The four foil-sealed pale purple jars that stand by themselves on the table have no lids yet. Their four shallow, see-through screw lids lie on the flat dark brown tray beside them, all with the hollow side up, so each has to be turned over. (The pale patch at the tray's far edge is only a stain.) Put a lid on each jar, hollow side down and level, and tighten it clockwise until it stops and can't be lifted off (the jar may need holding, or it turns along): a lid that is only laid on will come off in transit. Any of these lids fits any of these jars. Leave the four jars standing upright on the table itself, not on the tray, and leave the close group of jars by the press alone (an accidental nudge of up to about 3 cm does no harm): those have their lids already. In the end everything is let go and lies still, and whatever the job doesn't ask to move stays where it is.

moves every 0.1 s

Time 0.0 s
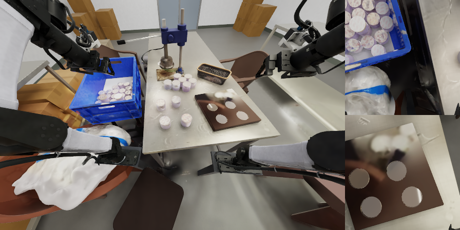C555 R595562332507587549599498488092 L421563346503588548600501491092

R493509504497494499500 L513505500498502493500
R487518507495488497500 L525510500495504485500
R482526511493482496500 L536514500493505478500
R481528513493480495500 L544515501493507474500
R481527513493479494500 L547514500493507473500
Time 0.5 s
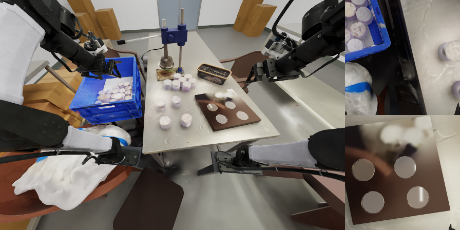C555 R589570335501591542600496505092 L429569345520589540598484488092

R481526512493479494500 L548512500493507472500
R482526513493478493500 L549510501493507471500
R482526513493478494500 L549509502494507471500
R481527513494478494500 L549508502494507470500
R481527513494478494500 L549507500493507470500
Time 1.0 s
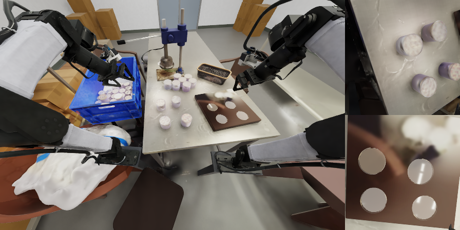C555 R581581340496595532595493532092 L445576345549582528587453485092

R481527512494478494500 L548507500493507470500
R481527512493478494500 L548506499493507470500
R481528512493478494500 L548505498492507470500
R481528513493478494500 L548504497491507470500
R481528512493478494500 L547504497491507470500
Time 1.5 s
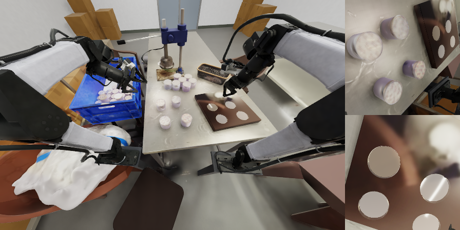C555 R573593344495598519582493557092 L461583346574565517567427485092

R482528512493478495500 L546503496490506469500
R483528512494478495500 L545502494489507469500
R484528512494477495500 L544502493487507469500
R484529511494477495500 L543502492486508470500
R485529511495477495500 L541502490484508471500
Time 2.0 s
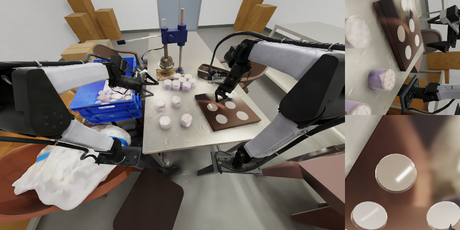C555 R566606347497600506564497577092 L477589348592537509538409482092

R490519509498483497500 L529498488484506478500
R493517507497485497500 L524499485480507481500
R495517505497486497500 L523499488483507482500
R494520506497485497500 L523502488483507483500
R495515505498488498500 L516505485478507488500
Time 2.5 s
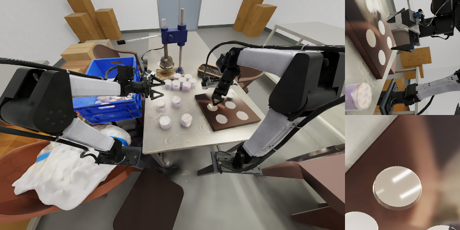C555 R564613349499600500550500587092 L487589348599513503514403482092

R496512503499491499500 L512507486475506492500
R497512503499493499500 L512505490480506493500
R497513502499494499500 L512504491484506494500
R497513501498495499500 L510507492483506495500
R497512500498496499500 L509507492485505496500
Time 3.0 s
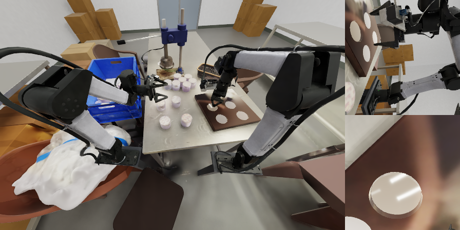C555 R564616350500600499545501589092 L492590346600502498502400492092

R497512501499496499500 L510508493486505496500
R497512501499496499500 L510507494487505496500
R497510500499496499500 L507507495488504498500
R497507500499496499500 L504506496488503500500
R497505500500497500500 L503502497493502500500
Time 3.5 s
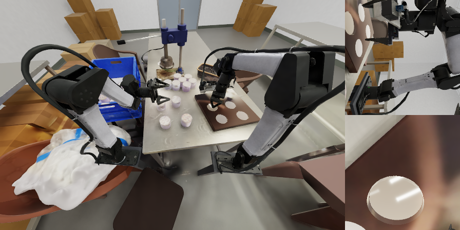C555 R564619350501600499543501590092 L494592345600498495498400501092

R497505501 L503501497497502500500
R498504500 L503501497
R498503501 L502501497
R498503500 L502501497
R498503500
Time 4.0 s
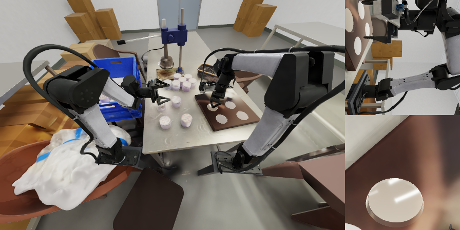C555 R563619350501600499542501591092 L494592345600497494498400504092

R499502500
hold
hold
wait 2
R500509499
R501517498
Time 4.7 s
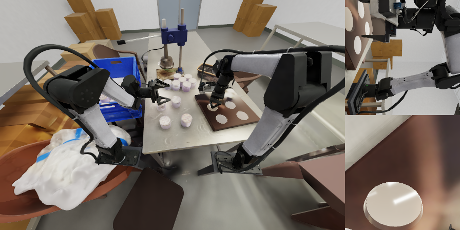C555 R563621350501600500541500591092 L495592344600497494498400504092

R501517496
R501515495
R501513497
R502513497
R501509497
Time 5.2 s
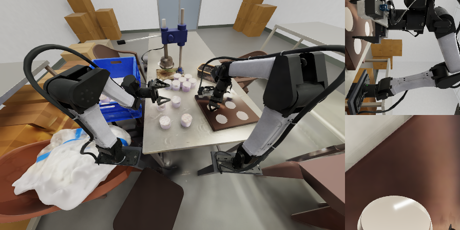C555 R563627349501600499541501591092 L495592344600497493498400504092

R502508497
R502507498
R502509498
R502507498
R502507498
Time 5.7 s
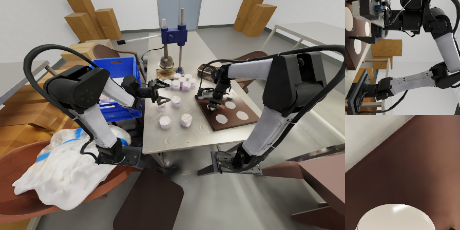C555 R563630349501600500541500591092 L495592344600497493498400504092

R502509497
R502509496
R502509494
R502509494497500500500
R502509494497500500500
R502509494497500500500
R502509494497501500500
R502509494497501500500
R502509494497501500500
R502506494497501500500
R502503494497501500500
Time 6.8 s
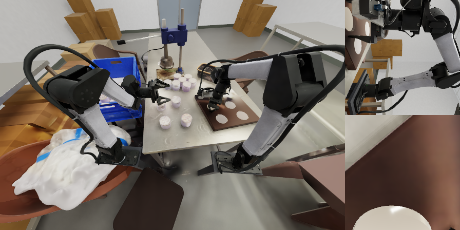C555 R563630350501600501541499591092 L495592344600497493498400504092

R502503494497501500460
R502503494497501500460
R501503494497501500460
R501503495497501500460
R501503496498501500460
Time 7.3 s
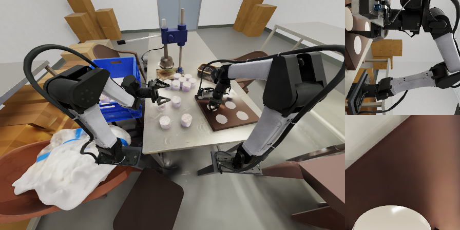C555 R563630350501600501541499591066 L495592344600497493498400504092

R501503496498501500460
R501487496498500503490
R500471496499499505490
R497460501503498512490
R494450514511497519490
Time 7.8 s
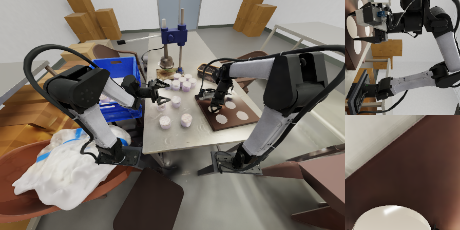C555 R564627344496599491541510591066 L495592344600497493498400504092

R490442519515496525490
R485437518517495527490
R478438516518494528490
R474441512517494528490
R469444510517494528490
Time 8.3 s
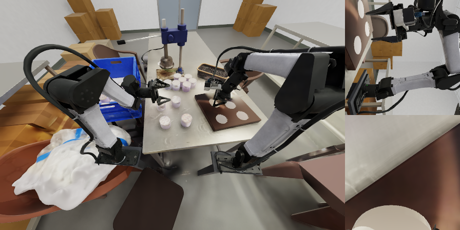C555 R559613345466594498535515592066 L495592344600497493498400504092

R465446509517494528490
R461450508517495528490
R459454505516495529490
R457461501515495529490
R457466497512495529490
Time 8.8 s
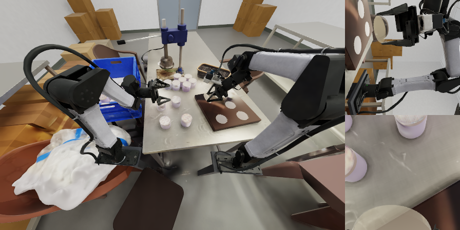C555 R547604347438578507528513595066 L495592344600497493498400504092

R455468494511495529490
R453468493511495529490
R454467491510495529490
R455466490508495529490
R457466489506496529490
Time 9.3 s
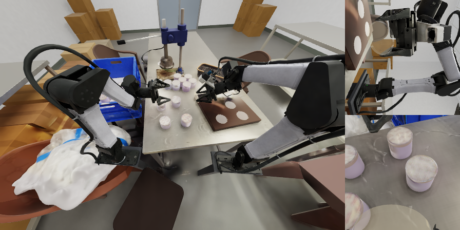C555 R531602347416553513519506598066 L495592344600497493498400504092

R457467487504495529490
R459468485502495528490
R460470483499494527490
R474474484494495519490
R478479485491495516490
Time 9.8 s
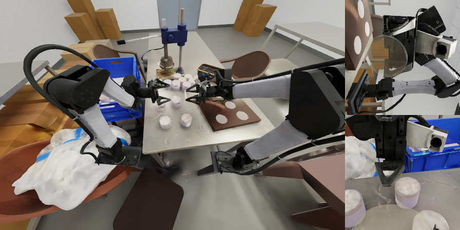C555 R516596345403522512512499599066 L495592344600497493498400504092

R479481492496497516490
R477487492495496515490
R484498492488497509490
R487498496488498506490
R488492498494499505490
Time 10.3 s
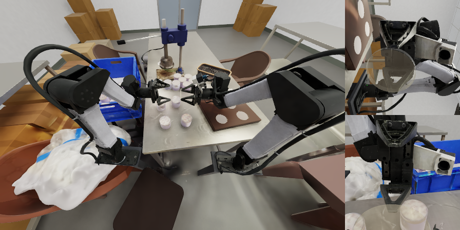C555 R509594344401507508509501600066 L495592344600497493498400504092

R487490499497499504490
R488491500498500504490
R489491502500501504490
R490492503501501504490
R490492503501501503490
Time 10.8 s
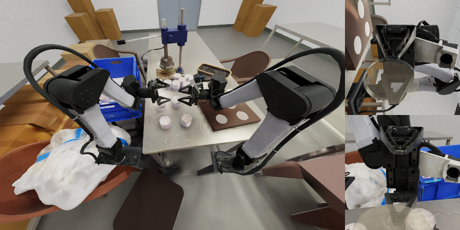C555 R505594343400503505505504600066 L495592344600497493498400504092

R493491504501502502490
R495489504502502502490
R497487505503502502490
R497488505503502502490
R497488504504502502490
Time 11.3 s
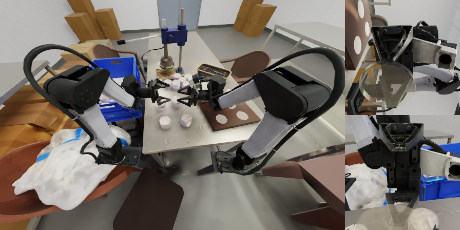C555 R504595343400503505505506600066 L495592344600497493498400504092

R497487505504502502490
R497488504504502502490
R498489503503501502490
R499490503503501501490
R499492502
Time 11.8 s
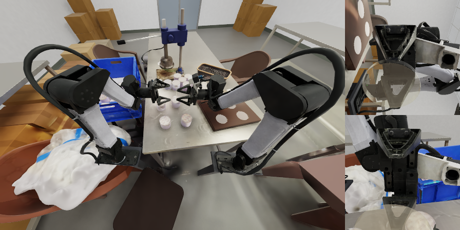C555 R504593343400502507507504600066 L495592344600497493498400504092

R500493502
R500494500
R500495499
R500496499
R500496499
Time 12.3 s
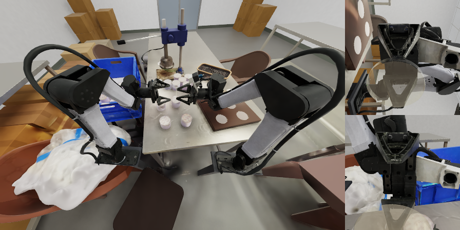C555 R503592344400502507507504600066 L495592344600497493498400504092

hold
hold
hold
hold
hold
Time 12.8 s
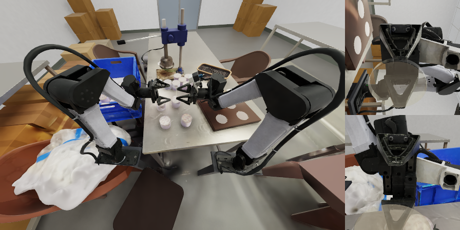C555 R503592344400502507507503600066 L495592344600497493498400504092

L508501500
L515501500
L515501501
L514500505
L512498508502497499500
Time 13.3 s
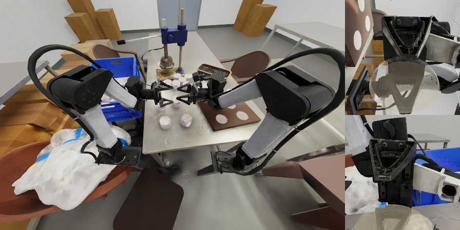C555 R503592344400502507507503600066 L499594342599498490499400505092

L512497509502497499500
L509496510502496499500
L508495510502496499500
L509495510501496500500
L509495509501497500500
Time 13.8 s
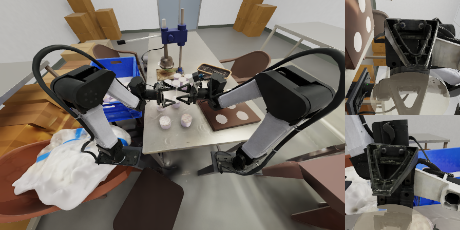C555 R503592344400502507507503600066 L502595342600499490499400506092

L509494509503497499500
L508492509504497498500
L506494509503497499500
L504494509502497499500
L503494508502497499500
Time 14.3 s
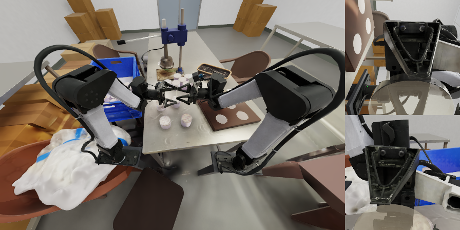C555 R503592344400502507507503600066 L504595342600499491499400505092

L503494508502498499500
L503494508
L502494508
L501496506
L501499504
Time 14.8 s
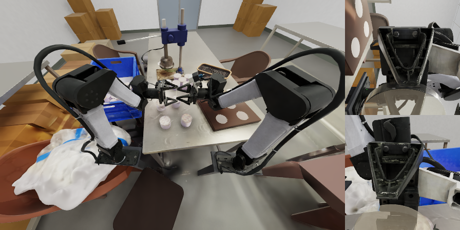C555 R503592344400502507507503600066 L505593343600498492498400503092

L501499502
L500500501
hold
hold
hold
L500500500500500500460
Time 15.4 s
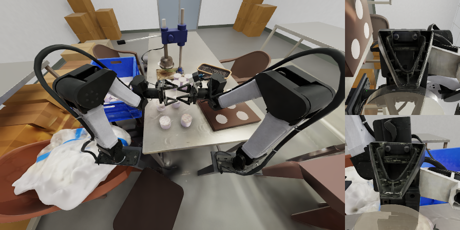C555 R503592344400502507507503600066 L505593344600498493498400503082

L500500500500500500460
L500500500500500500460
L500500500499500500460
L500500500499500500460
L500500500499500500460
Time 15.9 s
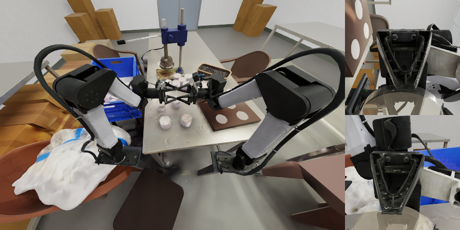C555 R503592344400502507507503600066 L505593344600498493498400503065

R500500500500500500527
R500500500500500500527
R500500500500500500523
hold
hold
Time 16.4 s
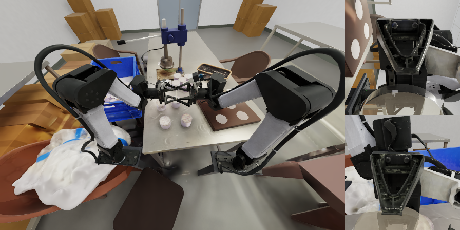C555 R503592344400502507507503600091 L505593344600498493498400503065

hold
R514501500 L492501501499498507490
R527501499 L485502502498497514490
R536508498 L480491503508497516490
R540518495 L479476510521498515490
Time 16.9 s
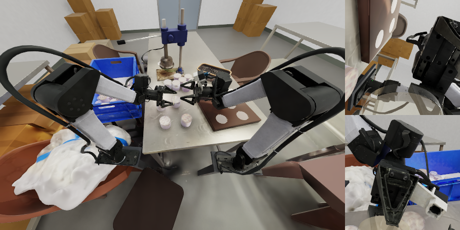C555 R510590345400500509509500600091 L501600343598519493520407529065

R532529492497497499500 L482478515525499516490
R525533491496497499500 L483486517524500518490
R515532492494497499500 L484491518522500520490
R509530493491498498500 L483493520520500521490
R505523494492498498500 L482495521516500522490
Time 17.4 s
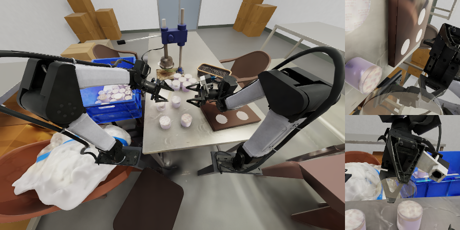C555 R517593344400499507507496600091 L495598346588548495547415522065

R505520495492499498500 L481500521512499523490
R505519496493500499500 L481506522509498524490
R505518496494500499500 L480509521507497525490
R504516497494500499500 L481509519505497526490
R502511498495500499500 L480508518504497526490
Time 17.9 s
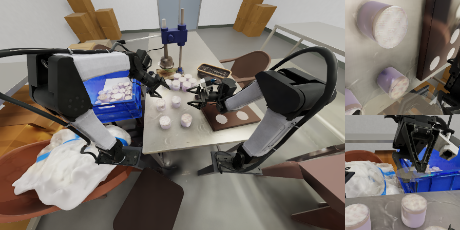C555 R518597343400500507507501600091 L488599352568574499572434523065

R501505499 L482510517503497527490
R500503500 L482511516502498527490
L483513515501497527490
L482514514501496527490
L483515513500496527490
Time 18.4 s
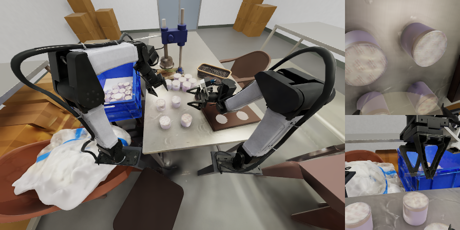C555 R518598343400501507507502600091 L482604357538592499590463525065

L484516512500495527490
L486517511500494527490
L487516508500494525490
L489511507501495519490
L490509506501495514490
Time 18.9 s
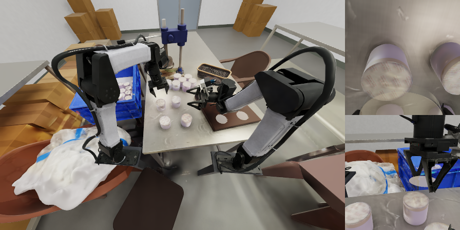C555 R518598343400501507507503600091 L480610359509600498595491529065

L491508504501496510490
L494508503501497507490
L496509501500498506490
L496510500499498506490
L496510500499499506490
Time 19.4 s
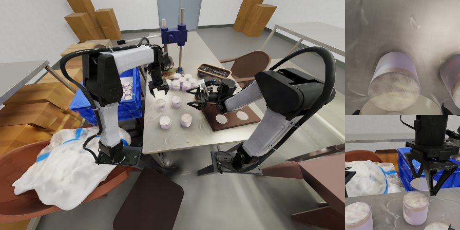C555 R518598343400501507507503600091 L478613360501600499595499531065

L497507499499499504490
L497503499
L498501499
L498501499
L498501499
L498501499
L498501499
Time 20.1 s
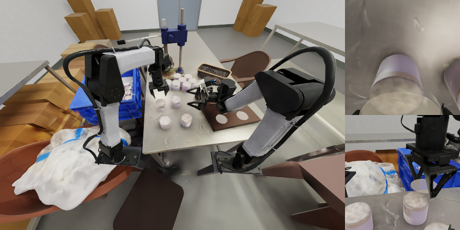C555 R518598343400501507507503600091 L478614360499600499595501532065

hold
L500507494
L500513489
L499512488
L498509487
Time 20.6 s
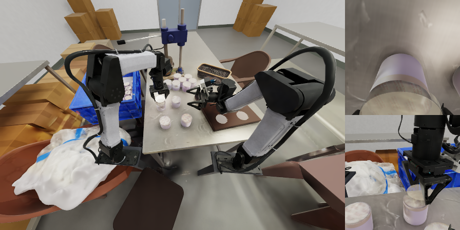C555 R518598343400501507507503600091 L478619358497600497595504532065

L499505491
L498504490
L499500492
L499498495503500498490
L499498496503500499490
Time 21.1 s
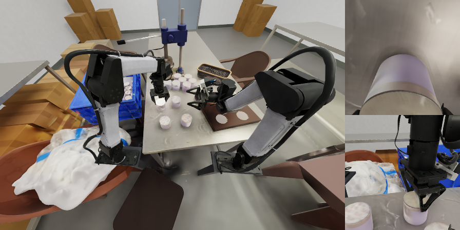C555 R518598343400501507507503600091 L478624356497600496595504532065

L499497496
L499498497
L499500497
L499501496
L499501496
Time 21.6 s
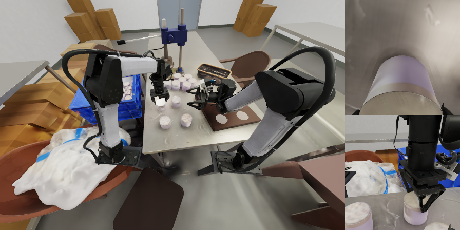C555 R518598343400501507507503600091 L478624356497600498595504532065

L499501496
L499501496
L499501496
L499501496
L499501496
L499501496
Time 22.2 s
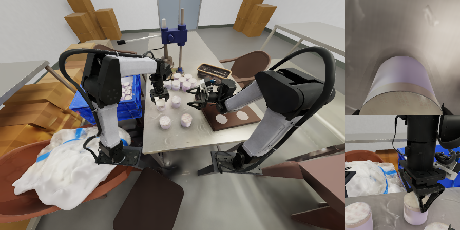C555 R518598343400501507507503600091 L478624356498600500595502532065

L499501496
L499501497
L499501497
L499501498
L499501498
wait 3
L500501499
L500501499499518500490
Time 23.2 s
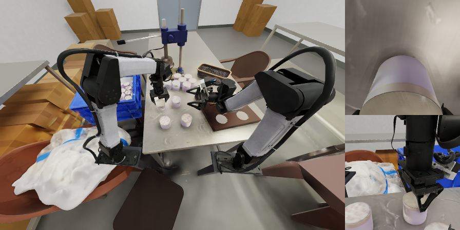C555 R518598343400501507507503600091 L477624355498600499595502531065

L500501499499536500490
L500501499499551500490
L500501500499559500490
L500501500499563500490
L500501501499566500490
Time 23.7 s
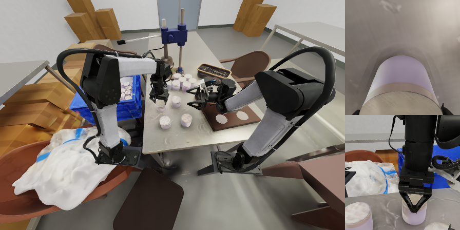C555 R518598343400501507507503600091 L477624355498600499596502474065

L500501501500567500490
L500501502500567500490
L500501502500549499490
L501501502500531499490
L501490502500517499490
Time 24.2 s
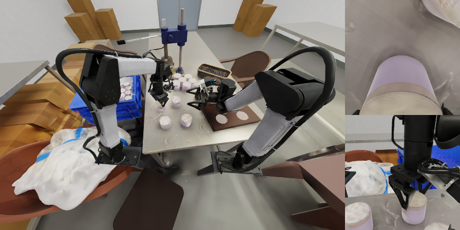C555 R518598343400501507507503600091 L477624355498600499565501424065

L501479502500510500490
L503468504499502495490
L508459512500495488490
L512456515500489482490
L511456513498484479490
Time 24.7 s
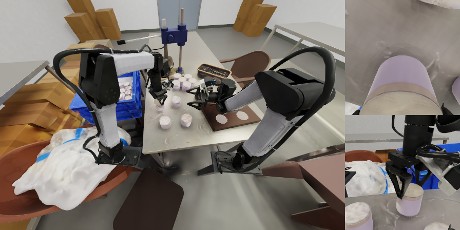C555 R518598343400501507507503600091 L476617353501600490566492425065

L513455510497481477490
L516453508497480475490
L521451505498479475490
L524449502498479474490
L528451498498479474490
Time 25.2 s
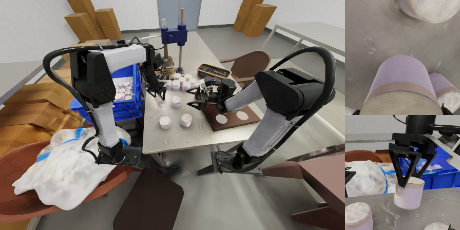C555 R518598343400501507507503600091 L479608351524596484579471446065

L531455494497478474490
L532464490495478474490
L531472486492478475490
R490508500 L531476485491479476490
R482514500 L529476487491481477490
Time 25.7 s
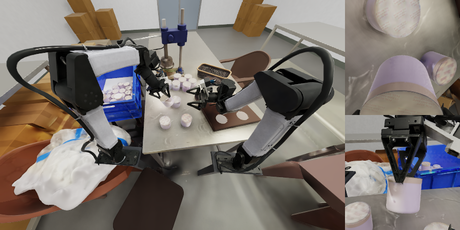C555 R517600343400501507507503600091 L487604348550586489581449471065

R480517501 L527474489493485480490
R479511502 L526474491494489483490
R481504504 L525475494495491485490
R482499505 L523476495497493487490
R484497507503501501500 L520476496498494488490
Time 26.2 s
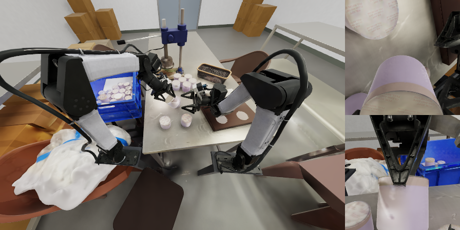C555 R510605342400502506506505600091 L495604345561579491577438487065

R488495508503501501500 L515476498499496489490
R489494507503501501500 L511476499500498491490
R489494506503501501500 L509477500502500492490
R488494506503501501500 L508477501503501492490
R488495506 L508477501504501492490
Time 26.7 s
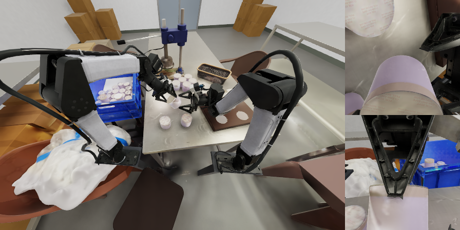C555 R507605342400502506506505600091 L497603344563577491576436492065

R489495506 L508477501504501492490
R492495506 L506480501503501493490
R494495506 L504486501502501495490
R495494506 L503492502502501497490
R495494505 L502495504
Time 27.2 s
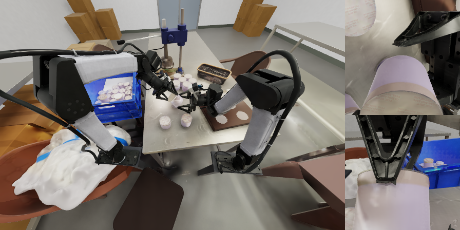C555 R505606343400503507507504600091 L498599343568573491572432490065

R496494505 L501495504
R496494504 L501496503
R497495503 L500496504
R498497502 L500497503
R499498501 L500498502
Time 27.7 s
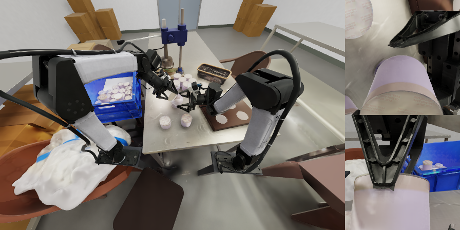C555 R504604344400502507507503600091 L498598344568572492572431489065

hold
hold
hold
R500500500500500500460
R500500500500500500460
R500500500500500500460
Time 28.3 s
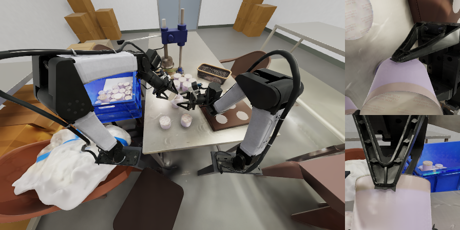C555 R504604344400502507507503600063 L498598344568573492572431489065

R500500500500500500460
R500500500500500500460
R500500500500500500460
L500500500507507500490
L500500500515515499490
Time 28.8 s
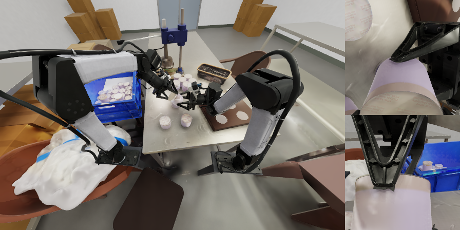C555 R504604344400502507507503600063 L498598344568573493571431485065

L499500500521521499490
L500500500524525498490
L500500500526527498490
L500500500527528498490
L500500499527528498490
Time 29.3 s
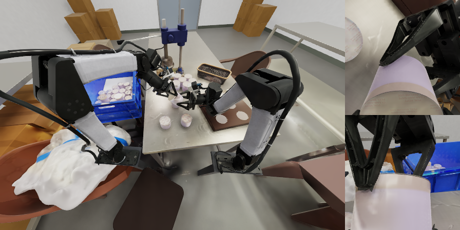C555 R504604344400501508508502600063 L498598345568573493559439447065

L500501498528529498490
L500501498528530498490
L500501498528531498490
R501501498 L501501497528531497490
R501501498 L501501497528531497490
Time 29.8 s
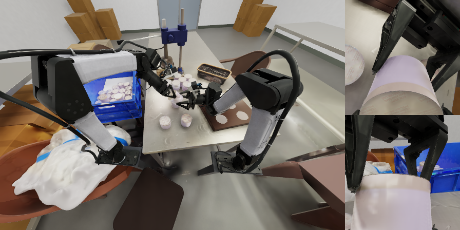C555 R504604345401501510510499600063 L498598346568573495539458418065

R501502497 L501501496529533497490
R500500500500500500490 L500500500500500500490
R500500500500500500490 L500500500500500500490
hold
hold
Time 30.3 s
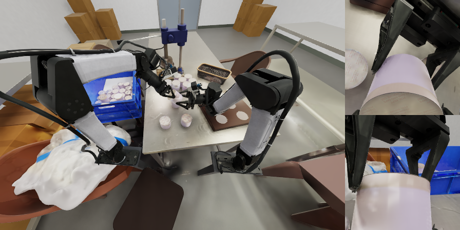C555 R503603346401501511511495599063 L497597346568573495534462414065

hold
R500501500500500500529
R500500500500500500529
R500501501500500500524
R500500502
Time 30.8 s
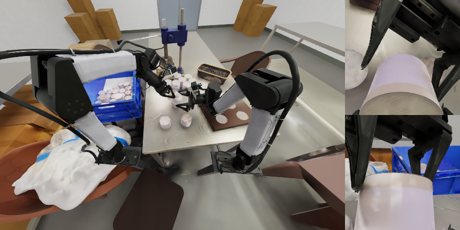C555 R503604345401501510510496599091 L497597346568573495534462414065

R500500502
R500499502
R515499501 L500500500488488501490
R530499500 L500500500476476501490
R536500498 L500500500471470502490
R536499491499501492500 L500501499462461502490
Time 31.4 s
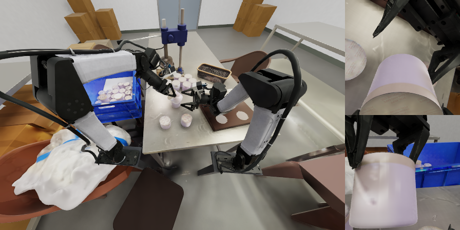C555 R512607347401504514514502599091 L497597346568573495549449429065

R533496486498500485500 L500501499455454502490
R534483484508500482500 L494503502464461507490
R533475490519499482500 L489504505476472511490
R531476496523498481500 L484506509487482514490
R531481499522498479500 L482511512492487516490
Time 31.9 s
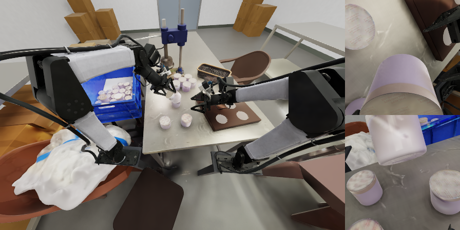C555 R526607339406533511519522596091 L495594346563577496573439469065

R532486499520499477500 L479518513493489518490
R533488500518499476500 L479522514494490519490
R534490499514499475500 L478523514494490520490
R535492499511500474500 L476522514494490520490
R535493498509500474500 L476523514495490520490
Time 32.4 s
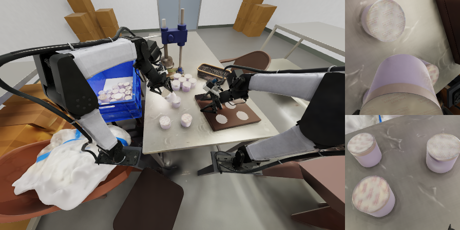C555 R538606334421560510524516596091 L489595349548588497585453477065

R536494497507501474500 L476524515495490520490
R537494497505501474500 L475526514495490521490
R538494496504502473500 L475527513495490521490
R539495495503502473500 L476529512495490521490
R540495494502502473500 L478530510495490521490
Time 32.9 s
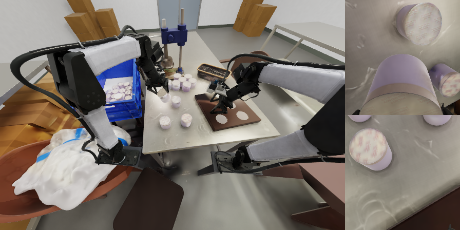C555 R551606330444583508530511595091 L483599352530595498594470484065

R540497494501502473500 L480531509495490522490
R540498494500503473500 L480532507495490522490
R540502493500503473500 L484533505495490522490
R539505493499503473500 L485533503495491522490
R528502495501503480500 L487527503496492518490
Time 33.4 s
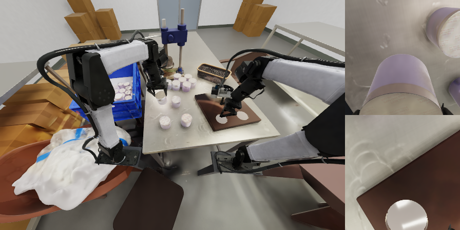C555 R564609326473596503536507593091 L480606354512599496599488492065

R523506496500503481500 L488528502497493515490
R519509496499503483500 L489527502498494513490
R516512493498503483500 L490529500497495512490
R512511493498503488500 L490529499496496511490
R509513494498502491500 L489530497495496511490
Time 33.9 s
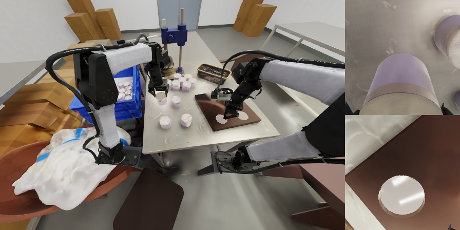C555 R570612325492600501540503592091 L480609355506600498600494495065

R506514496499501493500 L488530496495496510490
R504515495498501494500 L489530495495497509490
R503515494498501495500 L488530494495497509490
R503514495498501495500 L488530494495497509490
R503514494498500496500 L488529493495497509490
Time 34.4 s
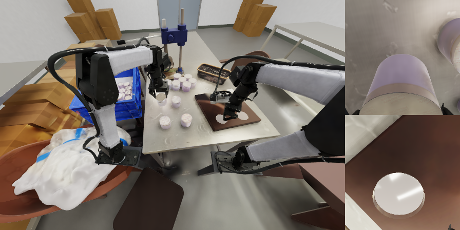C555 R572615325498600500541501591091 L480612356506600499600494496065

R502513495498500496500 L488528493495497509490
R502510495498500497500 L488525493495497509490
R501508495 L489523494495497509490
R501506495 L489522494495497509490
R500506495 L489522494495497509490
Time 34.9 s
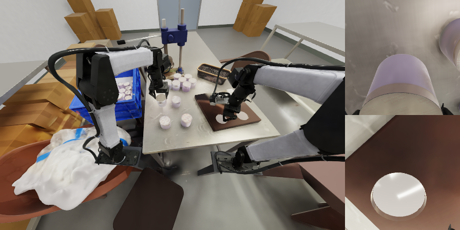C555 R572617325500600499542501591091 L480613355506600498600494496065

R500505496 L489522494495497509490
R500505496 L489522494495497509490
R500504497 L490520494496498508490
R500502498 L492513496497499505490
L496505499
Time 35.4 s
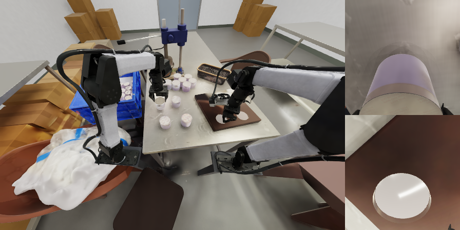C555 R572619324501600498541501591091 L477618354498600495600502498065

hold
hold
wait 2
R500509501 L499505501501500500490
R501517501 L499510503502500500490
R501516499 L499510502
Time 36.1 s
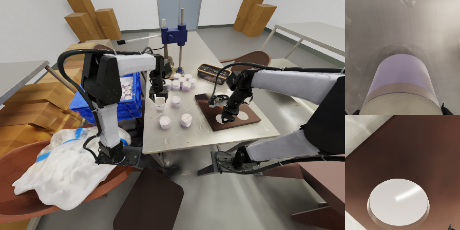C555 R572622324501600500541500591091 L477620354498600495600502498065

R501515498 L499507502502500500490
R501515499 L499506502503500499490
R501516499 L500506502503500499490
R501511498 L499502501
R501509499 L500499502
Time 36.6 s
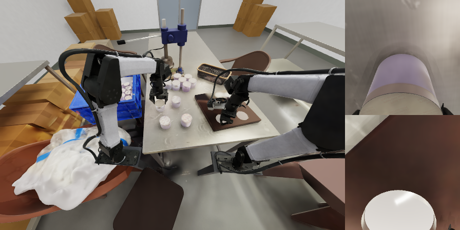C555 R572626324501600500541500591091 L477624354497600496600503498065

R501509500 L500499503
R501511499 L500500503
R501509498 L500500502
R501509498 L500502502
R501510499 L500503502
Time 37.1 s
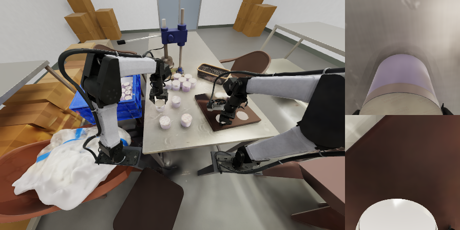C555 R572629324501600500541500591091 L476624354498600496600502498065

R501508499 L500503502
R501506498 L500503502
R501506498 L500503502
R501506497 L500503502
R501506497 L500503502
R501506497 L500503502
R501506497 L500503502
R501506497 L500503502
R501506497 L500503502
R501504497 L500503502
R501503497 L500503502
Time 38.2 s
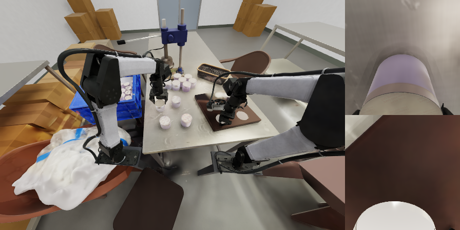C555 R572630325501600501541499591091 L476624354498600497600502498065

R501503497497500500460 L500503502501500500527
R501503497497500500460 L500503502501500500527
R501503497497500500460 L500503502501500500523
R500503497497500501460
R500503496497500501460
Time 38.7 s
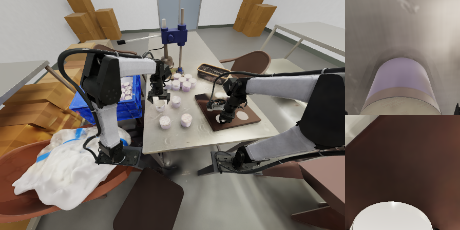C555 R572630325501600501541499591066 L477625355498600498600502498091

R500503496497500501460
R500486497498500503490 L500485500500500497500
R500470497498499505490 L501471500500500495500
R497457502502497513490 L504465501501500487500
R494447514510497520490 L509460506503500477500
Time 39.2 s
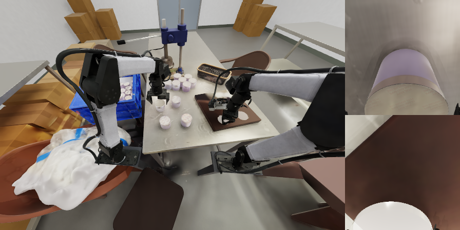C555 R573624322496600495542506591066 L475622354500600495600500499091

R488445516513495525490 L510458504503501471500
R481446514512493527490 L513460500503503469500
R473449515512492528490 L515465493501505469500
R467451516512493529490 L517467490499505469500
R461456518513493529490 L518467489499505468500
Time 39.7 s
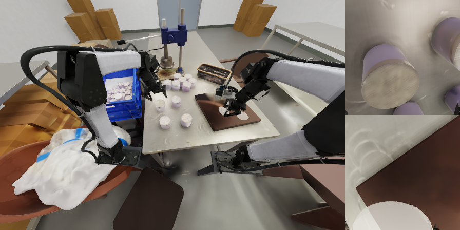C555 R567608325467594503535510593066 L477613355531595496595469502091

R457460518512494529490 L519466489501505468500
R454466517511494529490 L521465488501505467500
R452470517510495530490 L522464486501505467500
R449474518510494530490 L522465486501505467500
R449478515507495530490 L522465484501504467500
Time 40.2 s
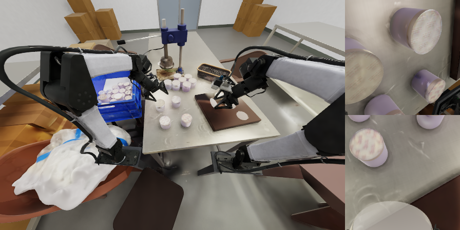C555 R551600333439578513527505596066 L482608352561579495579439502091

R449482510504495531490 L522465483501504467500
R450485507501495531490 L522465482500504467500
R450484505500495531490 L522465482499503467500
R451484504499495530490 L521466482498503467500
R453484502497495530490 L520466481496503467500
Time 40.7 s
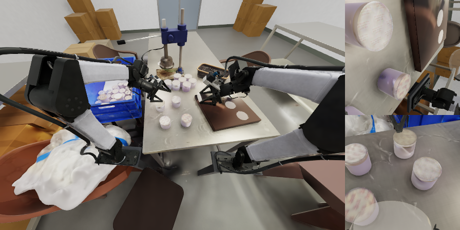C555 R533597340416552517519497598066 L490603350585553497553415498091

R454485501495495530490 L519466480495503467500
R455487499492494529490 L519469479493504468500
R458489495489493527490 L518472477490505470500
R473495491485494518490 L512478477486506480500
R477499490482494515490 L511485475481508484500
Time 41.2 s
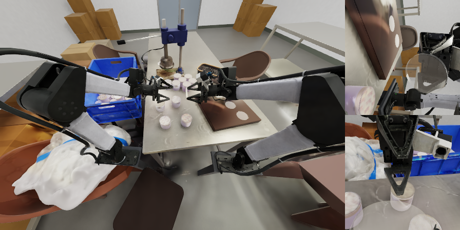C555 R517592344403521515513492599066 L496596349598519501519402492091

R478498495488495514490 L511487481486507485500
R477500495489495514490 L511493483486507486500
R483506494485496509490 L508505484480507492500
R487507495485497505490 L509507488481506497500
R488503497489497504490 L510504490486506498500
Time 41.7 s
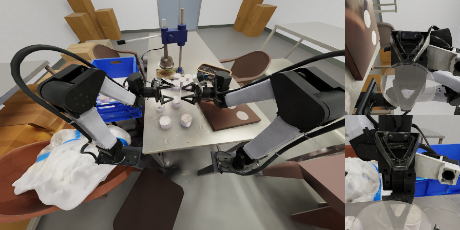C555 R509591344401506510510497599066 L500593346600502497502400498091

R489501499493498503490 L510500491493505498500
R490503500494499502490 L509501493494504499500
R491502501496500502490 L509500495496503499500
R491501503497500502490 L509499496498502498500
R491502503497500502490 L509499497498502498500
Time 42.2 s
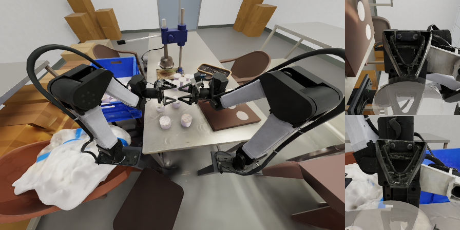C555 R505592343400502507507500600066 L503593344600499494499400502091

R493502504497501501490 L507500498
R496500504 L505500499
R498498505 L503498500
R498498504 L502498499
R499498504 L502497499
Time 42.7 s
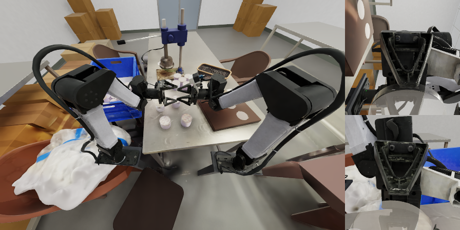C555 R504592343400502507507502600066 L504594344600498494499400505091

R499498504 L502497499
R499498504 L502498499
R499498503 L502498500
R499498503 L501498500
R499498502 L501498501
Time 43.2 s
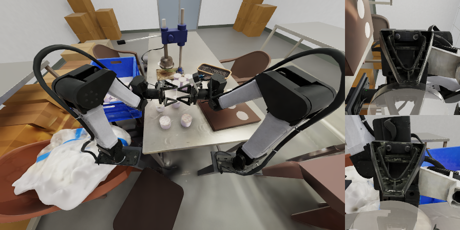C555 R504592343400502508508503600066 L504594343600499493499400505091

R499498502 L501497501
R499498501 L501497501
L501497500
hold
hold
hold
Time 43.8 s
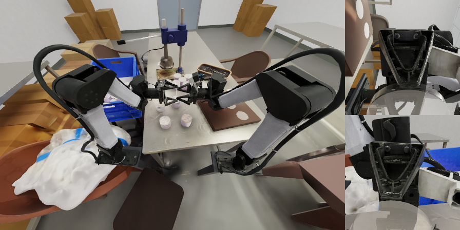C555 R503592344400502508508502600066 L505594344600498493499400504091

L500499500501500500460
L500500500501500500460
L500500500501500500460
R500498500 L500502499500500500460
R500498500 L500502499500500500460
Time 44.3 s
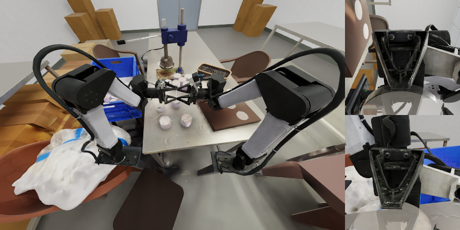C555 R503593344400502508508504600066 L505593344600498493498400503066

R500498500 L500502499500500500460
R500498500501500501527 L500502499
R500498500501500501527 L500502499
R500498499501499501522 L500502499
L499502500
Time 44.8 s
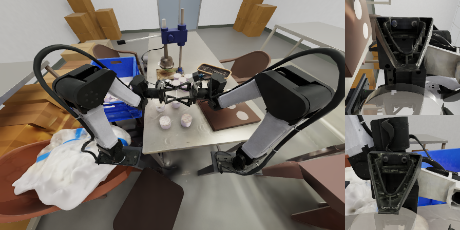C555 R503592344400501508508502600091 L505593344600498493498400503066

L499502500
L499502500
R514502499 L491503499499499507490
R527503498 L483503497498497514490
R536510497 L481493492506497517490
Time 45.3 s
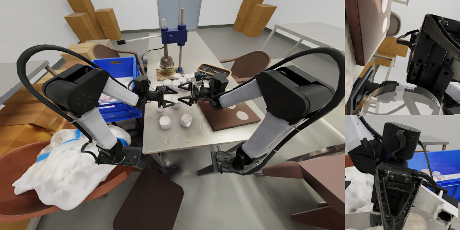C555 R507591345400500508508500600091 L502601341599513492514404525066

R540517495 L482478492519498516490
R532523491497499499500 L487478496524499516490
R525528491496498499500 L490483498524499518490
R515524492495498498500 L491488498521498520490
R509517493495499498500 L492490498518498522490
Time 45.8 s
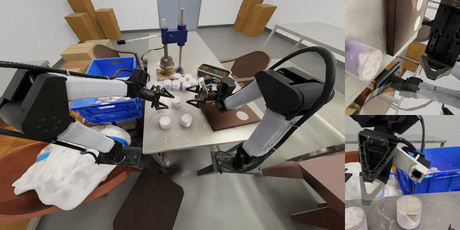C555 R517596345400500507507501600091 L496601334591542493542412521066

R506509493497499499500 L492491496515498523490
R505507494 L492493496513497523490
R505507495 L491494496511497524490
R505508495 L490495496509496524490
R504506496 L489495497508495524490
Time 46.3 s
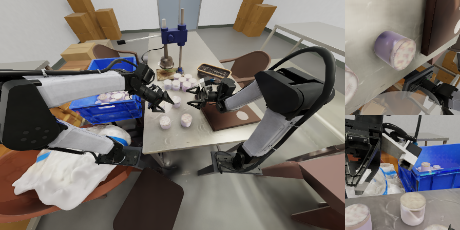C555 R518598343400501507507503600091 L493603327571570493570431518066

R503503498 L488495496507494524490
L488496496507494525490
L488496497506493525490
L488499498505492525490
L488503500504491525490
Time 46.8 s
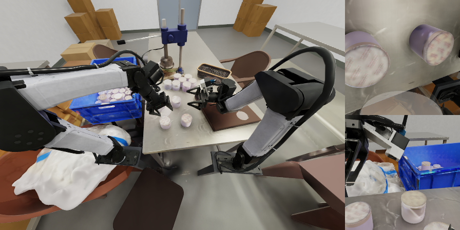C555 R518599343400501507507503600091 L489604320544590495589458516066

L488509501503490526490
L488511501503490526490
L490511503503490526490
L492509505503490524490
L494505508504491518490
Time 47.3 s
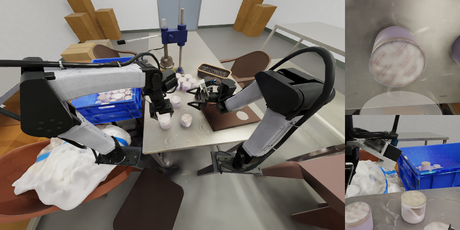C555 R518599343400501507507503600091 L486611317511599495598490520066

L495503509505492511490
L496501508505493507490
L497502506504495506490
L497503504503496506490
L497504504502496506490
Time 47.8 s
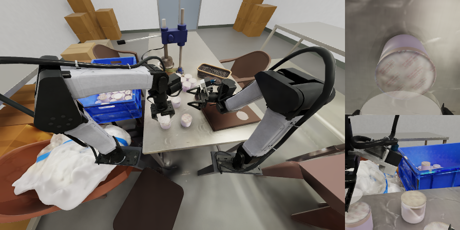C555 R518599343400501507507503600091 L486614318502600497597499523066

L497504503502496505490
L498501504502496504490
L498498503503496503490
L498497503503497502490
L498496503503497501490
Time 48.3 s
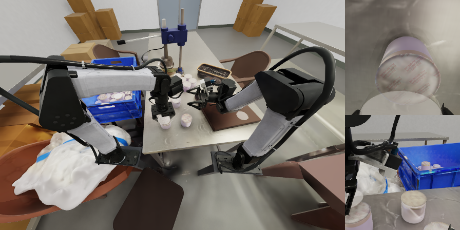C555 R518599343400501507507503600091 L485616318499600497597502524066

L497496503502497501490
L497496503502497501490
L498496503502497501490
L499496503
L500496502
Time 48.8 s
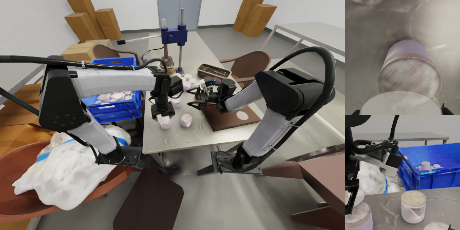C555 R518599343400501507507503600091 L485616318497600499596503526066

L501497501
L501497501
L501497501
L501498500
hold
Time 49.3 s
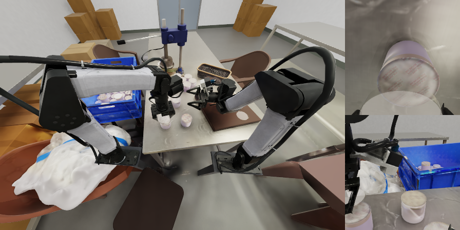C555 R518599343400501507507503600091 L485615319498600499596503527066

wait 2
L501504502
L502507504
L502509505
L502512506
L501512504
L500515502
L499517502498501502490
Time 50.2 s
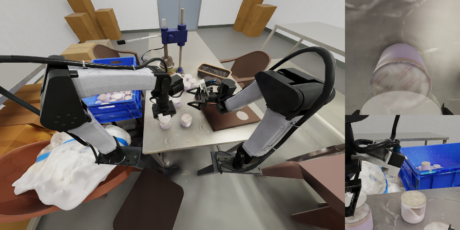C555 R518599343400501507507503600091 L487616320500600501596500527066

L498519501498501503490
L496519500497501503490
L494518498497501504490
L493517497496501504490
L493517497496501504490
L493516497496501504490
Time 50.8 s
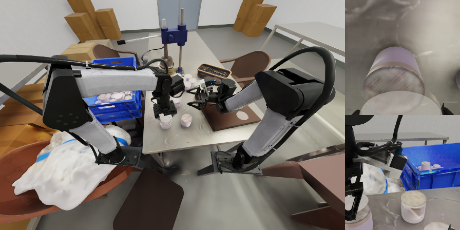C555 R518599343400501507507503600091 L488617321501600502596499527066

L493516497496501504490
L494513498497501503490
L497507499
L499502499
hold
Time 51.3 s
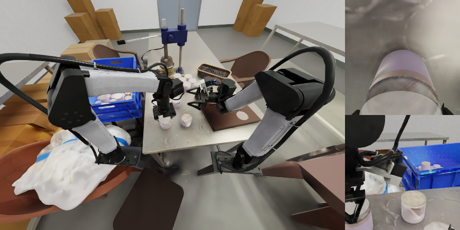C555 R518599343400501507507503600091 L486620320497600499597503526066

hold
L500503499
L500506499
L500508499
L500508499
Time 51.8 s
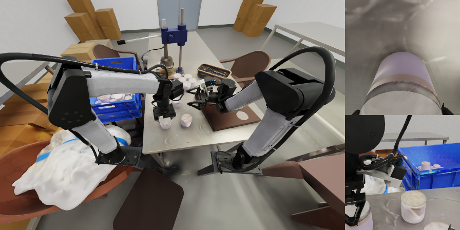C555 R518599343400501507507503600091 L486622321498600500597502526066

L500505499
L499503498
L499501498
L499501498
L499501498
L499501498
L499501498
L499501498
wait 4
L501487501503500496490
L502473503506500492490
L502476503506500493490
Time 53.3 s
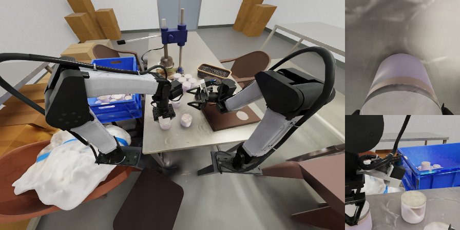C555 R518599343400501507507503600091 L486621320500600501597500526066

L504481503505500495490
L503489502504522498490
L503492502504544500490
L503492502505562501490
L503492502506571501490
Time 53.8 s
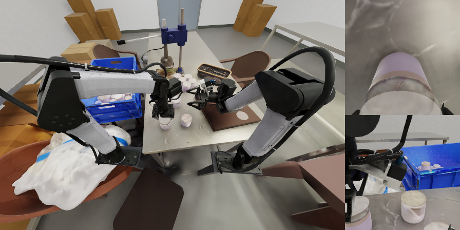C555 R518599343400501507507503600091 L486620321502600502599498488066

L502497502503554502490
L502501501501534502490
L502504501499517502490
L501506500499509503490
L502504501499505502490
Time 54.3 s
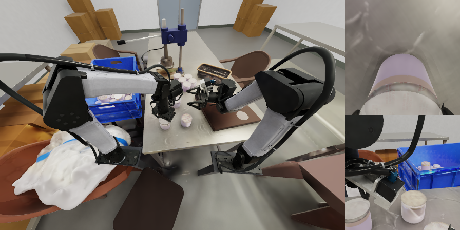C555 R518599343400501507507503600091 L486622321500600500588500453066

L502503501499503502490
L502503500
L502504501499501502490
L501503501
L502503501
L502503501
L502503501
L502503501
L502503501
L502503501
L502503501
L502503501
L502488502503500497490
L503473503507500492490
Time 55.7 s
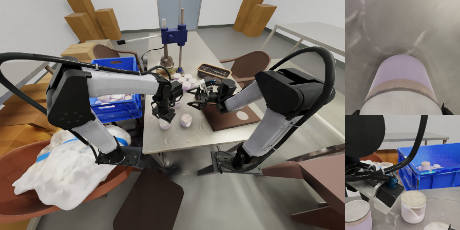C555 R518599343400501507507503600091 L485623320499600499588501452066

L502476502506500493490
L503480503505500494490
L503488503502480496490
L503492503500460497490
L503492503499442496490
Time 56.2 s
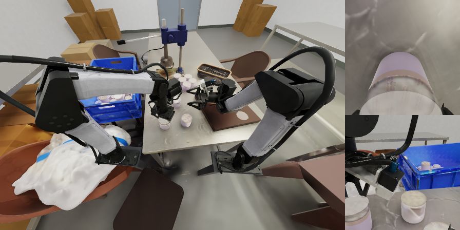C555 R518599343400501507507503600091 L485620320502600502595499469066

L503492503499432496490
L503492503498428495490
L503492503498426495490
L503492503498425495490
L503492503498424495490
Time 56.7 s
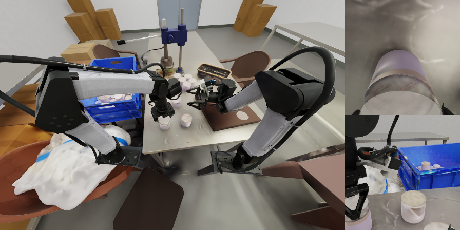C555 R518599343400501507507503600091 L486620320502600502587498550066

L502497502498444498490
L502501502498465500490
L501504502498481501490
L501506502498489502490
L501504502499493502490
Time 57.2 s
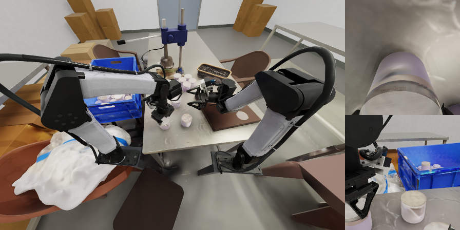C555 R518599343400501507507503600091 L485622320499600499563501578066

L501504502499496502490
L502504502499497502490
L502505502499497502490
L502503502
L502500502
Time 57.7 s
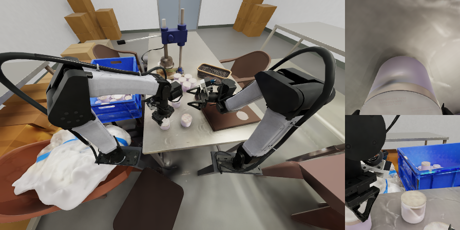C555 R518599343400501507507503600091 L485624320497600498562504578066

L502500502
L502500502
L502500502
L502500502
L502500502
L502500502
L502500502
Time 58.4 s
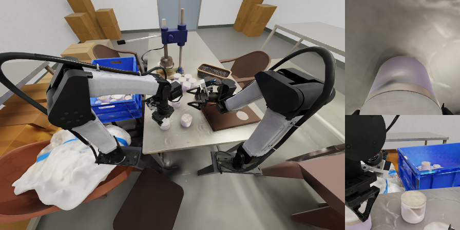C555 R518599343400501507507503600091 L485624320497600498561504579066

L502501502
L502501502501499499490
L502501502501517499490
L502501502501535499490
L501501501501551499490
L501501501501560500490
L500501500501564500490
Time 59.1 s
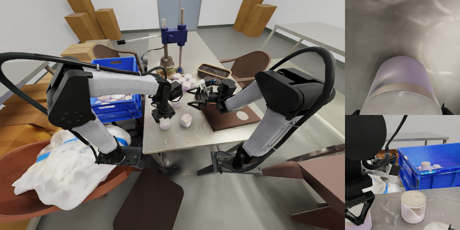C555 R518599343400501507507503600091 L485624320498600498588503547066

L500501500501567500490
L500501501500567500490
L500501501500568500490
L501501501501550500490
L501501500501533500490
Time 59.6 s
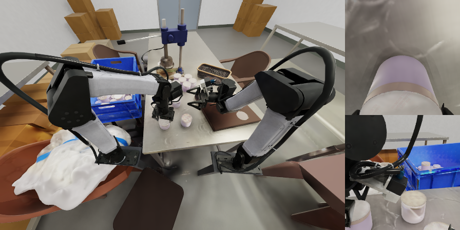C555 R518599343400501507507503600091 L485624320498600499598502480066

L501491500501518500490
L501482500500511500490
L503469502500505495490
L508457505501502488490
L514448509502499479490
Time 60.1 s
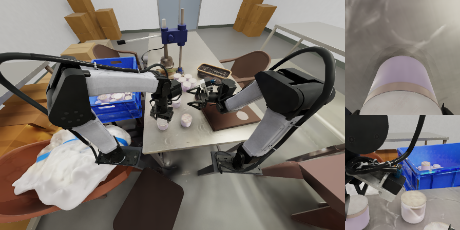C555 R518599343400501507507503600091 L483620319496600494596502472066

L514441510502497474490
L516440514501496470490
L517442517500496470490
L518450522499497470490
L520455526500498470490
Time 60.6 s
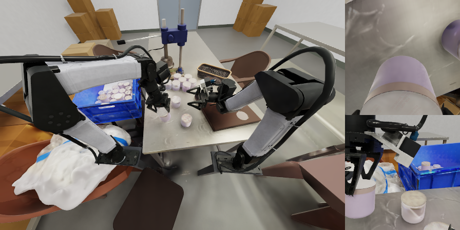C555 R518599343400501507507503600091 L484607326524597491596474486066

L522461531501498469490
L524466535501498469490
R490508500 L524472534500498470490
R482515500 L523476529499499473490
R480520501 L521475522500500477490
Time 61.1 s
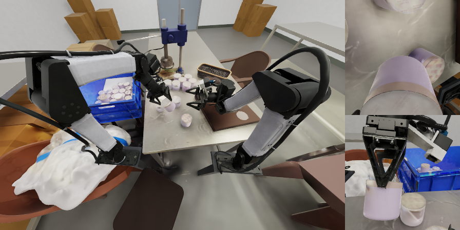C555 R516600343400500506506500600091 L489604339552585491585448498066

R477519502496501499500 L524474515502501480490
R479512504497502499500 L527473512503502482490
R480507505 L526474509503501485490
R483506507 L523476507502500487490
R487505508 L519476506503500489490
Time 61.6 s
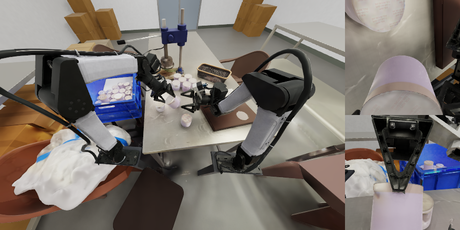C555 R510603342400501506506502600091 L494603343562578492578438500066

R488504508 L515476503502501491490
R487503507 L512478501502502492490
R486503506 L512479501503503493490
R486504506 L511478501504503493490
R488504506 L511477502504503493490
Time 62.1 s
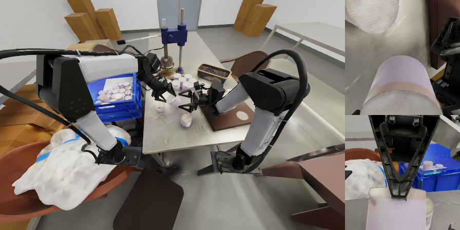C555 R506603342400502507507502600091 L496602344565576491576435501066

R490503506 L509480501504502494490
R493503506 L506485500503502496490
R494503505 L503491499502501498490
R494504505 L501492500502500498490
R494503504 L500495500
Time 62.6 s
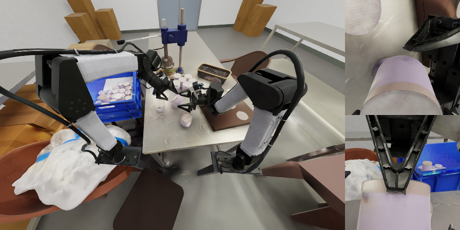C555 R505604343400502507507502600091 L498599344568573491573432499066

R496503503 L499496500
R498501502 L499496500
L499497500
hold
hold
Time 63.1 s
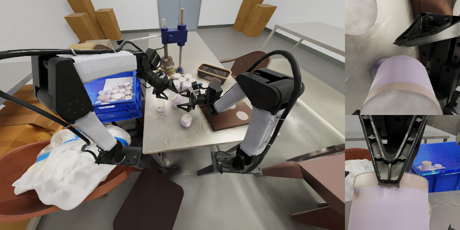C555 R504604344400502508508502600091 L498597344568573492573431498066

L499502500
L499502500
L499502500
L499502500
L499502500
L499502499
L499502499
L499502500
L499502499
L499502499
L499502499
L499502499
L499502499
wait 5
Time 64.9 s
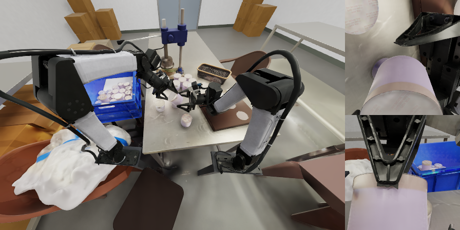C555 R504604344400502508508503600091 L498598344568573492573431498066

R500500500501500500460
R500500500500500500460
R500500500500500500460
R500500501500500500460
R500500501501500500460
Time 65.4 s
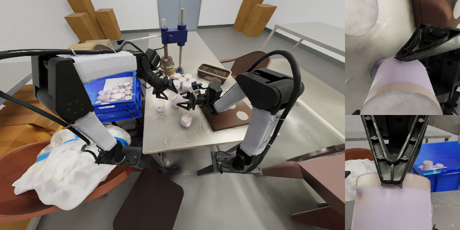C555 R504604344400502507507503600064 L498598344568573493573431498066

R500500501501500500460
L500500500507508500490
L500500500515515499490
L501500500521522498490
L501500499525526498490
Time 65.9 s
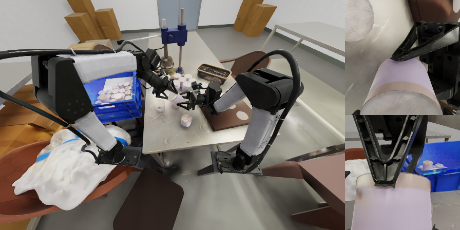C555 R504604344400502507507503600064 L498598345568573493571432483066

L501500499527528498490
L501500499528529498490
L501500499529530497490
L501500498529531497490
L501500498530532497490
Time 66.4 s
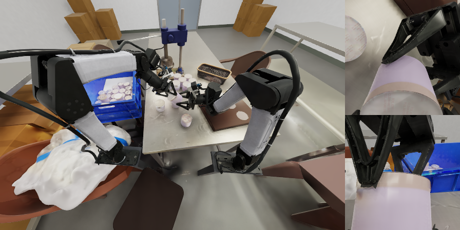C555 R504604345400502510510497599064 L497598346568573494562438451066

R500500500500500500490 L500500500500500500490
R500500500500500500490 L500500500500500500490
hold
hold
hold
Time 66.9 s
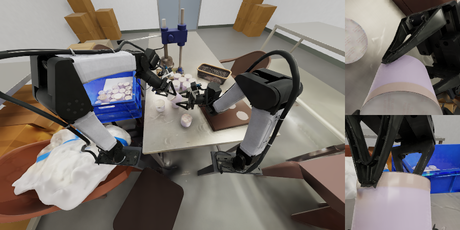C555 R503604345401502510510496599064 L497598346568573495561439449066

R500500500500500500529
R500500500500500500529
R501500500500500500523
hold
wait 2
R515500499 L501500500492492501490
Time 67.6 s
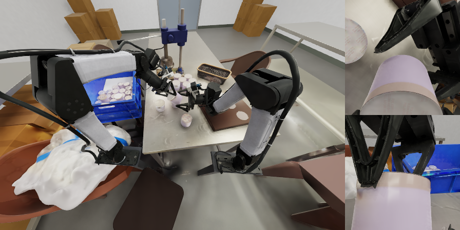C555 R504604345401502510510496599091 L497598346568573495561439449066

R530500499 L500500500484484501490
R536500497 L500500500481480501490
R539500492498500493500 L500500501485484501490
R539497490497500486500 L500500501490490501490
R528485490509499490500 L500500501494494500490
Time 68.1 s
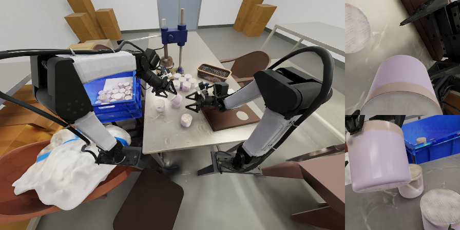C555 R519610345402516513516519597091 L497598346568573494568434468066

R528475499522497489500 L497501494496494505490
R532482504517497484500 L495502488496493510490
R525482505521498488500 L495502489497494509490
R527480513528497487500 L493503490498493511490
R532487509518498482500 L490506489497492513490
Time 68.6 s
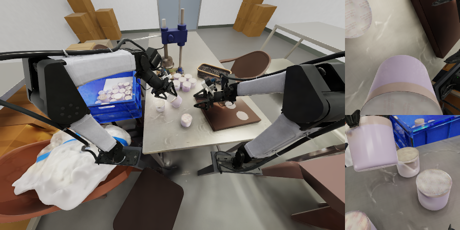C555 R530607344406533511518520596091 L496597341562578494574439472066

R527490509516498485500 L491507491497493512490
R530492514518498483500 L491506491498493512490
R534496509511499480500 L489506490498492514490
R528498509509499484500 L491505493499493512490
R531500511508499482500 L491503493500492512490
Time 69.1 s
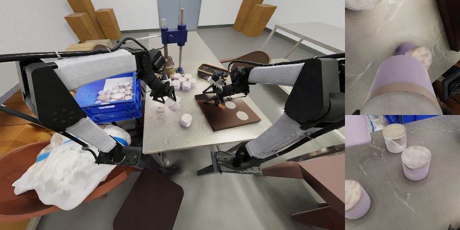C555 R543604347415551514522510597091 L494598334551586494583450476066

R536503508503499479500 L490504491500491514490
R529504507503500483500 L491503494500492511490
R533505509503500482500 L491503494500491512490
R537505506499500480500 L488504492499491514490
R530503506500500484500 L491503494500492512490
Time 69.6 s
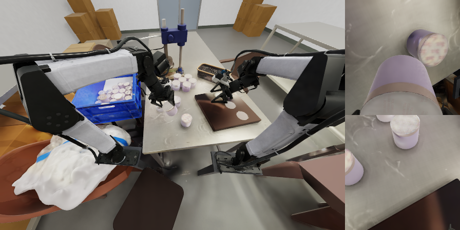C555 R555604349429569513526509596091 L492600328538592493590462481066

R533504507500500481500 L492502497501492512490
R537504505497501479500 L491503495502491514490
R531503506499500483500 L492501498502492511490
R536504506499501481500 L494503500503491511490
R539504504496501479500 L492506499502490513490
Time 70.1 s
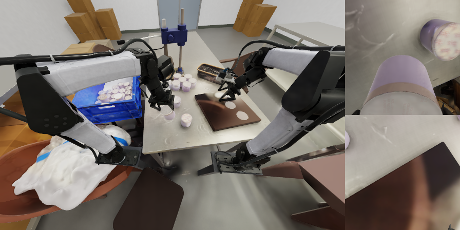C555 R567604351446583511531507595091 L490602323526596494595474485066

R532504504497501484500 L493505499502492512490
R536504505497501482500 L493509501502492513490
R540504503495501479500 L493514502502491515490
R532503504497500483500 L494512503502492513490
R536507504497501481500 L494517505501491515490
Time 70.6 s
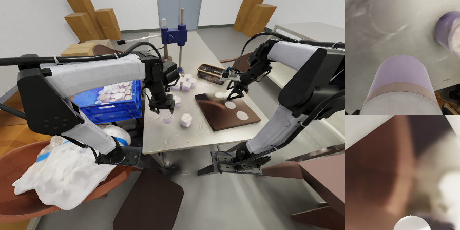C555 R579605353464593508535505593091 L489604319515599494598484489066

R539511503495501480500 L493520505501491516490
R533509502495501483500 L495518506501492514490
R529514500495502483500 L496518508502493512490
R525516500496502484500 L496518509502494510490
R523518500495502484500 L495519508501495510490
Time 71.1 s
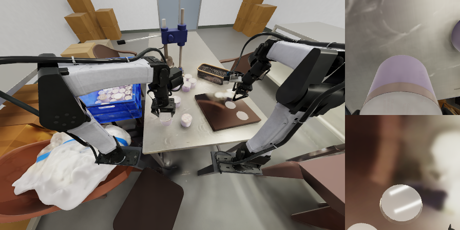C555 R591609354485599504538502592091 L488609318504600494600495494066

R518518499495502487500 L495518507501495509490
R513519497496501490500 L496518507502496507490
R509518497497501493500 L495518506502496507490
R505518494496500495500 L494518505501496507490
R503517494496500496500 L494517505501497507490
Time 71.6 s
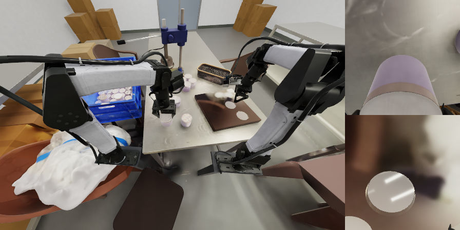C555 R596613355495600502541500591091 L488612319503600494600497495066

R502518494496500496500 L494517505501497507490
R501518495496500496500 L494517505501497507490
R500518495496499496500 L494517505501497507490
R499515495496499497500 L494516505501497507490
R498512494496499498500 L494514505501497507490
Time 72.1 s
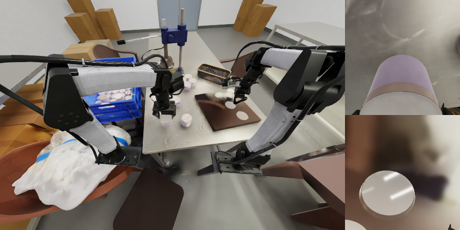C555 R597617355499600501542500591091 L488613319503600494600497495066

R498510495497499498500 L494513505501497507490
R498509495497499499500 L494513505501497506490
R497509495497499499500 L494513505501497506490
R497509495497498499500 L494512505501497507490
R497507496 L495509504501497506490
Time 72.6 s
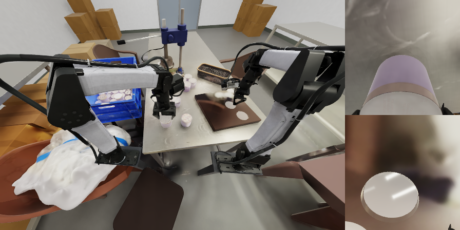C555 R597618354499600499542501591091 L488615319500600495600499496066

R499504498 L496505503501498504490
L498501502
hold
hold
hold
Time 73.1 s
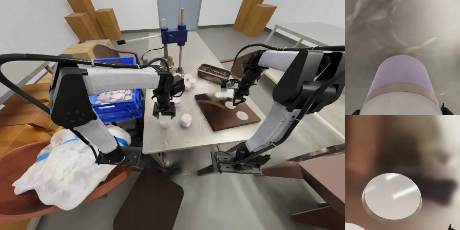C555 R596619353500600498541502591091 L487617320497600496600503498066

hold
R498509496 L498506500500500499490
R496516494 L497512501501500499490
R495513492 L496512500
R497509495 L496509501502501500490
R498506499 L497507502
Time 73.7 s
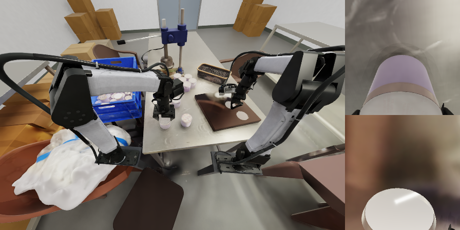C555 R595626351500600496540503591091 L486621320497600496600503498066

R499506499 L497506502
R499502499 L497503501
R499501499 L498502502
R500502500 L499503502
R500503501 L499503502502500498490
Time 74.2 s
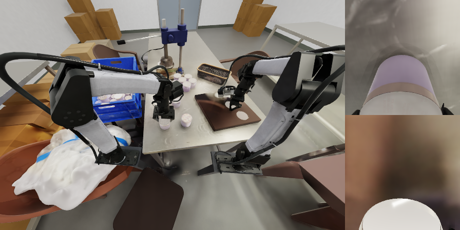C555 R595629351500600497540503591091 L485623320497600497600503498066

R500502500 L498502502
R499505498 L498502502
R499507497 L498503501
R499507497 L498502501
R499507496 L498502501
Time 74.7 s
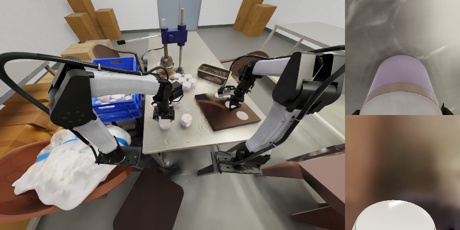C555 R595629352501600499540500592091 L485624320497600498600503498066

R498506495 L498502501
R498506495 L498502501
R498506495 L498502501
R498506495 L498502501
R498506495 L498502501
R498506495 L498502501
R498505495 L498502501
R498503495 L498502501
R498503495498501501460 L498502501500501499526
R498503495499501501460 L498502501501500499526
R498503495498501501460 L498502501501500499522
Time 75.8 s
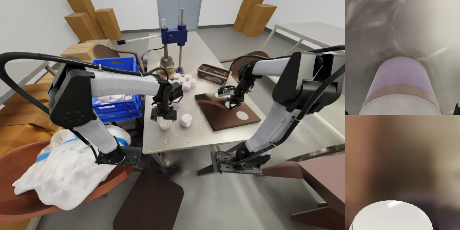C555 R596629352501600500540500592066 L485625320497600498600503498090

R498503494498501502460
R498503494498501502460 L500497501
R498503495498501502460 L501497501
R498486495499501504490 L501482501500501497500
R497468495499500506490 L501468501500501495500
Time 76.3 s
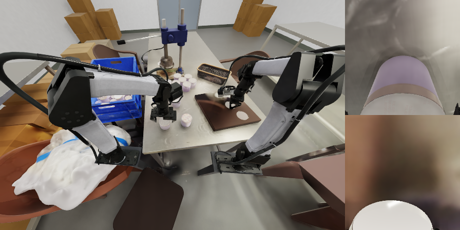C555 R595629350500600497540503592066 L484624319497600498600503498090

R495454498502499512490 L504464504501501488500
R494443511509498517490 L510465508501501480500
R496449513511498516490 L509475504499501481500
R488450511513498518490 L510480501497502480500
R479449507513497520490 L508484498496503480500
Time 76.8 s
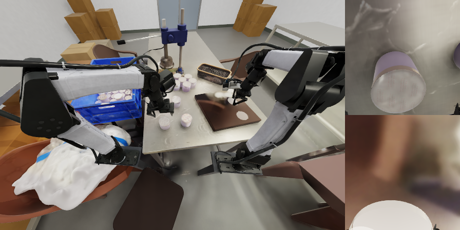C555 R592616349482598495538511592066 L485613323516599502599484499090

R480452506512497518490 L506487496495504483500
R473452507514497518490 L507485497496504481500
R466454505514498519490 L509484500496504479500
R468459504512498518490 L508486499496504481500
R463463502512498519490 L509485500496505480500
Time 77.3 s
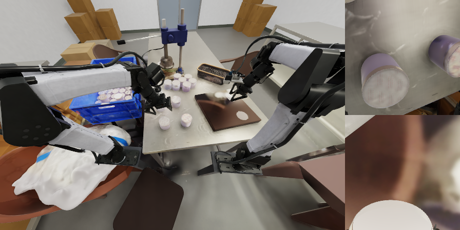C555 R583607349462593501534513593066 L485608325537593501593463500090

R456467501512497521490 L510485501496505479500
R459471499511497519490 L509487500496505481500
R456474497510498520490 L510486501496505480500
R454476496510498521490 L511485503496505478500
R458477495508498519490 L510486503496505480500
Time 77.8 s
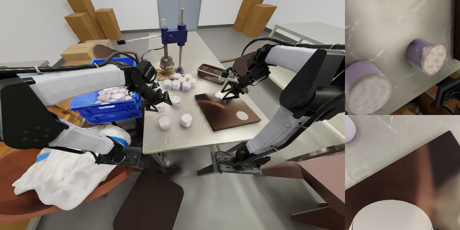C555 R568603349444582506527512596066 L487604329557582499582443500090

R457475495508499521490 L511486502496505479500
R455475496508499523490 L512485504497505477500
R459476494506499521490 L510488503497505479500
R457474493506499522490 L509488503496505479500
R455474494507499523490 L510488504496505477500
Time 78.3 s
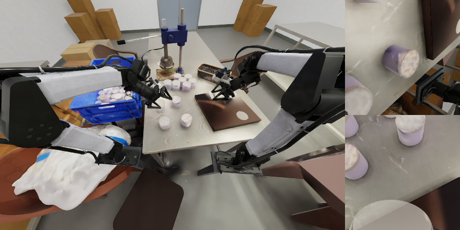C555 R553602348427568509521510597066 L489600334574567500567426499090

R460474493505500521490 L509490504495505480500
R459472491504499522490 L509492503493506479500
R457472491504499523490 L509491505494506478500
R462473490503499521490 L508492504494505480500
R460473487500499522490 L509491502493505479500
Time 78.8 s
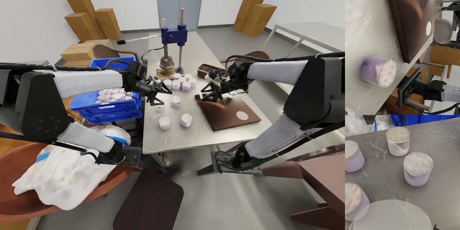C555 R538600347414550512516504599066 L491597340588548499548412496090

R459473488501498524490 L510490504492505477500
R464474486498498521490 L508493501490504481500
R464475482494497522490 L509495498487505481500
R462475484495497523490 L512494499488505479500
R467478482492496519490 L510497497486505482500
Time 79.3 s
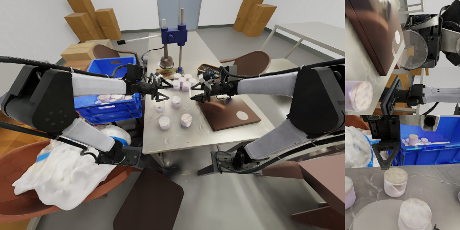C555 R521596347404525515513492599066 L496592346598522500522403486090

R470483480485495517490 L509504491479506485500
R473485487488496515490 L510506490480507487500
R474491489487496514490 L510508490479507489500
R479502491483496510490 L510512489477507493500
R484504494483498506490 L511513490478506496500
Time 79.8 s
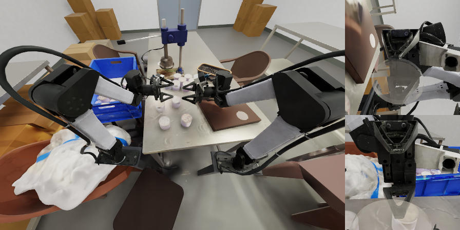C555 R510592344401506509508494599066 L499590346600502498501401489090

R487501497487499504490 L511513492481506499500
R489498499492500503490 L511512493485505500500
R491499501494500502490 L510510495490504500500
R492499502495501502490 L510509496492503500500
R492498503497501502490 L510509498493502500500
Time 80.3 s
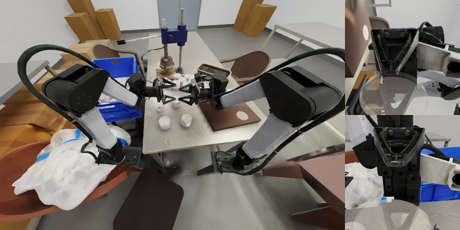C555 R506592343400503506506500600066 L503591344600498494498400499090

R491497503497501502490 L510509499494502499500
R493497503498501502490 L508508500495501500500
R496496504 L506509501494501501500
R499495504 L504508501495501501500
R500495504 L504508501496501501500
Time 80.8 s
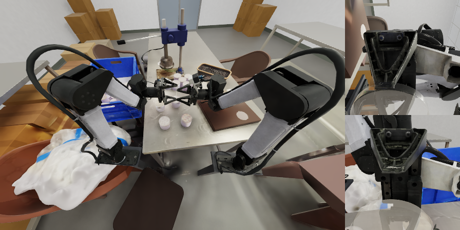C555 R504593343400502506506502600066 L504591344600497494497400501090

R500495503 L504508500496501501500
R500495503 L504508500497501501500
R500495503 L503506500
R500495503 L502503501
R500495502
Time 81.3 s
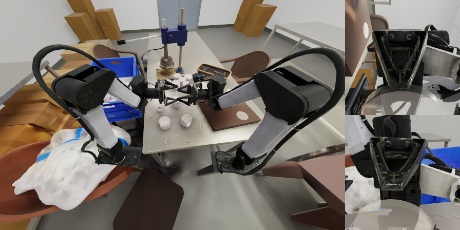C555 R504593343400502507507504600066 L505593343600498493498400504090

R500495502
R500495502 L500498501
R500496502 L500498501
R500496501 L500498501
R500497501 L500498501
R500498501 L500498501
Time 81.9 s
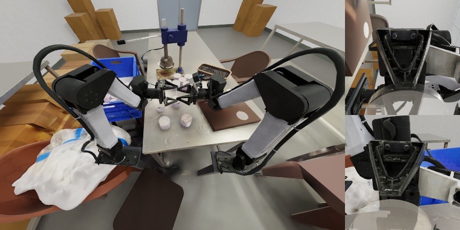C555 R503592344400501507507503600066 L505593343600498493498400504090

R500498500 L500498501
hold
hold
hold
hold
L500500500500501500460
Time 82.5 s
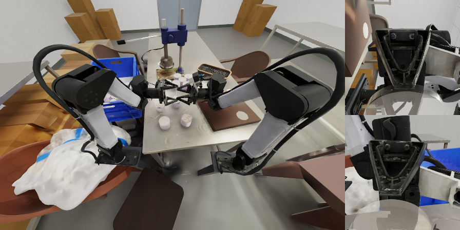C555 R503592344400501507507503600066 L505593344600498493498400504090

L500500500500501500460
L500500499500501500460
L500502499499500500460
L500502499499500500460
L500502499499500500460
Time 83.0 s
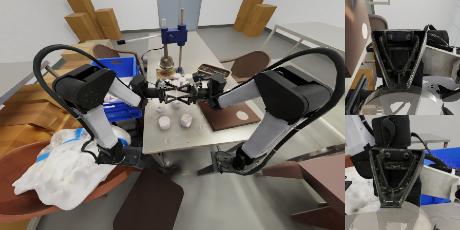C555 R503592344400501507507503600066 L505592344600497493498400503066

R500499500500500500527 L500502499
R500499500500500500527 L500502499
R500499500500500500522 L500502499
hold
hold
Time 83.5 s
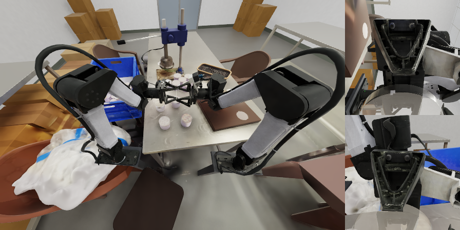C555 R504592344400501507507503600091 L505593344600497493498400504066

hold
R515500499 L493501500499499507490
R530501499500502500500 L487503502498498514490
R541505501499504500500 L487492505508498515490
R545513501498504499500 L491477513521499513490
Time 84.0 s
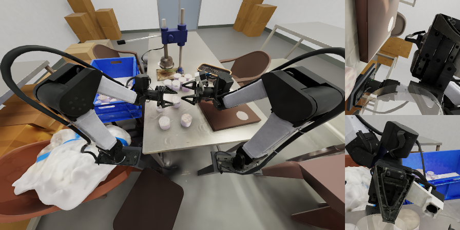C555 R512590346401500513513500599091 L502600342598517492519406528066

R535517500496503499500 L496476516525499509490
R533520502496502499500 L499484519523498512490
R533523505497502499500 L500491520517497517490
R526523503496501499500 L501489518517498513490
R522528502494501499500 L503490521517498514490
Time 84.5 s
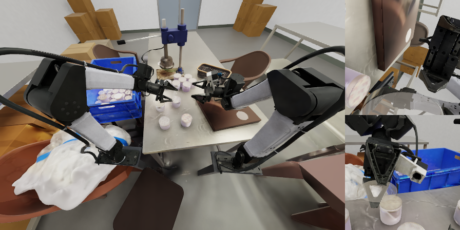C555 R525592350402499520520498598091 L502599347593537495537409520066

R520529501494501499500 L503497518511498518490
R516527500493501499500 L504501520508498522490
R509523497493499499500 L504504523508497524490
R503520494494498500500 L503507523507497525490
R502519495494498500500 L502507523506497526490
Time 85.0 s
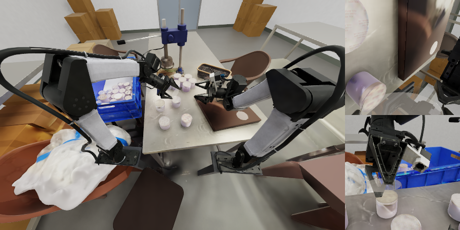C555 R529593351402499522522497598091 L503600351577563496563425521066

R502520495493499500500 L501508523506496526490
R502520495492499499500 L501509522505496527490
R502516496494499499500 L499510520504496527490
R502508498 L499511521504496527490
R501504499 L497513520503495527490
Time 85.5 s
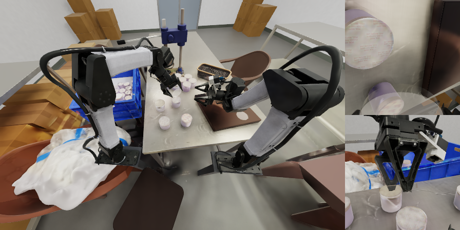C555 R530598350402501521521503598091 L505604356551586497584451523066

R500503499 L497513519503494527490
L496514517502494527490
L495513516502494527490
L495514515502493527490
L494513514503493526490
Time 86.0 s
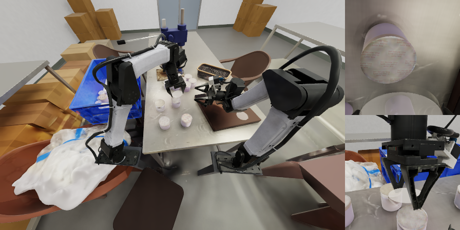C555 R530598350402501521521502598091 L506610359518598495595484527066

L495510512504495519490
L495508511505496513490
L493505509504496509490
L494505506503497508490
L495507504501498508490
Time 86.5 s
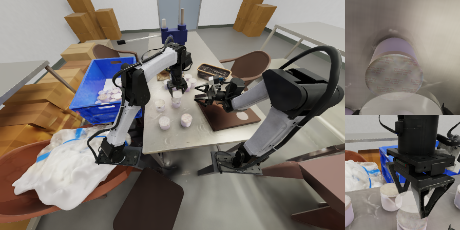C555 R530598350402501521521502598091 L506613362505600498595496530066

L496509503501498507490
L497509503501498506490
L496505502501499505490
L496502502501499504490
L496500501501500503490
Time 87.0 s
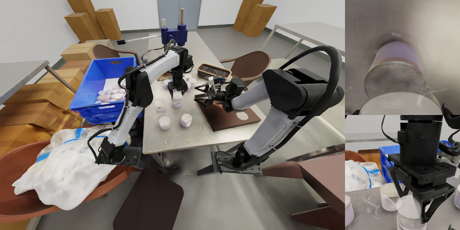C555 R530599350402501521521502598091 L506616362501600497595500531066

L497499501501500503490
L497499501501500503490
L497500501501500503490
L497501501
L498501501
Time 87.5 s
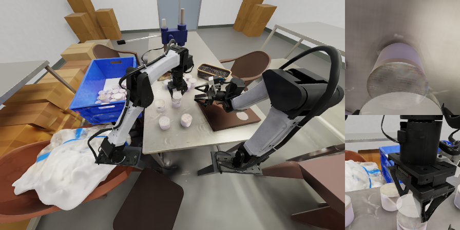C555 R530599350402501521521502598091 L505616363499600498595502531066

hold
hold
hold
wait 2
L499506499
L497512499
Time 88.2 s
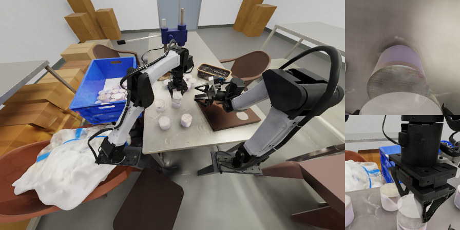C555 R530599350402501521521502598091 L505618363497600498595503531066

L495514497
L495503496
L497494498502500497490
L497495498502500498490
L497495498
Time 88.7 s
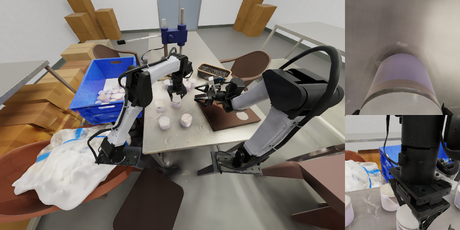C555 R530599350402501521521502598091 L504624362497600497595504531066

L497498498
L497501498
L497502498
L496504498
L496504498
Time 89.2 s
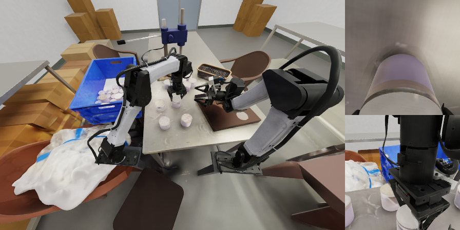C555 R530599350402501521521502598091 L504624362498600498595503531066

L496503498
L496503498
L497503498
L496503498
L497503498
L497503498
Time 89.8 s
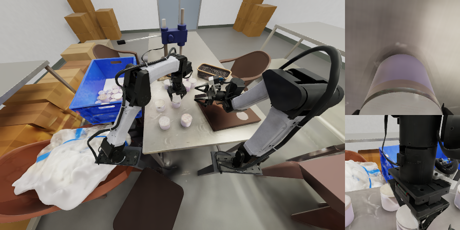C555 R530599350402501521521502598091 L504624362498600498595503531066

L497503498
L500481500503500497490
L503460502507500493490
L503463502506500494490
L502468501506500495490
L503475502504478495490
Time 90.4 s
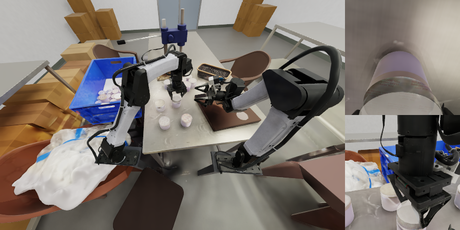C555 R530599350402501521521502598091 L505620363500600501594500533066

L501480501502456495490
L502480501501438494490
L501480501500429494490
L501488500500446496490
L501494500500466498490
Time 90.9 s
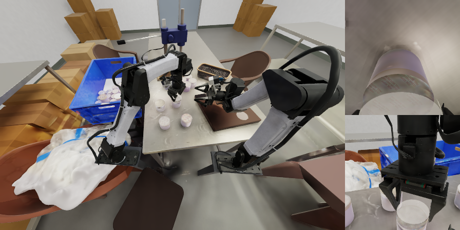C555 R530599350402501521521502598091 L505620363500600500556500583066

L500499500499483499490
L499503499499492500490
L499506499498496501490
L499506499498498501490
L499509499
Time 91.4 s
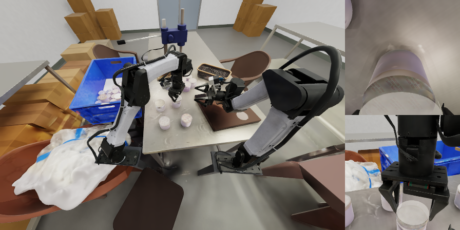C555 R530599350402501521521502598091 L505621363499600500547501588066

L500510499498499501490
L499511498497499502490
L498514498497500502490
L499511499497500502490
L499506499
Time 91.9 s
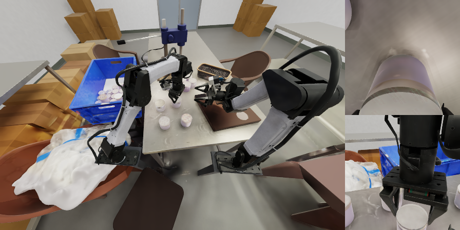C555 R530599350402501521521502598091 L505624362498600498546503589066

L500504500
hold
hold
L501502500
L501503500500500499490
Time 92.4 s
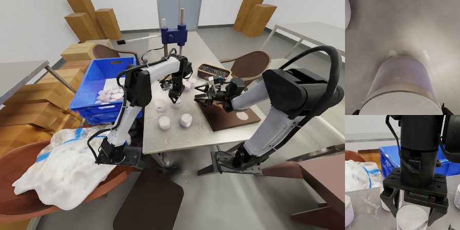C555 R530599350402501521521502598091 L505625362497600497546504589066

L501503500500518499490
L499503499500536499490
L499503498500551499490
L499503498499559500490
L498503496499563500490
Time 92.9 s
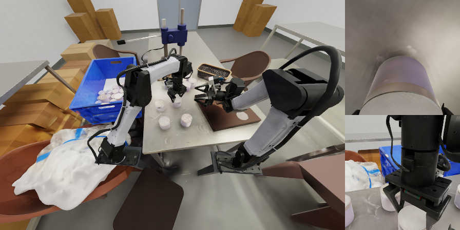C555 R530599350402501521521502598091 L505625363498600499580502560066

L498503496499566500490
L498503496499567500490
L498503495499567501490
L498503495499549501490
L497503495499531501490
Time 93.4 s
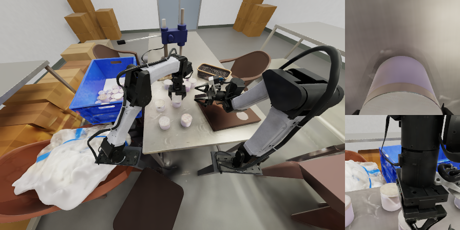C555 R530599350402501521521502598091 L505625363499600499600501495066

L497492496499517501490
L497481496498510501490
L500467498499506494490
L505458504501503485490
L505452500500501478490
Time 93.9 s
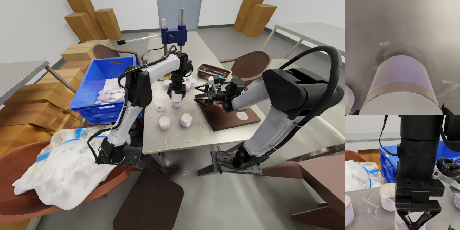C555 R530599350402501521521502598091 L504621362500600495599500486066

L503441498500499472490
L498433490500498468490
L496433482500499466490
R488504492500497501500 L493447472498500468490
R475508485500493501500 L491460467497501469490
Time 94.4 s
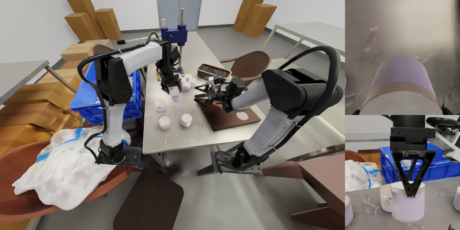C555 R528598349402500519519500598091 L501606360532595496594467492066

R474511484498493500500 L493470469496502475490
R469512485497493500500 L493474469497502476490
R468509489499494500500 L495476471499502476490
R467510490499493500500 L493476470499501476490
R477505496499496500500 L496475477500502481490
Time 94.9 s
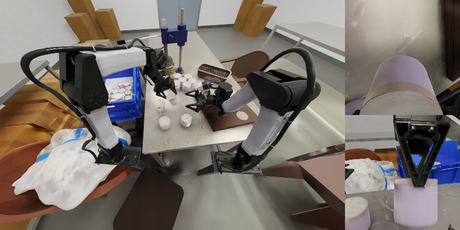C555 R516604342400501507507504600091 L496604350552585492585448498066

R481500502 L504476479500502482490
R482496506 L510478481501502483490
R480496506 L511480480500502484490
R483496507 L510479481499501485490
R487496507503501501500 L508479484499501487490
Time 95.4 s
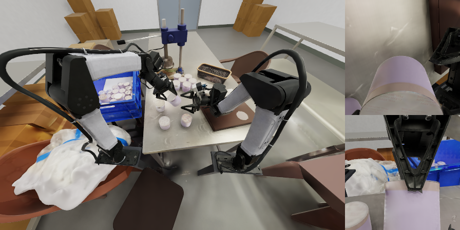C555 R509605342400502506506505600091 L497603347562578492578438499066

R489496507503501501500 L506479486500501490490
R489496507 L505480489501501491490
R487495506 L505480490501502492490
R487495506 L504481490501502492490
R488495506 L504481490501502492490
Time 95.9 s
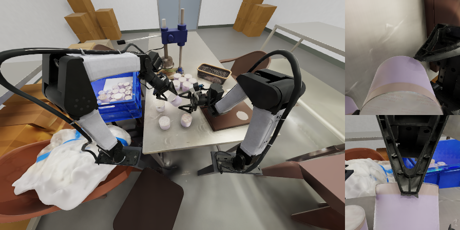C555 R506605342400502506506505600091 L498601346565576492576435500066

R491495506 L504483492501502493490
R494495506 L503489495501501495490
R496495505 L502496498
R496495505
R496494504
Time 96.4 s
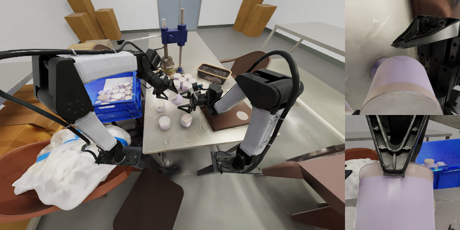C555 R505605343400502507507504600091 L498598344569572492572431498066

R496494504
R497495503
R498497502
hold
hold
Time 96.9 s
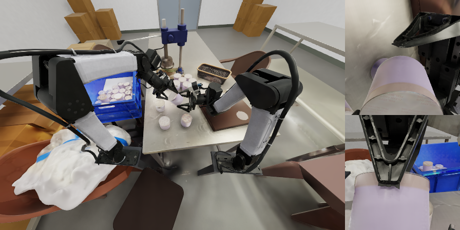C555 R504604344400501507507502600091 L498598344569572492572431498066

hold
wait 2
R500500500500500500460
R500500500500500500460
R500500500500500500460
R500500500500501500460
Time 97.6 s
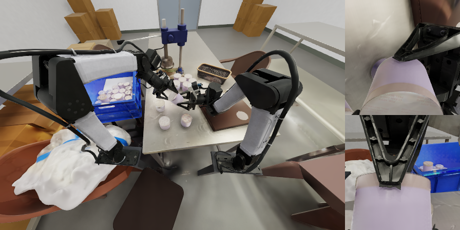C555 R504604344400501506506503600064 L498598344569572492572431498066

R500500500500501500460
R500500500500501500460
L500501500507508500490
L500501500515515499490
L500501500521522499490
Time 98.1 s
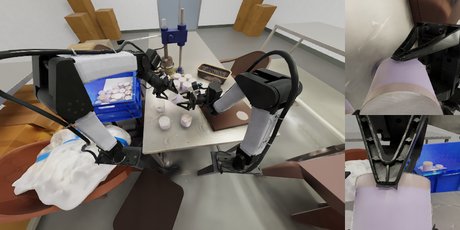C555 R504604344400501507507503600064 L498598344569572492572431489066

L500501499525525498490
L500501499526527498490
L500501499527529498490
L500501498528529498490
L500501498528530498490
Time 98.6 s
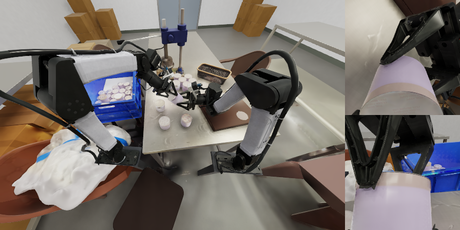C555 R504604344400501508508502600064 L498598345569572493561437451066

L500501498529531497490
L501500498530531497490
L501500498530532497490
L501500497531533497490
R500500500500500500490 L500500500500500500490
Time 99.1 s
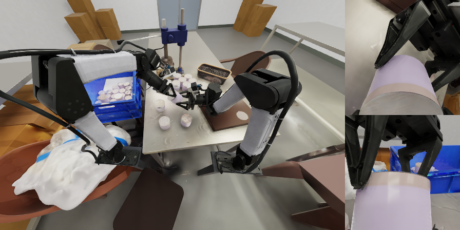C555 R504604345401501512512495599064 L498598346569572494549448429066

R500500500500500500490 L500500500500500500490
hold
hold
hold
R501500501500500500528
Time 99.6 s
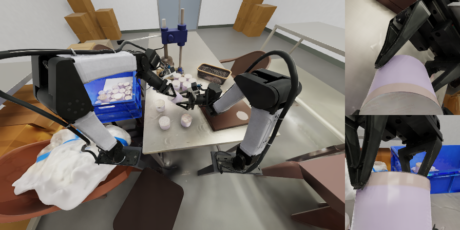C555 R504604345401501511511496599064 L498598346569572494549448430066

R501500501500500500528
R500500500501500500524
hold
hold
hold
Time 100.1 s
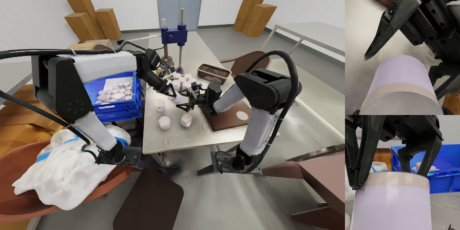C555 R504604345401501511511497599091 L498598346569572494548448429066

R515500500 L500500500493492501490
R530500499 L500500500485484501490
R537501497 L500500500481480501490
R539499493499500493500 L499500501476475502490
R539495489498500487500 L500499501473472502490
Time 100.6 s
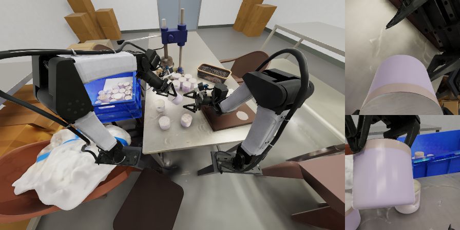C555 R516609345401509513515511598091 L498598345568573494560439448066

R532485490508499489500 L500499501476475501490
R532479494518498489500 L501500506483481505490
R534486497516498486500 L502501511489486509490
R530484502520498488500 L503501513494490509490
R531480506524497486500 L505501519498491510490
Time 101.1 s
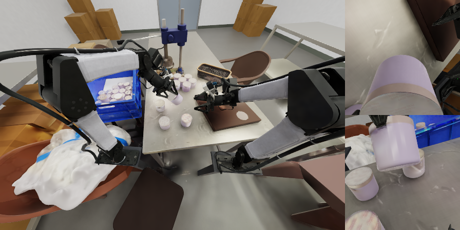C555 R530608340405528512518520596091 L498598346564577493572437470066

R535486504518498483500 L504503520498492512490
R532489506518498485500 L503503519498493511490
R534490508519498483500 L503504520499492511490
R538492503513498480500 L502504521499492513490
R533493504511499483500 L503503519500492511490
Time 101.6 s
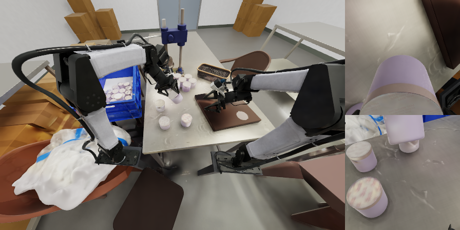C555 R544606338412547513522514597091 L500599350553585494581447475066

R536494505510499481500 L503504520500492511490
R539495501506500480500 L502506520499492513490
R535495501505500482500 L502505519499492511490
R537496501505500481500 L502507520500492512490
R540495498502500480500 L501508519500492513490
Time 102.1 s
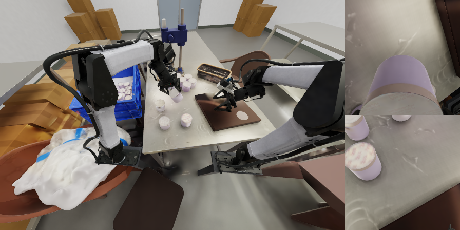C555 R557606337425564513526510596091 L501601354541591495589459480066

R536495499502500482500 L502507519501492511490
R539495500502500481500 L501509518500492512490
R542496497500500479500 L499510518499491514490
R537496498501501482500 L500509518501492512490
R539497497500501481500 L500512517501492513490
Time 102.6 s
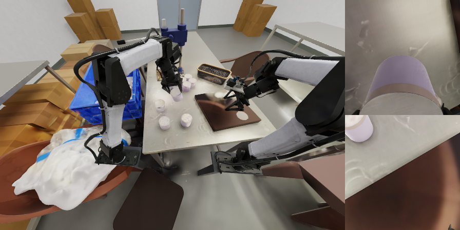C555 R572606335441580512530508595091 L503603357529596495594471484066

R542496494498501480500 L499513516501492514490
R537495497499501482500 L499512515501492512490
R540496496498501481500 L498515514501492513490
R543496494496502480500 L496515513501492514490
R539496495497501482500 L497514513502492512490
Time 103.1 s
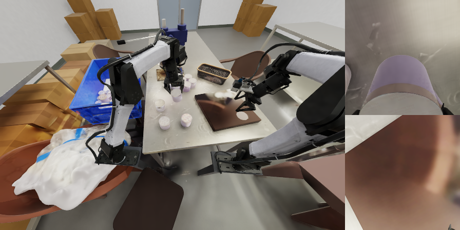C555 R586605333461592510535505594091 L504607360516599494598483489066

R540501495496501481500 L497516512502492513490
R543505493494502480500 L496516511502491514490
R538504494495502483500 L496515511503492512490
R535511495495502483500 L495518510502493511490
R530515496495501484500 L494517508502494510490
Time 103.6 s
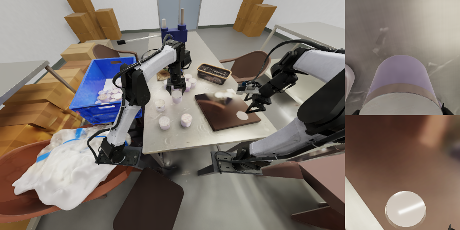C555 R599607331482598506538501592091 L504611361506600494600494493066

R528519496494502485500 L494517508501494509490
R521520491492502488500 L495515507501495508490
R515521491493502491500 L495514507501495507490
R510520492494502494500 L495513506502496506490
R506518493495502496500 L495512506502496505490
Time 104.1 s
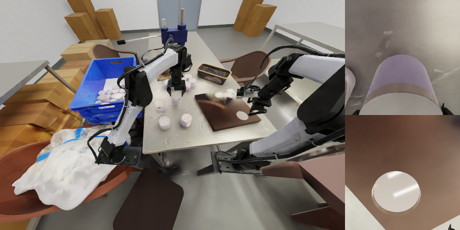C555 R605612330495600503539499592091 L504615361502600494600498495066

R504516494495502497500 L494513504501496505490
R503516494496502497500 L494511503501496505490
R503516495496502497500 L494509503501497505490
R503516494496502498500 L494508504502497504490
R502513495496501498500 L494507504502497504490
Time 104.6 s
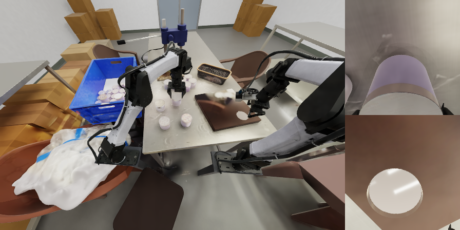C555 R607616330499600502541498591091 L504619361501600493600499495066

R501510495496501499500 L493505503502497504490
R500508496496501500500 L494499504503497504490
R500507496497501500500 L494498504503497503490
R500507496497501500500 L494497504503497503490
R499506496 L494497504503497503490
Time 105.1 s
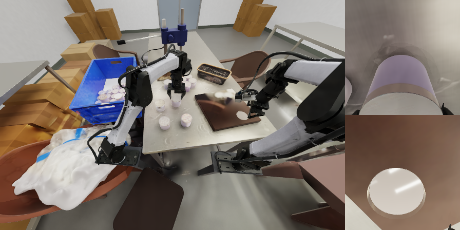C555 R607617329500600501541500591091 L504620361499600493600501495066

R499506497 L495496504503497503490
R499504498 L496496503502498502490
L498496502
L500496502
L501496502
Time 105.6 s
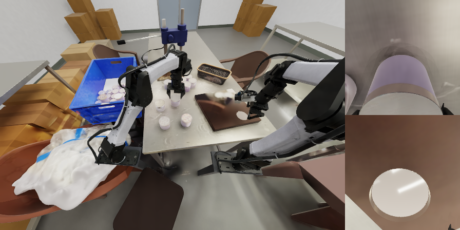C555 R607619328500600499542501591091 L503620362497600495600503497066

L501496501
L501498501
hold
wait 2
R499509501 L501504501502500499490
R498516502 L501508501503500499490
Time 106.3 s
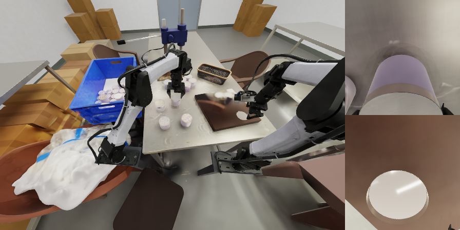C555 R607620329500600500542500591091 L503620363498600497600502497066

R497515500 L499509498
R497514499 L497509495500500501490
R498512500 L498510496
R498513500 L498509496501500501490
R498508499 L498506496
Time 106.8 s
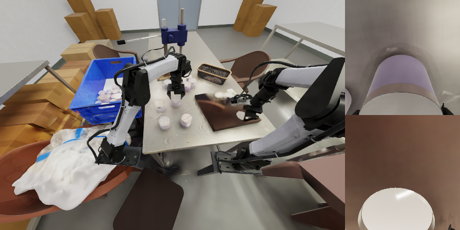C555 R606626329500600499541501591091 L503623363499600499600501498066

R498506499 L498505495
R499506500 L498505496
R498508500 L498507496
R499506500 L498506496
R499506500 L498506496
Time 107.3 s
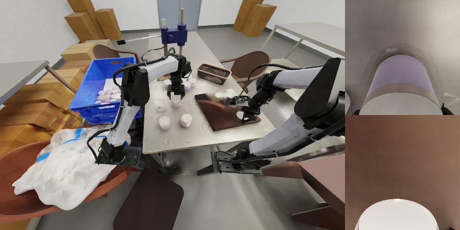C555 R606629329500600499542501591091 L503624363499600499600501498066

R499507500 L498506496
R498507499 L498506496
R498506497 L498505496
R498506496 L498504496
R498506496 L498504496
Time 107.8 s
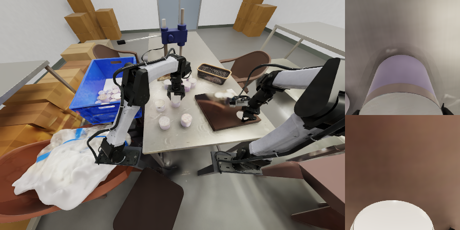C555 R606629330501600500542499591091 L503624363499600500600501498066

R498506496 L498504496
R498506496 L498504497
R498506496 L499504497
R498506496 L499504498
R498506496 L499504498
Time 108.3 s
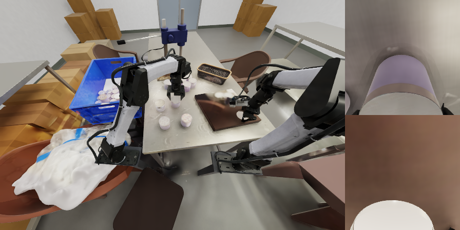C555 R606629330501600500542499591091 L503624363499600500600501498066

R498506496 L499504499
R498506496 L499504499
R498506496 L500504499
R498506496 L499503499
R498506496 L500503499
R498506496 L500503499
R498506496 L500503499
R498506496 L500503499
R498506496 L500503499
R498506496 L500503499
R498506496 L500503499
R498506496 L500503500
R498506496 L500503500
R498506496 L500503500
R498506496 L500503500
R498506496 L500503500
R498505496 L500503499
R498503496 L500502500
R498503496498500501460 L500502500499500500527
R498503496498500501460 L500502500499500500527
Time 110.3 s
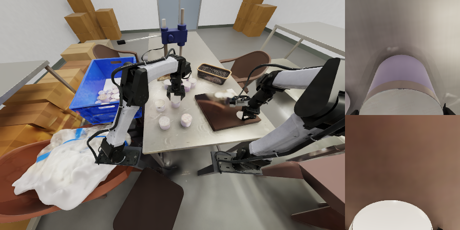C555 R606629330501600501542499591068 L503625362498600500600502498079

R498503496498500501460 L501502501500500500522
R497503496498500501460
R497503496498500501460 L501496501
R498503496498500501460 L501496501
R498485496499499504490 L501481500500500497500
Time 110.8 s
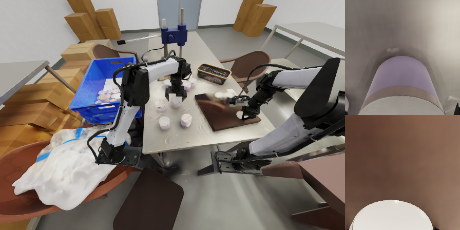C555 R606629330501600500542500591066 L502626362497600498600503498091

R498467497500499506490 L501467500500500494500
R496453503503498511490 L504464503502500487500
R500443519512497512490 L505467504502500481500
R500447520514497513490 L502470501501501481500
R490451518514496515490 L499468500501501479500
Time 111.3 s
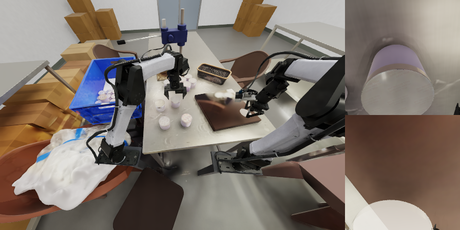C555 R602615327484599495540511591066 L503620362509600498600491499091

R481453518514496516490 L500469498501502478500
R480457518514496515490 L500471495500503480500
R473462519514497516490 L500470494500503479500
R466466519514497517490 L500471494501503478500
R466470517513497516490 L499472493501503479500
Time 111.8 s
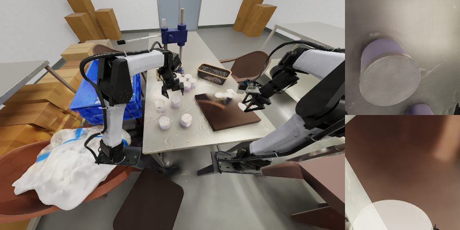C555 R593606329464593500535514593066 L503614361531595497595469500091

R461473518513497516490 L499470492501503479500
R458474517514497517490 L499471491501503477500
R459476515513498517490 L499472491501503479500
R457478513512499518490 L498472490501504478500
R454479511511499519490 L498472489501504477500
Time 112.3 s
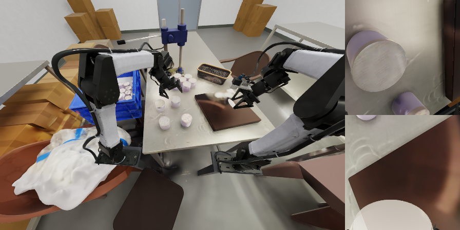C555 R577603333446584503528514595066 L502610359552585496586448501091

R457479511511500518490 L498473488501504478500
R456477510511500519490 L497472488501503478500
R454476511511500520490 L497472487502503477500
R457476510511500519490 L497473487502503478500
R456476509510500520490 L496473486501503478500
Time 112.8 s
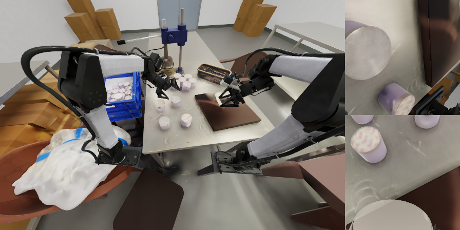C555 R561602336429571507522513597066 L500606356570571495571430502091

R454475508509500521490 L496474485501504477500
R457474507508500520490 L495475485501503478500
R456473506507500521490 L495475484501503478500
R455472506507500522490 L495474483500503477500
R458472504506500521490 L494475484500502478500
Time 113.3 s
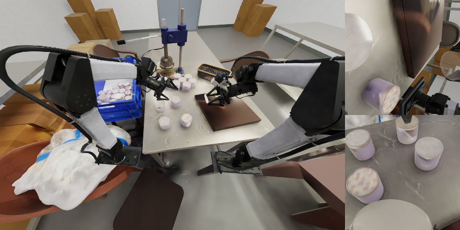C555 R544601340416554511517507598066 L498603353585553495553415500091

R458472502504499522490 L494475483499502478500
R457471502503499522490 L494474481498503478500
R460472499501498521490 L494475481497503479500
R460472496498498521490 L496476480497503479500
R459473497498498522490 L498477479496503478500
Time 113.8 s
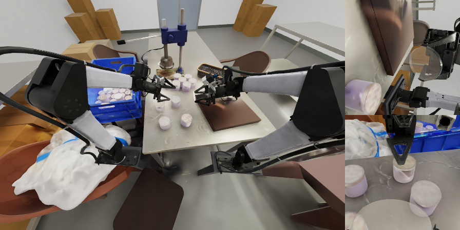C555 R527598344406532514514496599066 L498598350595530497530405495091

R463475494494497520490 L498479479494503481500
R466479491489496518490 L500484479490504483500
R470483494489497516490 L502487483489504485500
R472491496487497513490 L504493484487504488500
R478498497485497510490 L503504486483504492500
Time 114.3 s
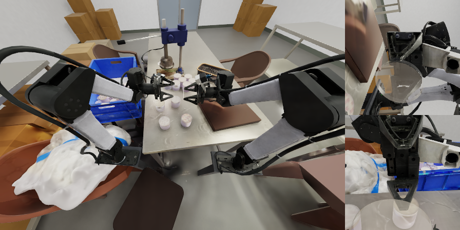C555 R512593344401509510509493599066 L500590347600505497505401489091

R487498500487499506490 L503508488483504496500
R490496501491500504490 L504507491486503498500
R490493503496500503490 L506503492491503498500
R489492504499501503490 L507503493494502498500
R490492505500501503490 L506504495495501499500
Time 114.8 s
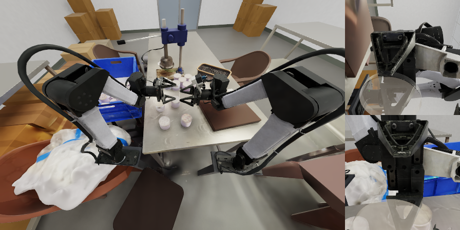C555 R507594342400505506506503600066 L503591345600500493500400500091

R491490506501502503490 L506503496496500499500
R491491507501502503490 L506502497498500498500
R491491507502502503490 L506502498
R493490507502502503490 L504503500
R496489507502502502490
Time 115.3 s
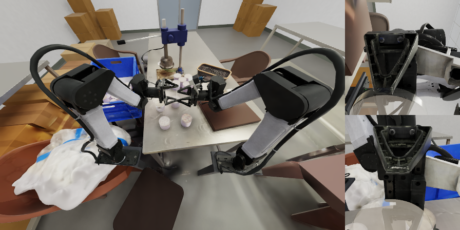C555 R504595342400503506506505600066 L505592344600498492499400504091

R498488508503502502490
R498488507504502502490
R498488507504501501490
R499488507504501501490
R499488506504501502490
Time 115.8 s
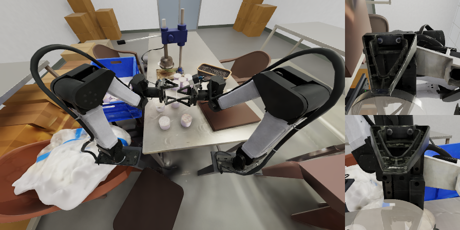C555 R504594343400503507507506600066 L505592344600498493498400503091

R499489505504501502490
R500491504503501501490
R500495502
R500496501
R500497500
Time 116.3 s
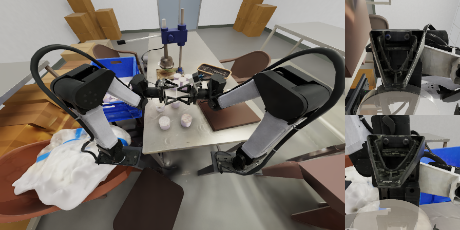C555 R504593344400502508508503600065 L505592344600498493498400503091

R500497500
R501497500
R500497500
R500497499
R501497499
R501497499
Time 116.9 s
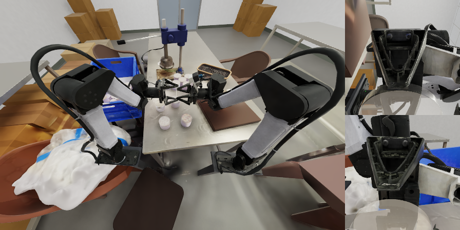C555 R504592344400501508508503600065 L505592344600498493498400503091

R500499499
R500500500
hold
hold
L500499499500500499460
L499499499500500499460
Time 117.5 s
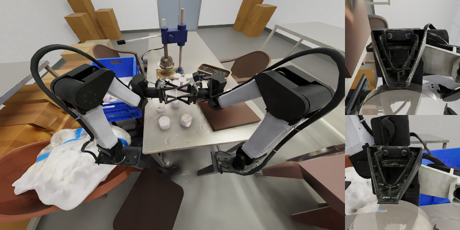C555 R504592344400501508508502600065 L505592344600497493497400502068

L500501500499500500460
L500502501498500500460
L500501500498500500460
L500501501498500500460
R500501500500500500527
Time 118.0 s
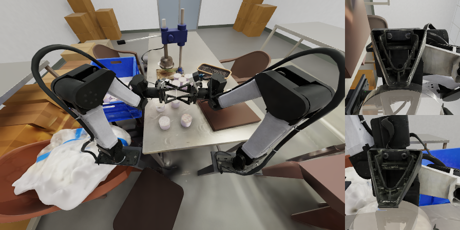C555 R504592344400501507507502600067 L505592344600497493497400502065

R500501500500500500527
R500501500500500500523
hold
hold
hold
R515501500500502500500 L495502498501499506490
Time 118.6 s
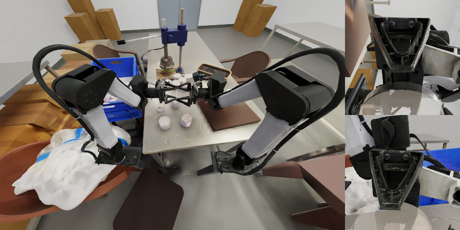C555 R504592344400501508508502600091 L505594344600499493500400508065

R530501500500504500500 L490503496501499512490
R532502498500504500500 L489493495509499509490
R536503498500505500500 L496479495521501507490
R537505499499505500500 L502483498519500510490
R540506501499506500500 L506484499519500511490
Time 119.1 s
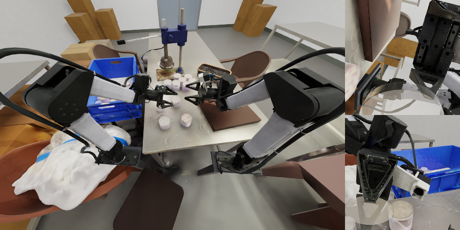C555 R517592348402501519519502598091 L503600339597521492522405522065

R540507503499506500500 L509480500522500510490
R539508504499506500500 L511481500520500511490
R538509504498506500500 L510484501517500512490
R538510505498507500500 L510485502516500513490
R538512506498507500500 L510485502515500513490
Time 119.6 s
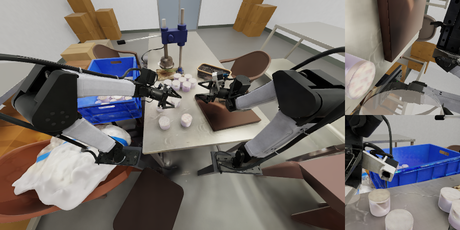C555 R534593353405500532532500595091 L506602336590542492543411515065

R536514507497507500500 L510485501514500512490
R536517507496506500500 L510485501513499514490
R537519508495507500500 L510486500511499515490
R532517507496506500500 L509484502511499513490
R529514507497505501500 L510487502510499515490
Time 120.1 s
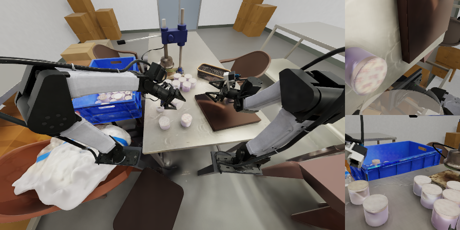C555 R550595358411500545545500589091 L509602332578562493562423511065

R528514508497504501500 L511491499509498519490
R520511506497502501500 L513495498508498521490
R510507502 L513499499507497523490
R501505499 L511503502506496524490
R500505499498498501500 L511503502505495524490
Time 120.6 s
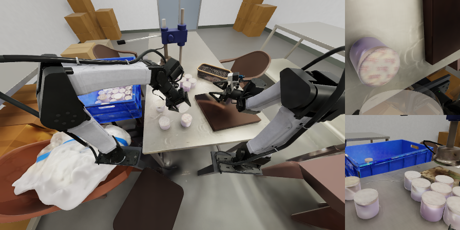C555 R556597360412500548548500588091 L514604326554584493584446507065

R501505499498499501500 L510504503505495524490
R501506499497499501500 L509505503505495523490
R501505499497499501500 L508507504506495523490
R501503499 L507508504506494523490
R501502500 L506509505505495523490
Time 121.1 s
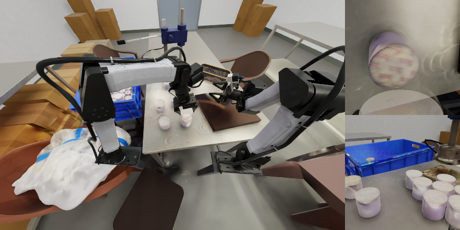C555 R556598360412501547547501588091 L517609323521598494598479508065

L505509506505495521490
L503505508505495515490
L502503508505496509490
L501501507505497505490
L501501506504498504490
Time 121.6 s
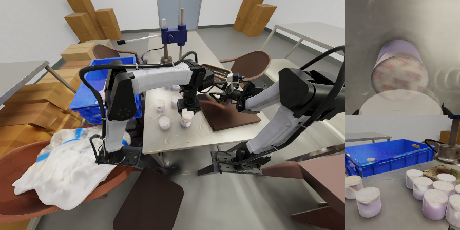C555 R556598360412501547547502588091 L518613324504600498599496510065

L501503503503499504490
L501504502502499505490
L501503502502499504490
L501500503502499503490
L501497503
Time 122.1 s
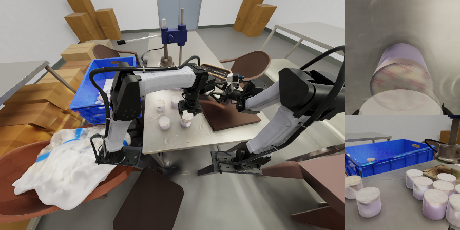C555 R556598360412501547547502588091 L518617324499600498599502510065

L501494503
L501494503
L501495502
L501495502
L501496502
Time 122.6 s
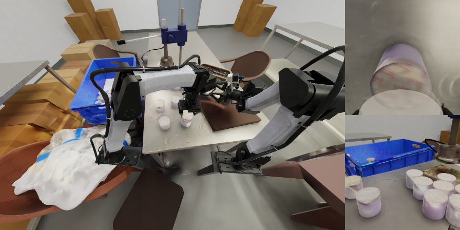C555 R556598360412501547547502588091 L519615324498600500599502511065

L500498501
hold
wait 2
L499507500
L499513499
L497516498
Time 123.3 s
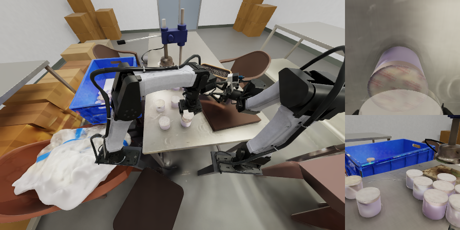C555 R556598360412501547547502588091 L519616325499600501599501511065

L495518497
L495516497
L495515498
L495511498
L496510498
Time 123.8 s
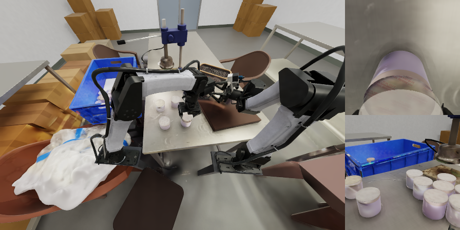C555 R556598360412501547547502588091 L519620324498600500599502511065

L496512498
L495511498
L495510497
L496509498
L496509498
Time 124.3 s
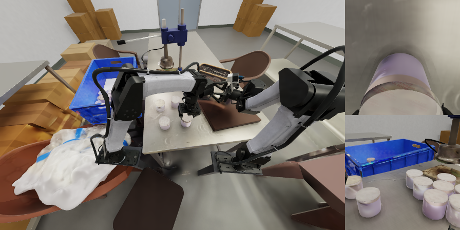C555 R556598360412501547547502588091 L519622324499600501599501511065

L496508498
L496507498
L496507498
L496506498
L496506498
L497505498
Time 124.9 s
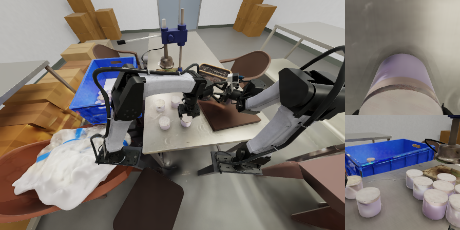C555 R556598360412501547547502588091 L518624324498600500599502511065

L497503499
L498501499
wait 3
L500500500
hold
L499501500500518500490
L500501500500536500490
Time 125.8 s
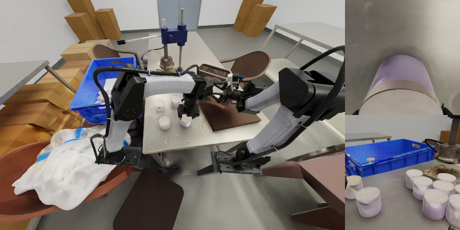C555 R556598360412501547547502588091 L518624324497600500600503505065

L499501500500551500490
L499501500500559500490
L499501499500563500490
L499501499500565500490
L499501499500567501490
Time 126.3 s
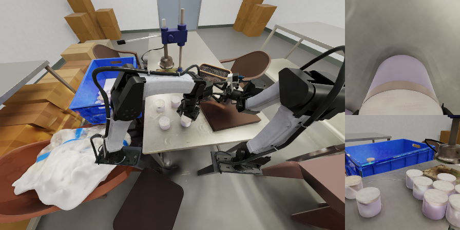C555 R556598360412501547547502588091 L518624324499600500585501448065

L499501499500567501490
L499501499500550501490
L499501499500532501490
L499489498500517501490
L499478498500509501490
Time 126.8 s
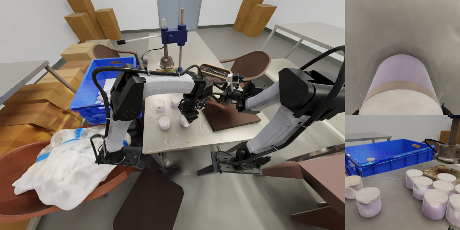C555 R556598360412501547547502588091 L517624324497600500546501411065

L502465500498501495490
L511454504498495487490
L511448505496490481490
L508441504494485477490
L502438508493481474490
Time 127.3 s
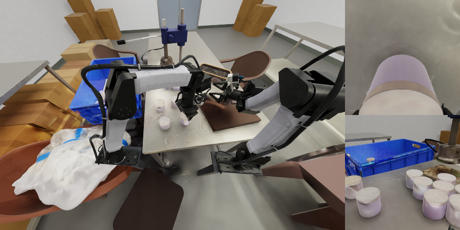C555 R556598360412501547547502588091 L516614325505600495552493415065

L497440508491480474490
R486502493500496500500 L491453508490482476490
R472503487500492500500 L489465508490484479490
R467504484500490500500 L490473506491487482490
R460506479500488500500 L491476506492489482490
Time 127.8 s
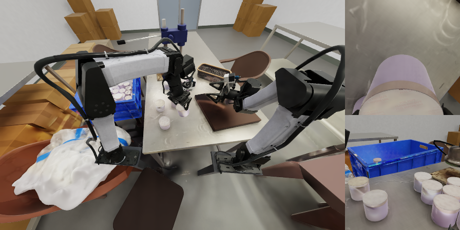C555 R549598358409500541541501591091 L510604331528596491567474431065

R459508477499488500500 L491477506493490482490
R456511475498488500500 L490476507493489481490
R469510480498491500500 L494477504494492484490
R470510480498491500500 L495477504494493484490
R467509479498491500500 L494478506495492483490
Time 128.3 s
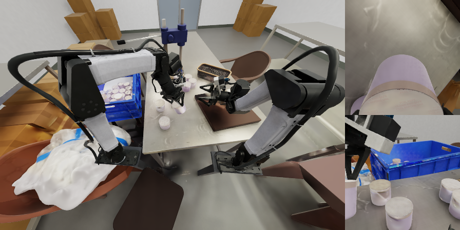C555 R535599352404500527527501596091 L504604335541591489572460443065

R458510475498488500500 L490478509494490482490
R469509480498492500500 L493477505496493484490
R470509484498492500500 L494476505496493483490
R467508485499492500500 L494476506496492482490
R462508484499490500500 L491476508495491482490
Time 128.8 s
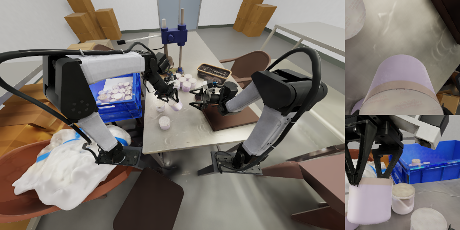C555 R521603345401501513513503599091 L498603340553584490574448456065

R471503490500493500500 L495477506496493484490
R476500496501497500500 L503477504497495485490
R478500499 L508476503497496485490
R477502499 L509476504498496486490
R480503500 L508477504498496487490
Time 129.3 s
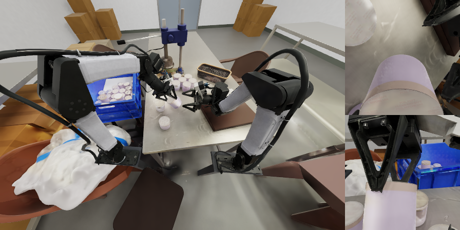C555 R511603344400501507507502600091 L497603343561579492572440466065

R485501501 L507478502498497489490
R487501501 L506479500499499490490
R488501500 L505479499500500491490
R488502500 L505480499501501491490
R488501499 L504480499501501492490
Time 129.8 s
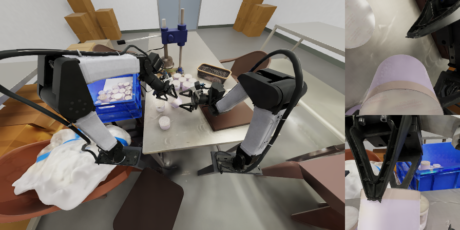C555 R507604344400501508508502600091 L498602344564577492571437469065

R488501499 L504480499501501492490
R490501499 L504481499501501493490
R493501499 L504484499501501495490
R495501499 L503490500501500497490
R495501498 L502494502
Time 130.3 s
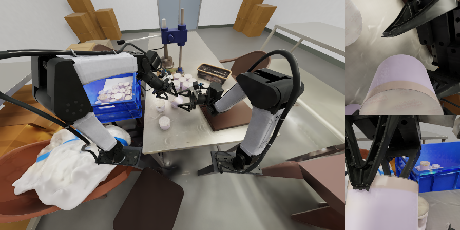C555 R506604345400501509509502600091 L498599343568573491567433469065

R495501498 L501496503
R495500497 L501496503
R497500498 L501497503
L501497503
L500499502
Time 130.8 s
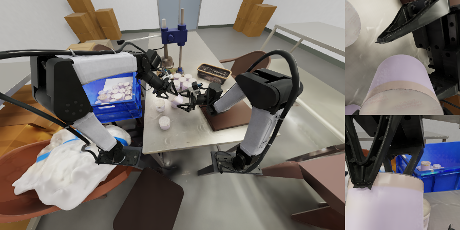C555 R505604344400501508508502600091 L499598343569572492567433469065

hold
hold
hold
R500500499500499500460
R500500500500499500460
R500500500500499500460
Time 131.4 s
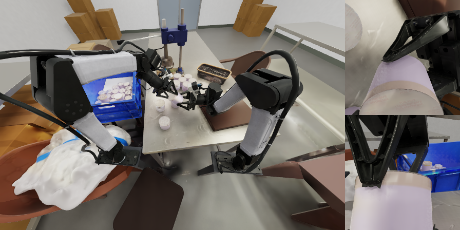C555 R504604344400501507507502600064 L499597344569572493567433468065

R501500501500500500460 L500501497
R501500501500500500460 L500501498
R501500501500500500460 L500501498
L500501498507508499490
L500501498515516499490
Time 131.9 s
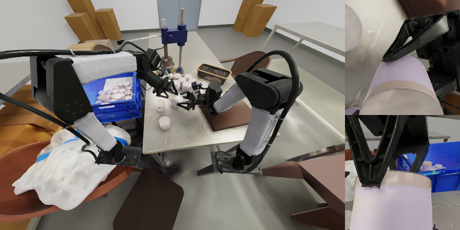C555 R504604344400501507507502600064 L499597344569572494566434465065

L500501498522523498490
L500501498525527498490
L500501498527529498490
L500500498528530498490
L500500498529531497490
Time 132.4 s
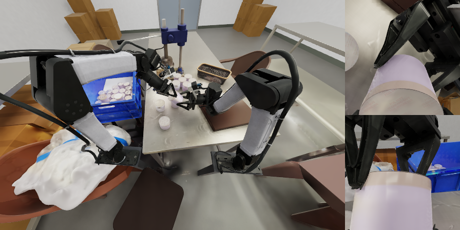C555 R504604344400501508508502600064 L498597345569573494552446434065

L500500498530532497490
L501501497532533497490
R500500500500500500490 L500500500500500500490
R500500500500500500490 L500500500500500500490
hold
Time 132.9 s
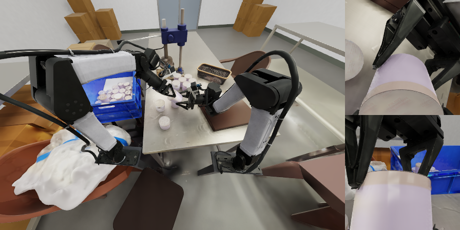C555 R503604345401501511511495599064 L497597346569572495546451426065

hold
hold
R500500500500500500528
R500500500500500500528
R500500500500500500524
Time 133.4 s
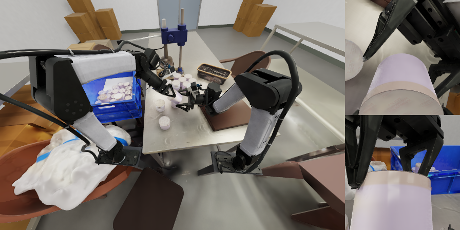C555 R503604345401501511511495599091 L497597346569572495546451426065

hold
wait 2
R515500499 L501500499490490500490
R530500498 L501500499480480501490
R531500497 L500500500479479501490
R533496495499501500500 L500500500476476501490
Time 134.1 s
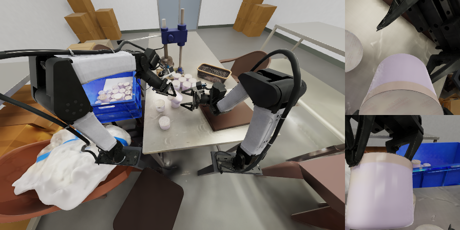C555 R511605348401502514514497599091 L497597345569573495556443439065

R535490495500503501500 L500500500474474501490
R537486496500504501500 L500500500474473501490
R537480501500505501500 L507501494480478506490
R535477503500506501500 L514503488486483512490
R533478504500506501500 L516503487492487514490
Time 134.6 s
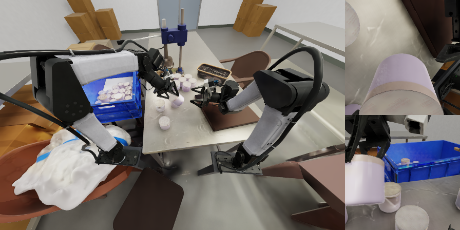C555 R526601351403501523523500597091 L501597341565576493570437467065

R533479505499506501500 L516505489495487517490
R534479506498506501500 L514508491496486521490
R528480505500505501500 L511510495497487519490
R525477506502504500500 L514515495497486521490
R523476507502504500500 L515521493496485525490
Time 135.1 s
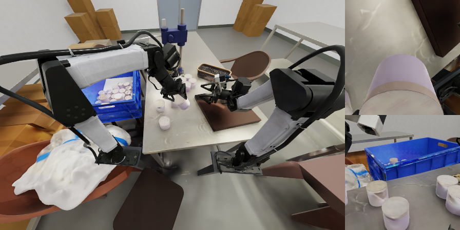C555 R539598355405502532532508594091 L509595333549587495584452474065

R516477504505503500500 L520524489496484528490
R508481500506501500500 L521524490498484528490
R501487497505499499500 L517530494499483529490
R500487497505499499500 L514535497500483529490
R501487497506499499500 L508541503501483527490
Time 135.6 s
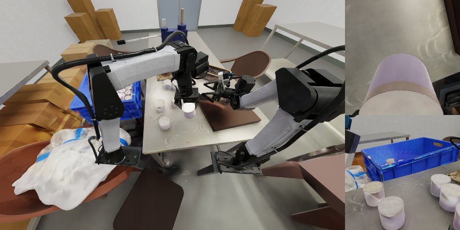C555 R542596356406502534534509594091 L519600323519598492597480485065

R501485498507500499500 L503542507502485524490
R501488498506500499500 L498538509503486522490
R500493499504500500500 L495528510504490516490
R500497500 L495525509504492511490
L494523508504494508490
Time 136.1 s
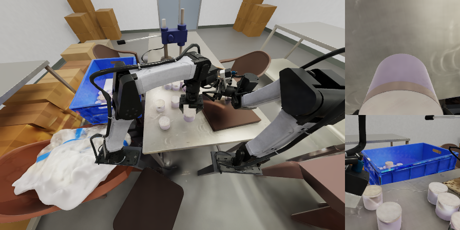C555 R542592356406501534534501594091 L521608323504600494600495494065

R500503500 L493525507503495508490
R500503500 L491528505502496509490
R500503500 L489529503501497509490
R500503500 L490529503501497509490
R500503500 L490528503501497509490
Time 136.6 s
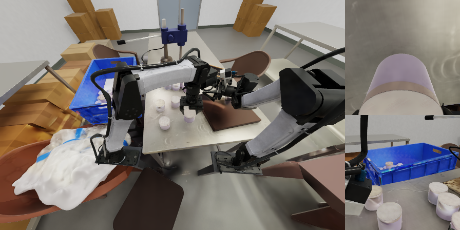C555 R542592356406500534534502594091 L521611324504600494600495495065

R500503500 L490525503501497508490
R500503500 L490524503501497508490
R500503500 L489521503501497509490
R500503500 L490519503501497508490
R500503500 L490519504502497508490
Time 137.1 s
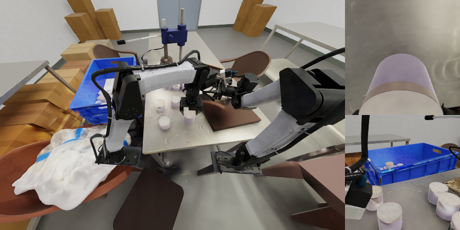C555 R542592356406500534534502594091 L521613324504600494600496495065

R500503500 L490519504502497508490
R500503500 L491517503501498507490
R500502500 L494513502501498505490
L497509501500499503490
L499504501
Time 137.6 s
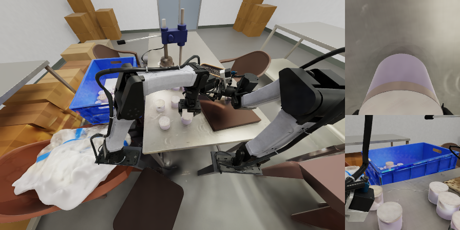C555 R542592356406500534534503594091 L519617324497600496600502498065

hold
hold
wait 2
L499505500501500500490
L497511499502500500490
L495514498503500500490
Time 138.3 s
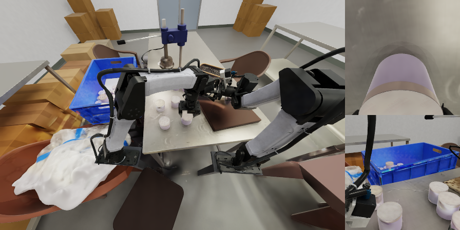C555 R542592356406500534534503594091 L518621325497600496600503498065

L494510498
L496502499503500499490
L497499500503500498490
L497500500
L497501500
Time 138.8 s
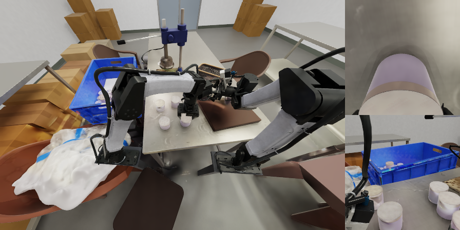C555 R542592356406501534534503594091 L518624324498600498600502498065

L498501500
L498501500
L498501500501500501527
L498501500501500501527
L498501500501500501523
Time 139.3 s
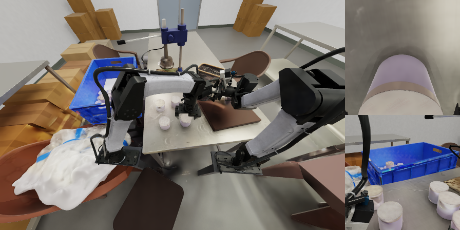C555 R542592356406501534534503594091 L517625324497600499600503498090

hold
hold
hold
L500485500
L500471500
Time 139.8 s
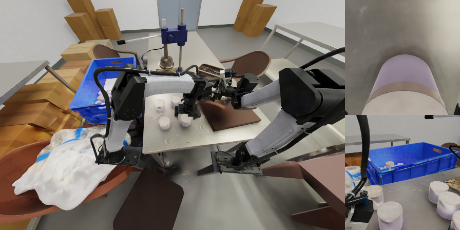C555 R542592356406501534534503594091 L516624324495600498600505498091

L503457502
L509449505502500495500
L508454505502500495500
L507461504502500496500
L505476503501500497500
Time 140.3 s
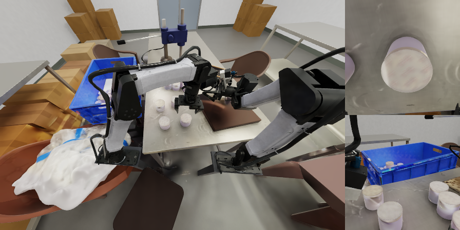C555 R542592356406501534534503594091 L517608324497600499600503498091

L505488503
L503497502
L503497502
L503497502
L503497502
L502499502
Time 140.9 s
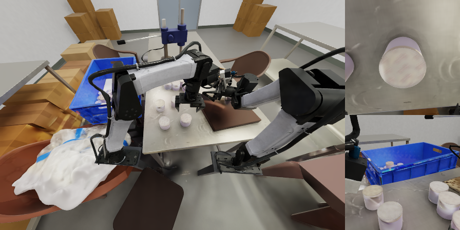C555 R542592356406501534534503594091 L518606324498600500600502498091

hold
hold
hold
hold
hold
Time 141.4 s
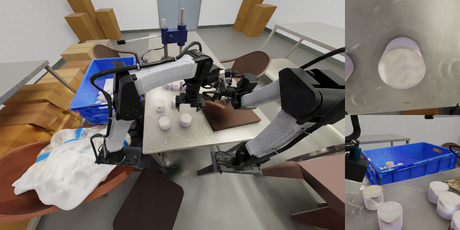C555 R542592356406501534534503594091 L518606324498600500600502498091

hold
hold
hold
hold
hold
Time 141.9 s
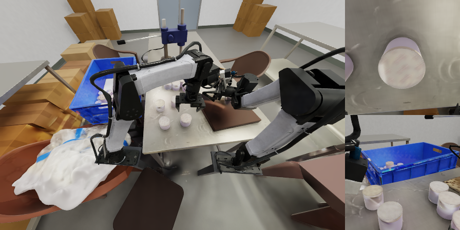C555 R542592356406501534534503594091 L518606324498600500600502498091

hold
hold
hold
hold
hold
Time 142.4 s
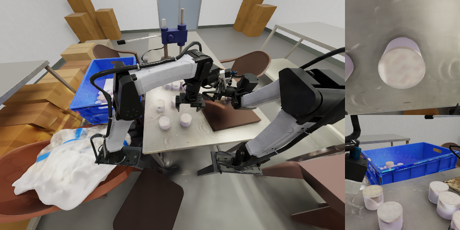C555 R542592356406501534534503594091 L518606324498600500600502498091

done
